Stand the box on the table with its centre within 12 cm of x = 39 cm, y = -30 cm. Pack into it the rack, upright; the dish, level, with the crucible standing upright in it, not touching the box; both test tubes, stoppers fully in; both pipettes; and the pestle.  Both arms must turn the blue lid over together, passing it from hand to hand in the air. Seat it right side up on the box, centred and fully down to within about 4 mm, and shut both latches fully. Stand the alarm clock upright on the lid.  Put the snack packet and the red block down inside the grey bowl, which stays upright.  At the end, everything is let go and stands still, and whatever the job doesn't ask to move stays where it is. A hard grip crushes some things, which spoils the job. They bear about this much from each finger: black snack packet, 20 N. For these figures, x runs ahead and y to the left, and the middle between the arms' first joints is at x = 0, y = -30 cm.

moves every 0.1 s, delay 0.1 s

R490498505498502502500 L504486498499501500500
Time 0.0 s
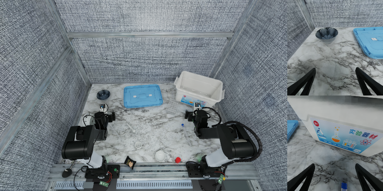C550 R585706381509543590600494493092 L424705380490542590600504509093

R481497509496504505500 L507471495
R481494511496505505500 L507468496500501501500
R479490516496509507500 L517471493498503502500
R477492517493512508500 L525487487493504504500
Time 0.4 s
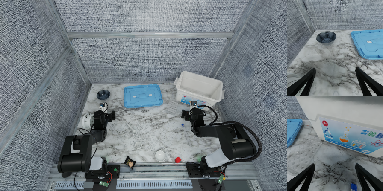C550 R578705384507548588600497493092 L427696378492541591600504507093

R479494515493511507500 L523495485492503504500
R478497514491513506500 L523495483493503504500
R478502512489515505500 L524497481492502505500
R473502515488516505500 L529497479492503505500
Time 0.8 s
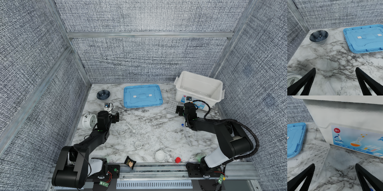C550 R567703390510555583599503487092 L438696372498549587600508498093

R479501510491513504500 L522495484494502504500
R482504508490514503500 L519496484495501504500
R481507508488514501500 L521497482494502504500
R481505510489513500500 L522495484495502504500
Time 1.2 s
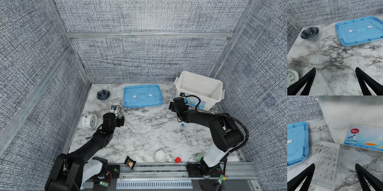C550 R556704395514563576597505478092 L448697365503555583599512489093

R482504507490511499500 L521494485496502504460
R489506503491510498500 L519494485496501504460
R498505500493509497500 L524496481495502504478
R502503498496507497500 L527495479495503504500
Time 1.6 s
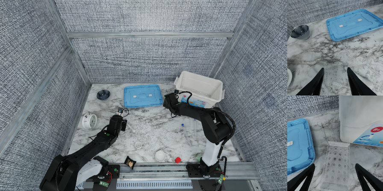C550 R548706398518570569596503472092 L460698357509561579596515478053

R506499496498506497500 L529495478494503504500
R506496499500505498500 L519495484496501503500
R504495501501504498500 L518496485496500503500
R504494502502503498500 L520499483495501504500
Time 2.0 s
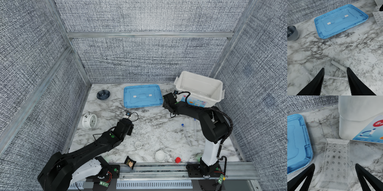C550 R549707397520572567595501470092 L469698352513565575594515471053

R503495503502503498500 L528500479494503505500
R502497502 L521497484495502504500
R501498501 L519498484495501504500
L520498483495502504500
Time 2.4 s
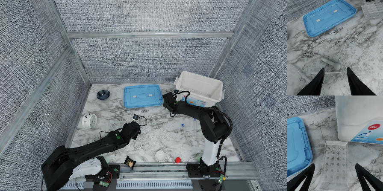C550 R550705398523570568595500467092 L480699344517571568591515461053

L527499479495504505500
L520498484496502504500
L520498484496501504500
L522498482496502504500
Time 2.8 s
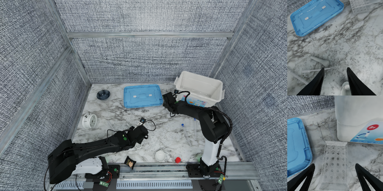C550 R550705398523570568595500467092 L490700337521576562587515453053

L528499479495504504500
L521498484496502503500
L520499484496502504500
L523500481495503504500
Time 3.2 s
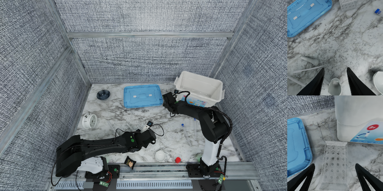C550 R550705398523570568595500467092 L499700331523579556583514447053

L531501476494505504500
L523500481495503503500
L522500481494503503500
L523501479493504503500
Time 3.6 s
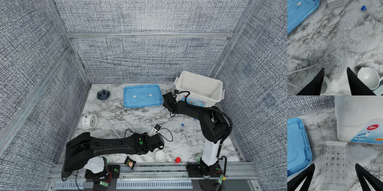C550 R550705398523570568595500467092 L509701324525583550580512441053

L530501476493505504500
L523502479494504504500
L522502480494504504500
L523502478493504504500
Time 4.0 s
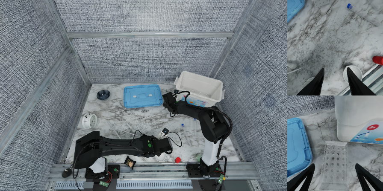C550 R550705398523570568595500467092 L518701318527586544576509435053

L529502475493505504500
L523502479494504504500
L521503479494504504500
L522503478493504505500
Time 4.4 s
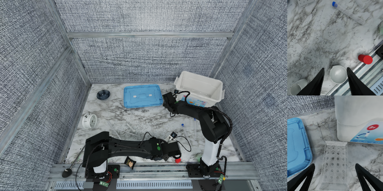C550 R550705398523570568595500467092 L528702311529588537572506430053

L527503475493505504500
L521502478494504504500
L515503481495503504500
L512503485495502505500
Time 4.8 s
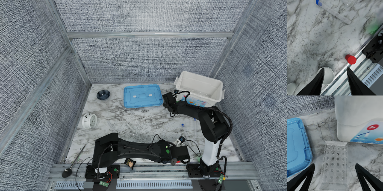C550 R550705398523570568595500467092 L538703304530591530568501426053

L513502486496502504500
L511502487496502504500
L506502488497502504500
L504502491497502504500
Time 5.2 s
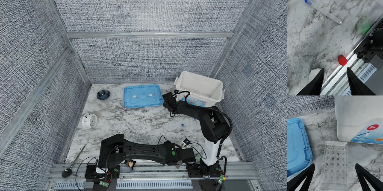C550 R550705398523570568595500467092 L544703300531592525565498424053

L503502492498501504500
L503502493498501504500
L503502493499501504500
L503502493499501504500
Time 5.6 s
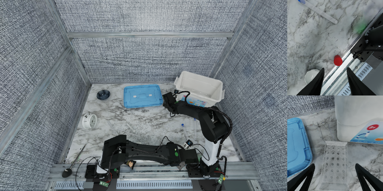C550 R550705398523570568595500467092 L546703298531592522564497423053

L501502495499501504500
L499502497499500504500
L496502498500500504500
L496501499500500503500
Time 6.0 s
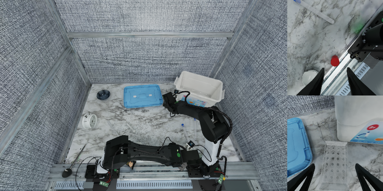C550 R550705398523570568595500467092 L547703297531593521564497423053

L496501499500500503500
L496501499500500503500
L497501499
L498501500
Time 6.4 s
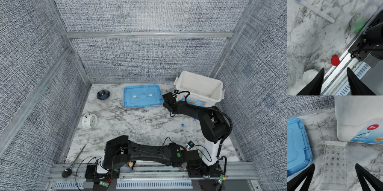C550 R550705398523570568595500467092 L547703297529593521563498423053

hold
hold
hold
hold
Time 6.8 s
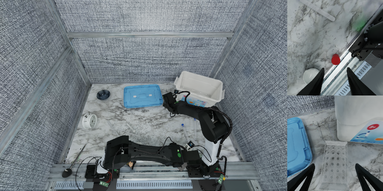C550 R550705398523570568595500467092 L546704297528594521563498423053

hold
R501510503500501501500 L502510501
R502518505500503501500 L504518502
R503524506500503501500 L505524502
R503524506500504501500 L503525502
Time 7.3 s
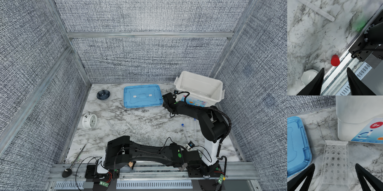C550 R550710398523571567594500467092 L547706297528594521563498423053

R503518506501504501500 L501523502
R503511508502504501500 L501519502
R503508507503504501500 L502516502
R504508507503505501500 L501515502
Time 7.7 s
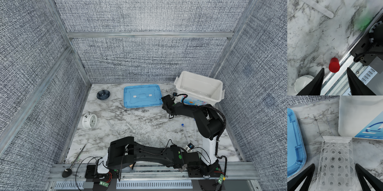C550 R550715399524571566594499466092 L548711297528594521563498423053

R505508507503505501500 L500515502
R506506506502505500500 L498514502
R506504505502504500500 L498513502
R507502505502504500500 L498512502
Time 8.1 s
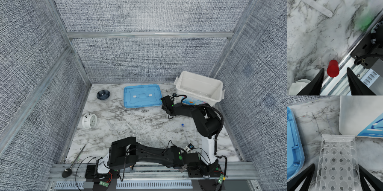C550 R549718399524571566594500465092 L549714297529594521563498423053

R506501505502504500500 L498511502
R507501505502504500500 L497510502
R507501504502504500500 L496509502
R507500504502504500500 L495508502
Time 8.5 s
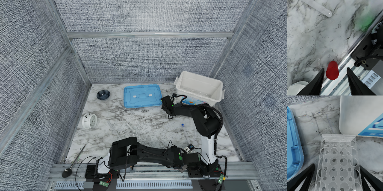C550 R549718400524571566594501465092 L549715297529593521563497423053

R507499504502503499500 L495508502
R507500504502503499500 L496506502
R507500503501503499500 L499502502
R506500502
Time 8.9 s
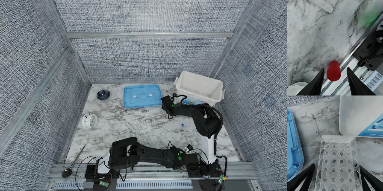C550 R550718400525571566593501464092 L548716297528594521563498423053

R503499501
R501498501
hold
hold
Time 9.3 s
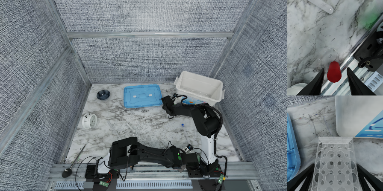C550 R551718401526570566593501462092 L548717297528594521563498423053

hold
R499499501500500500460 L500499499500499500460
R499498501500500500460 L500499499500499500460
R499498501500500500460 L500499500500499500467
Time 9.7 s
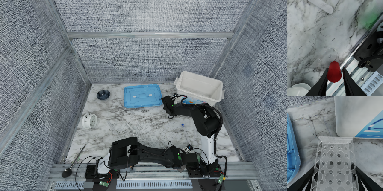C550 R551718401527570566592500462074 L548717297528594521563498423027

R498500499500499501460 L500498500500500500474
R498499500500499501460 L500498500500500500474
R498499500 L500498500500500500474
R495484499500496500490
R492470497499493499490
R489455496499489499490
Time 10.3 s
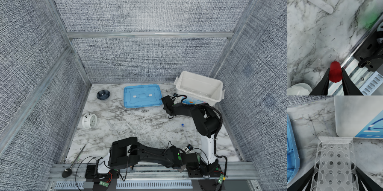C550 R552718400527571565593499463074 L548717297528594521563498423027

R490453497500490499490
R486447499502484498490 L500495499
R482449498501478496490 L501493498
R480451496500473495490 L499481500
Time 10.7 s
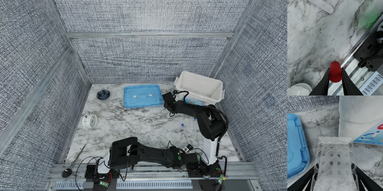C550 R549706399520572567597496476074 L548717297527594521563499423027

R479448497500470494490 L498469502
R480446500501469494490 L497465505500499498490
R482445501502468494490 L495464508500498497490
R486445502502468494490 L492467511500498497490
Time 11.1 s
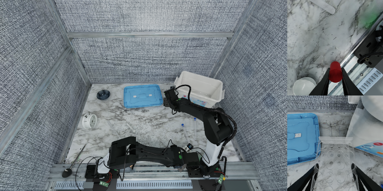C550 R544696398506572569600491500074 L546712298525594521564500423027

R492445503503469495490 L491472512500498497490
R497443505504468495490 L490476513
R500442506504467495490 L489478513500499498490
R507443508505468496490 L485482513499499499490
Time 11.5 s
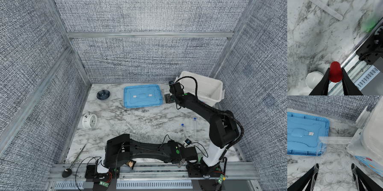C550 R546682401490573567595487529074 L543705303526594522567499426027

R512444509505469496490 L482486514
R510453505505473497490 L482489511499499500490
R514460506504474498490 L482490512
R518467508503475499490 L482489512500499499490
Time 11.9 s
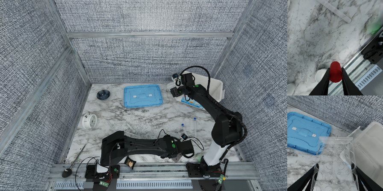C550 R552671405480572566588484545074 L539703307525594522569499427027

R522472512502475500490 L481489514
R514483509501480500490 L486490511
R513491508500480501490 L486490511500500499490
R515494508500479502490 L485492512499500499490
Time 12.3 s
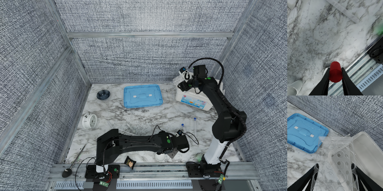C550 R564665410470572562580484558074 L533701312524594523570500429027

R520490513501478503490 L481492515499499499490
R518490509502482502490 L484492511
R517495507502482503490 L485491511500500499490
R515500506501481503490 L486492510500500498490
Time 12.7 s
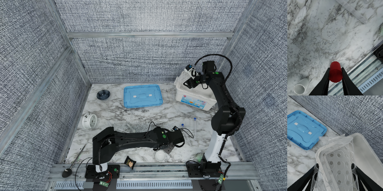C550 R574664415464572559575484564074 L529700316523595523572499431027

R519502512502480504490 L482493514499499499490
R515502507502483504490 L485493511
R515510504501484505490 L485492512500500498490
R511515503501483505490 L482493513500500499490
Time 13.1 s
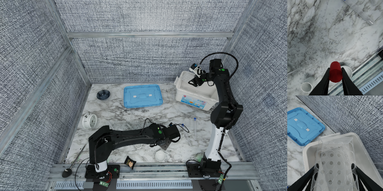C550 R584667421457571555568485572074 L524699321522595523574499433026

R506511504503484505490 L483494512
R500507500502487505490 L485493513500500498490
R493500494501490504490 L486494510500500498490
R488491495503492504490 L485494510
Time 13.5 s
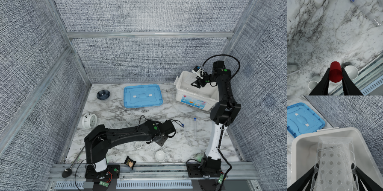C550 R589672423452571551562486577074 L517699326520595523576499435027

R487489495503493504490 L486494511500500498490
R488491496503493504490 L486494512500500498490
R488491496503494504490 L486494512500500499490
R489491497503495504490 L485494511500500499490
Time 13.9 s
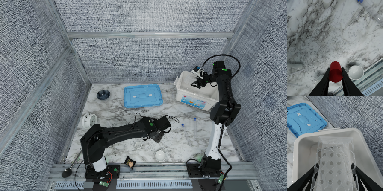C550 R587671422449570550559487579074 L513698331520595524578499437027

R492493498502496503490 L485494511
R496494498501498502490 L484495510500500499490
R498495499 L484495510
R499497500 L485496510500500499490
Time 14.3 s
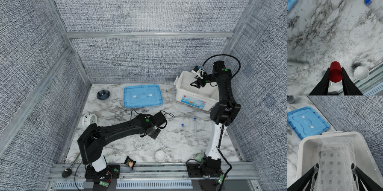C550 R586670422446568550558487581074 L508697336519595524579499439027

R500498500 L485496510500500499490
L485495511500500498490
L485495511500500498490
L485495510500500499490
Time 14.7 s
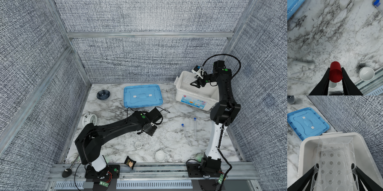C550 R586669422446568550558487581074 L503697340518595524581499441027

L486495510500500499490
L486495510
L485495511500500498490
L485494511501500498490
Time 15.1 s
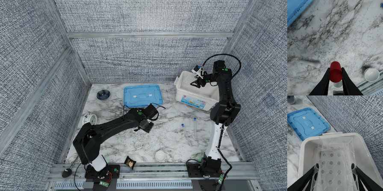C550 R586669422446568550558487581074 L498696344517596524583499444027

L486494510501500498490
L486495510
L486496510500500499490
L486496510
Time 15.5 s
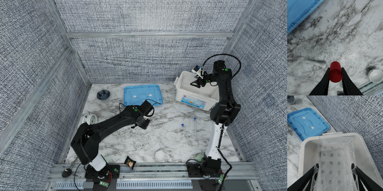C550 R586669422446568550558487581074 L493695349517595525584499446027

L487495510500500499490
L487494511
L488493512501500498490
L488492513
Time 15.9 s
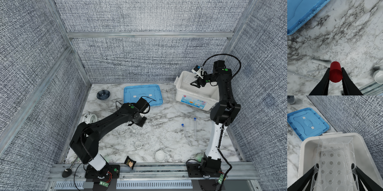C550 R586669422446568550558487581074 L487696353515596524586499449027

L489491514502500497490
L491491514502500497490
L493490513502500497490
L496490511503501497490
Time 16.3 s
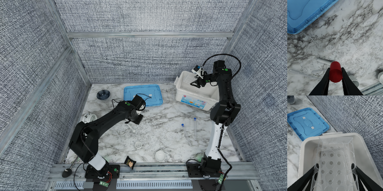C550 R586669422446568550558487581074 L482695356514596524587499451027

L500490508503502497490
L501491508502502497490
L501491509502501497490
L499491510503501497490
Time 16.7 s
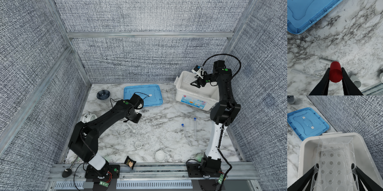C550 R586669422446568550558487581074 L481695357515596524587499451027

L498492510502501498490
L499493509502501498490
L502493507502501498490
L504494506502501498490
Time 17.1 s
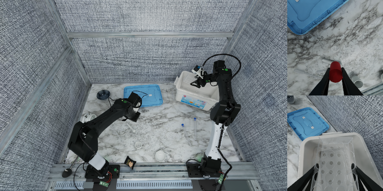C550 R586669422446568550558487581074 L479694359514596525588499452027

L505495504502502498490
L505495505502502498490
L505495505502502498490
L505495505502501498490
L504496504
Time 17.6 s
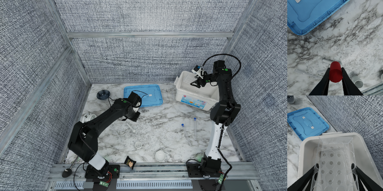C550 R586669422446568550558487581074 L479693359515596525587499451027

L503497503
L502499502
L502499503
L502499503
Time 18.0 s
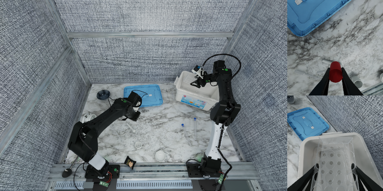C550 R586669422446568550558487581074 L480693360516595526587499451027

L501499502
hold
hold
hold
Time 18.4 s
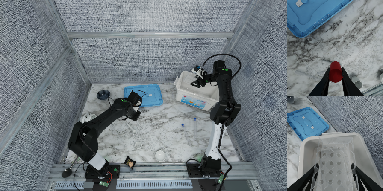C550 R586669422446568550558487581074 L480693360516595526587499451027

hold
L495500504
L490499509500499500490
L486499513500498500490
L485499513
L486499512499499500490
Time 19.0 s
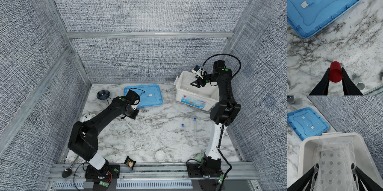C550 R586669422446568550558487581074 L476692364516595527588499453027

L486499511499499500490
L486499510499499501490
L485500509498499501490
L485500509498499501490
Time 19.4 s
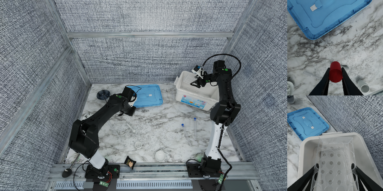C550 R586669422446568550558487581074 L471691370515594529590499456027

L484501508
L484501507498499501490
L484501507
L485501507497499501490
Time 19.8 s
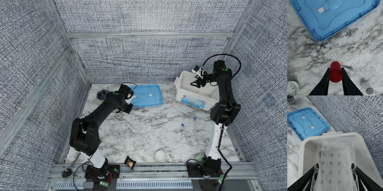C550 R586669422446568550558487581074 L465691374514594530591500458027

L485501508497499500490
L485501507497499500490
L485501506
L485501506497499501490
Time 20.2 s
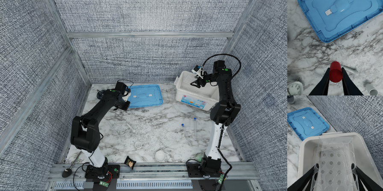C550 R586669422446568550558487581074 L460690379514594530592499461027

L485501507
L485501507497499500490
L485502507
L485502506497499500490
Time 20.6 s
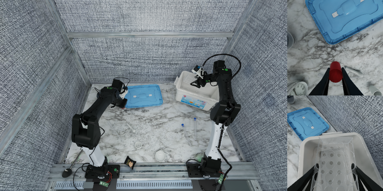C550 R586669422446568550558487581074 L455689383513594530593499463027

L486502506497499500490
L486501506
L486501506497499500490
L486501506498499500490
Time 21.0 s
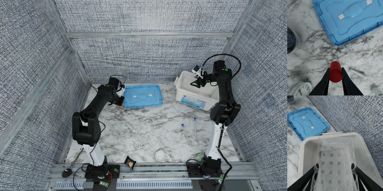C550 R586669422446568550558487581074 L450689388512594531594500465027

L486502506
L486502506497499500490
L486502508497499500490
L487502507497499499490
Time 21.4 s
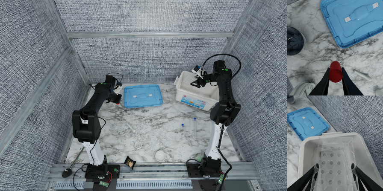C550 R586669422446568550558487581074 L445688392511594532594500467027

L487502506497499499490
L486502505497499499490
L487502506497499499490
L487503506497499499490
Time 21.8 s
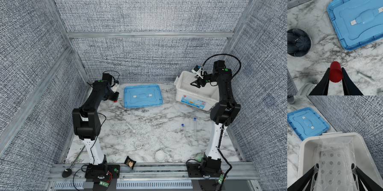C550 R586669422446568550558487581074 L440688396511594532595500469027

L487503506497499499490
L487503506497499499490
L487503506497499499490
L487503507497499499490
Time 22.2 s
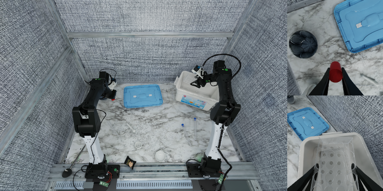C550 R586669422446568550558487581074 L435688401510594533596500472027

L487504506497499499490
L487504506497499499490
L487504505497499499490
L487504506497499499490
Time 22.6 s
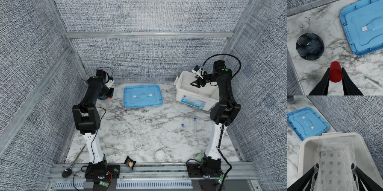C550 R586669422446568550558487581074 L429688405509594534597500474027

L488504506497499499490
L488505506497499499490
L488506506497499499490
L487507505497499499490
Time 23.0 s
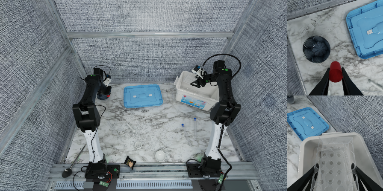C550 R586669422446568550558487581074 L424688410508593535597501476027

L487507506497499499490
L488507506497499498490
L488508506497499498490
L488509505497499498490
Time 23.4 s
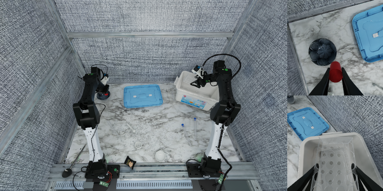C550 R586669422446568550558487581074 L420688413507593536598501478027

L488511505497499498490
L489512505497499498490
L490513505497499498490
L491515504498499498490
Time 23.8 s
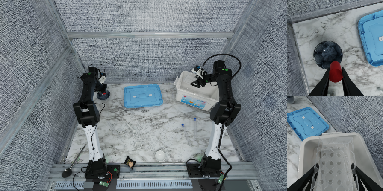C550 R586669422446568550558487581074 L414691417507593536598500481027

L492516503
L495513502
L497513503
L498512504
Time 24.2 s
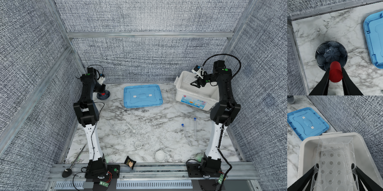C550 R586669422446568550558487581074 L412695418507594534598499481027

L498510504
L498510504
L498511504500500499490
L498512503
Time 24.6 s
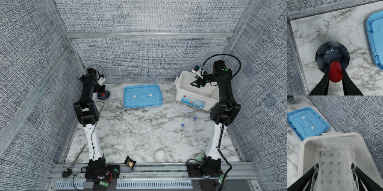C550 R586669422446568550558487581074 L411697419507593535598499481027

L499512503
L499512501
L500513499
L501513497497500498490
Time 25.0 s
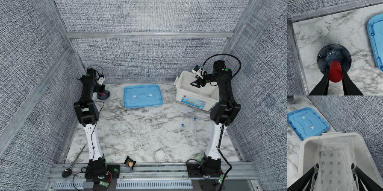C550 R586669422446568550558487581074 L410697421507593537598500482027

L502513496497500498490
L502512496497500498490
L502511496497500498490
L502509497
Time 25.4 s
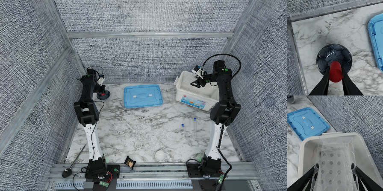C550 R586669422446568550558487581074 L410698420507593536598499481027

L501507498
L501505498
L500502498
hold
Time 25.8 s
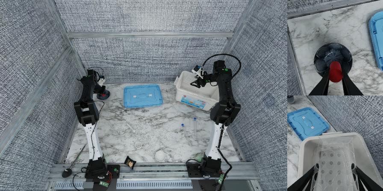C550 R586669422446568550558487581074 L411700420508593534598498481027

hold
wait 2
R510508507504497496490 L500514501
R521517514508494492490 L499529502
R524520517510493491490 L499534503
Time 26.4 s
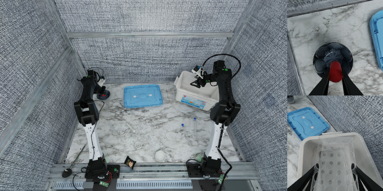C550 R587671423446568550556484581074 L411705419509594532598497481027

R525525516509493491490 L498521506
R521524514508492492490 L497509511505500502490
R510528509504491495490 L497502510505500502490
R502535504500491498490 L498501506503500501490
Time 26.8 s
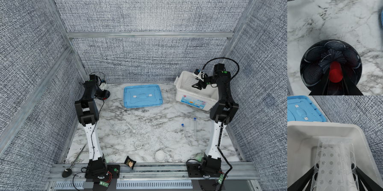C550 R593683428448569549549477584074 L411712420509594533598497481027

R498534498497492501490 L498500503
R494535493494492504490
R491539489491493506490
R489544486489493508490
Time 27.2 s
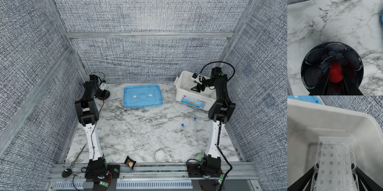C550 R593693428445571543545482587074 L410712420509594534598498482027

R490533486491494507490
R489533486491494507490
R489532486491495507490
R489533486491496507490
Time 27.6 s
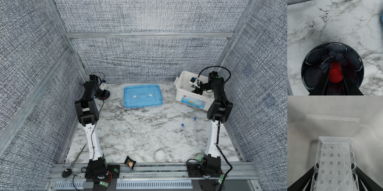C550 R591703426440572536543490590074 L410712420509594534598498482027

R489531486491496507490
R490526488493496506490
R491519491495496506490
R493514491497497505490
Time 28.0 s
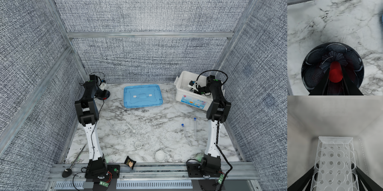C550 R590712423438572530542498591074 L410712420509594534598498482027

R493512492498497504490
R494510493499498504490
R495505496501498503490
R496503497501498503490
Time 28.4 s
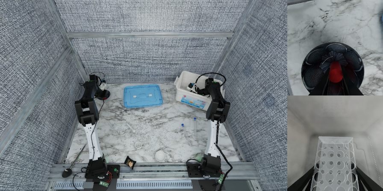C550 R589717422436571528541501591074 L410712420509594534598498482027

R496502496
R497501495
R497501494
R497501493
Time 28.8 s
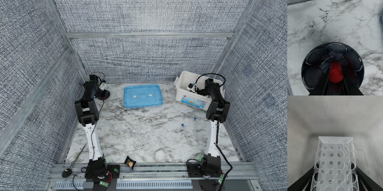C550 R589717423435570530541499591074 L410712420508594534598498481027

R496501493
R496501493
R496501493
R497501493
R497501493
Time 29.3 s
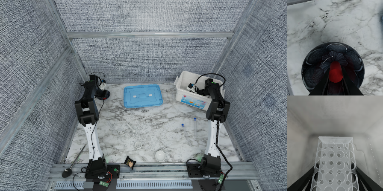C550 R589717423435570530541499591074 L410712420508594534598498482027

R498501494
R499501496
R499501496
R499501496
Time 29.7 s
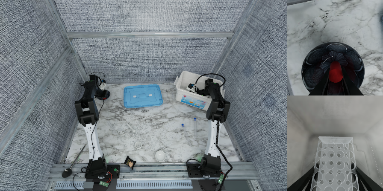C550 R589717423435570529540499592074 L410712420508594534598498482027

R499501497
R500501497
R500501497
R500501498
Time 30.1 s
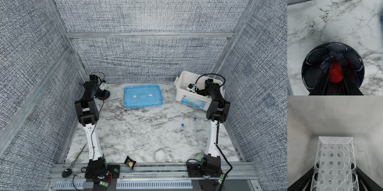C550 R589717422434570529539499592074 L410712420508594534598498482027

R500501498
hold
hold
R500500499499501499514 L500499500500500500514
R500500499499501500514 L500499500500500500510
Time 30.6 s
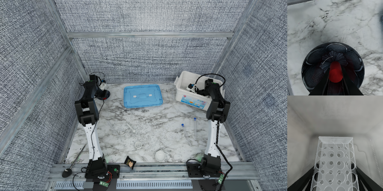C550 R588717422434570528539500592081 L410712420508594534598498482032

R500500499499501500513 L500499500500500500509
R502497503
R503470508505502498500 L500475500
R505446509506503498500 L500451500
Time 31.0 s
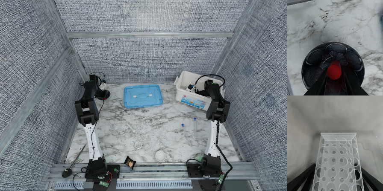C550 R588717420434570525540505591087 L410709420508594534598498482037

R509424514508509498500 L504435494500502501500
R512410517510514499500 L508437483499505502500
R510421509506517500500 L513467470493506502500
R511428506504518500500 L515481466491507502500
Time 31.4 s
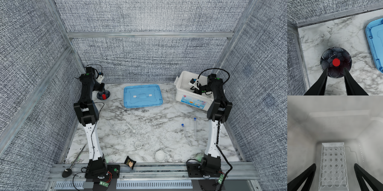C550 R589699423437570534549502587087 L410693420507593537598501479037

R511435504504518500500 L514478471495508503500
R510453504503514499500 L513479479497507502500
R508459497502513499460 L516481476498509503500
R505459491501513499460 L518484472498511504500
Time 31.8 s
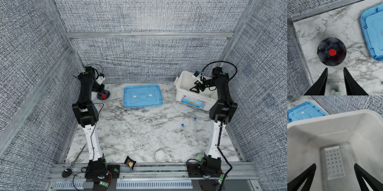C550 R590684421443571541562505578058 L413689412508595530596501472037

R502457483501513498473 L522486464498514505500
R500451482504512497492 L523483466501516506500
R498454479505511495500 L524486467503517506531
R497461477504510495500 L523491467503518506531
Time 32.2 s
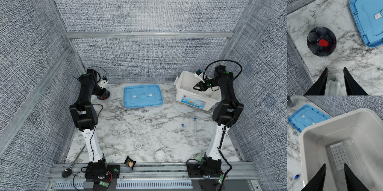C550 R589674410449574543571509570041 L420688398508596525591503458059

R494468476504509494500 L522495468502518506516
R492475475504508493500 L522497469502519507500
R492479473505508492500 L522498468502519507500
R494481474506508491500 L522499467502518506500
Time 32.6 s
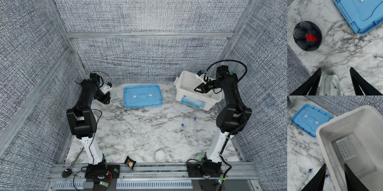C550 R585670397455579542577509564041 L426689386507597522581507442067

R495484475506508490500 L522500466502518506500
R495487476506508490500 L522501466502518506500
R495491476506507490500 L522502466501518506500
R495496476505507491500 L521503466501519505500
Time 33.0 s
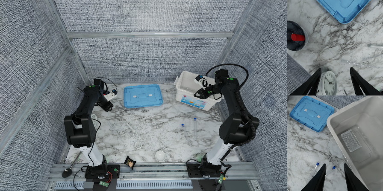C550 R582669385463583542580506559041 L432691375506598521571510430067

R496499477505508492500 L521504465500519505500
R496501479504508493500 L520505465499518505500
R496506481504509494500 L521505464499518505500
R497510482503509495500 L521506463499518505500
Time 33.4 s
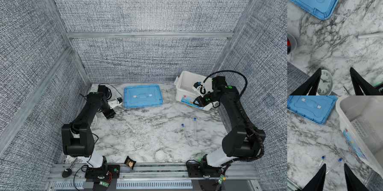C550 R579673371471587540584503554041 L439692363505598519556513418067

R497511485503509495500 L519506464498517505500
R498512487503509496500 L519506464498518504500
R497514487503510496500 L519507462497518504500
R497514488503510497500 L518508461497517504500
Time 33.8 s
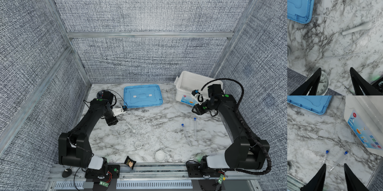C550 R576681360477591535588504548041 L445694352504598517540514409067

R497515488502510497500 L518508460496517505500
R497516489502511497500 L517508458495517505500
R497517490502511498500 L516509458494516505500
R496518489502511498500 L515510456494517505500
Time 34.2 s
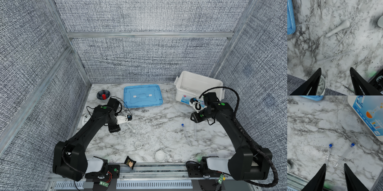C550 R574690349482594529592505539041 L453697339504599515519514403067

R496518489502511498500 L515510455494517505500
R496516492503510498500 L513510459494516505500
R495517491503511498500 L512509458493516505500
R495519490503511498500 L512510457493516505500
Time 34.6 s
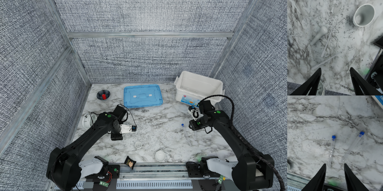C550 R572697341486596525595505532041 L458699330503599512501512401067

R495517492503511498500 L510510459493514505500
R495518491502511498500 L510510457493514505500
R494519490502512498500 L510510457493514506500
R494519491502511498500 L509510459494513506500
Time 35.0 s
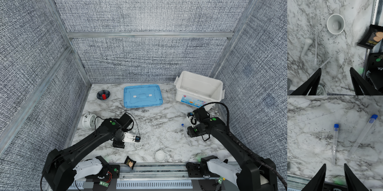C550 R570705331491597520597504524041 L465701318503600508480509402067

R497510500504509499500 L508510458494513506500
R499500511506507499500 L506509460494512505500
R499496517508504500500 L506509462494511505500
R498495517508502500500 L503508468495508505500
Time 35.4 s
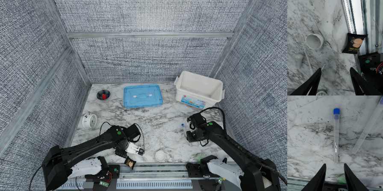C550 R569709327494598518598503517041 L470704307501600505462505408067

R498495516507501500500 L502507472495506505500
R498496515507500500500 L500507477495505505500
R498496513506500500500 L499507480495503505500
R498497510504500500500 L497507483495502505500
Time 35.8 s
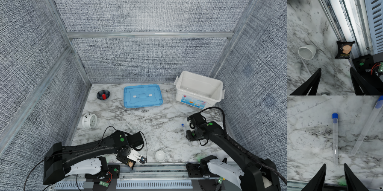C550 R569708330494597522599502516041 L472705300500600504454503411067

R499498506 L497506484496502504500
R500499503 L498505485496502504500
L498505485496502504500
L498505487496502504500
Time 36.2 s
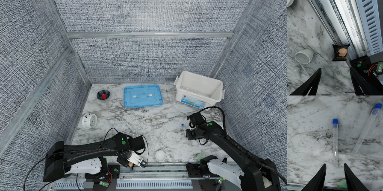C550 R569708331494597525599502516041 L473705297500600503450502413067

L497505489496501503500
L496505490497500503500
L495504491497500504500
L495504492497500504500
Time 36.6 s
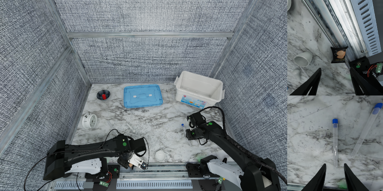C550 R569708331494597524599502516041 L474706296500600502448502415067

L495503494497499504500
L495503494497499504500
L495503494497499503500
L495502494497499503500
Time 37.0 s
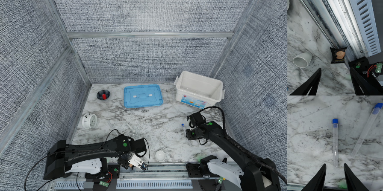C550 R569708331494597524599502516041 L474706296499600502448501414067

L495502495498499503500
L495502496498499503500
L496501497
L496501499
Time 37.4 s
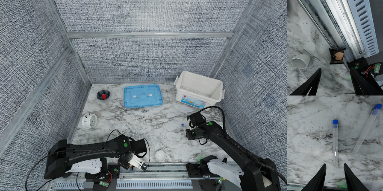C550 R569708332494597524599502516041 L474707295498600500449499414067

L497500499
L498500500
hold
hold
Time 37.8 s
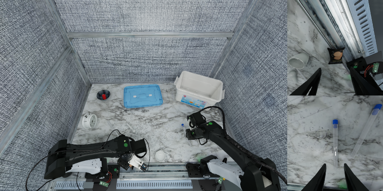C550 R569708332494597524599502516041 L473707294497600499449498414067

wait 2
R499510501 L500510500
R499518502 L500518500
R499524502 L501523500
R500526501 L506520501
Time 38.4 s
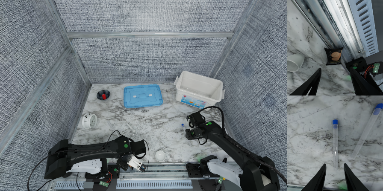C550 R569711332494597523599502516041 L470711293493600498449495414067

R500522502501499500500 L510516502501501496500
R500517504 L510512503502501496500
R499515503 L509510502502501497500
R500515502 L508509502501501497500
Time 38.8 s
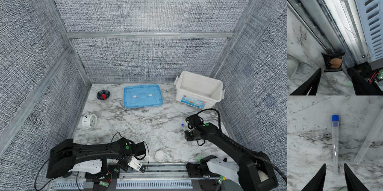C550 R568716332494597523599502517041 L471716294495600499449496414067

R500515500 L507509502
R500514499 L506508502
R501512499 L506507502
R501511499 L506505502
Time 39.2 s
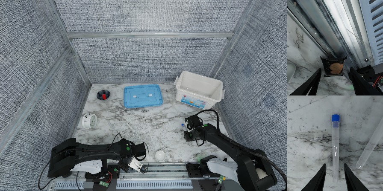C550 R568718333494597524599502517041 L471719293495600499449496414067

R501510498 L505503502
R501509497 L505502502
R501507497 L504501502
R501507497 L504501501
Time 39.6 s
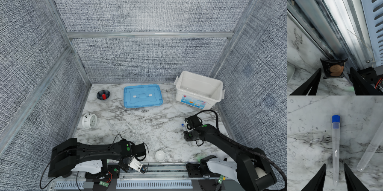C550 R568719334494597525598502517041 L472719294495600499449497414067

R501507496 L503501501
R502507496 L503501501
R501506496 L502501501
R501503498
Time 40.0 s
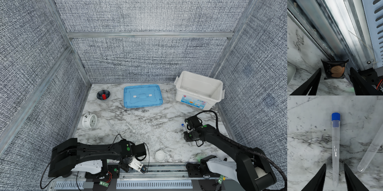C550 R569720333494597524598502517041 L473719294496600499449497414067

hold
hold
hold
hold
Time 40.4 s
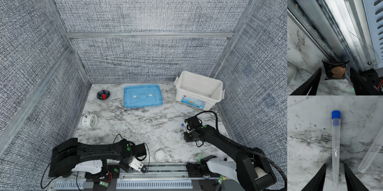C550 R569721333494597524598502518041 L473719294496600499449498414067

hold
L499500500500500500495
L499500500500500500495
L499500500500500500495
L500499500501500500495
L500499500501500500495
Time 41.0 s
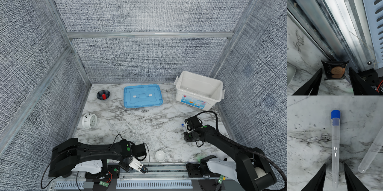C550 R569721333494597524598502518041 L473720294496600499449497414059

L500499501501500500495
L500499501501500500495
L501499501501500500495
hold
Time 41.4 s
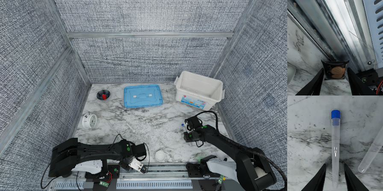C550 R569721333494597524598502518041 L473720294496600500448498414053

hold
hold
hold
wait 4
R500500500500500500460
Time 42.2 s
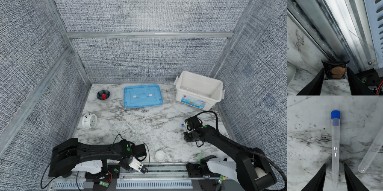C550 R569720333494597524598502518028 L473720294496600500448498414053

R500499500500500500460 L501498500
R500499500500500500484 L501499500500500499495
R500499500500500500488 L501499500500500499495
R500499500500500500488 L502499501500500499495
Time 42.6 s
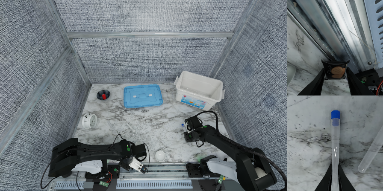C550 R569720333494597524598502518013 L473719294496600500448498414048

R500500500500500500488 L501499500500500500495
R500489500 L501499500499500500495
R499478500 L501500500500500500495
R501464506502499499490 L501500500500500500495
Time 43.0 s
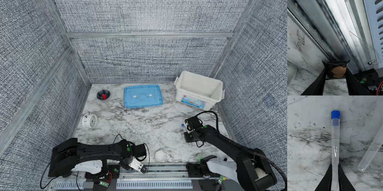C550 R569718332494597524598502518013 L473719294496600500448498414042

R503455514504498498490 L500500500500500500495
R506456515503497496490 L500499500499500500495
R509462515503496494490 L500500500499500500495
R511465517503495492490 L500500500500501500495
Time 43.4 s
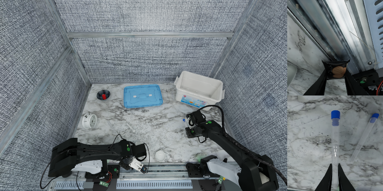C550 R570704337495596529598500520013 L473719294497600500448499414037

R514466522504494491490 L500501499500501500495
R515466527505493490490 L500500499499500500495
R516466530506492489490 L500500500499500500508
R512475522505493491490
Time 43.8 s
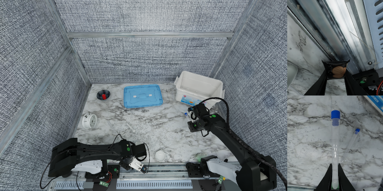C550 R573695344499594533597493524013 L473719294497600500448498414037

R510479519504494492490 L499485502500499500500
R509481518504494493490 L497471505501497500500
R509481520504495494490 L496463507501496500500
R512473528506494492490 L487465517503490501500
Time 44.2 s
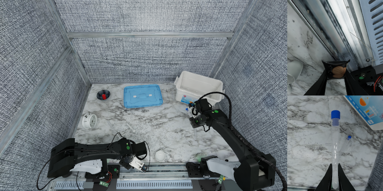C550 R576690349502593537594486530013 L475710296501600501451502413037

R515467534508492491490 L477472527505484503500
R517464539509490490490 L471480535506480504500
R518464540508489489490 L472484538507479503500
R512475530506491491490 L480490527506486502500
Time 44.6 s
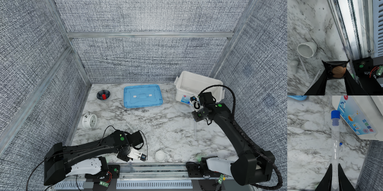C550 R581681358505590543591478535013 L470704306500600505471505405037

R512476530505491491490 L483491527507487501500
R514476532505490491490 L483491531508485500500
R512477530506492493490 L486492528507487500500
R513477532505491492490 L486491532508486499500
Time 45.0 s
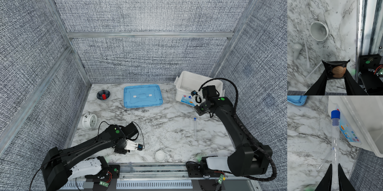C550 R585675366508588546585470543013 L463702315498599510489509401037

R513477535505489492490 L486491536509485498500
R511479532505491494490 L489493531508487498500
R512481534504490493490 L489493535509487498500
R512481536503488493490 L488493538510486498500
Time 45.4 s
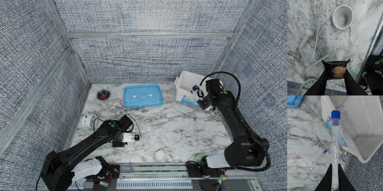C550 R590671375510587549579463549013 L459700323498599515505515401037

R511482535503490494490 L489493536509486498500
R514485536502489493490 L489492539510486498500
R514487537500487492490 L488492542511485497500
R512488534500489493490 L488493537510486497500
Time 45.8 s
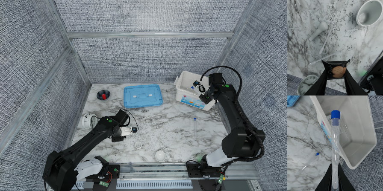C550 R595667384511586550572458555013 L455699332497598520520520404037

R513492535499488494490 L488492540511485497500
R514496535498486494490 L487491543511484496500
R514496534498487495490 L488491542511485496500
R515504535498487495490 L486490544512484496500
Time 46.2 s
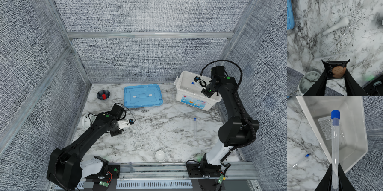C550 R601666395511586550562455564013 L449698343496597526537525410037

R513510534497487496490 L486490546512483495500
R511510531497488497490 L487490543511484496500
R512515532497488498490 L487490545512483495500
R512518531497488499490 L486489546513483494500
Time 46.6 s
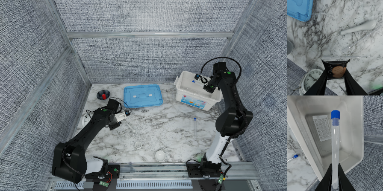C550 R606669404509588547554456572013 L445697353495595530549529418037

R508514524499491500490 L488490539511486495500
R502510514499494500490 L487489541512485495500
R497503506500496500490 L487488544512484494500
R496498506502497500490 L485488545512484494500
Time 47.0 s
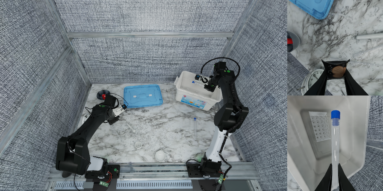C550 R609674408506589545549458576013 L440696364493593536564532430037

R496497507 L484487548513483493500
R496497507 L484487549514482493500
R497497507 L485487546513484493500
R498498506 L484487548513483492500
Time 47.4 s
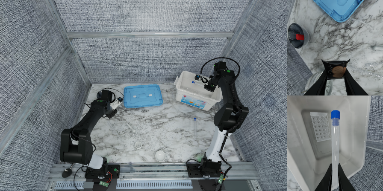C550 R608672408505589546549457576013 L434695375492591541575533443037

R499500505 L482486550514483492500
R500502504 L484486547513484492500
R500502503 L483486548514483492500
L483485549514483492500
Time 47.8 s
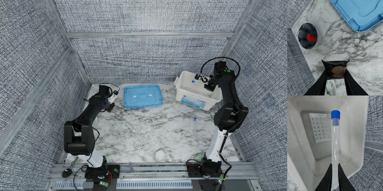C550 R609673409505588546549457576013 L429694385491589545584531456037

L482485549514483492500
L481485550514483491500
L480485550514482491500
L480485548514483491500
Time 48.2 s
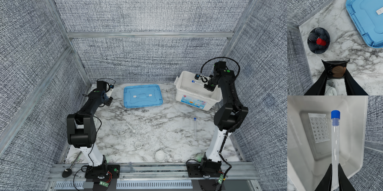C550 R609673409505588547549457576013 L423692400489585551593527474037

L480486549514483491500
L479486549515483491500
L480486548514484491500
L479487548515483490500
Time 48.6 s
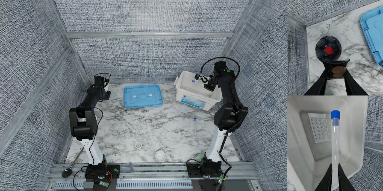C550 R609673409505588547549457576013 L418692410488583555597521489037

L478487549515483490500
L480488545514484491500
L480493544514484490500
L482495540513485490500
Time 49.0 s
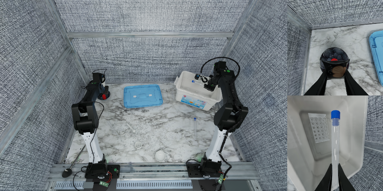C550 R609673409505588547549457576013 L412692423487579559599511507037

L483496536513486492500
L486500530512488493500
L489501524511490495500
L490500522511492496500
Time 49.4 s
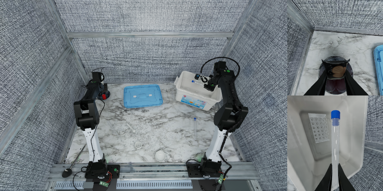C550 R609673409505588547549457576013 L409696429486578561599505516037

L490498520511493497500
L490494519511494498500
L491495516510495499500
L493497513509496499500
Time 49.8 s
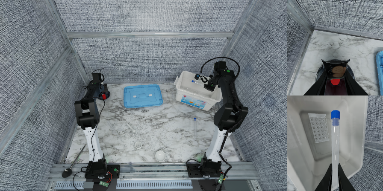C550 R609673409505588547549457576013 L408698431486576563598501521037

L494501511508497499500
L495505509506497499500
L495507507505497500500
L495505507505497500500
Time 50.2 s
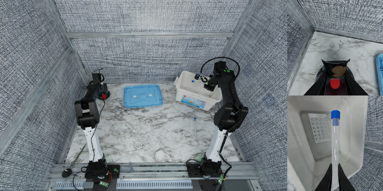C550 R609673409505588547548457576013 L407699432486575564597500522037

L495503507505498500500
L495501507505498500500
L496500507505498501500
L496501507505498501500
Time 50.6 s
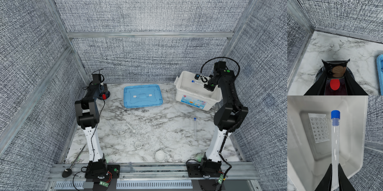C550 R609673409505588547548457576013 L407699432486575565597499523037

L496501506504498500500
L496500506504498501500
L496498505503498501500
L497498503
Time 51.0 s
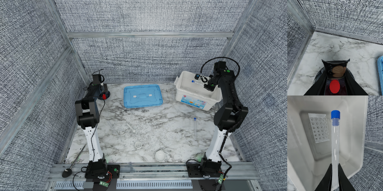C550 R609673409505588547548457576013 L407700433485573567597499523037

L497498502
L498499500
hold
hold
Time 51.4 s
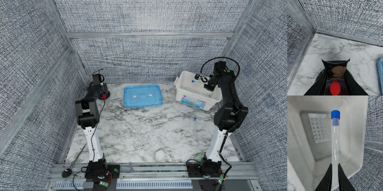C550 R609673409505588547548457576013 L406699434484572567597499525037

hold
hold
R505510510499497500490 L502515495
R509520520498494500490 L503529490
R513529530497491501490 L504540485
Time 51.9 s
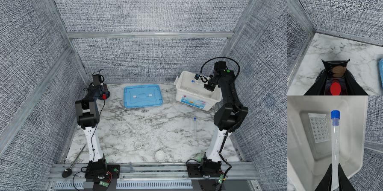C550 R609674413504588548545455577013 L407707431484574565597499525037

R511530524496492502490 L503525491
R513535518495493502490 L501502502505500500500
R513535514496494502490 L501494503504501500500
R514536519498493502490 L502495501
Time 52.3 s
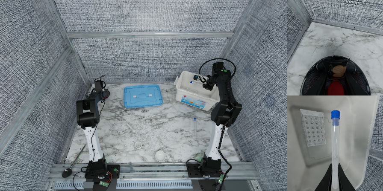C550 R612684420500589545540459582013 L407712430483573566597499525037

R511531516499495503490 L502495500
R512535515500496503490 L502495500
R513537514501497503490 L502495500
R514542516501497503490 L502495499
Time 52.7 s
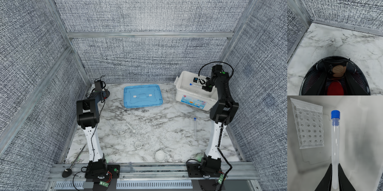C550 R614692423497590544537460584013 L407712430483572567597499525037

R513541513500498503490 L502495499
R511545509499499503490 L502496499
R509541506 L502495499
R508537507 L502495499
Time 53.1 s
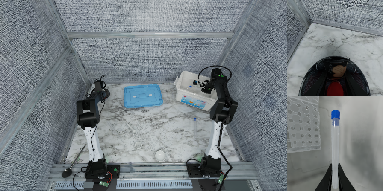C550 R616703425495590543537461585013 L407712430484572567597499525037

R509531508 L501496499
R509530506501500502490 L501496499
R508529504 L500496500
R507526502 L500496500
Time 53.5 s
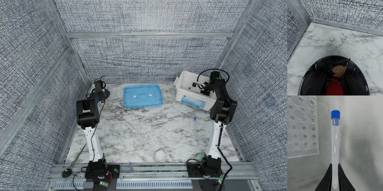C550 R617709427495589545536460584013 L407712429484573567597498524037

R506524502 L500496501
R505523501 L500496501
R505524500 L500496502
R505526499498500503490 L500497502
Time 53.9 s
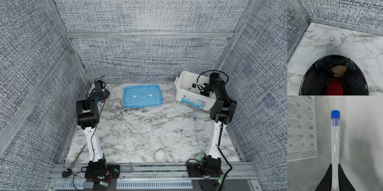C550 R618711428495589546536459584013 L407711429484573567597498524037

R505525498498500503490 L499498502
R505522498498500503490 L499498502
R505519498 L500498502
R505516498 L500498502
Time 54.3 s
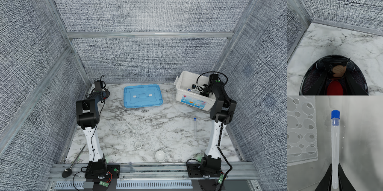C550 R618713428495589546536459584013 L407711429484573567597498524037

R504516498 L499498501
R504517497498501502490 L500498502
R504516497498501502490 L500498501
R504515497 L499498501
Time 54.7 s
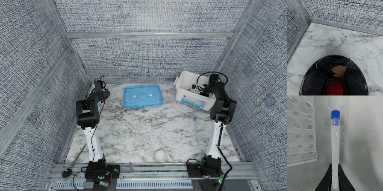C550 R618715428494589545536459584013 L407711429484573567597498524037

R503509499 L500498502
R501503500 L500498501
L499498501
R499497501
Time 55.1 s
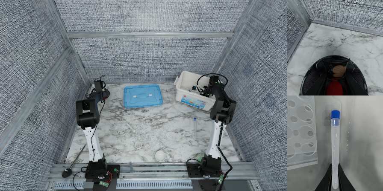C550 R619718427493590544537461584013 L407711429484572567597498524037

R499498501
R499498500
R499498500
R499498500
R499498500
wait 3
R499498500500500500514 L500499500500500500514
R499497500500500500514 L500499501500500500511
R499498500500500500512 L500499500500500500506
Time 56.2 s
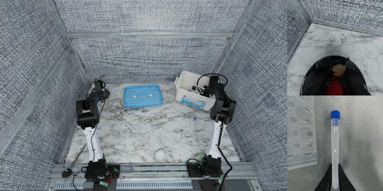C550 R619718427493589544537461584025 L407710430484572568597498524049

R500498500
R499474498 L500478498
R499450496499501501500 L500455498
R496429490499505502500 L504438493
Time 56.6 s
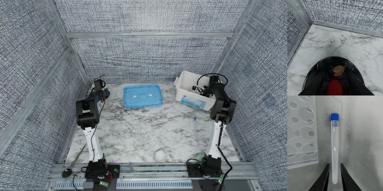C550 R619714427493590543537462585025 L407706430484572567597498524049

R492422482498510504500 L509433486499501501500
R488443469493513507500 L513458476495501500500
R488450464492514507500 L515485473491502500500
R489453468494513506500 L517506475489502500500
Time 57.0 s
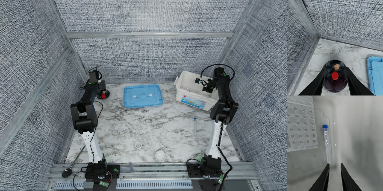C550 R617695424493590543546464582025 L408681427483568572597498524049

R489451468497514505514 L522516470488503500500
R490450467498515505514 L526516463489504501500
R489451466498516506507 L528514458489504501500
R489454465498517506500 L529513459490504501517
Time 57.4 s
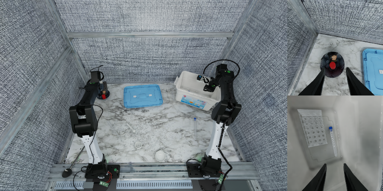C550 R614682416493591542557469576039 L415681418486573567598501520049

R487462463497518507500 L528515460491504502517
R486465460497519507500 L528522458490504502509
R490473470498515505500 L519524468490503501500
R490475470499515504500 L519524469491503501500
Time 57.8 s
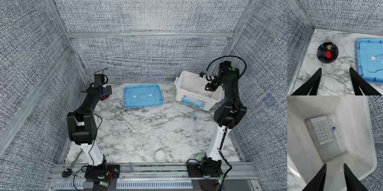C550 R609671405493591540571476567039 L424680407488575565599503515065

R490479467498517505500 L520524467491503501500
R488482464498518505500 L522526462490503501500
R487481462500519505500 L526523461490504501500
R486485460500519504500 L526524460490504501500
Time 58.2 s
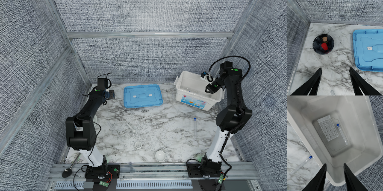C550 R605668393493593536581484556039 L432682397491578562599505509065

R488490464501519504500 L523527460489503501500
R489498468501519503500 L523529459488503501500
R490506469501519503500 L523528458488502501500
R492508474501518502500 L521528461489502501500
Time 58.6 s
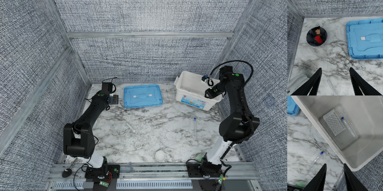C550 R599670380495594533589490543039 L440684386494581559600506503065

R493511477502518502500 L521527459488502501500
R494514479502518502500 L520528458488502502500
R493520476501519503500 L522529454487503502500
R496514484502515502500 L516528462488501502500
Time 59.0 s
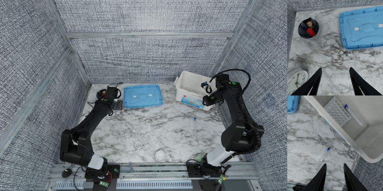C550 R595678370496595530595494530039 L449686376497584555600506496065

R496515486503515501500 L514527462488501502500
R495518486503516501500 L515528460488501502500
R493524480501517502500 L519530453487503503500
R496517486502514501500 L514527461488502503500
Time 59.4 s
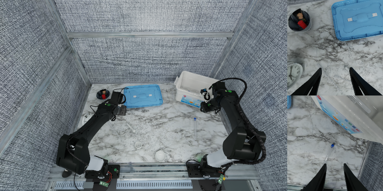C550 R592685363497596528598497519039 L455688367500586552599505491065

R497517487502515501500 L513526461487501503500
R496520486502516501500 L513528459487501503500
R494527481501517501500 L516530453486502504500
R497520486502514500500 L511528459487502504500
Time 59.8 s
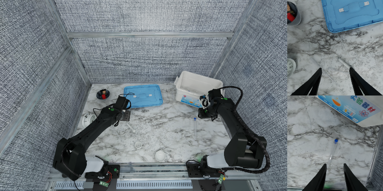C550 R589693356498597526600501507039 L463690358504588547599504485065

R497519488502515500500 L510526460487501504500
R497521488502516500500 L510527458487501504500
R495528482501517500500 L514528452487503504500
R497521486501515500500 L508526460488502505500
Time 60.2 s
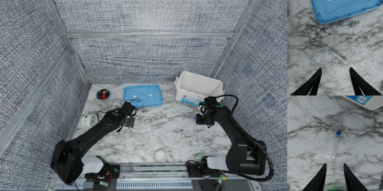C550 R586702349499597524600502495039 L470692348508590542598502478065

R499516491502514500500 L506525463488500505500
R500513495503513499500 L506525463488500506500
R501509496503510499500 L509527457487502506500
R502504499502507498500 L511528453487503506500
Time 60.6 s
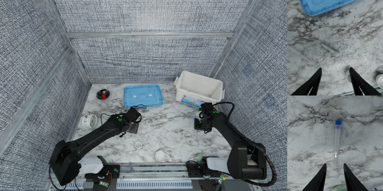C550 R585708345500598522599503485039 L477694339511592537596500473065

R504498504503505498500 L508528455487502506500
R504497504503503498500 L505526460488501506500
R504498503502502498500 L501524466488500506500
R504498502502502497500 L498524469489500506500
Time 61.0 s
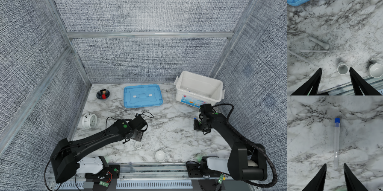C550 R585708345501597524598504482039 L484696329514594532594497467065

R503499501501502498500 L496524472490500507500
R502499501 L495524474490500508500
L493523477491499508500
L492523480491499508500
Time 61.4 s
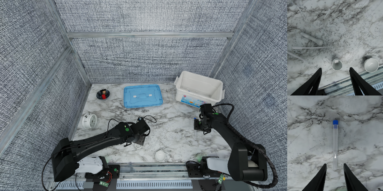C550 R586708346503597525598502480039 L487697324517594529594494465065

L491523481491499509500
L491523481491500509500
L491524480491500510500
L490523482492500510500
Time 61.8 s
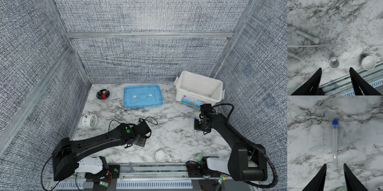C550 R586708346503597525598502480039 L488697322517595527593493464065

L488522485492499510500
L487521488493499509500
L486521489493499509500
L486521489493499510500
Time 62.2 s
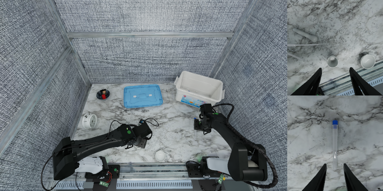C550 R586708346503597525598502480039 L489698321517595526593493464065

L486521489494499510500
L488518491494499509500
L491512493496499506500
L495505497498499502500
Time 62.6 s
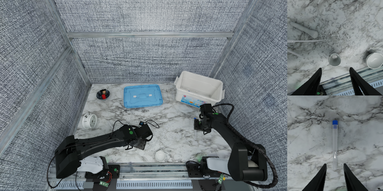C550 R586708346503597525598502480039 L486702319510597521594498465065

L498502498
hold
hold
hold
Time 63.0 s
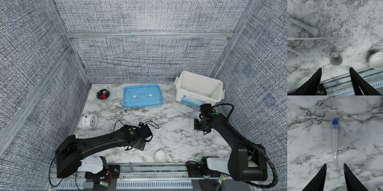C550 R586708346503597525598502480039 L485703318509597521594499466065

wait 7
R500510501 L501509502
R500518501 L501517502
R500524501 L502522502
R500524499 L504520503
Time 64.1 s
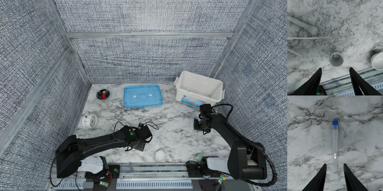C550 R586712346503597523598502480039 L484707318508598520594499466065

R500520501 L506517505
R499515502 L506515505
R499514502 L505513504
R499513501 L504512504
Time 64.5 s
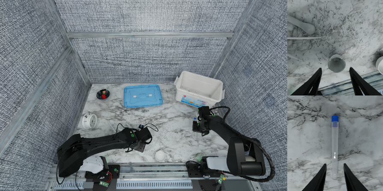C550 R586716346503597524598502481039 L485711318509597521594498466065

R500513500 L503512503
R500512499 L503512503
R500511498 L503510503
R500509498 L502508503
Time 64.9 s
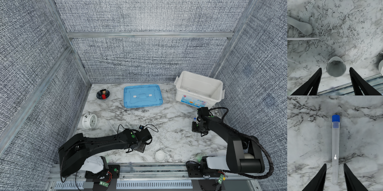C550 R586719347503597525598502481039 L486714318510597521594498466065

R500507497 L502506502
R500506497 L501505502
R500506496 L501504502
R500506495 L500504501
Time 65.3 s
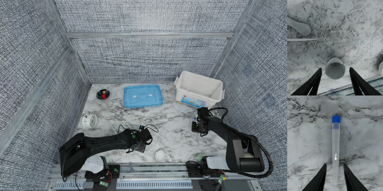C550 R586719348503597526598502481039 L486714319510597521594498466065

R500506495 L500504501
R500504496 L500504501
R500502498 L500503501
hold
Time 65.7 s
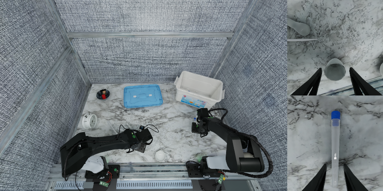C550 R586720347503597525598502481039 L486715319510597521594498466065

hold
hold
hold
hold
R500499500500501500461 L499499500500500500460
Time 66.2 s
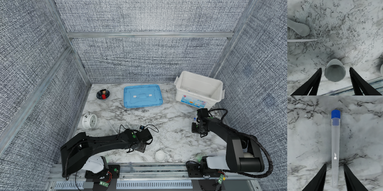C550 R585720346503597525598502481027 L486715319510597521594498465055

R500499500500501500461 L499499500500500500460
R500499500500501500484 L499499500500500500460
R500499500500500499488 L500499500500500500460
R500499500500500499488 L500499500500500500460
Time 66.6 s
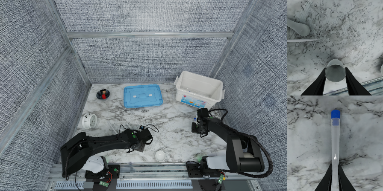C550 R585720346503597525598502480013 L486715319510597521594498465043

R500499500500500499488 L500499500500500500460
R501488500 L501485499
R501477499 L501471499
R501463503502497498490 L507467497500502500490
R501452508504494497490 L515467496501503499490
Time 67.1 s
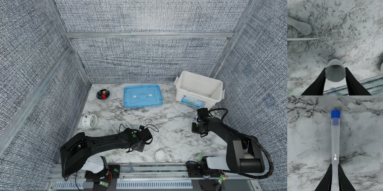C550 R585717346503597524598502480013 L486711319509597521594499465043

R502448509505491495490 L516474493501503500490
R502461503502491495490 L510483493
R503463503502488493490 L512486493500502501490
R503462505503485492490 L516486493500502501490
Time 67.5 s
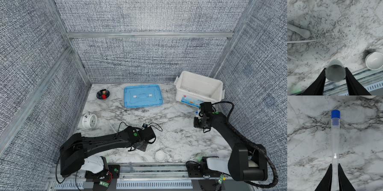C550 R585704349504595529599501486013 L490705317510597520592498461043

R503458509505484491490 L521485492500503500490
R504453514507482490490 L525484491501504499490
R505452515507480488490 L525485490501504499490
R505459513506482489490 L522487491
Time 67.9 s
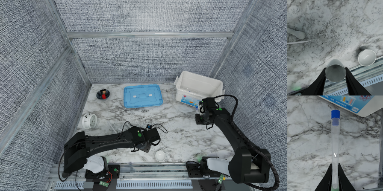C550 R586692353505593536600494500013 L497702314511598519590498456043

R506460515506482488490 L525488491501503500490
R507460517506481488490 L529489489501504500490
R510458524506480486490 L537491486501506500490
R512460530505480486490 L541493484501506499490
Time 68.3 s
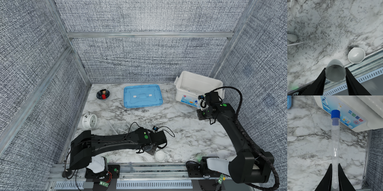C550 R587680359507590544597484517013 L506700310512598518586498450043

R513468527502483486490 L536494486501505499490
R514474526501484487490 L532501487501504499490
R515476527500485488490 L529507489502504499490
R517478530500486488490 L523508492502503499490
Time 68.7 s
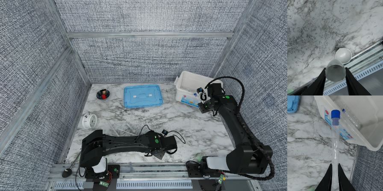C550 R590673367509588546591474532013 L515701305512598516583499444043

R517479532500487489490 L519505495502501497490
R518481534498486488490 L515498500502500496490
R520482537498485488490 L513494501502499496490
R522483540497484488490 L511494501502499496490
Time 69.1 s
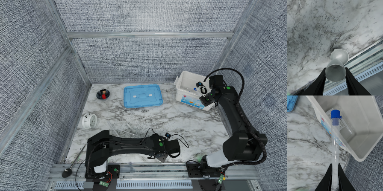C550 R595668381512588546583466544013 L518704304512598516582500442043

R517488526498487491490 L510494501502499497490
R516491526497486491490 L509494501502499497490
R517494528496485491490 L509495501502499497490
R520493537496484490490 L508495501502499498490
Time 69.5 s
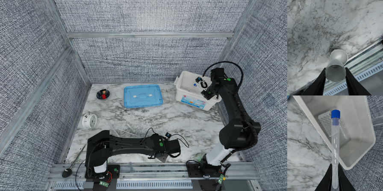C550 R600666391514588545574461555013 L519703304514598517582498442043

R520501534495484491490 L505497501
R516506527495485493490 L502499501
R513506520496486494490
R511504517497488495490
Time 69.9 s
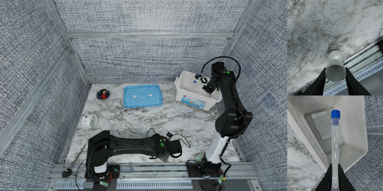C550 R605668399514589542565459564013 L520703304514597518582498443043

R509502514498490496490
R508502512499492497490
R507502509499494498490
R507503508499495499490
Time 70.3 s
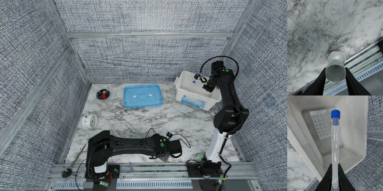C550 R607670403514590541558459570013 L520703304514597518582499443043

R507502509500495499490
R507503509500495499490
R507503509500495499490
R506501508501496500490
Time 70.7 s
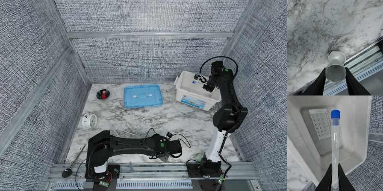C550 R608672405513590541556459573013 L520703304514597518582499443043

R505499505501497500490
R505497503
R504496503
R504496503
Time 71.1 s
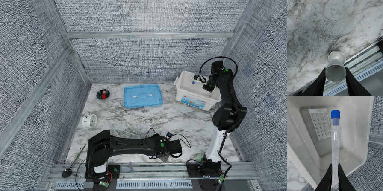C550 R608673406513591541555460573013 L520703304514597518582499443043

R505496503
R504498503
R502500501
hold
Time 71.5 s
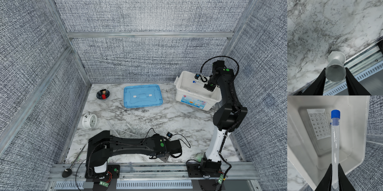C550 R609672406512590542554459573013 L520703304514597518582499443043

hold
hold
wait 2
R503510512499496499490 L501515499
R506519523498492498490 L502530498
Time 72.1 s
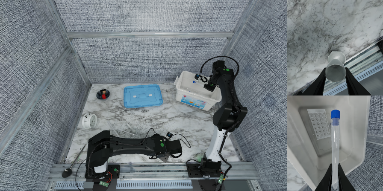C550 R609672407512590542553459574013 L520703304514597518582498443043

R508526531498489498490 L503541497
R510532529497488498490 L506531499
R511531526498488498490 L509515500500500496490
R511528525499487498490 L510502502500500495490
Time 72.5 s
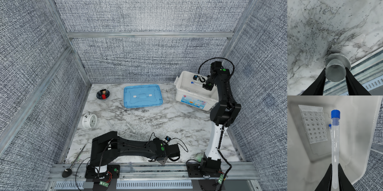C550 R613684418508591540543460581013 L520714303513598518582500442043

R507517517500491499490 L505501501
R506521514500492499490 L503500501
R506526511499493500490 L502500500
R509533515500493500490
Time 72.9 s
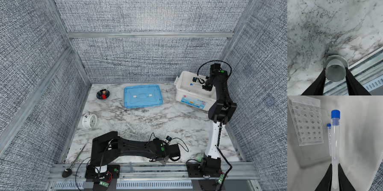C550 R615690422506591540537460584013 L521714304514597518582499442043

R509531514500495500490
R509532513500496500490
R506527511501497500490
R505526510502497500490
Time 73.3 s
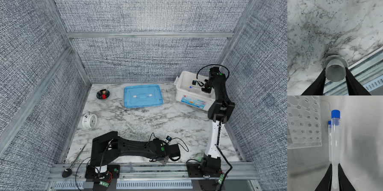C550 R618701425504592539534462586013 L521714303515597518582498442043

R504527508
R505525507501498500490
R505518508
R503516506
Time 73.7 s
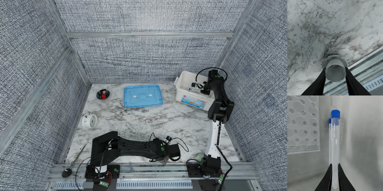C550 R618707427503592539532462587013 L521714303515597518582498442043

R502516503
R501516501
R501514501
R501513501
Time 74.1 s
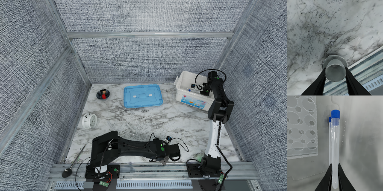C550 R619712427503592539532462587013 L521714303515597518582498442043

R501510501
R501504502
R502501501
hold
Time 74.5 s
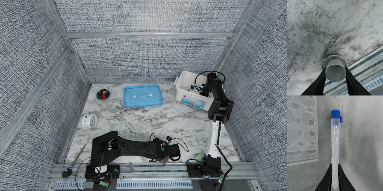C550 R619714427503592539532462587013 L521714303515597518582498442043

hold
hold
hold
R501498499
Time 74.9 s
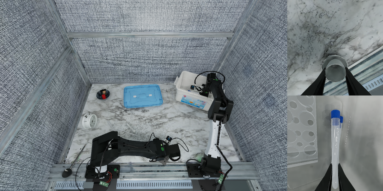C550 R619716427503592539532463587013 L521714303515597518582498442043

R501496500
R501494501
R500493501
R500493501
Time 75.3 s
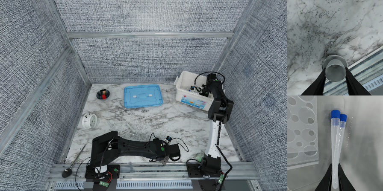C550 R619716427503592538532463587013 L521714303515597518582498442043

R500493501
R500494501
R500494501 L500500500500500500514
R500494501 L500499500500500500512
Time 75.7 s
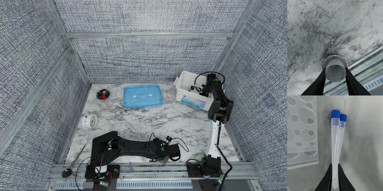C550 R619716427503592539532463587013 L521714303515597517582498442049

R500494501 L500499500500500500512
R500494501
R500494501 L496476502
R500495501 L493453503501499500500
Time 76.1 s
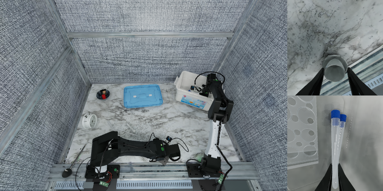C550 R619716427503592539532462587013 L521714303514598517581498442054

R500496500 L483444505500497499500
R500498500 L475444508500495497500
L460462510498493500500
L452477510497492502500
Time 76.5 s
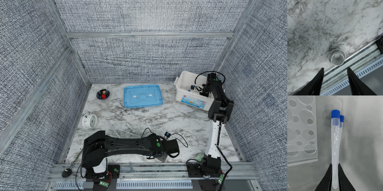C550 R619714427503592540532462587013 L516697305518597517583494445054

L449487508497492503500
L460493504497494503500
L463492505497494501500
L462494506497493500500
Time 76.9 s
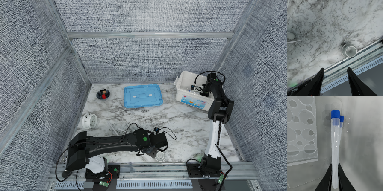C550 R619714427503592540532462587013 L503694307516597516587493451054

L454494508497492500500
L464494505498494500500
L465495505497495500500
L463497505497494501500
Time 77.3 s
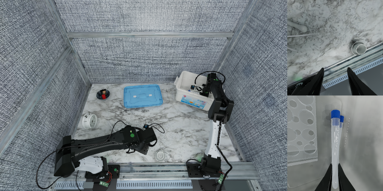C550 R619714427503592540532462587013 L491692309517597515591490459054

L455498507496493501500
L464497504497495500500
L464497504497496500500
L463498504496496501500
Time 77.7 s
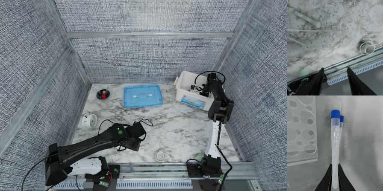C550 R619714427503592540532462587013 L478691313518597514594487469054

L456499506495494501500
L466498502496497501500
L465499501495498502500
L464499502494498503500
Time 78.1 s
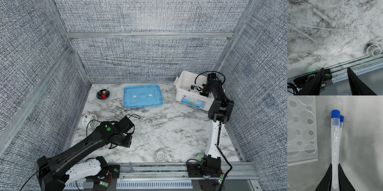C550 R619714427503592540532462587013 L466690316517598513597486478054

L456499505494495504500
L467499501495498503500
L468498500496499503500
L465497501496499503500
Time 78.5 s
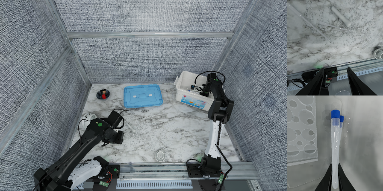C550 R619714427503592540532462587013 L455690318514598510598487487054

L458495504496496504500
L468495502497499504500
L469493502499500503500
L466491504501499503500
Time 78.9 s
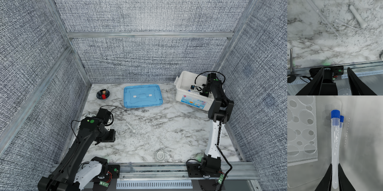C550 R619714427503592540532462587013 L443690319510599508599490495054

L458490506503496504500
L469490505502499504500
L468490504504500504500
L464490503505498505500
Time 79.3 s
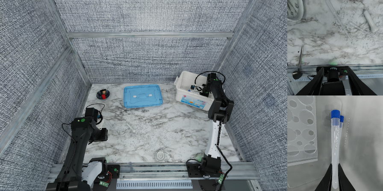C550 R619714427503592540532462587013 L432689320507599510600493503054

L456490503507494505500
L467490505507498505500
L466488506509497506500
L464487507510496506500
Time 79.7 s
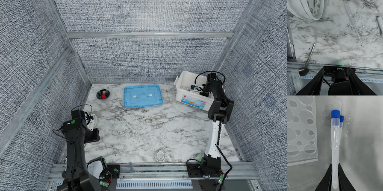C550 R619714427503592540532462587013 L418688319502599514599496515054

L460487507511493506500
L468487508510497506500
L474488510510499505500
L477488510510499504500
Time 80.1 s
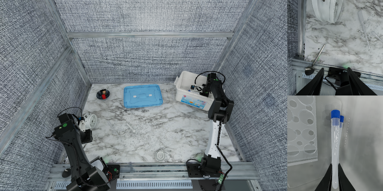C550 R619714427503592540532462587013 L409687318496598520597499524055

L478488509509499503500
L481488509508499503500
L484489510507500503500
L485489510507500503500
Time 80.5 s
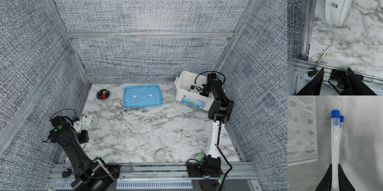C550 R619714427503592540532462587013 L405687318495597524596498527055

L485489509507499502500
L485489508507499502500
L485489508507499503500
L488489509506500503500
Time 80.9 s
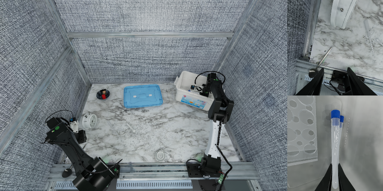C550 R619714427503592540532462587013 L402687318495596526596497529055

L491489509505501503500
L492489509505501503500
L493490508505501503500
L493490508504500502500
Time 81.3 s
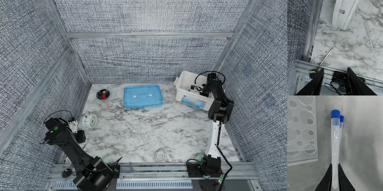C550 R619714427503592540532462587013 L401686318494596527596497529055

L493490507504500502500
L494492506504500502500
L497496504
L499498502
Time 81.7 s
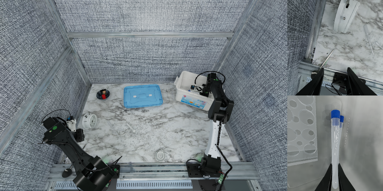C550 R619714427503592540532462587013 L400684320493595530596498529055

hold
hold
hold
R500499500499500500514
R500499500499500500514
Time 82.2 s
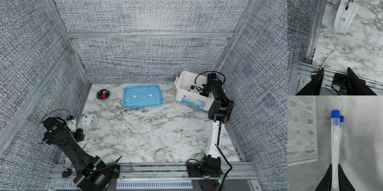C550 R619714427503592539532462587014 L400684320493595531596498529055

R500499501500500500512
hold
R498479499
R497455496
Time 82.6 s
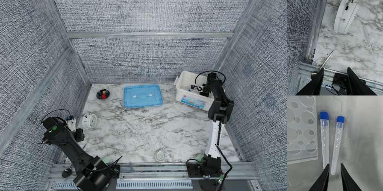C550 R619713427503592539532462587025 L400684320493595531596498529055

R490437489501504499500
R483439478499506500500
R475453463493510502500
R469445461495512501500
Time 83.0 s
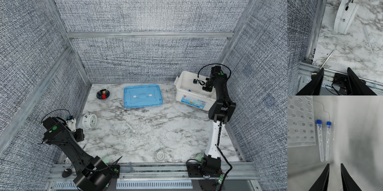C550 R617694424505591541535460585025 L400684320493595531596498529055

R464436459498514501500
R463432457499517501500
R462441452498519502540
R462454448495521503540
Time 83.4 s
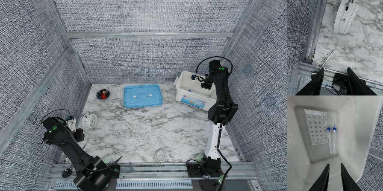C550 R603672412509591540546461580055 L400684320493595531596498529055

R465473449493520503540
R468486452492518503521
R475496458492516502511
R477501462494515501500
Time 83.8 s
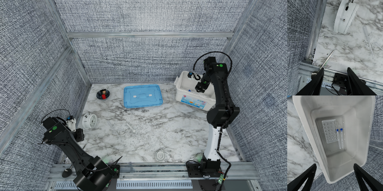C550 R591666398510594532557468576085 L400684320493595531596498529055

R477505463496514501500
R474505462497513501500
R481499476501511501500
R481500480503510501500
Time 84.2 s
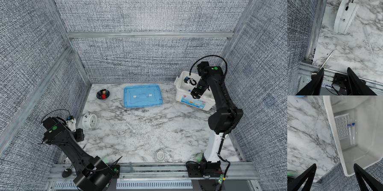C550 R583668386511596525564474573086 L400684320493595531596498529055

R480506477503511501500
R477511470501511501500
R480505479503508501500
R481504481504508501500
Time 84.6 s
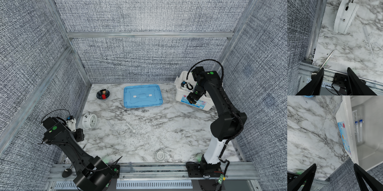C550 R576671377511597522568477570085 L400684320493595531596498529055

R481508478503508501500
R478513471502509501500
R481509478502507501500
R481508479503507502500
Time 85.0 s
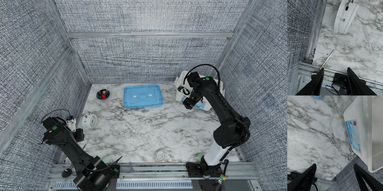C550 R569674368510597521571478566085 L400684320493595531596498529055

R481511478503507502500
R478516471502507502500
R481511477502506502500
R482510479503506502500
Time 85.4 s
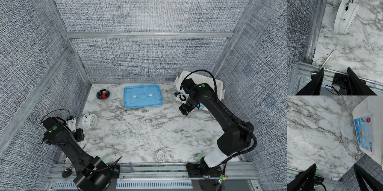C550 R563678359508598520573480565085 L400684320493595531596498529055

R481513477503506503500
R478517471502506503500
R481513477502505502500
R482512479502505503500
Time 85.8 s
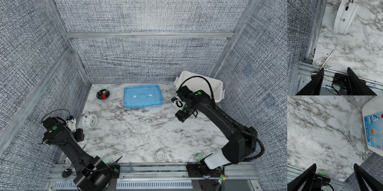C550 R556681350506598521575482564086 L400684320493595531596498529055

R481515477502505504500
R478518470501505504500
R481514476501504503500
R480513477501505504500
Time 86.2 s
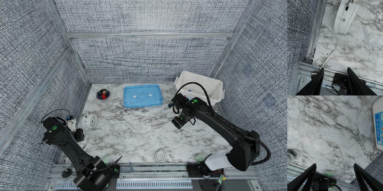C550 R550685342503598521575484564086 L400684320493595531596498529055

R479516475501505505500
R477519469500504505500
R481515476500503504500
R481514477501504505500
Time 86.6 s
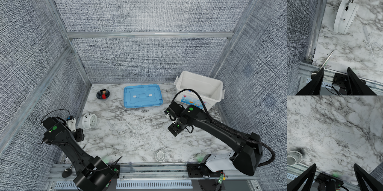C550 R543690333500598520576487564086 L400684320493595531596498529055

R479516475501504506500
R477519469500503506500
R481515476500503505500
R481515477500504505500
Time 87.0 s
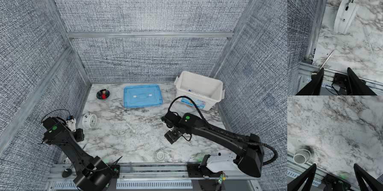C550 R537694324495598519575491565086 L400684320493595531596498529055

R479517475500504505500
R476519469500502506500
R481515476500503505500
R481515477500504506500
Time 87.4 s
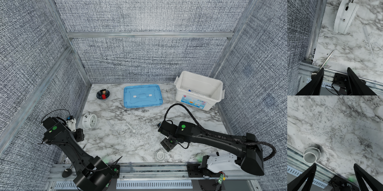C550 R531699314491598518574494567086 L400684320493595531596498529055

R480514478500504506500
R481516476500502505500
R483515479500502504500
R487514484500503503500
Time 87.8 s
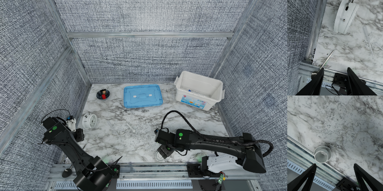C550 R525701307485597518574499567086 L400684320493595531596498529055

R489514487500503502500
R492514490500503501500
R494513492
R495512493
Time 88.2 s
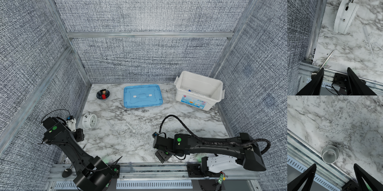C550 R522703303482597517574502567086 L400684320493595531596498529055

R496512493500502500500
R496512493
R497512493
R498511495
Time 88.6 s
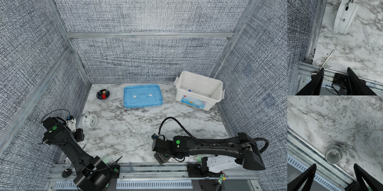C550 R520704301481597517574503567086 L400684320493595531596498529055

R500511497
R502510499
R502510499
R502509499
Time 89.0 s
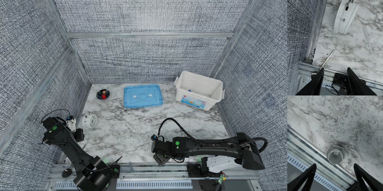C550 R519704300481597516575504566086 L400684320493595531596498529055

R502509499
R503507500
R502504502
R501501502
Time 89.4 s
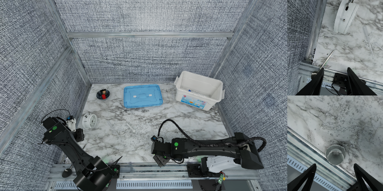C550 R520706300483597516575502566086 L400684320493595531596498529055

hold
hold
hold
hold
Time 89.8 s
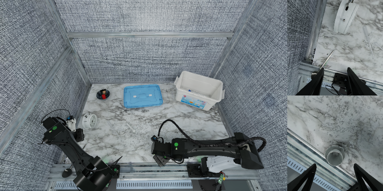C550 R520706300483597518576502565086 L400684320493595531596498529055

R499511501
R498519502
R497523502
R495518502
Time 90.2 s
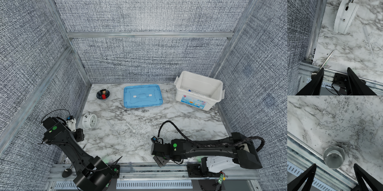C550 R521712300485597517576500565086 L400684320493595531596498529055

R493512503501499503500
R493509503501499504500
R494508503
R495508503
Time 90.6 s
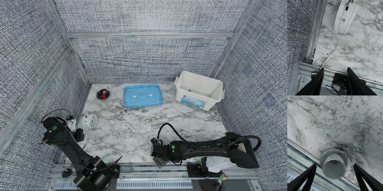C550 R520716300484597518576501565086 L400684320493595531596498529055

R495508503
R496507502
R496505502
R497503502
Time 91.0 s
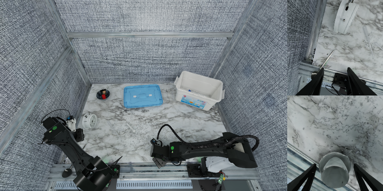C550 R519719300483597518576501565086 L400684320493595531596498529055

R497502502
R498501501
hold
hold
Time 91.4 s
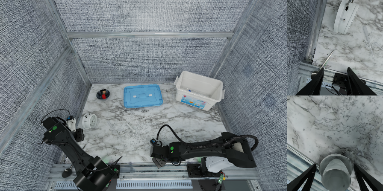C550 R519719301482597518576502566086 L400684320493595531596498529055

hold
hold
R500499501500499499460
R501499501500500499460
R501499501500500499460
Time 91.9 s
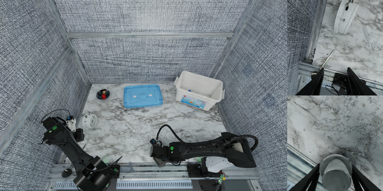C550 R519719301482597518575502566063 L400684320493595531596498529055

R501499501500500500460
R500499501500500500460
R500499501500500500460
R501484501
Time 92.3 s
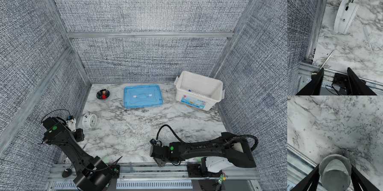C550 R519719301482597518575502566063 L400684320493595531596498529055

R502470501499501500490
R507459507500504501490
R509452513500506503490
R525452525500512502490
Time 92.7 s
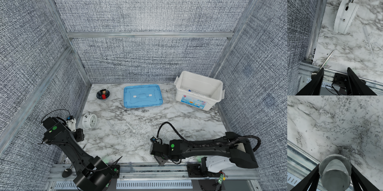C550 R521709305483597519579502562063 L400684320493595531596498529055

R537454534500515500490
R540461533500515500490
R535468528500512500490
R530473523499510500490
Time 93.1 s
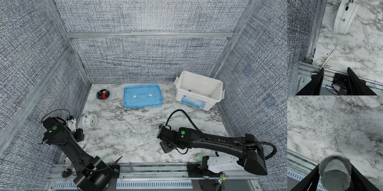C550 R531699316487597523588501547063 L400684320493595531596498529055

R520479515499506501490
R519478516500506502490
R520477518500507503490
R523474525500509503490
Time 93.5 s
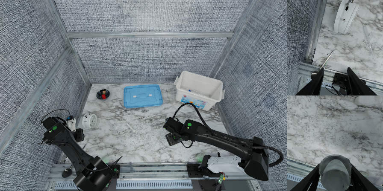C550 R539695324492597523593499537063 L400684320493595531596498529055

R516477519501506504490
R516478518501505503490
R518479519501505503490
R522475526501508504490
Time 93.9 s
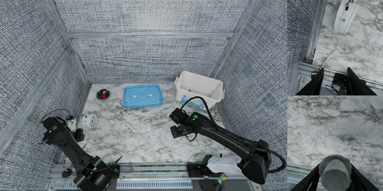C550 R548689333495597524597499524063 L400684320493595531596498529055

R515479520501505503490
R515481520500504503490
R516483521500504502490
R522480526500506502490
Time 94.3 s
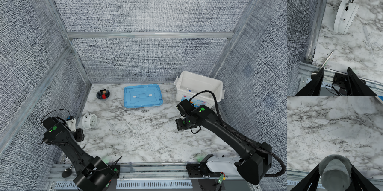C550 R556685341497597524599500514063 L400684320493595531596498529055

R515482520501504503490
R514482520501503503490
R516482522501503503490
R521479528501505502490
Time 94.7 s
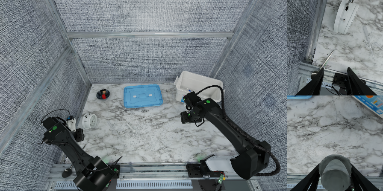C550 R564680349499597524600500506063 L400684320493595531596498529055

R515482522502504502490
R515482521502503502490
R517482522501503503490
R522479528501505503490
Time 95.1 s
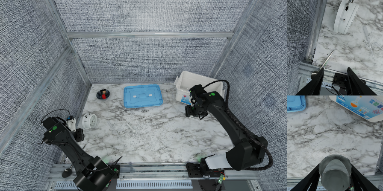C550 R570677356500597524600500499063 L400684320493595531596498529055

R516483523502503503490
R514484521501502502490
R516482522501502502490
R522479528502504502490
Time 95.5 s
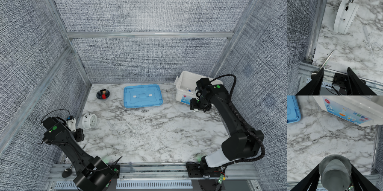C550 R578673365502597524600500493063 L400684320493595531596498529055

R516484521502502502490
R516485520501502502490
R516485522501502503490
R522482529502503503490
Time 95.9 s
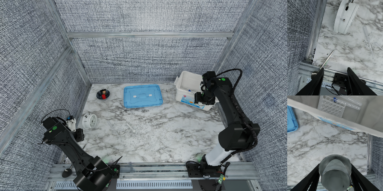C550 R586669373503597524599500487063 L400684320493595531596498529055

R517486521501502502490
R516488520501502502490
R516488522501502502490
R522487528502503502490
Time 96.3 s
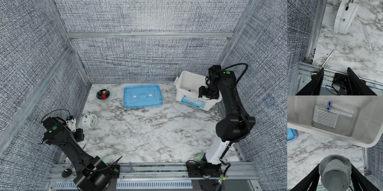C550 R594665382504597525598500483063 L400684320493595531596498529055

R517491522502502502490
R516497520502502502490
R514499521502502502490
R517499527504503502490
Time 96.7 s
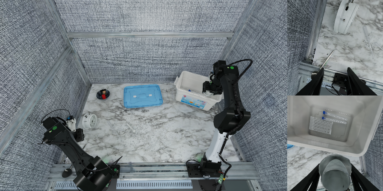C550 R602665390506596526598500478063 L400684320493595531596498529055

R511499520503502502490
R506504514502501502490
R502504511502500502490
R502504513503500502490
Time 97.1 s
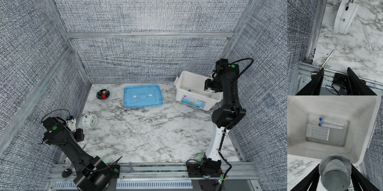C550 R607667396507596526597500475063 L400684320493595531596498529055

R504504515504501502490
R504503516505501501490
R502500516506500501490
R501498516506500501490
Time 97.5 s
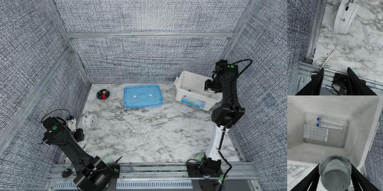C550 R609670398507596526596500474063 L400684320493595531596498529055

R500498514505500501490
R501500513505500501490
R500500512505500501490
R500500511505501501490
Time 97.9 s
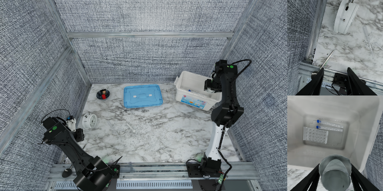C550 R609672400507596526596500473063 L400684320493595531596498529055

R499497510505500501490
R498496508504500502490
R498495507504500502490
R498495507504500502490
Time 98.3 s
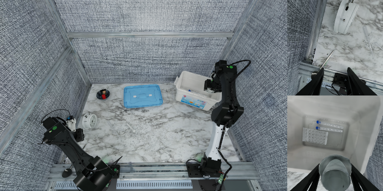C550 R610672401507596527596500473063 L400684320493595531596498529055

R497495506504500502490
R497495506504500502490
R497495506504500501490
R498495505503500501490
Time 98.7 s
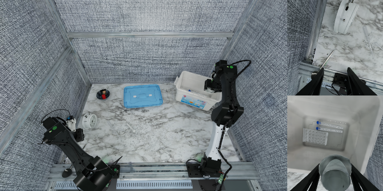C550 R610672401506596527596501473063 L400684320493595531596498529055

R499496504
R499497503
hold
hold
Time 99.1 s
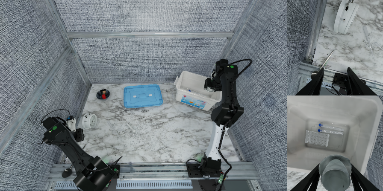C550 R610671403506595530596502474063 L400684320493595531596498529055

hold
hold
hold
hold
hold
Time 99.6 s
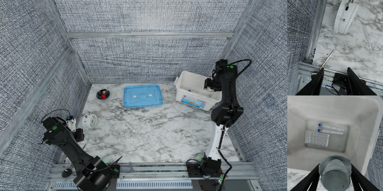C550 R610671403506595530596502473063 L400684320493595531596498529055

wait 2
R501512508500503500490
R502524517500506500490
R504535526500508500490
R505533523499507500490
R504535521499506499490
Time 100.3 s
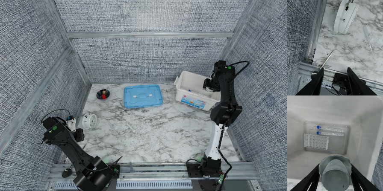C550 R611680408506596527594503467063 L400684320493595531596498529055

R505532519500507499490
R505528518501507499490
R507537513500505499490
R508546507498503499490
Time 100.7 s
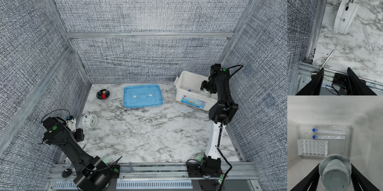C550 R612693412506597524592503461063 L400684320493595531596498529055

R509548503
R509523507504500497490
R510512509507499496490
R511505509509499496490
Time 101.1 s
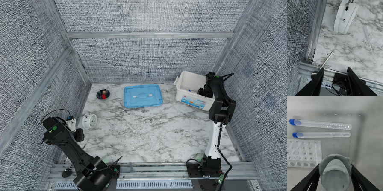C550 R612708411505598518592502461063 L400684320493595531596498529055

R511508504507498497490
R511504502507498497490
R510496505508498496490
R509491505508497497490
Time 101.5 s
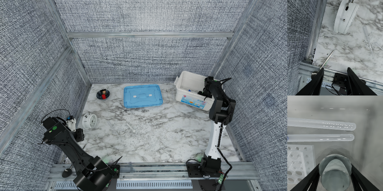C550 R613718410506598519592502460063 L400684320493595531596498529055

R507486506507497497490
R506489504506498497490
R505491502505498498490
R504494500504498498490
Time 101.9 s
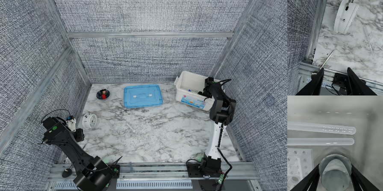C550 R614718412507597522592502461063 L400684320493595531596498529055

R504497500503498498490
R503500499502498498490
R503500499
R503500497
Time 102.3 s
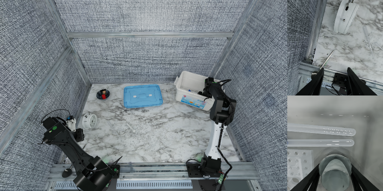C550 R614718412507597524592503461063 L400684320493595531596498529055

R503500497
R503500496
R503500496
R503500496
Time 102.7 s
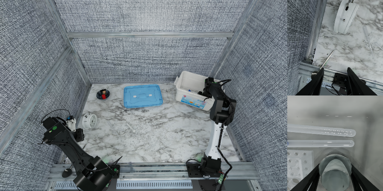C550 R614718413507597525592503462063 L400684320493595531596498529055

R502500496
R502500496
R502500496
R502500496
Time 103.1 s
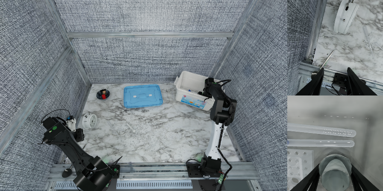C550 R614718412508596526593502463063 L400684320493595531596498529055

R502500496
R502500496
R502500497
R502500497
R501500497
R501500497
R501500497
R500500498
hold
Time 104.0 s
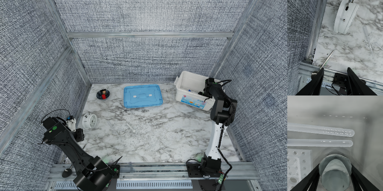C550 R615718412508596525593502463063 L400684320493595531596498529055

hold
hold
R499499500500500500514
R499499500500500500512
R499499500500500500511
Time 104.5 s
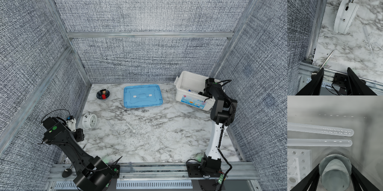C550 R615718410508597522593501463075 L400684320493595531596498529055

R499498505
R497473507504500501500
R495449507504500501500
R487428507507499502500
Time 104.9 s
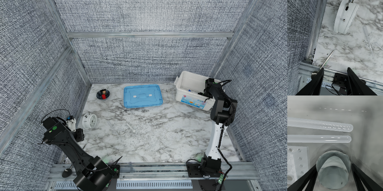C550 R615715410508597521593500463075 L400684320493595531596498529055

R479419506509499503500
R469426499508498504500
R463432498508497505500
R453434496508495505500
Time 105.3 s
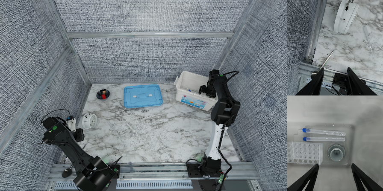C550 R612693412508595529593503463075 L400684320493595531596498529055

R449434495509494505500
R453441494509494504500
R459449494509495504500
R457455491509493502467
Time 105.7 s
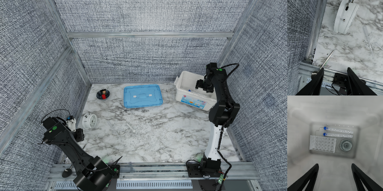C550 R598678409504594534595507470075 L400684320493595531596498529055

R451456490508491501467
R447463488507489500483
R447472485506489498500
R453479484505490497500
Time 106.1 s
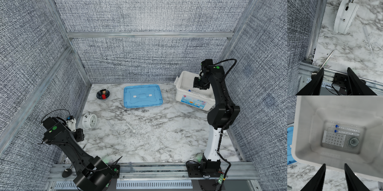C550 R584668405500592538598508481042 L400684320493595531596498529055

R470486491504494498500
R471490495505494498500
R467495493504493498500
R460497488504491497500
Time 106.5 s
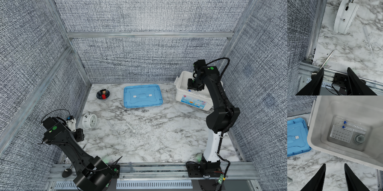C550 R575668398500593536599504489042 L400684320493595531596498529055

R463491494506492499500
R463492495506492500500
R465496495506492500500
R461502492504492499500
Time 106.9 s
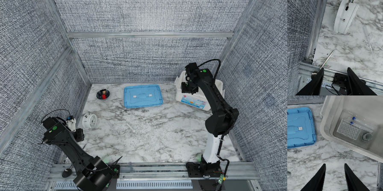C550 R564670393499594535600501499042 L400684320493595531596498529055

R466500495505493500500
R463499496506493501500
R464501494505493501500
R460502492505492501500
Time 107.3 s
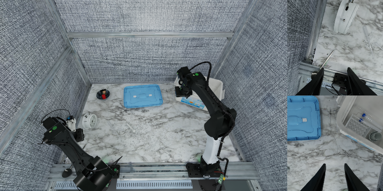C550 R552674387498595532599498510042 L400684320493595531596498529055

R465500495505494502500
R464501494505494502500
R463502494504494503500
R459504491504493502500
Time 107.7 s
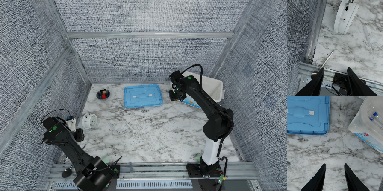C550 R544677383497595531598498517042 L400684320493595531596498529055

R464502493504494503500
R463504493504494503500
R463505492503494503500
R458508490503493503500
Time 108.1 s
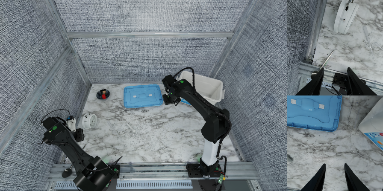C550 R534680378495595530597497526042 L400684320493595531596498529055

R464506493503494503500
R462510492502494502500
R461512492501494502500
R457517490500493502500
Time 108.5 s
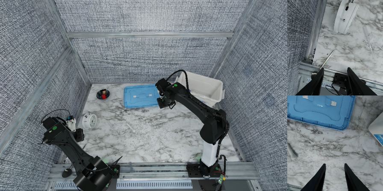C550 R524682373492595530594498533042 L400684320493595531596498529055

R462518493499494501500
R461520493499494501500
R459520492499494502500
R453519490500493503500
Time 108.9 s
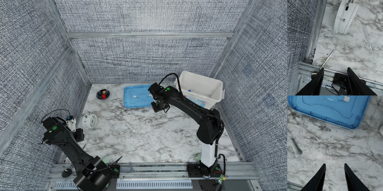C550 R515687368491596526591497541042 L400684320493595531596498529055

R458514493501494503500
R457513493501494504500
R456513493500494504500
R451515490500493504500
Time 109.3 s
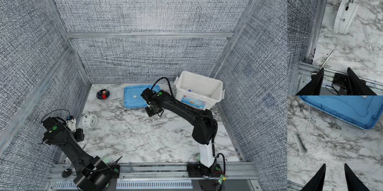C550 R504692363490597524587497549042 L400684320493595531596498529055

R457514491500494504500
R456515488499493504500
R455515489499493505500
R450517487499492505500
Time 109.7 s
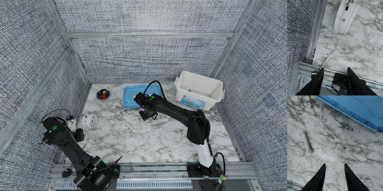C550 R494696359488597522583498555042 L400684320493595531596498529055

R458516488499494504500
R457517486499494504500
R459515488499494504500
R459515489499494505500
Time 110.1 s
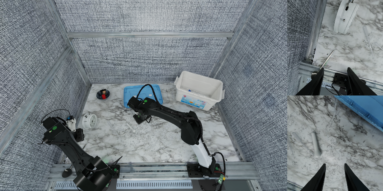C550 R484701355486597520579498561042 L400684320493595531596498529055

R462515488499494504500
R467514489499495504500
R471511491499496504500
R474510493499497504500
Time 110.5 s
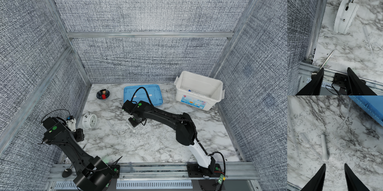C550 R479704352485597519576499565042 L400684320493595531596498529055

R476509494499497504500
R477509494499497503500
R478510493499497503500
R479510492499497503500
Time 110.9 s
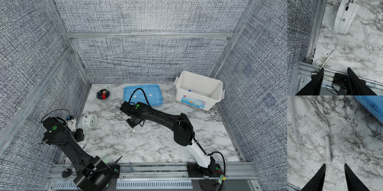C550 R475705351484597519575499566042 L400684320493595531596498529055

R480511491498497502500
R482509493499497503500
R484508495499498503500
R488507495499498502500
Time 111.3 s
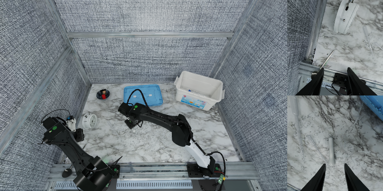C550 R473706350484597519574500567042 L400684320493595531596498529055

R488507495499498502500
R488507495499498502500
R488507495499498502500
R488506496
R491503498
R494499500
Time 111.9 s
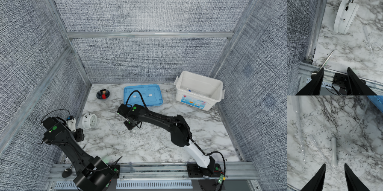C550 R471708348483597517573501568042 L400684320493595531596498529055

R498497502
R499498502
hold
hold
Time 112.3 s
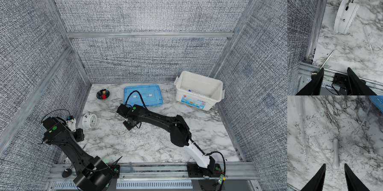C550 R470708349482597517573502568042 L400684320493595531596498529055

hold
R502509501
R502517500
R503524500500499500500
R504523499
R502516500
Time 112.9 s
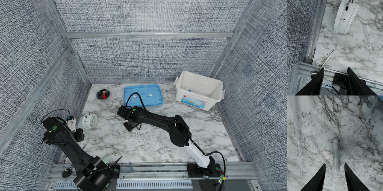C550 R471714348482597517573501568042 L400684320493595531596498529055

R500509500
R500508500
R501508500
R501508500
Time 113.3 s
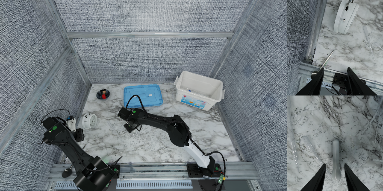C550 R470717349481596518573502568042 L400684320493595531596498529055

R502510499
R504512499
R505511498499498498500
R505510498499498498500
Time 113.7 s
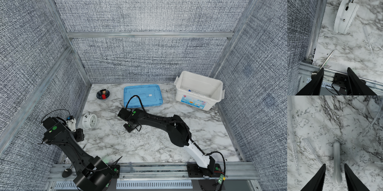C550 R469718349479596518573503569042 L400684320493595531596498529055

R505509498499498497500
R506509498499499497500
R506509498499499497500
R506508498499499497500
R506508498499499497500
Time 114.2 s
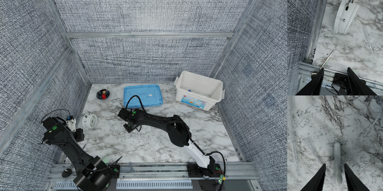C550 R469718349479596518572503569042 L400684320493595531596498529055

R505507498
R504505499
R503502500
hold
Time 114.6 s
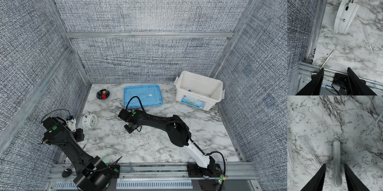C550 R470720348481597517572502570042 L400684320493595531596498529055

hold
hold
R501499500500501500460
R501499500500501500460
R501499500500500500482
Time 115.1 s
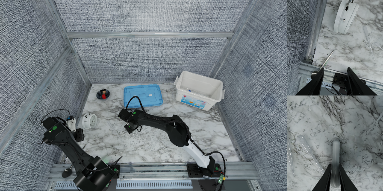C550 R470720348481597517572502570016 L400684320493595531596498529055

R501499500499500500484
R501499500499500500484
R500499500500500500484
R501487500
R501475500
R508463504
R512452509502500500490
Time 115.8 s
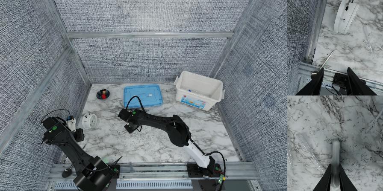C550 R472717348484597516572501570016 L400684320493595531596498529055

R527445519504498499490
R539436526506497498490
R542434528508496499490
R539439527509495500490
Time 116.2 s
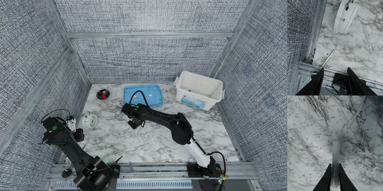C550 R484707356488598517572497570016 L400684320493595531596498529055

R536448523509494499490
R526464514506495499490
R527470513506495498490
R530469515506495497490
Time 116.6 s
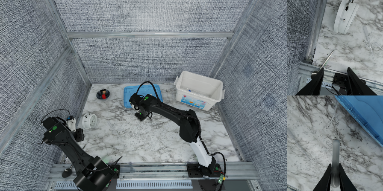C550 R493700362490598519569493572016 L400684320493595531596498529055

R535464518507495497490
R528463517508496499490
R529462517509496500490
R530464516508495499490
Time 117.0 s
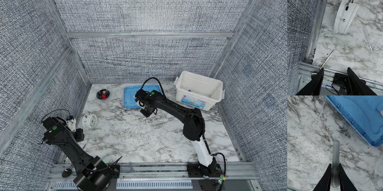C550 R502695367493597521567489573016 L400684320493595531596498529055

R534464518508494498490
R528467516508496499490
R529467516508495499490
R530466516509495498490
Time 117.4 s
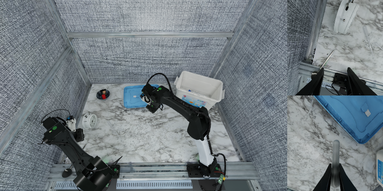C550 R512691372495597524565485575016 L400684320493595531596498529055

R535464518509494498490
R529467515508496498490
R530467515509495498490
R530467515509494498490
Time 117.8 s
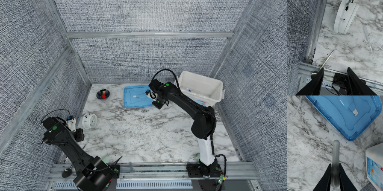C550 R522687378497596527562481576016 L400684320493595531596498529055

R534464518510494498490
R529466516509496499490
R529466516509495499490
R528465516510494499490
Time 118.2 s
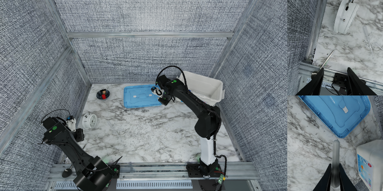C550 R533683384499595530558476578016 L400684320493595531596498529055

R532461519511494499490
R526461516511495500490
R526459518512494500490
R526458519512493500490
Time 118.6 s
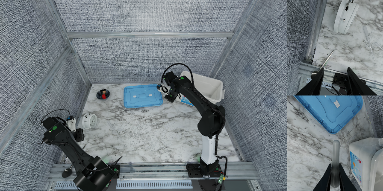C550 R543680388501595532556473579016 L400684320493595531596498529055

R530456522513493500490
R524459518512494500490
R524461517512494500490
R525461518512493500490
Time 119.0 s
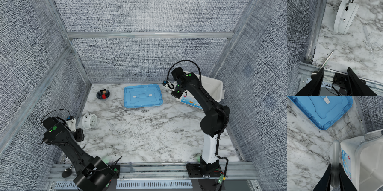C550 R554676394502593536552468580016 L400684320493595531596498529055

R529459521513492500490
R525461520512494500490
R525466521512494500490
R524471522510493499490
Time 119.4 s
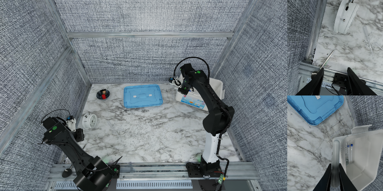C550 R564671400502591541549463579016 L400684320493595531596498529055

R528476524509492499490
R523479522509494499490
R524489522506493499490
R523494524505492500490
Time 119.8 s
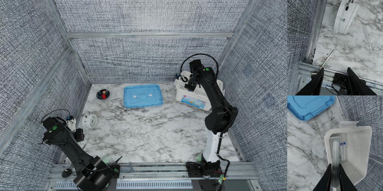C550 R575667404502589545546459579016 L400684320493595531596498529055

R527496529505492500490
R523495523505494500490
R522498520504494500490
R520501520504493500490
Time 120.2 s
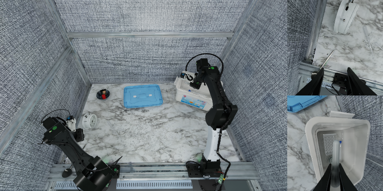C550 R585671412500589545542459581016 L400684320493595531596498529055

R524504524504492501490
R521503520504494501490
R522506519504495501490
R520508519504494501490
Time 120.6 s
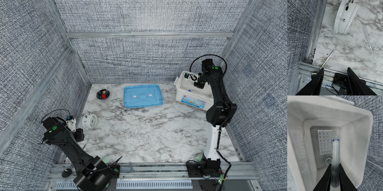C550 R594676416499590543540461583016 L400684320493595531596498529055

R522509523505493501490
R518505521505494501490
R519509519505495501490
R518511518505496501490
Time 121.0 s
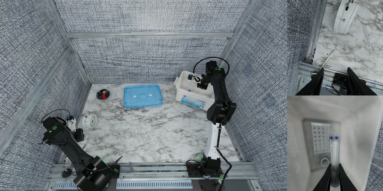C550 R602683420497591542538462584016 L400684320493595531596498529055

R520515520505496501490
R517512520505496501490
R517515520506497501490
R516516519506497501490
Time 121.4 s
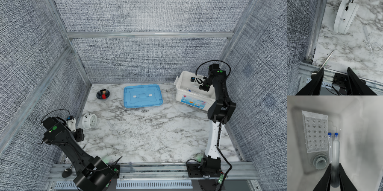C550 R609692422495592540538465586016 L400684320493595531596498529055

R518519519507497501490
R514515518506498501490
R512523516505498501490
R509523516505498501490
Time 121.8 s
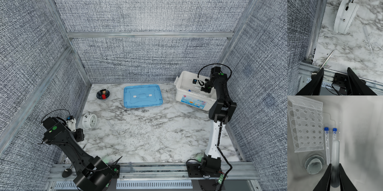C550 R615699424495591540538464585016 L400684320493595531596498529055

R506521515506498501490
R506517516507498501490
R506513515507498501490
R504507515507498500490
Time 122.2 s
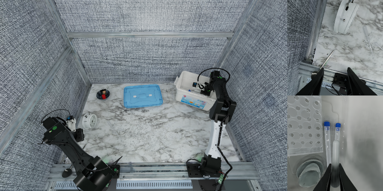C550 R617708425494591540538465586016 L400684320493595531596498529055

R501505514506499500490
R499506512505499501490
R498507510505499501490
R497507509504498501490
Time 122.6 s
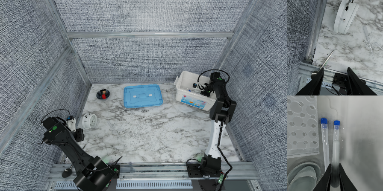C550 R618712426494591541537464585016 L400684320493595531596498529055

R497506509504498501490
R498500511506498500490
R498499510506499500490
R497497509505499501490
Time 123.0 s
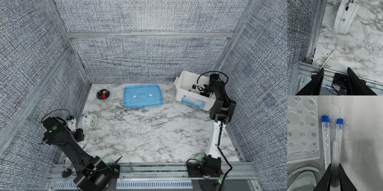C550 R618716426494591541537464586016 L400684320493595531596498529055

R498491510505499501490
R497491507504499501490
R497491507504499501490
R497491507504499501490
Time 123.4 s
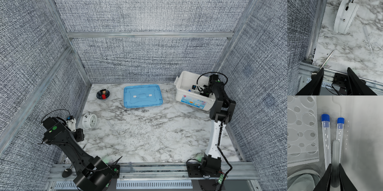C550 R618716427494591542537463585016 L400684320493595531596498529055

R498491507504499501490
R498491507504499500490
R499491506503499500490
R500492505
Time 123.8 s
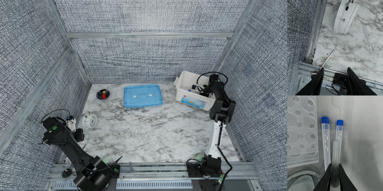C550 R618715427492590543537462585016 L400684320493595531596498529055

R500493504
R499498501
R499502498
R499503498
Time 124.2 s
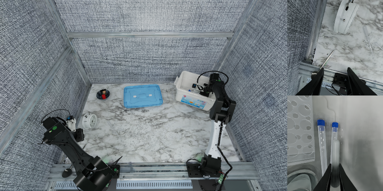C550 R618713429492589545537460584017 L400684320493595531596498529055

R499503498
R499503498
R499503498
R499503498
R500503498
R500502498
R500502498
R499502498499500500514
R500502499499500500513
R500502499499500500512
hold
R497478498
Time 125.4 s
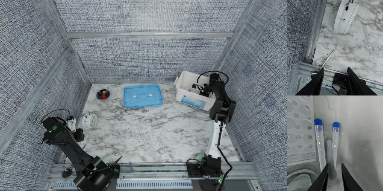C550 R618713428492589544537461585029 L400684320493595531596498529055

R494454497
R488441496501499498500
R480443492501498497500
R465455481497496497500
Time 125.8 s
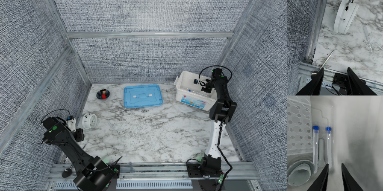C550 R616699430493587548535457583029 L400684320493595531596498529055

R456446478498496496500
R451429479503495495500
R467435485505498495500
R468437484506499495500
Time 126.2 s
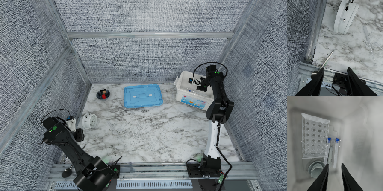C550 R599687424491589544525459588029 L400684320493595531596498529055

R464444482505500496500
R456445477504500496500
R453448477504500497511
R455454478504501497511
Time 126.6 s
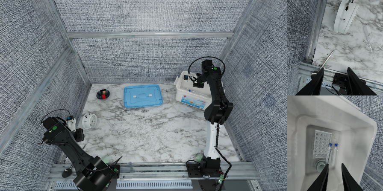C550 R584675419492589545519457588037 L400684320493595531596498529055

R464460480504503498506
R480468485504505498500
R480472485503505499500
R476473484503505500500
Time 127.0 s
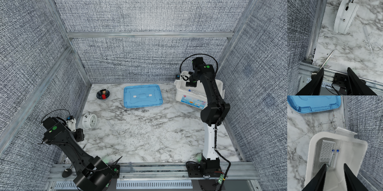C550 R574671415493589544518457589039 L400684320493595531596498529055

R469473481503505500500
R472472484505504500500
R471475483504505501500
R473482483503506501500
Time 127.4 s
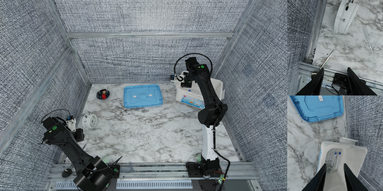C550 R562668410492589544517458589040 L400684320493595531596498529055

R469488483502507502500
R476489486502506502500
R472488488504507503500
R472487489505508504500
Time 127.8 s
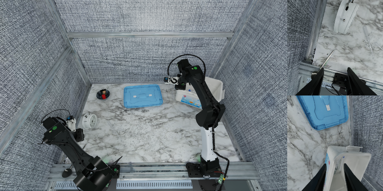C550 R552670406492591541517461591039 L400684320493595531596498529055

R468489487505508504500
R474486491506507504500
R472487491506507505500
R472489491507509506500
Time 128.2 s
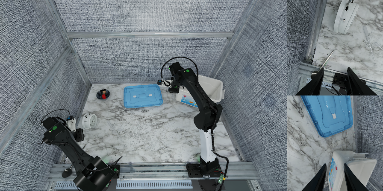C550 R540673400492592539521464591039 L400684320493595531596498529055

R468491490506510506500
R474488493507508505500
R471487494507508507500
R471492493506509507500
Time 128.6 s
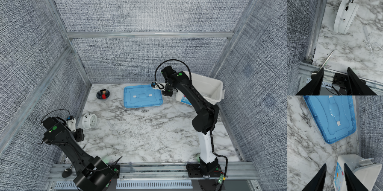C550 R530676395491592539525465590039 L400684320493595531596498529055

R467493490506510508500
R474489493507509507500
R471489492507509508500
R471489493507510509500
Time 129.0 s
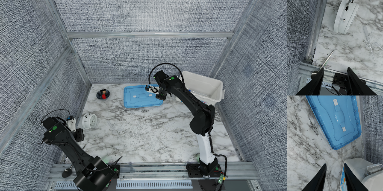C550 R519681391489592538530466589040 L400684320493595531596498529055

R466490492507511510500
R473488495507509509500
R470490494507509509500
R470494494506510509500
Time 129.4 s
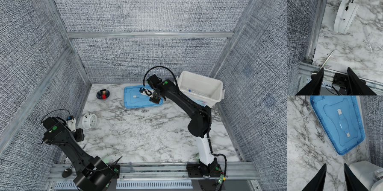C550 R510682387486591540535467588040 L400684320493595531596498529055

R466497493506511510500
R472497495505510509500
R469501495505510509500
R468504496504510509500
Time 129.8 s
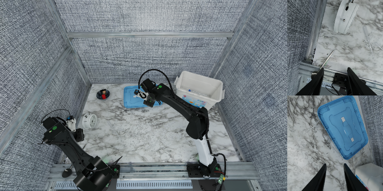C550 R500683382482589542541468585040 L400684320493595531596498529055

R463508495504511510500
R469510497503509508500
R467512496502509508500
R466513496502510509500
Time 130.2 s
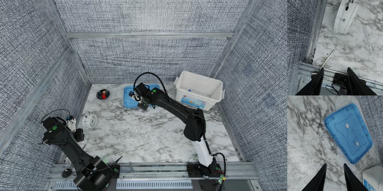C550 R488687377478588543548471583040 L400684320493595531596498529055

R461513495503511510500
R467507497504509509500
R465505497504509511500
R463502498505510512500
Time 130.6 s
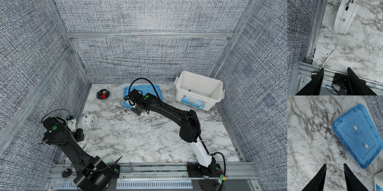C550 R479692372476587542552475582040 L400684320493595531596498529055

R458504497505511513500
R465503500504510511500
R463502497504509512500
R462500498504509514500
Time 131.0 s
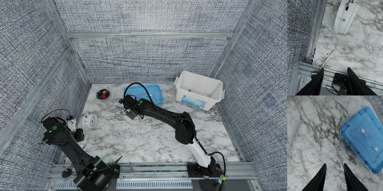C550 R469697368473586543558479579040 L400684320493595531596498529055

R457500497505510515500
R463499499505509513500
R461500497505509514500
R460500496504509515500
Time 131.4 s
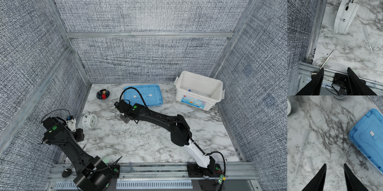C550 R458701363467583545563484576040 L400684320493595531596498529055

R455500496504510516500
R463498499504508514500
R463499497504508515500
R466499497504508515500
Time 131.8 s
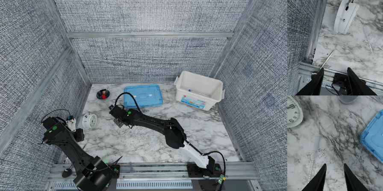C550 R448705359462580546567490573040 L400684320493595531596498529055

R464497499504508515500
R465496499504508514500
R470494500504507513500
R476493502504507512500
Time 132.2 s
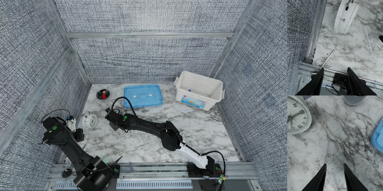C550 R440708356458577547570494572040 L400684320493595531596498529055

R481492504504506511500
R482490505504506510500
R482490505504506510500
R482490504504505509500
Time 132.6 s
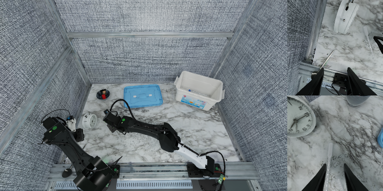C550 R436709355455575548571498570040 L400684320493595531596498529055

R484492503504505509500
R484492502504505509500
R487492504504505508500
R489491505504504507500
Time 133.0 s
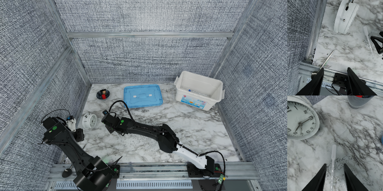C550 R434710354454574549572499570040 L400684320493595531596498529055

R491490506504504506500
R491488508504504507500
R491488507504504507500
R492489507504504506500
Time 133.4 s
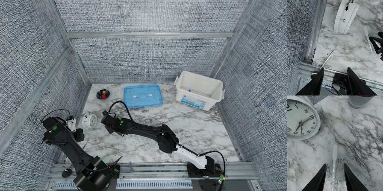C550 R433709354453573550573500569040 L400684320493595531596498529055

R493490506503504505500
R495493504502503504500
R498497501
hold
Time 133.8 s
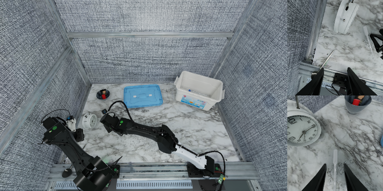C550 R431707356451569553574501567040 L400684320493595531596498529055

R501502499
R502503499
R502503499
R502503499
R502503499
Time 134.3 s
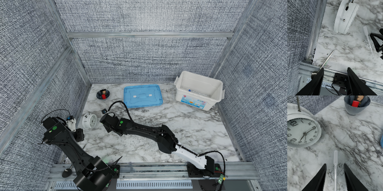C550 R431707356451569553575502566040 L400684320493595531596498529055

R502502499
hold
R500497500
R500497500
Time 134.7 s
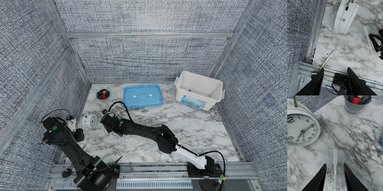C550 R431708356452570553575501566040 L400684320493595531596498529055

R500497500
R498507502501500501500
R496515504502500502500
R495519505503500503500
R494517506504501504500
R492511507504501504500
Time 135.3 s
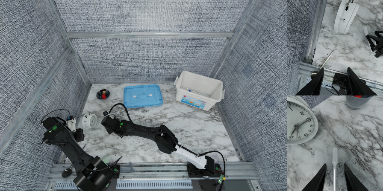C550 R431714356452570553575501566040 L400684320493595531596498529055

R492507507505501504500
R493509507504501503500
R495514506503500502500
R496518505503500501500
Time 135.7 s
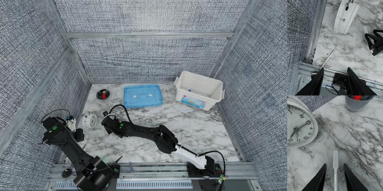C550 R429714357449566556575503566040 L400684320493595531596498529055

R498518504
R498517504
R498515504
R499512503
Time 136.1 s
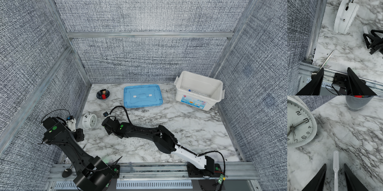C550 R429717358449565556575503566040 L400684320493595531596498529055

R499511503
R500509503
R500509503
R500510503
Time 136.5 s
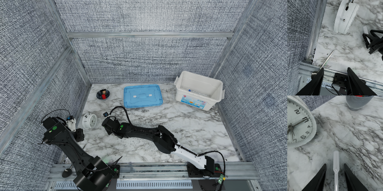C550 R429717358449564557575503566040 L400684320493595531596498529055

R500509502
R501507502
R501503501
hold
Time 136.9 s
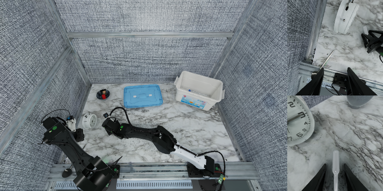C550 R429720358449565557575501566040 L400684320493595531596498529055

hold
hold
hold
R500499500500500500460
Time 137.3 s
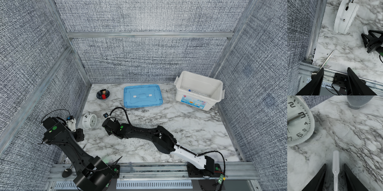C550 R429720358449564557575501566040 L400684320493595531596498529055

R500498500500500500460
R500498500500500500484
R500499500500500500489
R500498500500500500489
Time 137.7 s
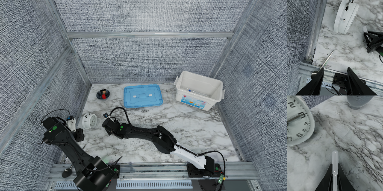C550 R429719358449565557575501566012 L400684320493595531596498529055

R500498500500500500489
R499488500
R499478499
R507466503
R514455507500500499490
R532446514500499498490
R546433522501498499490
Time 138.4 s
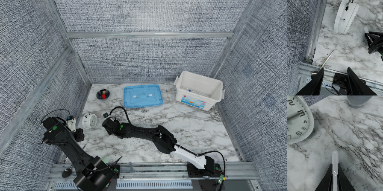C550 R435716358454569556575497567012 L400684320493595531596498529055

R537438521
R530442522502498504490
R525456515502496504490
R531469510500495501490
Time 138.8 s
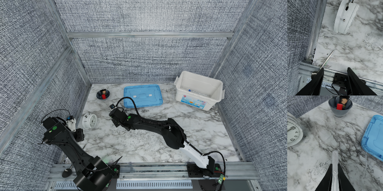C550 R446705366455569557576495565012 L400684320493595531596498529055

R522470507501495502490
R522460513502495505490
R525456516503495506490
R532456516503495505490
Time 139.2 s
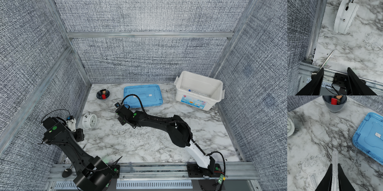C550 R456704369456572555573493568012 L400684320493595531596498529055

R523458514503496506490
R523459514503496506490
R524463512503495505490
R532465512503494503490
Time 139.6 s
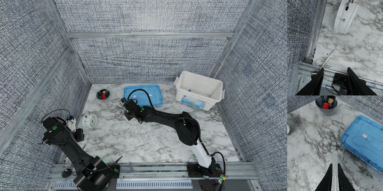C550 R466698374455571554572493569012 L400684320493595531596498529055

R525465512503495504490
R525463513504495505490
R526463512504494505490
R532466512503494503490
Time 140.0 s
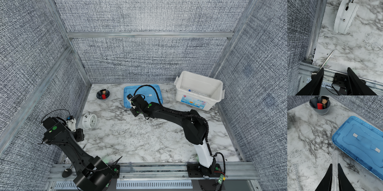C550 R476694379455571554571491570012 L400684320493595531596498529055

R525467511504495504490
R527466510504494504490
R528469508503493503490
R533468510503493503490
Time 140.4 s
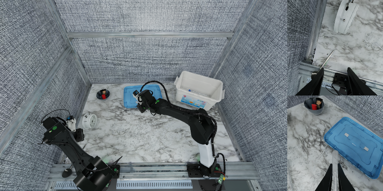C550 R488689384454570554569490572012 L400684320493595531596498529055

R527470509503495503490
R529471507503494502490
R529473505503493502490
R534474505502492501490
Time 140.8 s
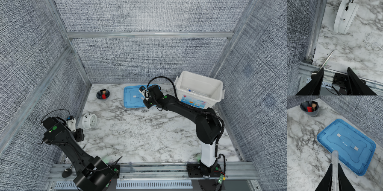C550 R497685389453569555568488573012 L400684320493595531596498529055

R529475505502494502490
R529474505503494502490
R529475503503493501490
R534474504503492501490
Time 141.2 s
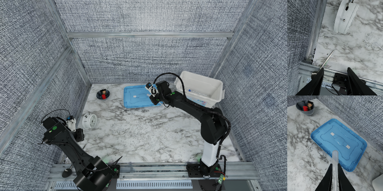C550 R507681394452568555566486574012 L400684320493595531596498529055

R529476503502494501490
R529475503502493502490
R527473503503492502490
R531469505504492502490
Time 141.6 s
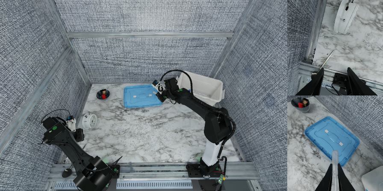C550 R519680398453570554564485575012 L400684320493595531596498529055

R525467505505493503490
R525462505506493503490
R525461505506492503490
R530461507506492503490
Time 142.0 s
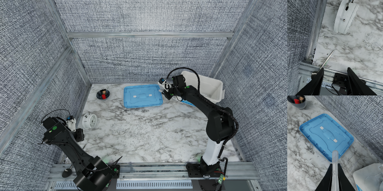C550 R530677402452569554562483577012 L400684320493595531596498529055

R526465505506493503490
R525470504505493502490
R524473503504492502490
R529472507505491502490
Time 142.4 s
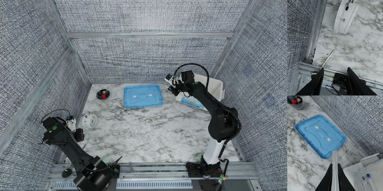C550 R541671406451567556560480577012 L400684320493595531596498529055

R525477506504493502490
R525486507502493502490
R524494507500492501490
R529494510501492501490
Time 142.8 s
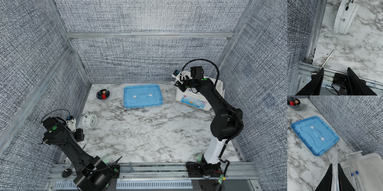C550 R552666411450564558558475577012 L400684320493595531596498529055

R524493507501493502490
R525494506501493502490
R523494508502492503490
R528495511502492503490
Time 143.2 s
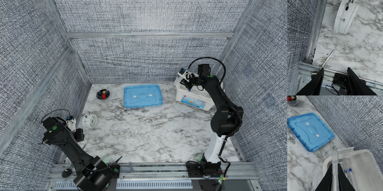C550 R563665416450563559556472578012 L400684320493595531596498529055

R523497507501493503490
R523502507501493503490
R521505508501492503490
R525506513502492504490
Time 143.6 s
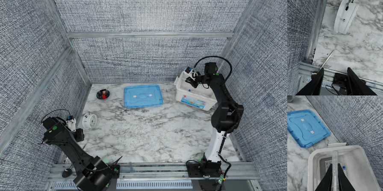C550 R573667421449562559554470578012 L400684320493595531596498529055

R521505509501493504490
R518511508501493504490
R514514509502492504490
R516518514503492503490
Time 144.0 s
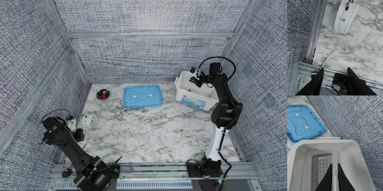C550 R583672427448561559552468579012 L400684320493595531596498529055

R513515510503494504490
R514518510503494504490
R512519511505494504490
R513524516506494503490
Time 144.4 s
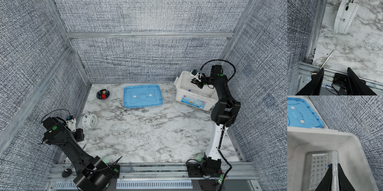C550 R589680431447561559550466580012 L400684320493595531596498529055

R510519513505495503490
R510519513505495503490
R510517514507495503490
R511521516508495503490
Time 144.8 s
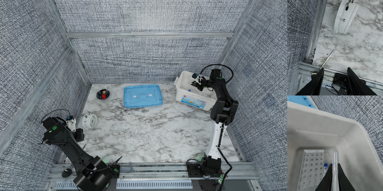C550 R594692436446560560548464580012 L400684320493595531596498529055

R509518512506496504490
R507519509506496504490
R504515507506496504490
R502514506506496504490
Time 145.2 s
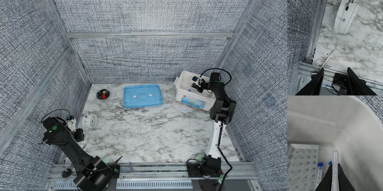C550 R598700440446557562547459578012 L400684320493595531596498529055

R501520503503496504490
R500522501501496504490
R500519500500497505490
R499512498500497505490
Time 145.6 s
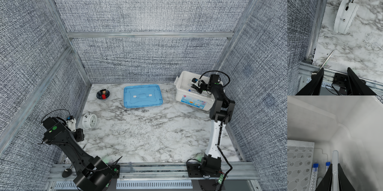C550 R598705441446556563546457578012 L400684320493595531596498529055

R498509497500497505490
R497509496500497505490
R497512495499497505490
R496514495499497505490
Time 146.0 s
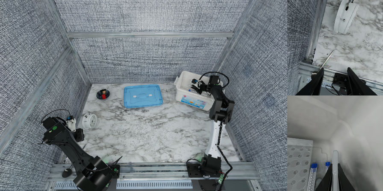C550 R599707442446556563546457577012 L400684320493595531596498529055

R497513495499497505490
R497511495499497505490
R497509496499497505490
R497506496499497505490
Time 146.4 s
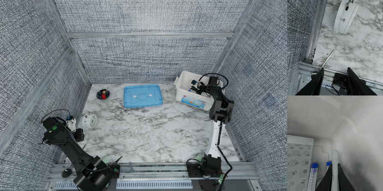C550 R599709442446556563546456577012 L400684320493595531596498529055

R496505495498497505490
R496505495498497505490
R496504495498497505490
R497504495498498505490
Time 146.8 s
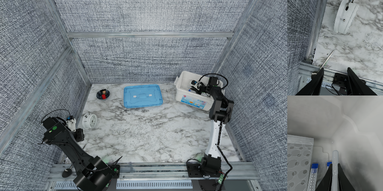C550 R598710441445555563546457578012 L400684320493595531596498529055

R498502496499498504490
R499500497
R499500498
R499501499
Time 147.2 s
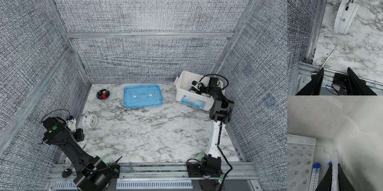C550 R598710441442553562546459579012 L400684320493595531596498529055

hold
hold
hold
hold
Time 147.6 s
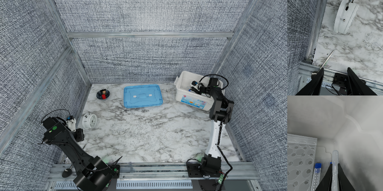C550 R598711440441553561546460579012 L400684320493595531596498529055

R500498501
R500498501
R500498501
R500498501500501499514
R500497501500501499514
R500497501500501499512
R500497501
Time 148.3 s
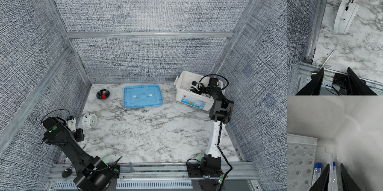C550 R598711440441553561546460579025 L400684320493595531596498529055

R498474499
R496451497499500499500
R489436493498500499500
R483428489498499498500
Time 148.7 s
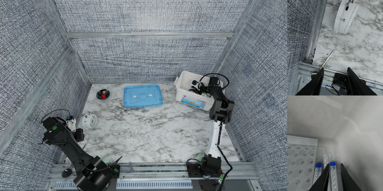C550 R598703440442555560546462580025 L400684320493595531596498529055

R470429477494499497500
R460429471491498497500
R452430465489498497500
R450432462488499496500
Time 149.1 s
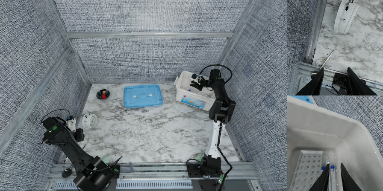C550 R588687435442560555543465583025 L400684320493595531596498529055

R457446462488500497500
R465459465489501497500
R470470466489502497513
R470474466490501497513
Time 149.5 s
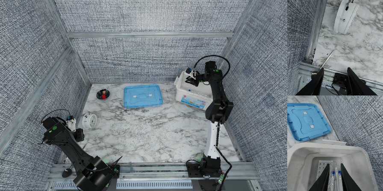C550 R573674426442568546540475588034 L400684320493595531596498529055

R469470467492501497506
R475469473496501497500
R471471474496500497500
R470475473496499497500
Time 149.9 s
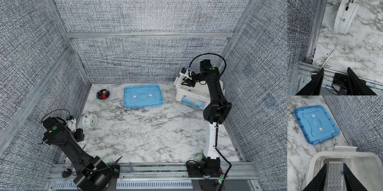C550 R565671420443572540539481590038 L400684320493595531596498529055

R466479470494499496500
R474482475496499497500
R474484475496499497500
R474488474496499496500
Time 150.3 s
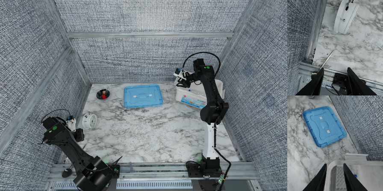C550 R554669413444576533535486593038 L400684320493595531596498529055

R469493471494499496500
R474494475495499496500
R472496475496499497500
R473499475496500497500
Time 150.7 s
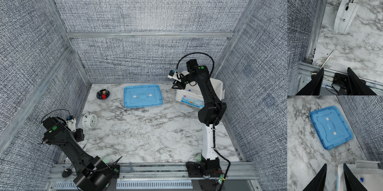C550 R544671407445580526532492594038 L400684320493595531596498529055

R470500473496500496500
R476493482
R473494483501500498500
R473497482501501498500
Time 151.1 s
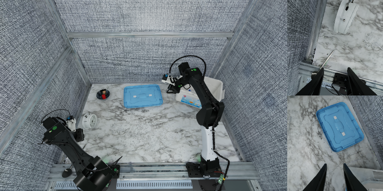C550 R535674399448583518530498595038 L400684320493595531596498529055

R470500479500501497500
R476496484
R474496484502501498500
R473498483502502498500
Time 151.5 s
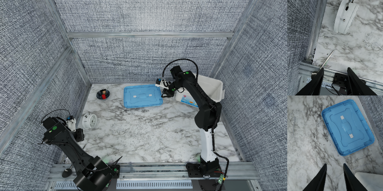C550 R524679392451586514529501596038 L400684320493595531596498529055

R470500480501502498500
R476497485502502499500
R474497485503502499500
R474498484503502499500
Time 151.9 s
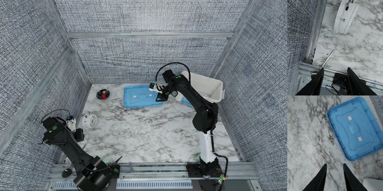C550 R515683386454588511529503596038 L400684320493595531596498529055

R471499481502502498500
R476496485503502499500
R474497484503502499500
R474501484502502499500
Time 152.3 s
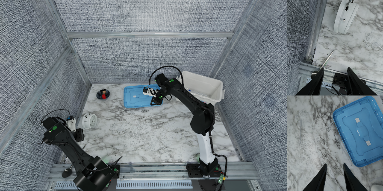C550 R506686380455589510529504596038 L400684320493595531596498529055

R470502482502502498500
R476500486502502499500
R474505485
R473510485501503498500
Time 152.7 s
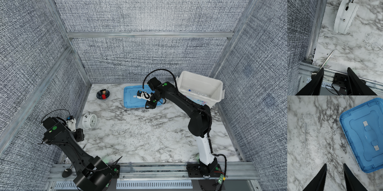C550 R497687374457590510529504596038 L400684320493595531596498529055

R470515483501503497500
R475513487501502498500
R472518486500502497500
R472520487500502497500
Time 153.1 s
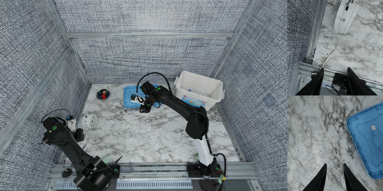C550 R488689367458590509529503596038 L400684320493595531596498529055

R468521486500503497500
R473513490
R470509489502502499500
R468508489503502500500
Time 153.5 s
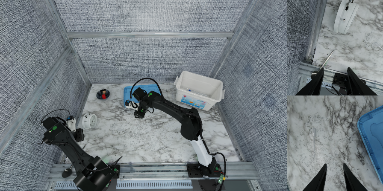C550 R479696360462592508530504595038 L400684320493595531596498529055

R464512486502502499500
R473513488
R472514486
R473513486502502498500
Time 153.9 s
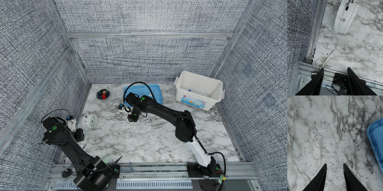C550 R469700355463592508530504595038 L400684320493595531596498529055

R470512486502502499500
R474512487502502499500
R480512486501502498500
R485510490501502498500
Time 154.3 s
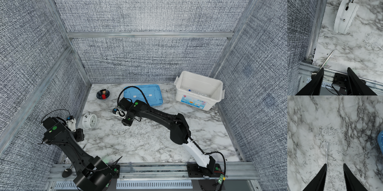C550 R461703350463592508530504595038 L400684320493595531596498529055

R487507494502502498500
R490507495502502498500
R492507495
R493507495
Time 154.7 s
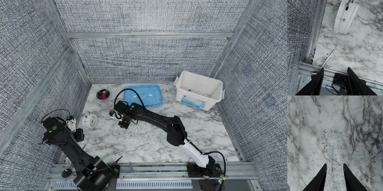C550 R456705348463593509531503595038 L400684320493595531596498529055

R493506495
R493506496
R494506495
R495505497
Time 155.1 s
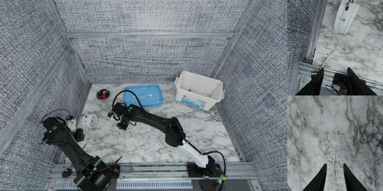C550 R454706346463593509532503595038 L400684320493595531596498529055

R497504498
R498503499
R499503500
R499503500
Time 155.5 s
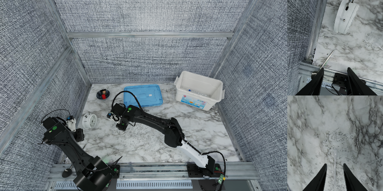C550 R454707346464593509532503595038 L400684320493595531596498529055

R500503500
R500502500
hold
hold
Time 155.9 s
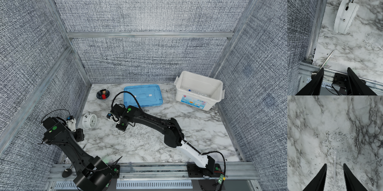C550 R454707346465593510532502595038 L400684320493595531596498529055

hold
R499510500
R497518500
R497524501
R496523501
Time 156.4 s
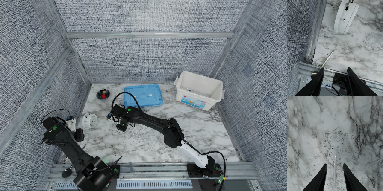C550 R454711346465593510532502595038 L400684320493595531596498529055

R495520502
R495517502
R496515501
R496514501
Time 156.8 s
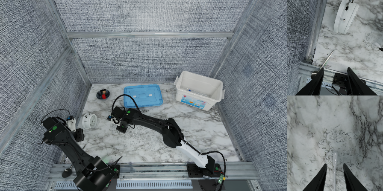C550 R453716346465593510532502595038 L400684320493595531596498529055

R497514501
R497513501
R498512500
R499511500
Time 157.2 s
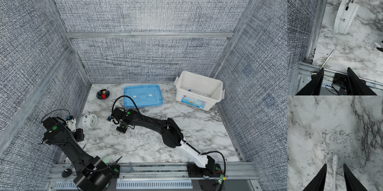C550 R452718346465593511532501595038 L400684320493595531596498529055

R499509500
R500507500
R500506500
R500505499
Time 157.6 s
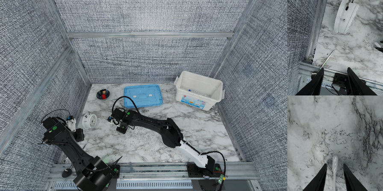C550 R452719346465593510532501595038 L400684320493595531596498529055

R500505500
R500503499
hold
hold
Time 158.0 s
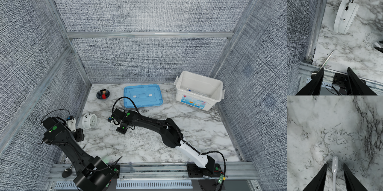C550 R452720346465593510532501595038 L400684320493595531596498529055

hold
hold
hold
R500498500500501500462 L506502505499504500500
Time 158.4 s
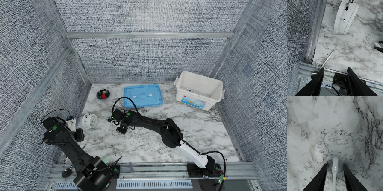C550 R452720346465593510532501595038 L400684320493595531596498529055

R500498500500501500462 L512503511498508500500
R501498500500501500486 L516504515498511500500
R501498501500500500491 L516506515497511500500
R501498501500500500491 L515506515497510501500
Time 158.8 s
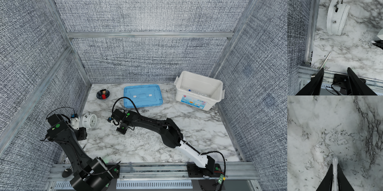C550 R452720346464593510532502595010 L405684325497595530599498515055

R501498501500500500491 L515506516497510501500
R501488500 L514506516498509501500
R500478500 L513507516498509501500
R507466504 L513506515498509501500
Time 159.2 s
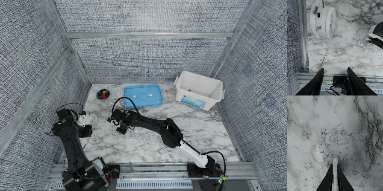C550 R453719346465593510532502595010 L410686329501596528600498504055

R512457509501501500491 L513506515498509501500
R515466507 L508505512498506501500
R523462513501500498491 L510504514499507501500
R529457520503500499491 L513504517499509502500
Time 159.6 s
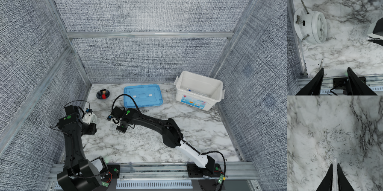C550 R456713347468594509533502594010 L416688333504597525600498491055

R535451525504500500491 L518504521499512502500
R528452522504500502491 L512502518500508502500
R530456520504499501491 L511500519500508502473
R532464518504498499491 L512499522501509502473
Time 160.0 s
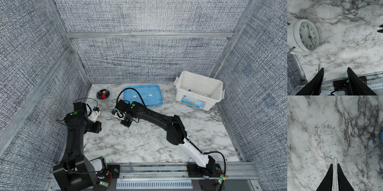C550 R463704353468594512535500593010 L421690337507597522598497481043

R538469519503498497491 L517499525501512502485
R532472517503498498491 L513500520501509501500
R534470519504498499491 L513499520501509501500
R536469518504498499491 L514499521501510501500
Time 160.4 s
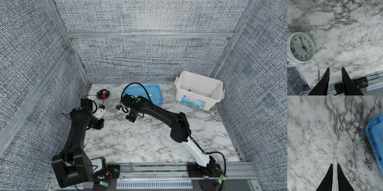C550 R472700359471595513536498593010 L426691342509598519595497470028

R540467519504498499491 L519500524501513501500
R531469517504498500491 L515500520502511501500
R533470517505498500491 L515500520502511501500
R534472517505498499491 L517500521502512501500
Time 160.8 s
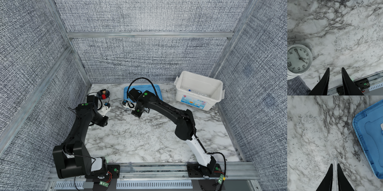C550 R482695366473595516537495593010 L431693348511598517591497459028

R539471518505498499491 L521501525501514501500
R532471517505498500491 L516501520501511500500
R534471517504498500491 L516501520501511500500
R535472516504497499491 L518500520501512500500
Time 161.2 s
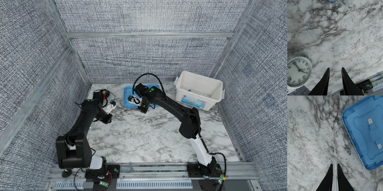C550 R492690372475595519538492592010 L437694354513598514585497448028

R539471517504497499491 L523501523501514500500
R533472513504498500491 L519501519501511499500
R533469514505498500491 L519501518501511499500
R534470513505497500491 L520501519501512499500
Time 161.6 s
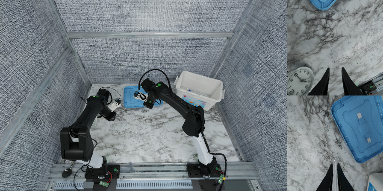C550 R502686378477595521538489592010 L443695359514598512579496438028

R538470516505497500491 L524502522501514499500
R533472514505498500491 L520502517501512499500
R533470514506497500491 L520502517501512498500
R533468514506497501491 L521502518501513498500
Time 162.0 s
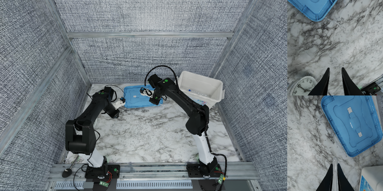C550 R513684384479595523539487591010 L448696365516598511571496430028

R536464516507497501491 L525503521500514498500
R531465514507497502491 L521503516500512499500
R532465514507497501491 L521503514500512499500
R531466512507496501491 L521502515500512499500
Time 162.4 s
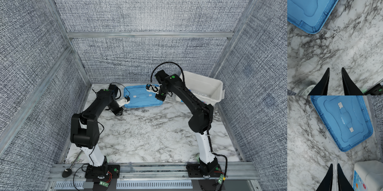C550 R522680390480594526539483590010 L454698370517598509563496423028

R535465515507496501491 L524503518500514498500
R530471512506497501491 L520504513499511499500
R531472512506497501491 L520505510498512499500
R531476512505497501491 L521504511498513499500
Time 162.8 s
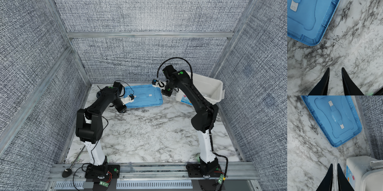C550 R533674396480593531540478589010 L460699377518598508553497416028

R535474514506496501491 L525505515498514499500
R530478513505497501491 L520505510498511499500
R530485513504497500491 L520505508498512499500
R530489514504496499491 L520505508498512499500
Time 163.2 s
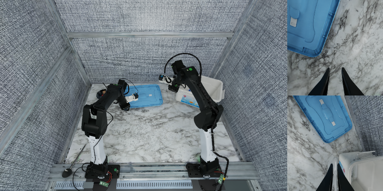C550 R543667401480590538540472587010 L466700382519598507544497410028

R533492517504496499491 L524505513498514498500
R529496515503497500491 L521506509498512498500
R530498516503497500491 L520507507497512499500
R530498517504497500491 L521506508498512499500
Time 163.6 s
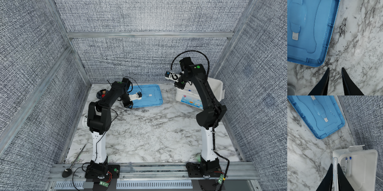C550 R553665406481589541541469586010 L471702387520598505535498406028

R534497522506497500491 L525506512498514499500
R528498518505497501491 L521506507498512499500
R528500521506497501491 L520507505498512499500
R527503524507496501491 L520507505497512499500
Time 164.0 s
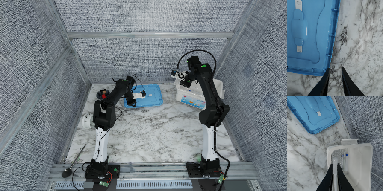C550 R564666410482588543542467585010 L477703392521598504524499403028

R531505528507496501491 L524507511498514499500
R526506524506497501491 L520508506498511499500
R524508523505497501491 L515508499497510499500
R521507521506496502491 L511506495496508499500
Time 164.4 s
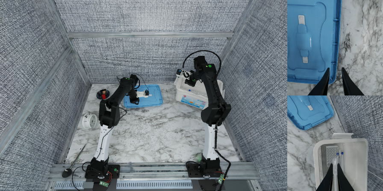C550 R573669416483587546542464583010 L483705397522597504514501401028

R524512524506496502491 L509503497497506499500
R531517527506497502491 L507504496497504499500
R533523528505498502491 L505505492496503500500
R524521523504497502491 L505505493496502499500
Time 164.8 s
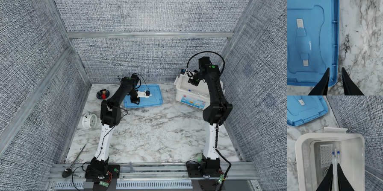C550 R582673423482585550543461582010 L484705398522597503511501401028

R521522522504497502491 L505504494497502499500
R520521522504497502491 L505504494497502499500
R524526524504498502491 L504503495498502499500
R521523520503498502491 L503502496
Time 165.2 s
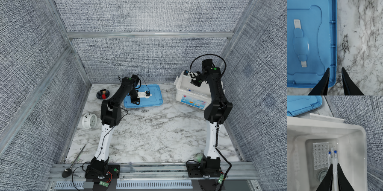C550 R590683428481585550544462581010 L485705397523597501510499400028

R521523519504499502491 L501501498
R521519520506499502491
R522523522507499503491
R518523518505499503491
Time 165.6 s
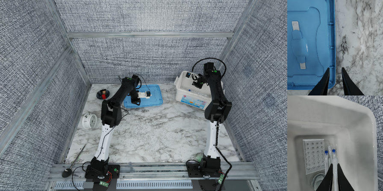C550 R597690433481583552546461579010 L485705397524597501509499400028

R518532516503499503491
R516534515503499503491
R514534515503498502491
R514532514503498502491
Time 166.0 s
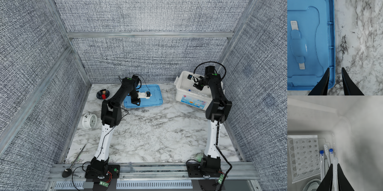C550 R601700436480583552548462579010 L485706396523597500509498400028

R511528512503498502491
R507523509503498502491 L500498502
R504518507503498501491 L500498502
R503515506503498501491 L500498502
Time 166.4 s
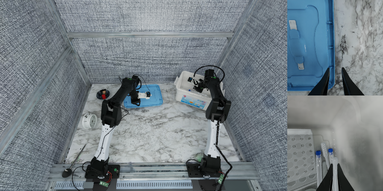C550 R603707437480583553549462579010 L485706396523597500509498400028

R503513505503498501491 L500498502
R503511505503498501491 L500498502
R503509505503498501491 L500498502
R503507505503498501491 L500498501
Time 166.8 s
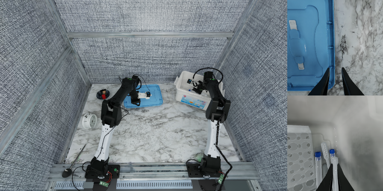C550 R603711438480583553549461578010 L485706396523597500509498400028

R503507504503498501491 L500498501
R502507503502498501491 L500498501
R502506502502498501491
R502502503503498501491
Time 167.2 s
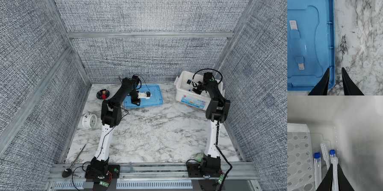C550 R603712438480582553549461578010 L485706396523597500509498400028

R502502503502498501491
R502499503502498501491
R502497503503498501491
R502497503502498501491
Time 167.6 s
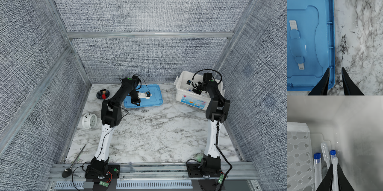C550 R603713438479582553548461578010 L485706396523597500509498400028

R503498503
R502499502
hold
R498502499
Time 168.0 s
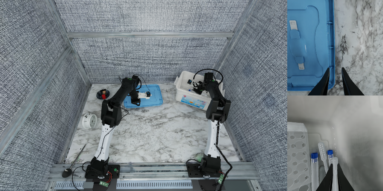C550 R604712439478581555548459578010 L485706396523597500509498400028

R498502498
R499502498
R499501498
R499501499
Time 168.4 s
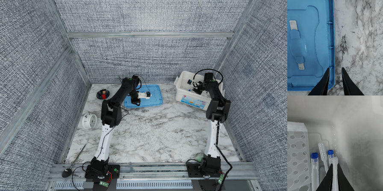C550 R604713439478581554548460578010 L485706396523597500509498400028

hold
hold
hold
R499500500500500500514
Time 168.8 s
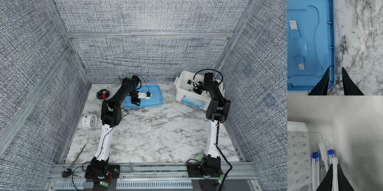C550 R604713439478581554548461579011 L485706396523597500509498400028

R499499501501500500514
R500499501501500500512
hold
R498476498501500501500
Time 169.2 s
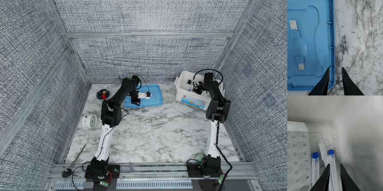C550 R604713439478581554548461579023 L485706396523597500509498400028

R496452496
R490434489501499506500
R483429481500499510500
R473441466495497516519
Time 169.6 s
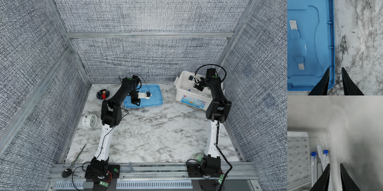C550 R602698438474579556548461578028 L485706396523597500509498400028

R467438456493497520519
R475441466497498516509
R471435464498497518500
R467438459496496521500
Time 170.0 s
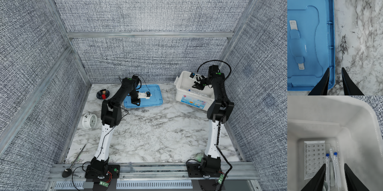C550 R593685429459577549550473582041 L485706396523597500509498400028

R463449454494494523500
R463455452494493523500
R467463456494493520500
R470472462496493518500
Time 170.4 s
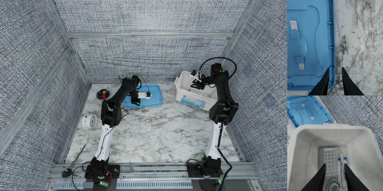C550 R585676418444571542548486587041 L485706396524597500509498400028

R474481466497494515500
R477486469497494513500
R480481476501495511500
R483478482503495509500
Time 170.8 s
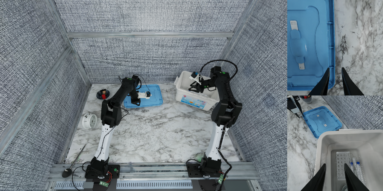C550 R579676410434566535545499589041 L485706396524597500509498400028

R485479483504496507500
R486480485504496506500
R489482486503497505500
R490482488503497504500
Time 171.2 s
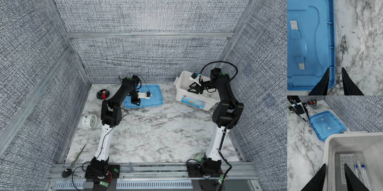C550 R576675407429562533543501590041 L485706396524597500509498400028

R490484487503497504500
R489486485503497504500
R489485486503497504500
R491483489504497504500
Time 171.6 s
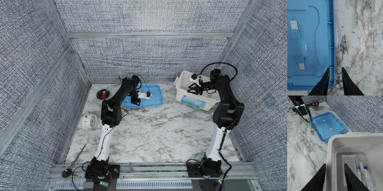C550 R575676405428561532542503591041 L485706396524597500509498400028

R492482492504497503500
R492483491503498502500
R493484491502498502500
R493484491502498502500
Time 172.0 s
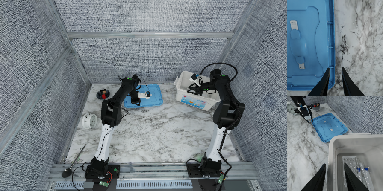C550 R575675405427560533541501591041 L485706396524597500509498400028

R494486492502499502500
R495491494
R497497496
R499502500
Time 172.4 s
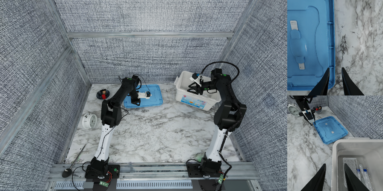C550 R573671403425558533540499592041 L485706396524597500509498400028

R501504500
R501504500
R501504500
R501504500
R501503500
R501503500
R501503501
R501502501
R501502501
R506510498497500494500 L501510501
R510517496494500490500 L501518502
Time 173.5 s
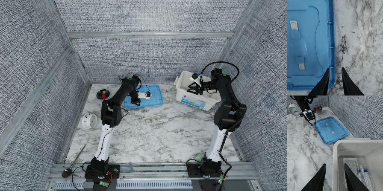C550 R573671403425558533540500592041 L485706397524597501509499400028

R513521496493500487500 L501525502
R513520499495500487500 L500524500
R509521501497500490500 L501521500
R505520503499500493500 L500521499
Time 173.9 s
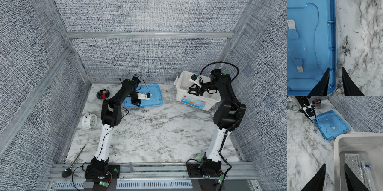C550 R576675401431566529541503591041 L486710398524597502509500400028

R502519504500499495500 L499522497
R500518505500499496500 L499521497497500501500
R499515507501499496500 L500519498
R499515507501499496500 L499519498
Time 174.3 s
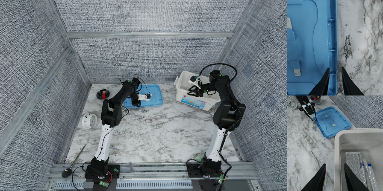C550 R575678401431567528541503591041 L486713398524597502509500400028

R499517507501500496500 L499523496497500501500
R500515506501500496500 L498522495496500502500
R502512506501500496500 L498520494496500502500
R503506506501501497500 L499517495497500501500
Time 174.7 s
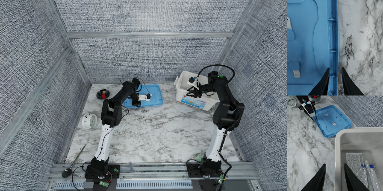C550 R574681401431567528540503592041 L486714398525597503509501400028

R503505505501501497500 L499517495497500501500
R503505505501501497500 L498517494496500502500
R503505504501500497500 L498514495496500502500
R503505503 L499513495497500501500
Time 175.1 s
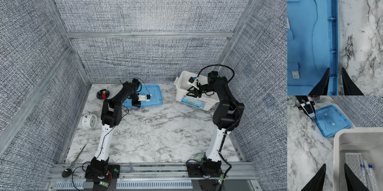C550 R574681402432568529540501592041 L486715398524597503509501400028

R502505502 L499513495497500501500
R501504502 L499512495497500501500
R500503502 L500508498
R500503501 L500506499
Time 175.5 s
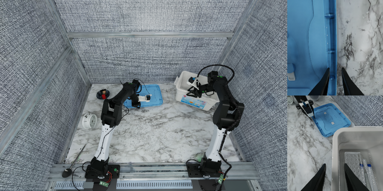C550 R575682402433569529540501591041 L485717397524597501509499400028

L500505499
L501503500
L500501500
hold
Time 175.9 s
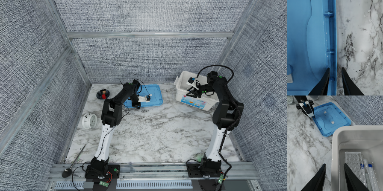C550 R575683402433569528540501591041 L485718397523597500509498400028

hold
hold
hold
hold
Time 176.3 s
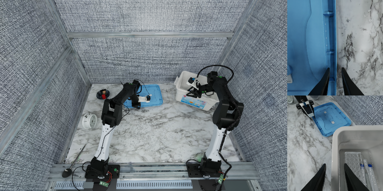C550 R575683402433569528540501592041 L485718397523597500509498400028

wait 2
R500499500500501500460 L500499500500500500472
R500499501500501500460 L500498500500500500472
R500499500500500500482 L500498499500500500490
R499499499499500500487
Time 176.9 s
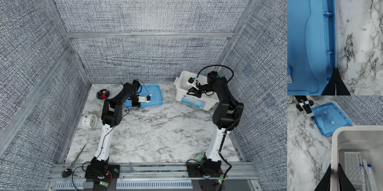C550 R575682403433569529540500592014 L485718397523597501509498400001

R499498499499500500487
R500496499499501500487
R499496499 L500483500
R499496499 L500469499499499500500
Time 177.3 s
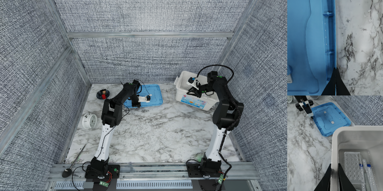C550 R575682403434569529540500592014 L485718397523597501509498400001

R499495499 L501463500
R499496499 L499456500503502499500
R499496498 L498453499505504497500
R499497497 L497447498506506496500
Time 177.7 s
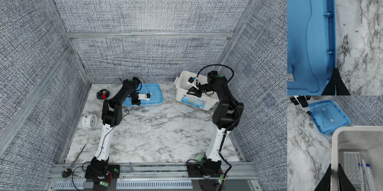C550 R575682403434569529540499592014 L485709395522597497508495400001

R498497497 L499449501508506495500
R498497498 L498442502514510491500
R499497498 L494439499518514488500
R494497496499499501490 L491437497522517485500
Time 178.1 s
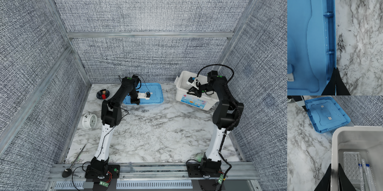C550 R575682403434569530540499592014 L482701392525597498499498400000

R488498492 L493437502527519483500
R481499488499498502490 L497444505530520482500
R474499484499496502490 L499451506531520481500
R466498478499495502490 L500455506532519481500
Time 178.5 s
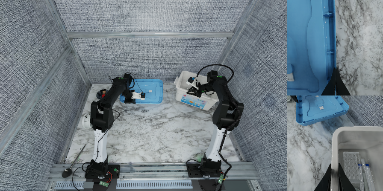C550 R573682402435570530539497592014 L477693388536593508485515402000

R459497474498494503490 L500455507533518481500
R456496470497493503490 L501453508535517480500
R456495470497493503490 L502451508537517480500
R458496471497494503490 L502450507538517480500
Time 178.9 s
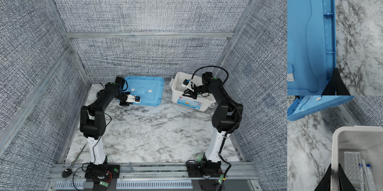C550 R562682396433570526533497594014 L473690385549585520477535409001

R460497471497494503490 L502450506539516480500
R461497471497495503490 L501449505539516480500
R462497471497495503490 L501449504540515480500
R462497470497495503490 L500448503540515480500
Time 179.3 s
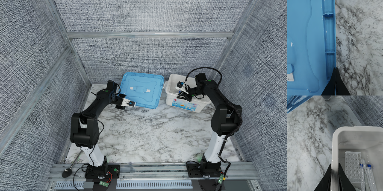C550 R553682391432570522528497596014 L470687382561573532475555420001

R462497470497494503490 L500447501541514480500
R462498470497494503490 L500446500541514481500
R462498471497494503490 L499445498541514481500
R462498470497494503490 L498444496542514482500
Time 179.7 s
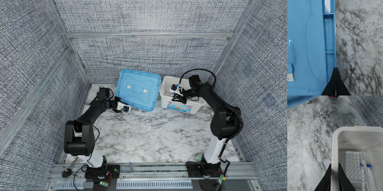C550 R542682385431570518523497597014 L467684380572555543480576438001

R462498470497494503490 L497445493542514482500
R463498470497494503490 L495445489542514483500
R463499470497494503490 L495444487542515485500
R464499470497494503490 L493443484542515486500
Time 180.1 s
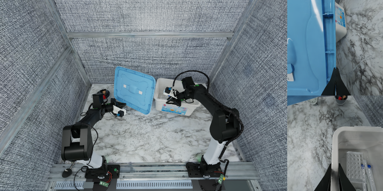C550 R531681379430570514517497599014 L463679378581531550489591460001

R464499470497494503490 L492444481542515488500
R464499470496494503490 L494450482536513492500
R464499470497494503490 L497457484529511495500
R461499468497494503490 L501467489521509498500
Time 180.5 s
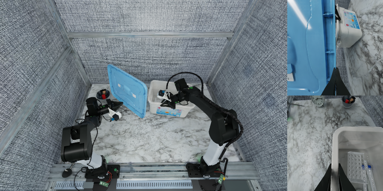C550 R521681373430570510511497599014 L461670375587508549497599488001

R459499467497493503490 L501477491514506499500
R460499467497493503490 L500484494509504500500
R467499472497494503490 L499488495506502500500
R473499476497495503490 L499490497504501500500
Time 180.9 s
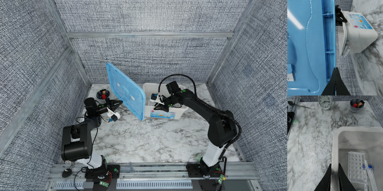C550 R508681365429570504504498600014 L461666374589503545498600497001

R478500479497496503490 L498491498504500500500
R480500481497496503490 L498492498503500500500
R484500483497496503490 L499493498
R485500484497496503490 L500495498
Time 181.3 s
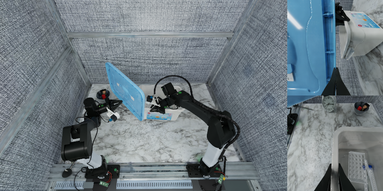C550 R504681362429571503502498600014 L461665373589502545498600499001

R486500485497496503490 L500496499
R485500485497496503490 L500497499
R485500485497496503490
R487502486497496503490
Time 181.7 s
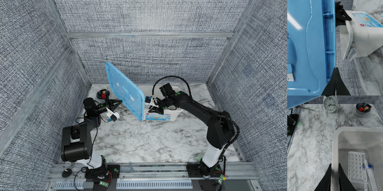C550 R502681361429571503501498600014 L461664373589502545498600500001

R488503487497496503490
R490504488497496503490
R491506489497497503490
R491507489497497503490
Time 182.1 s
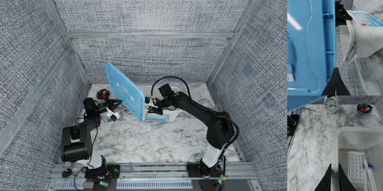C550 R501681360429570503501498600013 L461664373589502545498600500000

R492508489497497503490
R493508489497496502490
R493508489497496502490
R493508489497496502490
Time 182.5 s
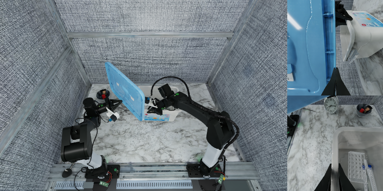C550 R501681360429570503501497600013 L461664373589502545498600500000

R494508489497496502490
R493508489497496502490
R494507489497496502490
R496506490496497502490
R498505491496498502490
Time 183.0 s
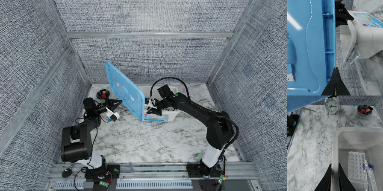C550 R499682360428570503500496600014 L461664373589502545498600500000

R499504492496498501490
R500503493496498501490
R501502493496499500490
R501502493496499500490
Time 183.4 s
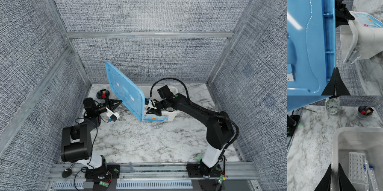C550 R499682359427569502499496600014 L461664373589502545498600500000

R501502494496499500490
R500501495497499500490
R500501496497499500490
R501501497
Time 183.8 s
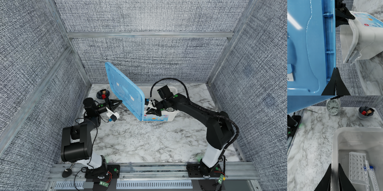C550 R499682359427568501498497600014 L461664373589502545498600500000

R501502497
R501501498
R501502498
R501502499
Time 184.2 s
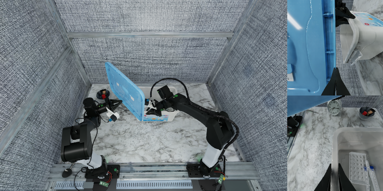C550 R499682358426568500497498600014 L461664373589502545498600500000

R501502500
R501502500
R501502500
hold
R501502500
R501502500
hold
R501501500499501499527
R501501500499501499527 L501500500
R501498505503501499520
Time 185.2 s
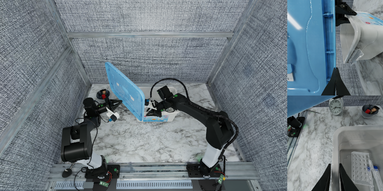C550 R499683354427568491496509600040 L461664373589502545498600500000

R501495516511502499500
R505480518513502499500
R510467519514502499500
R514454520515502500500
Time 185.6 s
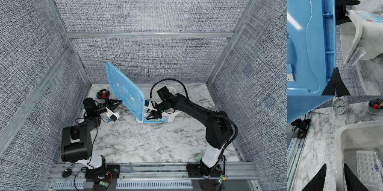C550 R500682351428569486497516599040 L461664373589502545498600500000

R512455525518502501500 L502500500
R510448530516506504500
R509443535512510507500
R507450537514509507500
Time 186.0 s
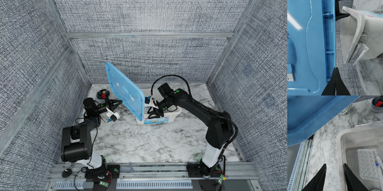C550 R501670350427566483499525597040 L461664373589502545498600500000

R506454539510512508500
R505460540506514507500 L501500500
R503458542502516508500
R502454543502518510500
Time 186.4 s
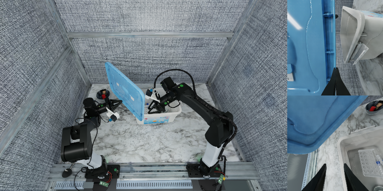C550 R501662352422560481506538592040 L461664373589502545498600499000

R502453540501518511506 L502499500
R501453538500517511506 L502499500
R499452538500517511500
R498452538499517511500
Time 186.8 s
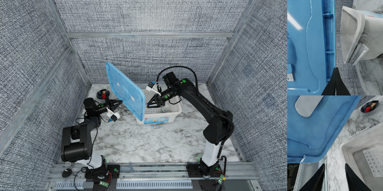C550 R500651355416550480515558580045 L461664373589502545498600499000

R498452536499516511500
R498451537500516511500
R498450537500516512500 L501499500
R497449537501516512500
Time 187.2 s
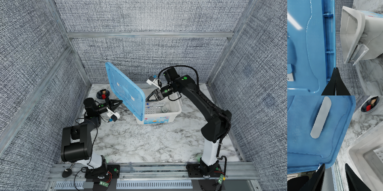C550 R497642357411539478519578559045 L461664373589502545498600500000

R496446537501516513500 L502499500
R496444537502516514500 L503500500
R496442537502516514500 L509500500
R496440537502516514500 L514500500
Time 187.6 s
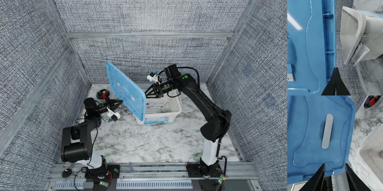C550 R494632360406526477518593531045 L464664373590502544498600500000

R496437536502516515500 L518500500
R496435536503516515500 L518501501
R497435534504515515500 L517501502
R498437532506515515500 L514501503
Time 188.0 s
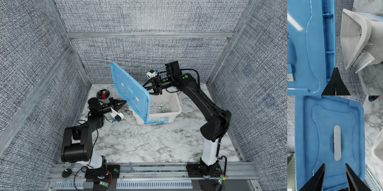C550 R491623364404515478514599505045 L470664372590502543498600500000

R499440530509515515500 L511500503
R499444528513515514500 L508500503
R500448527515515513500 L506500502
R501452526517515513500 L505500501
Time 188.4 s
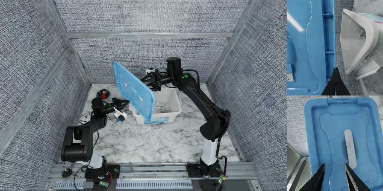C550 R490616366403508479511599489045 L473664373590503544497600499000

R502454525519515512500 L505499501
R502454524520515513500 L505499501
R502455523520515513500 L505499501
R502455522521515513500 L504499501
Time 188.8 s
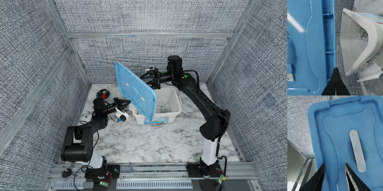C550 R489613367402505479509598481045 L475665373590503544497600499000

R503458522523515512500 L502499501
R503461521524515511500
R504462521525515511500
R505461520527515511500
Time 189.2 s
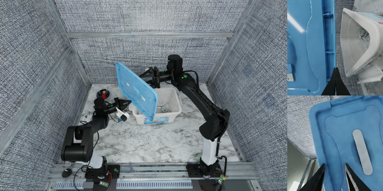C550 R489613368402504479509597477045 L476665373589503545497600499000

R505460520528515512500
R505460520529515512500
R505460519529515512500
R505462519527515511500
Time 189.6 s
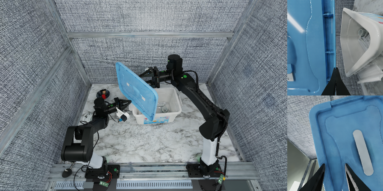C550 R488612369402504480508598479045 L476665373589503545497600499000

R505465516525514510500
R505467513521512509500
R505472510517510508500
R505475506514508506500
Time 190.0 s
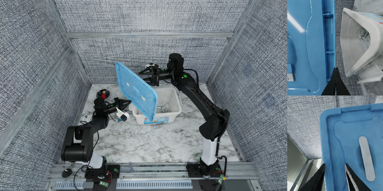C550 R488608371401502487503600491045 L476664373589503545498600499000

R505479504511505505500
R502486502507503504500
R500494502503501502500
R499501502
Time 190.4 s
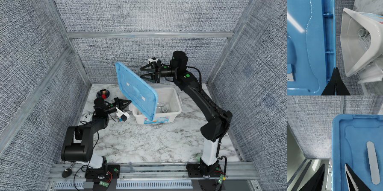C550 R490602372400498492497600502045 L476664373589502545498600500000

R499504501
R499505501
R499505501
R499505501
R499505501
R499504501
R499504501
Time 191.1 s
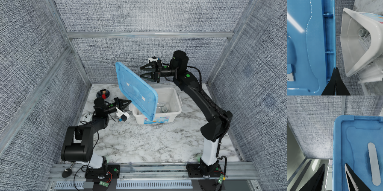C550 R490602372400498492497600502045 L476664373589502545498600500000

R499504501
R499504501
R495505496498499501500
R491506492498498503500
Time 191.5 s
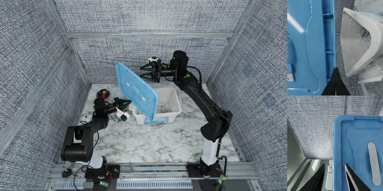C550 R489604372400498492498600499045 L476664373589502545498600500000

R489506488498498504500
R492496487501498504500
R493484484504499504500
R495479484506500504500
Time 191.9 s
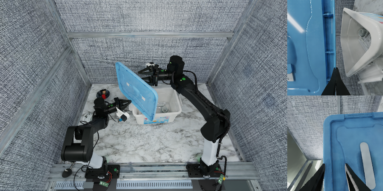C550 R487608372401497490497600494045 L476664373589502545498600500000

R494482484505501504500
R495484486504501503500
R495486487504501503500
R494489489503501502500
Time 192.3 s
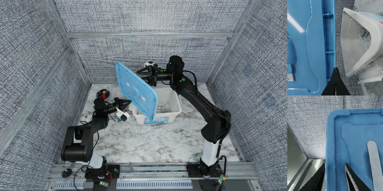C550 R485606369401496490496600496045 L476664373589502545498600500000

R495491491503501502500
R497491491503501502500
R499491493503501502500
R499491493503501502500
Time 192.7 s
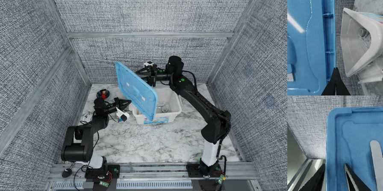C550 R484606369401496490496600496045 L476664373589502545498600500000

R499491492503500502500
R499491492503500502460
R499492492502500501460
R498495493501500501476
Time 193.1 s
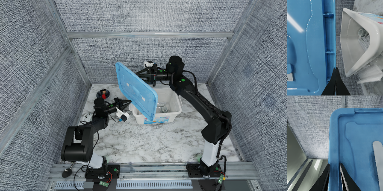C550 R485604368401494491494600499020 L476664373589502545498600500000

R497499496500499500481
R498499496500499500481
R498499496500499500481
R498499496
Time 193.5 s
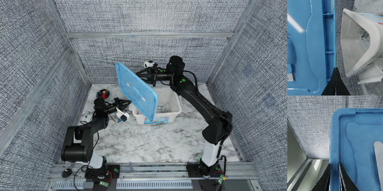C550 R485604368401494492494600499020 L476664373590502544498600500000

R498499497
R498499497
R499499497
R499499497
R499499497
R500499498
hold
L499500501500500500522
L499500500500500500522
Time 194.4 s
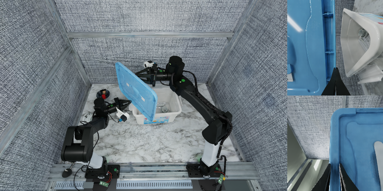C550 R484604367401494492494600499020 L476664373590502545498600500006

L495500496500500500515
R502499501 L491500492
R502499501 L483500484
R502498502 L477502477
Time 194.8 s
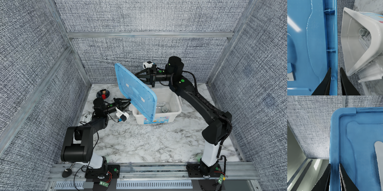C550 R483604366401495489495600498020 L473662373589501546498600502021

R512498511503502498490 L478513480490501497500
R521499519506503496490 L482521487483500493500
R524499518513504492490 L487528493476500490500
R521506516519505488490 L487533495473499489500
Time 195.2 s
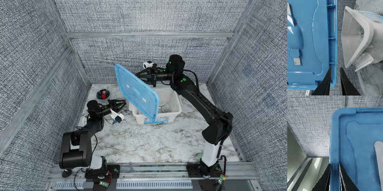C550 R487600365401497489497600502020 L466664370587502549502600493021

R513519512521504484490 L487533498472498488500
R508534511520503482490 L487532498472498487500
R506546513519504481490 L489532498472498487479
R506551514519504481490 L490532498472497486479
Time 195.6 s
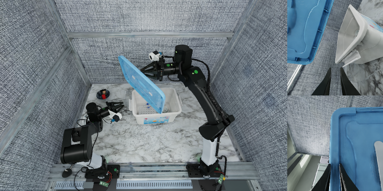C550 R491596362401509492506596527020 L461672372585504553515594468007

R507550513521502482490 L493531498473497486493
R507546510524500484490 L494531498473497486500
R507545507526498486490 L496530500473496486500
R507545506527497487490 L497529500474496486500
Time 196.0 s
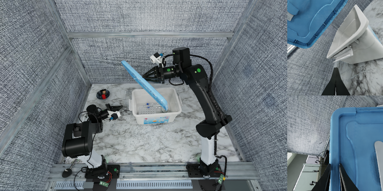C550 R493607362403524496519587545020 L460679373583507555528580447000

R510539501529496488490 L499530501474496485500
R512528497533494490490 L501529501474497485500
R513522495535492491490 L503527501474497485500
R512523494535491491490 L505523501475498484500
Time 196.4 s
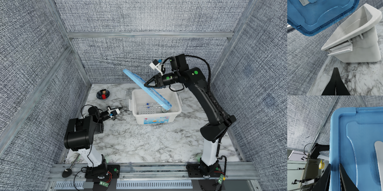C550 R497620360407537499527569567020 L458687376581509558544557430000

R511529496532490490490 L508521501475500484500
R510533497531490489490 L509521502475501484500
R510534499530489488490 L508516503476503484500
R511535498530489487490 L508512505478504484500
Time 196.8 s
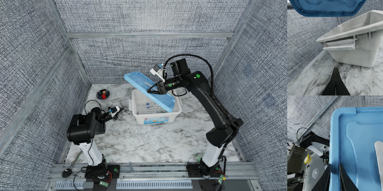C550 R500628357411545500526551582020 L460692378582510556551532420000

R513535498529488486490 L508510505478505484500
R515537496528487486490 L509510503478508484500
R516537497527487485490 L508508499483508488500
R516539497526487484490 L507506496489507492500
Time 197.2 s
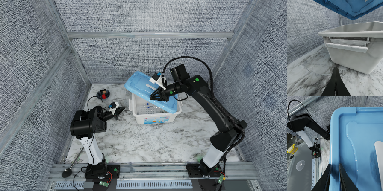C550 R504639354417556502521527594020 L461695382584509553552507415000

R517540498525486484490 L506504492494506495500
R518542498524486483490 L506504491497505497500
R519543499523486483490 L505505492499505499500
R518542499522485482490 L505504492500504500500
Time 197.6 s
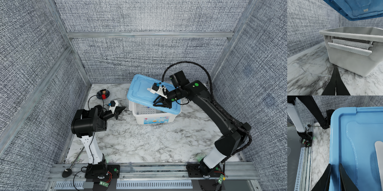C550 R510652351427568505512506599020 L462695382586508551551500414000

R512529502518488488490 L504504493500504500500
R510526504516489489490 L503503495
R510525504514490490490 L501503496
R510526503513491490490 L500503498
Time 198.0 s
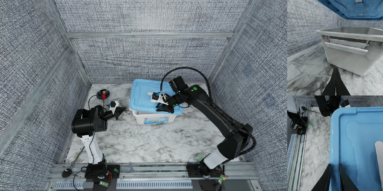C550 R514660350435576507502493600020 L463695381587507548548500412000

R509524503512491492490 L500502498
R506517504510493494490 L500502499
R503514506508495496490
R501513506507496498490
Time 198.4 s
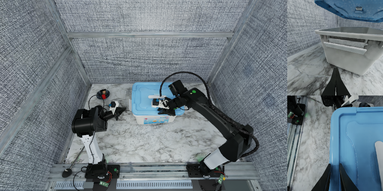C550 R517665349440579508495486599020 L463695380588507548548500412000

R501515505505497498490
R501515504504497498490
R501514505504497498490
R501513505504497499490
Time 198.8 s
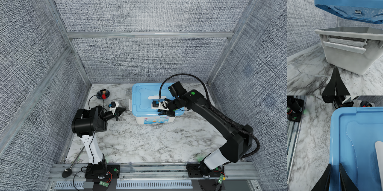C550 R517669349441580509494484599020 L463696380588508548548500412000

R501512504504497499490
R501509504504497499490
R501506505504498499490
R500505505503498499490
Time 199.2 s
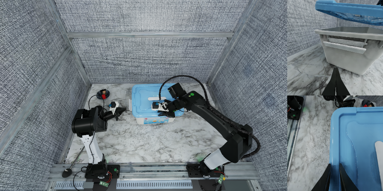C550 R517670350441580509493484598020 L463696380588508548548500412000

R500505504503498499490
R500505503503498499490
R501506503
R501505502
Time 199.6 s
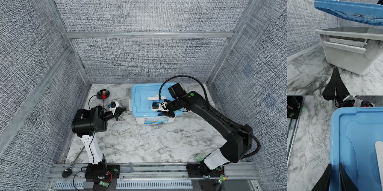C550 R517671350441580510491482598020 L463696380588508548548500412000

R500502501
hold
hold
hold
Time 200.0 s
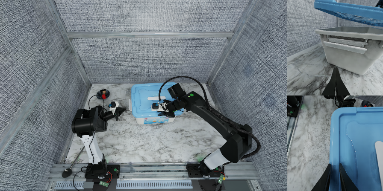C550 R517672351441580511491480598020 L463696380587508548548500412000

hold
R500505500
R500510501498500499490
R500509501
R499507503
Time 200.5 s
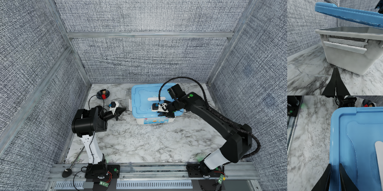C550 R518673350442581510491481598020 L463696380587508548548500412000

R499508506
R499509509498500499490
R498509510497500499490
R498509510496500499490
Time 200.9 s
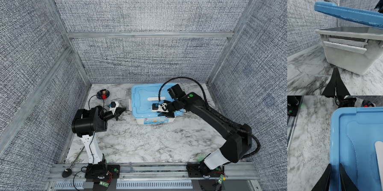C550 R517674351442581510490481598020 L463696380587508548548500412000

R498506511495500499490
R499501511494500500490
R499500509492501500490
R500502504489500500490
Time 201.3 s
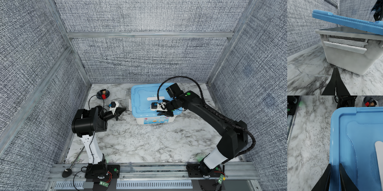C550 R517675354443581508490483598020 L463696380587508548548500412000

R500503500487500500490
R500503500486500500490
R500503499485500500490
R500503499485500499490
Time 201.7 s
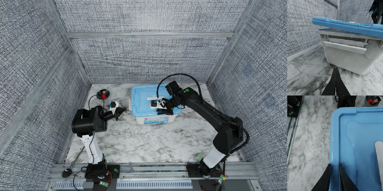C550 R517675355443583500490493599020 L463696380587508548548500412000

R500503499488500500490
R500502498490500500490
R500502498493500501490
R501502498493500501490
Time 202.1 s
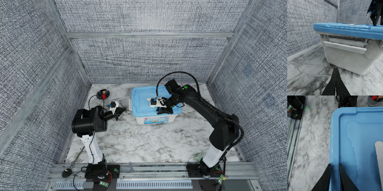C550 R517675355444583496490498599020 L463696380587508548548500412000

R500503498494500501490
R500503498494500500490
R500503498495500500490
R500501498496500500490
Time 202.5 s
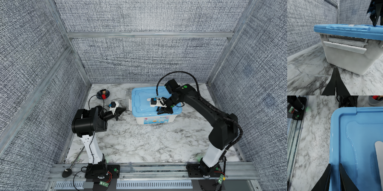C550 R516675355443582493490501600020 L463696380587508548548500412000

R501501498
hold
hold
hold
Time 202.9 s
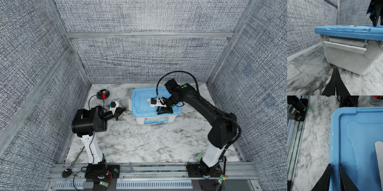C550 R517675354443582492490503599020 L463696380587508548548500412000

R500501500500500500517
R500500500500500500517
R501490500500500500515
R503481500
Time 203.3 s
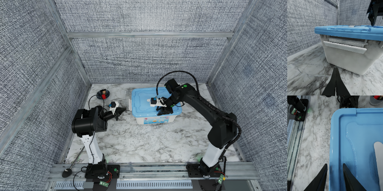C550 R516673355442581493490501599036 L463696380587508548548500412000

R517481504501505504500
R531490507500508507500
R539497507500510508500
R540492508503510511500
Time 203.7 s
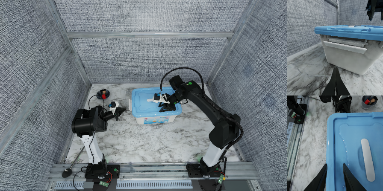C550 R526670360437578500499500600036 L463696380587508548548500412000

R536488508506509513500
R532489508506508513500
R531491509506508513500
R529493509505508514500
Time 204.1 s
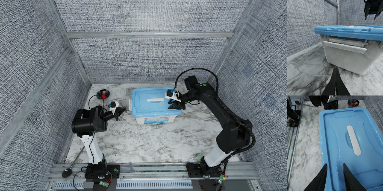C550 R536667364430570510510496599036 L463696380587508548548500412000

R532495510505509515464
R535495511506510516464
R529495509506508514486
R529496510506508515500
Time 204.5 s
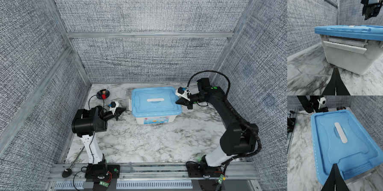C550 R549667369423559523524495597000 L463696380587508548548500412000

R529497510506508516500
R525499508505507514500
R525503509505508514500
R525506511506508516500
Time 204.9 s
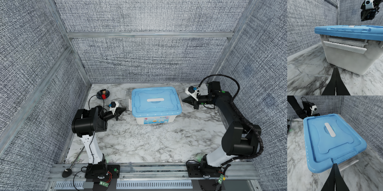C550 R558668374418547533534493594000 L463696380587508548548500412000

R525509510504508515500
R524514512505508515500
R520520515505507516500
R519529515504507517500
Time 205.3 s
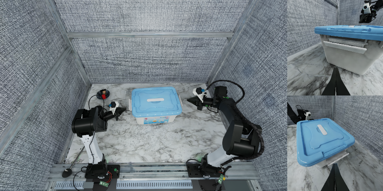C550 R568674378416532545545494589000 L463696380587508548548500412000

R516534517504507516500
R513534518506506515500
R509528517507505512500
R503528516508505511500
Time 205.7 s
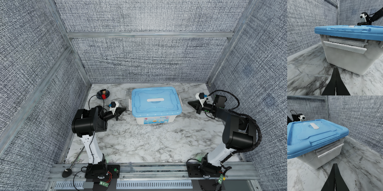C550 R572687382416520550551501586000 L463696380587508548548500412000

R499527515509505511500
R496519510508505508500
R487510506508504507500
R477502504508504505500
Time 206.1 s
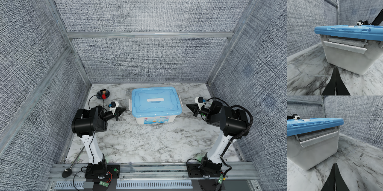C550 R571697386416510554554501584000 L463696380587508548548500412000

R471496502506504503500 L507499501
R470495500503504503500 L515499501
R474494500501505502500 L521499502
R479496500500506502500 L520499503
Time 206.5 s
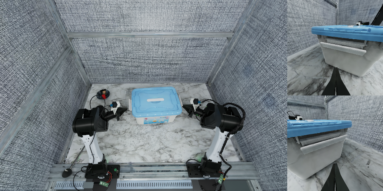C550 R561697385415506552551498586000 L469696380589508546546499411000

R484498500499506502500 L514498504501497500500
R488496501499506502500 L510496505502496500500
R490495501499506502500 L507495505502496500500
R491494500499506502500 L506493505503497500500
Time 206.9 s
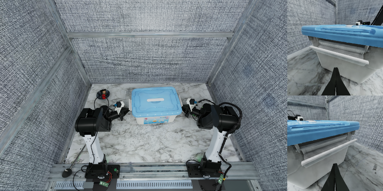C550 R557697386415506552552498585000 L473696380588509546547498411000

R491494499499506501500 L506492504503498500500
R494493499499505501500 L503492504503498500500
R495489499500505501500 L503489504503498500500
R495488499500505501500 L503486504503498499500
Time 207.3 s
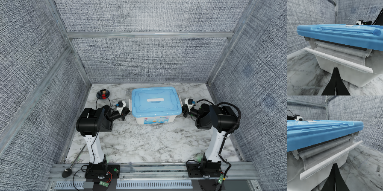C550 R554696386415506553553498585000 L475696380588509547547498412000

R496491499499505502500 L503486504503498499500
R497494499498505502500 L501486503504499500500
R499496499498505502500 L499486504504498500500
R500496499498504502500 L498486504504499500500
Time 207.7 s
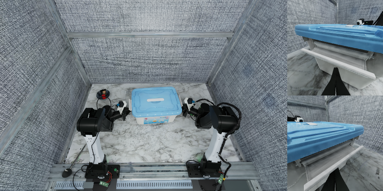C550 R553695386416506553553497585000 L476696380588510547547497412000

R500496498498504501500 L498487503504499500500
R499496498498504501500 L499488503504499500500
R499496499499503501500 L499489503504499500500
R500498500 L499493503503499500500
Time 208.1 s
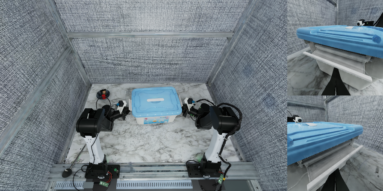C550 R553694385417506555555499583000 L476694381587509548548499412000

L499496503
L499497502
L500497502
L500497501
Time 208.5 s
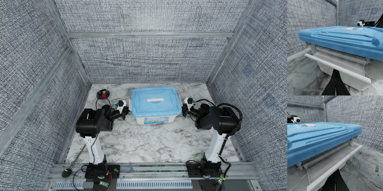C550 R553694385417506556556500583000 L475694381587509548548499412000

L500497501
L500498501
L500498501
hold
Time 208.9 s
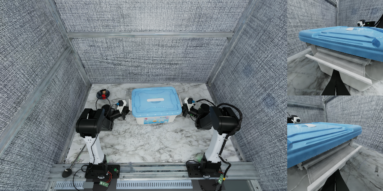C550 R553694385417506556556499583000 L475693381587508548548500412000

hold
hold
hold
R501495500 L498494499
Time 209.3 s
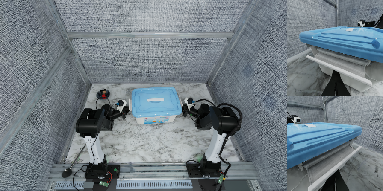C550 R553694385417506556556499583000 L475693381587508548548500412000

R503489500 L496489499
R506485500 L494485498
R508480500 L492484498
R510478500 L492483497
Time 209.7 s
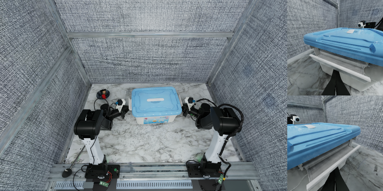C550 R555692386418507557558501582000 L473689382586508550550501414000

R510478500 L492486496
R507480500 L493490496497503500500
R505480502 L496490497497502500500
R503480502 L499490497497502500500
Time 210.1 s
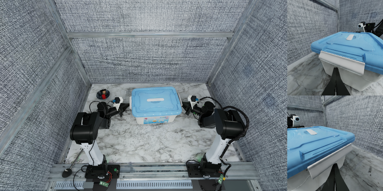C550 R557686385418505557557499582000 L471683381587506550550503413000

R502480503 L500489497497502500500
R502485503 L500495498496502500500
R501490503 L500500498496502500500
R500492503 L501503498497502500500
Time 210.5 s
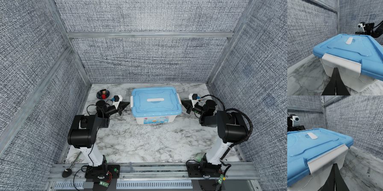C550 R558683385418506557557501582000 L471679381587506550550502413000

R500492503 L501504498497502500500
R500492503 L501504498497502500500
R500492503 L501504498497502500500
R500493502 L501503498
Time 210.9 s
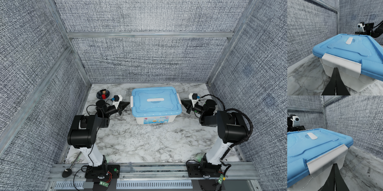C550 R558682386418506557557501582000 L471679381587507549549501413000

R500494501 L501502498
R500496500 L500502499
R500497499
R499498499
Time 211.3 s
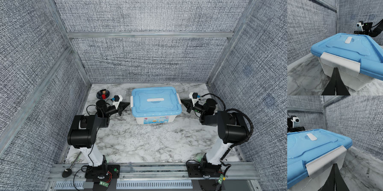C550 R558681386418506556557501582000 L471680381588508548548499412000

R499498499
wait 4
R496498498 L504499500
R493498497 L507498499
R492498496 L510498499
R491498496 L509497499
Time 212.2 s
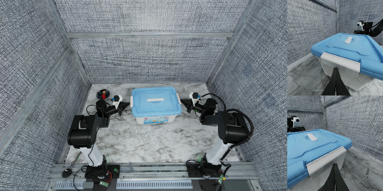C550 R558680386418506557557499582000 L471680381587508548548500413000

R488499494 L512497498
R485501493 L515496496
R483501492 L517495495
R483502492 L516495494
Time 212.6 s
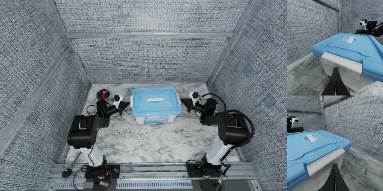C550 R558679386420506559559499580000 L471680382585509552552499414000

R484502491499497501500 L516495492501504499500
R484503491499496501500 L516495491502505499500
R484503490499495501500 L516495491502505499500
R484503491499495501500 L516495491502505499500
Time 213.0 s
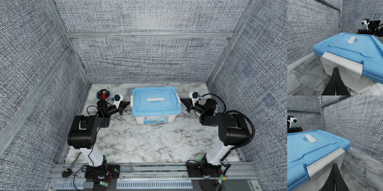C550 R558679387421506561561498580000 L471680383585509552553499415000

R484503491499495501500 L516496490502505499500
R485503491498495501500 L515495490502506499500
R486503491498494501500 L515496489502506499500
R486504491498494501500 L515496489502507499500
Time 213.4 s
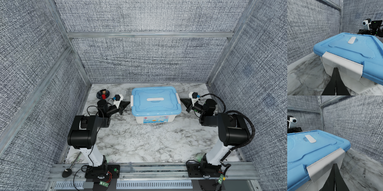C550 R557679387421505562562497579000 L471680383584509554554499416000

R487504491498494501500 L515496489502507499500
R487505491497494501500 L514496489502507499500
R488505491497494501500 L514496489502507499500
R492506493496495501500 L512497489501506499500
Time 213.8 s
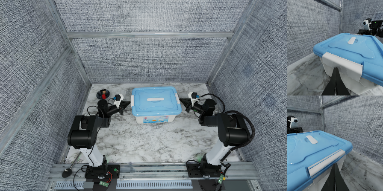C550 R556678386421505561561497579000 L472680383584508553553500415000

R492506493496495501500 L509499490500506500500
R492506493496495501500 L509499491501506500500
R492506493497495501500 L509498491501506500500
R492506493497495501500 L509499491500506500500
R492506493497495500500 L509499491500506500500
R492506493497495500500 L509499491500506500500
R492506493497495500500 L509499491500506500500
R492506493497495500500 L509498491500506500500
R492506493497495500500 L509499491500506500500
R492506493497495500500 L509499491500506500500
R504505485497495500500 L496498484500506500500
R516504477497495500500 L483497476500505500500
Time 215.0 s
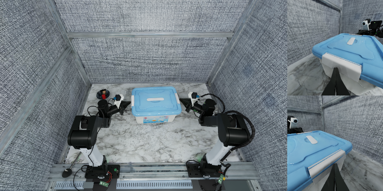C550 R556678386421505561561497579000 L472680383584508553553500415000

R519504475497495500500 L479498474500505500500
R521491480493500500500 L469503480496498500500
R524481489488507500500 L460511490490488501500
R523486496487510500500 L463515498488485501500
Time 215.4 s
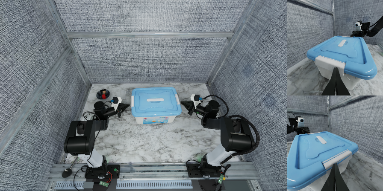C550 R556672375414504552551497586000 L469675373588506546546502411000

R531499498481515499500 L461516500487482501500
R537515500473520499500 L457519500484479501500
R543520497469524498500 L449523499482476502500
R544519493469527497500 L446522498482474502500
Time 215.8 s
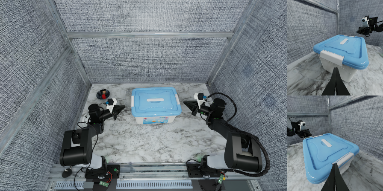C550 R560665369418513556558508581000 L460673369582510556557498418000

R545524491468528495500 L446525498481473502500
R545530488467528495500 L446529496479473501500
R546532486466528494500 L446530494479473501500
R546533483467528493500 L446530493479473501500
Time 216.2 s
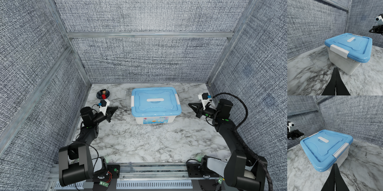C550 R565666365428527564569521569000 L450673367572515568569493428000

R546532480468528491500 L447531491480473501500
R546531476469528490500 L447531490480473501500
R547530474469528489500 L446531489480474500500
R547529471470528488500 L446531488480474500500
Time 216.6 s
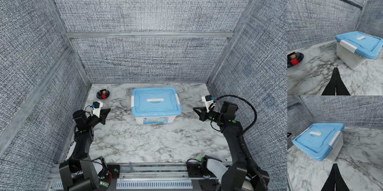C550 R573669359443545568582530549000 L438674363557523579582488444000

R547528469470527487500 L446530488481474501500
R547527467470527486500 L447526487483475502500
R547526465471526484500 L446522488484476502500
R547525463471526484500 L445519488485477502500
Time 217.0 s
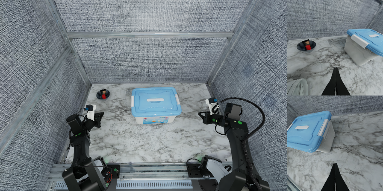C550 R580673352460564566592529527000 L427679360542532585591483462000

R548525460472526483500 L446519488486478502500
R548523458472526482500 L447520487486479502500
R548521457473526481500 L448522486486479502500
R546518458475525481500 L450522487487481502500
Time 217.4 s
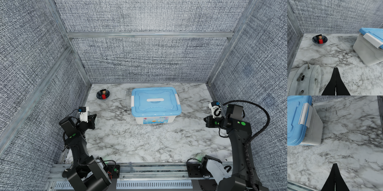C550 R588677344481580557598519507000 L414680357528538588596483477000

R539515465479522485500 L459520488488484502500
R533511471483518488500 L463519489489485501540
R527508478486514490500 L465517489490486501540
R524505481488512492500 L465517489491486501540
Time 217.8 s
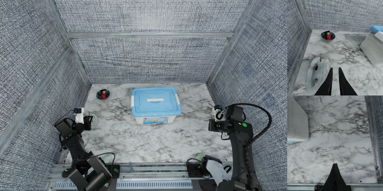C550 R593681338495587549599509494000 L407683356520543588598484486039

R522504484490511493500 L466516489491487501540
R521503485491510493500 L470515490491488501540
R520503486492509494500 L471513490492489500527
R518503487492509494500 L472513490492489500511
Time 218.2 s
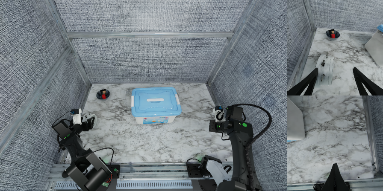C550 R595681337498588547599507492000 L403684355515545588598484491089

R518503488492508495500 L472514490492489500500
R517503488492508495500 L473514490491489500500
R517503488492508496500 L476513490492490500500
R515503490493507496500 L478512490493491500500
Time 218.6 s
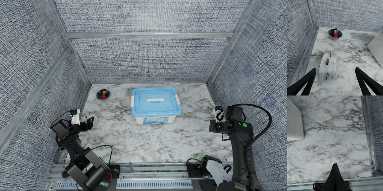C550 R596681335502589545599504489000 L400685354512546588599485494092

R512503493495506497500 L480512490493491499500
R507503496497503498500 L481512491493491499500
R504502498 L482512491493492499500
L482512491493492499500
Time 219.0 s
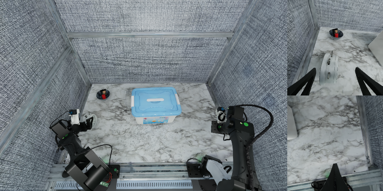C550 R599682334505591541599501485000 L399685354511547588599485496092

L485511492494493499500
L491507495496496499500
L496504497498498500500
hold
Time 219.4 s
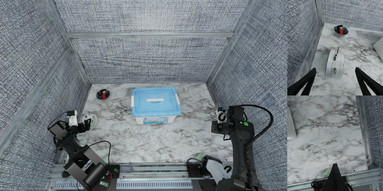C550 R599682334505591541599501484000 L396688352506551586599484502092

hold
hold
hold
L502511504492502501500
L503520507486503502500
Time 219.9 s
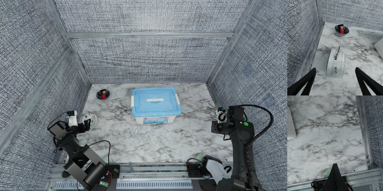C550 R599682334505591541599501484000 L395689352506554584599485503092

L503521507486503502500
L504523504489501501500
L503521502493500501500
L503520503496500501500
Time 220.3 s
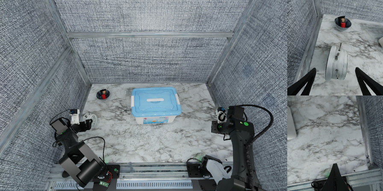C550 R599682334505591541599502485000 L396695354507563577599486502092

L503518503
L504517503498500501500
L505516502
L505516502
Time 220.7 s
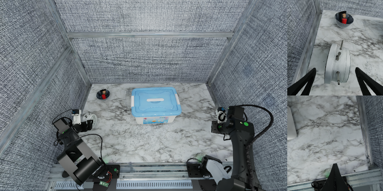C550 R599682334505591541599502485000 L396698355507564576599488502092

L504516502
L505516502
L504512502
L504509501
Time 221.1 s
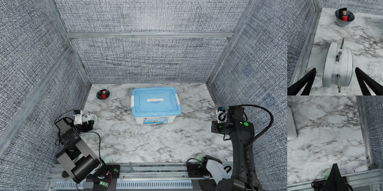C550 R599682334505591541599501485000 L396701356506565576599488502092

L504507500
L505507499
L505507499
L506508499
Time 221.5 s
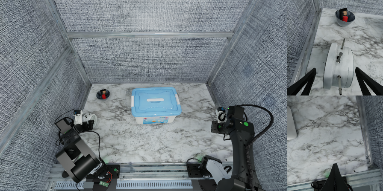C550 R599682334505591541599501485000 L396701356506565576599489502092

L504506499
L502503500
hold
hold
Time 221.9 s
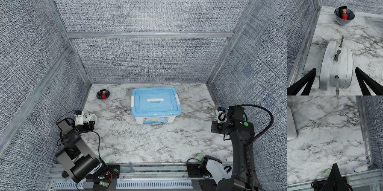C550 R599682334505591541599501485000 L397702356507565576599487502092

hold
hold
L501501499499501500460
L501500499499501500460
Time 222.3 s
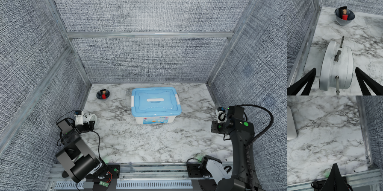C550 R599682334505591541599501485000 L397702356507565576599487502073

L501499499499500500460
L500499499499500500460
L500499499499500500460
L500499499499500500460
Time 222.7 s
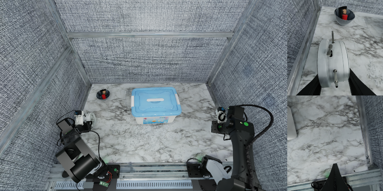C550 R599682334505591541599501485000 L397702356507565576599487502053

L500493499499500499460
L499487499
L506468501499501500490
L512450505500503502490
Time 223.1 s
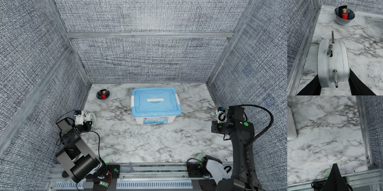C550 R599682334505591541599501485000 L398702355508567574599485503053

L525434512503506503490
L534429518504508503490
L544436518502508501490
L548443516501508499490
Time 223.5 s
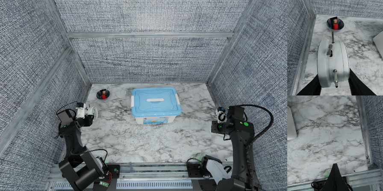C550 R599682334505591541599501485000 L408683360513566574599490492053

L549446515500507498490
L548444515501506499490
L549442516503505499490
L549443516503504499490
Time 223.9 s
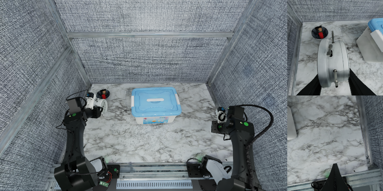C550 R599682334505591541599501485000 L427668366523567570597489479053

L548446515503503499490
L548448515502503499490
L549448514503503499490
L550448514503503499490
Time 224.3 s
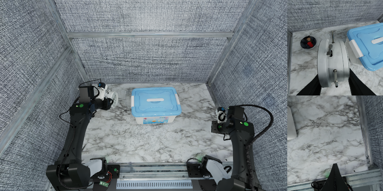C550 R599682334505591541599501485000 L446654370530568567594489469053

L544455513504502499490
L538462512504501499490
L533468510504501498490
L522473509504499498490
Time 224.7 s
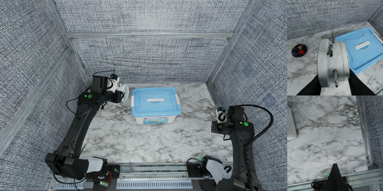C550 R599682334505591541599501485000 L464645373535569563592489462053

L525474510505501498490
L530474511506502498490
L538472512506505498490
L530474511506504497490
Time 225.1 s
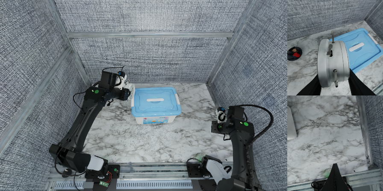C550 R599682334505591541599501485000 L473643374538570560590489457053

L529475511507504497490
L533476511507504497490
L539476513507505497490
L533477512507505496490
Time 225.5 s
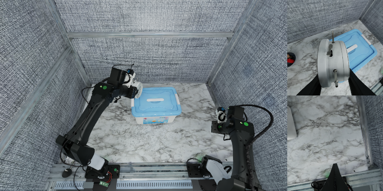C550 R599682334505591541599501485000 L486642376543570557586489450053

L532480511506505496490
L534481511506505496490
L541480513507506495490
L535481510507506495490
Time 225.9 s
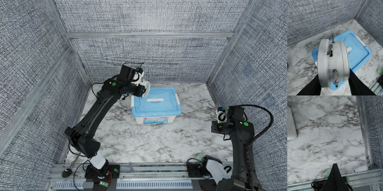C550 R599682334505591541599501485000 L496642378546571554583489445053

L531485510507505495490
L527485512507504495490
L527484513508504494490
L525482512509504494490
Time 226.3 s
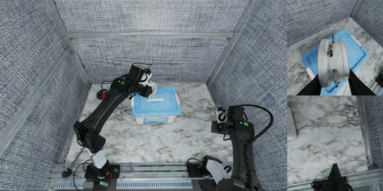C550 R599682334505591541599501485000 L504646379547573550580489441053

L520483511509503493490
L516482511510502493490
L515483511509502493490
L514488510508502494490
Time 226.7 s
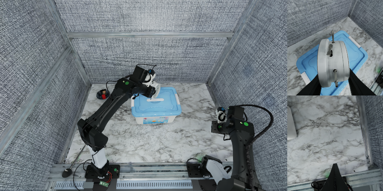C550 R599682334505591541599501485000 L508647380549572550578489439053

L513490510507502494490
L513492510507502494490
L513492510507502494490
L513491509507502494490
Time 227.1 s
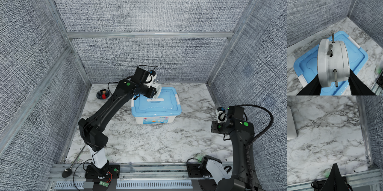C550 R599682334505591541599501485000 L509650380550571549578489438053

L512487509507502494490
L510485509507501494490
L509483509507501494490
L508483508507501495490
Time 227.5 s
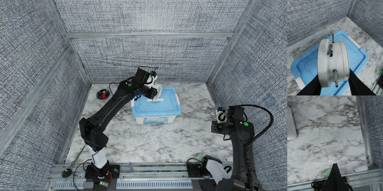C550 R599682334505591541599501485000 L510651381550571549577489438053

L508484508507501495490
L508484508507501495490
L507485507506501495490
L505487506505501496490
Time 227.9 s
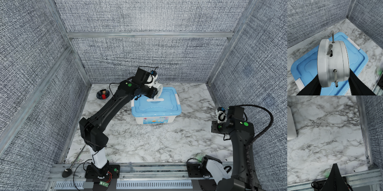C550 R599682334505591541599501485000 L511649382552569551577489437053

L503491503504501497490
L501493502
L500496501
L499498499
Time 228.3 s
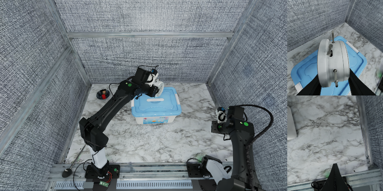C550 R599682334505591541599501485000 L513647383554565553576489436053

L498499499
L498500499
L498500499
L499500498
L499499498
L499498499
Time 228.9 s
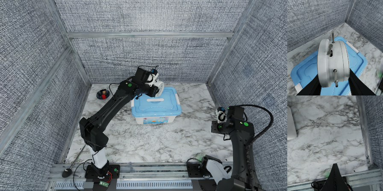C550 R599682334505591541599501485000 L513647383554566552576489436053

L498498499
L499498499
L499498499
L498507496500504500490
L497514494501507500490
L498517492501509500490
L498509496503507499490
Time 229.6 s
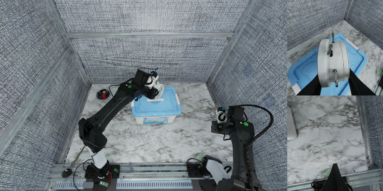C550 R599682334505591541599501485000 L512653380555568548573489432053

L500503501504505497490
L501500502504503497490
L501500503503502497490
L501501503503501498490
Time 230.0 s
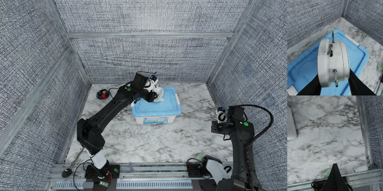C550 R599682334505591541599501485000 L512656379558567547570489429053

L501503503
L500503503
L500502503
L499500502
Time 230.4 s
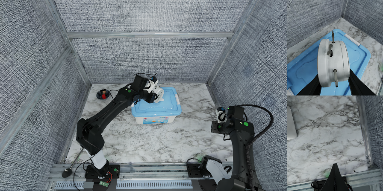C550 R599682334505591541599501485000 L512658380559566547569489429053

hold
hold
hold
hold
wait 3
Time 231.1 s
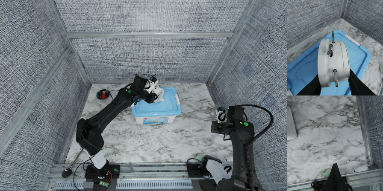C550 R599682334505591541599501485000 L512658380559565548569490429053

hold
hold
hold
L500499500500500500532
L501499500500500500532
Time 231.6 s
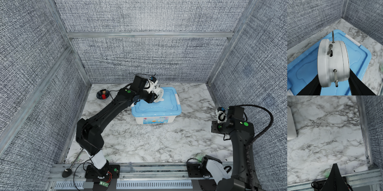C550 R599682334505591541599501485000 L512658380559564548569490429069

L500499500500500500527
L500504499
L485492487497500501500
L471477475497500502500
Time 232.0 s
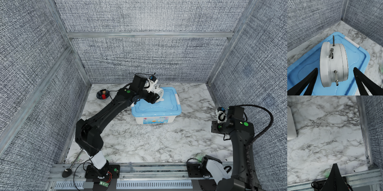C550 R599682334505591541599501485000 L512656380560563549569490428083

L458466463497500502500
L452462455497500502500
L459476456496501503500
L468494461494502504500
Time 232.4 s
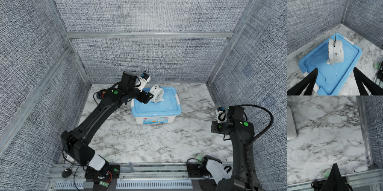C550 R599682334505591541599501485000 L498640369561559553570491429083

L477507469493502505500
L482515476491501505500
L486519481491501505500
L488519484492501504500
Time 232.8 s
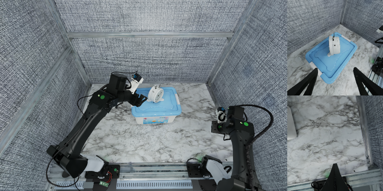C550 R599682334505591541599501485000 L491636361561559552569491428083

L490519486492501504500
L491517487493501504500
L492516489494500504500
L493517489494500503500
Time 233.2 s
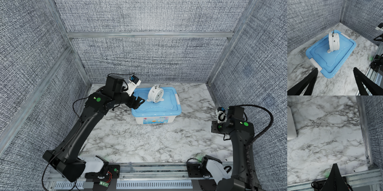C550 R599682334505591541599501485000 L489636358561560551569491428083

L493517489494500503500
L493516490494500503500
L495515493494500503500
L497516495493500503500
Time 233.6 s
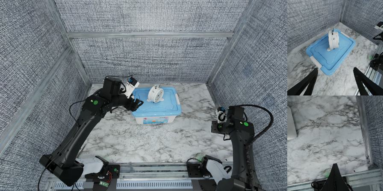C550 R599682334505591541599501485000 L487636355561560552569491428083

L498517497493500504500
L498517498493500504500
L499516498494500503500
L499516499494500503500
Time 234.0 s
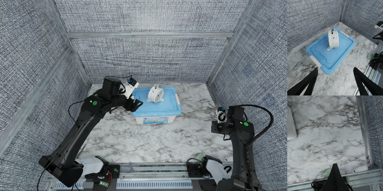C550 R599682334505591541599501485000 L486637355561561551569491428083

L500514499495500503500
L500512500495500502500
L500509501497500502500
L500505501
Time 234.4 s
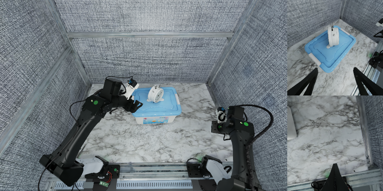C550 R599682334505591541599501485000 L486640355559565548569489429083

hold
hold
hold
R500500500500500500540
R500500500500500500540
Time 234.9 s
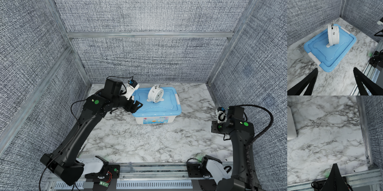C550 R599682334505591541599501485027 L486640355559565548569489429083

R500500500500500500540
R500500500500500500540
R500500500500500500532
R500500500500500500513
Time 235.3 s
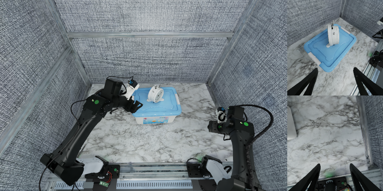C550 R599682334505591541599501485079 L486640355559565548569489429083

hold
hold
hold
hold
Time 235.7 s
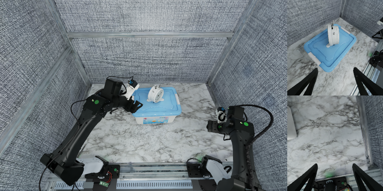C550 R599682334505591541599501485079 L486640355559565548569489429083

hold
hold
hold
hold
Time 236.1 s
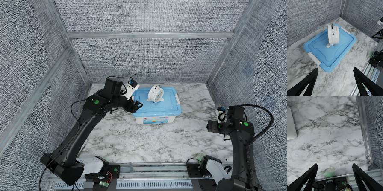C550 R599682334505591541599501485079 L486640355559565548569489429083

hold
hold
hold
hold
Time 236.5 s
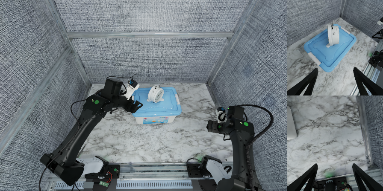C550 R599682334505591541599501485079 L486640355559565548569489429083

done
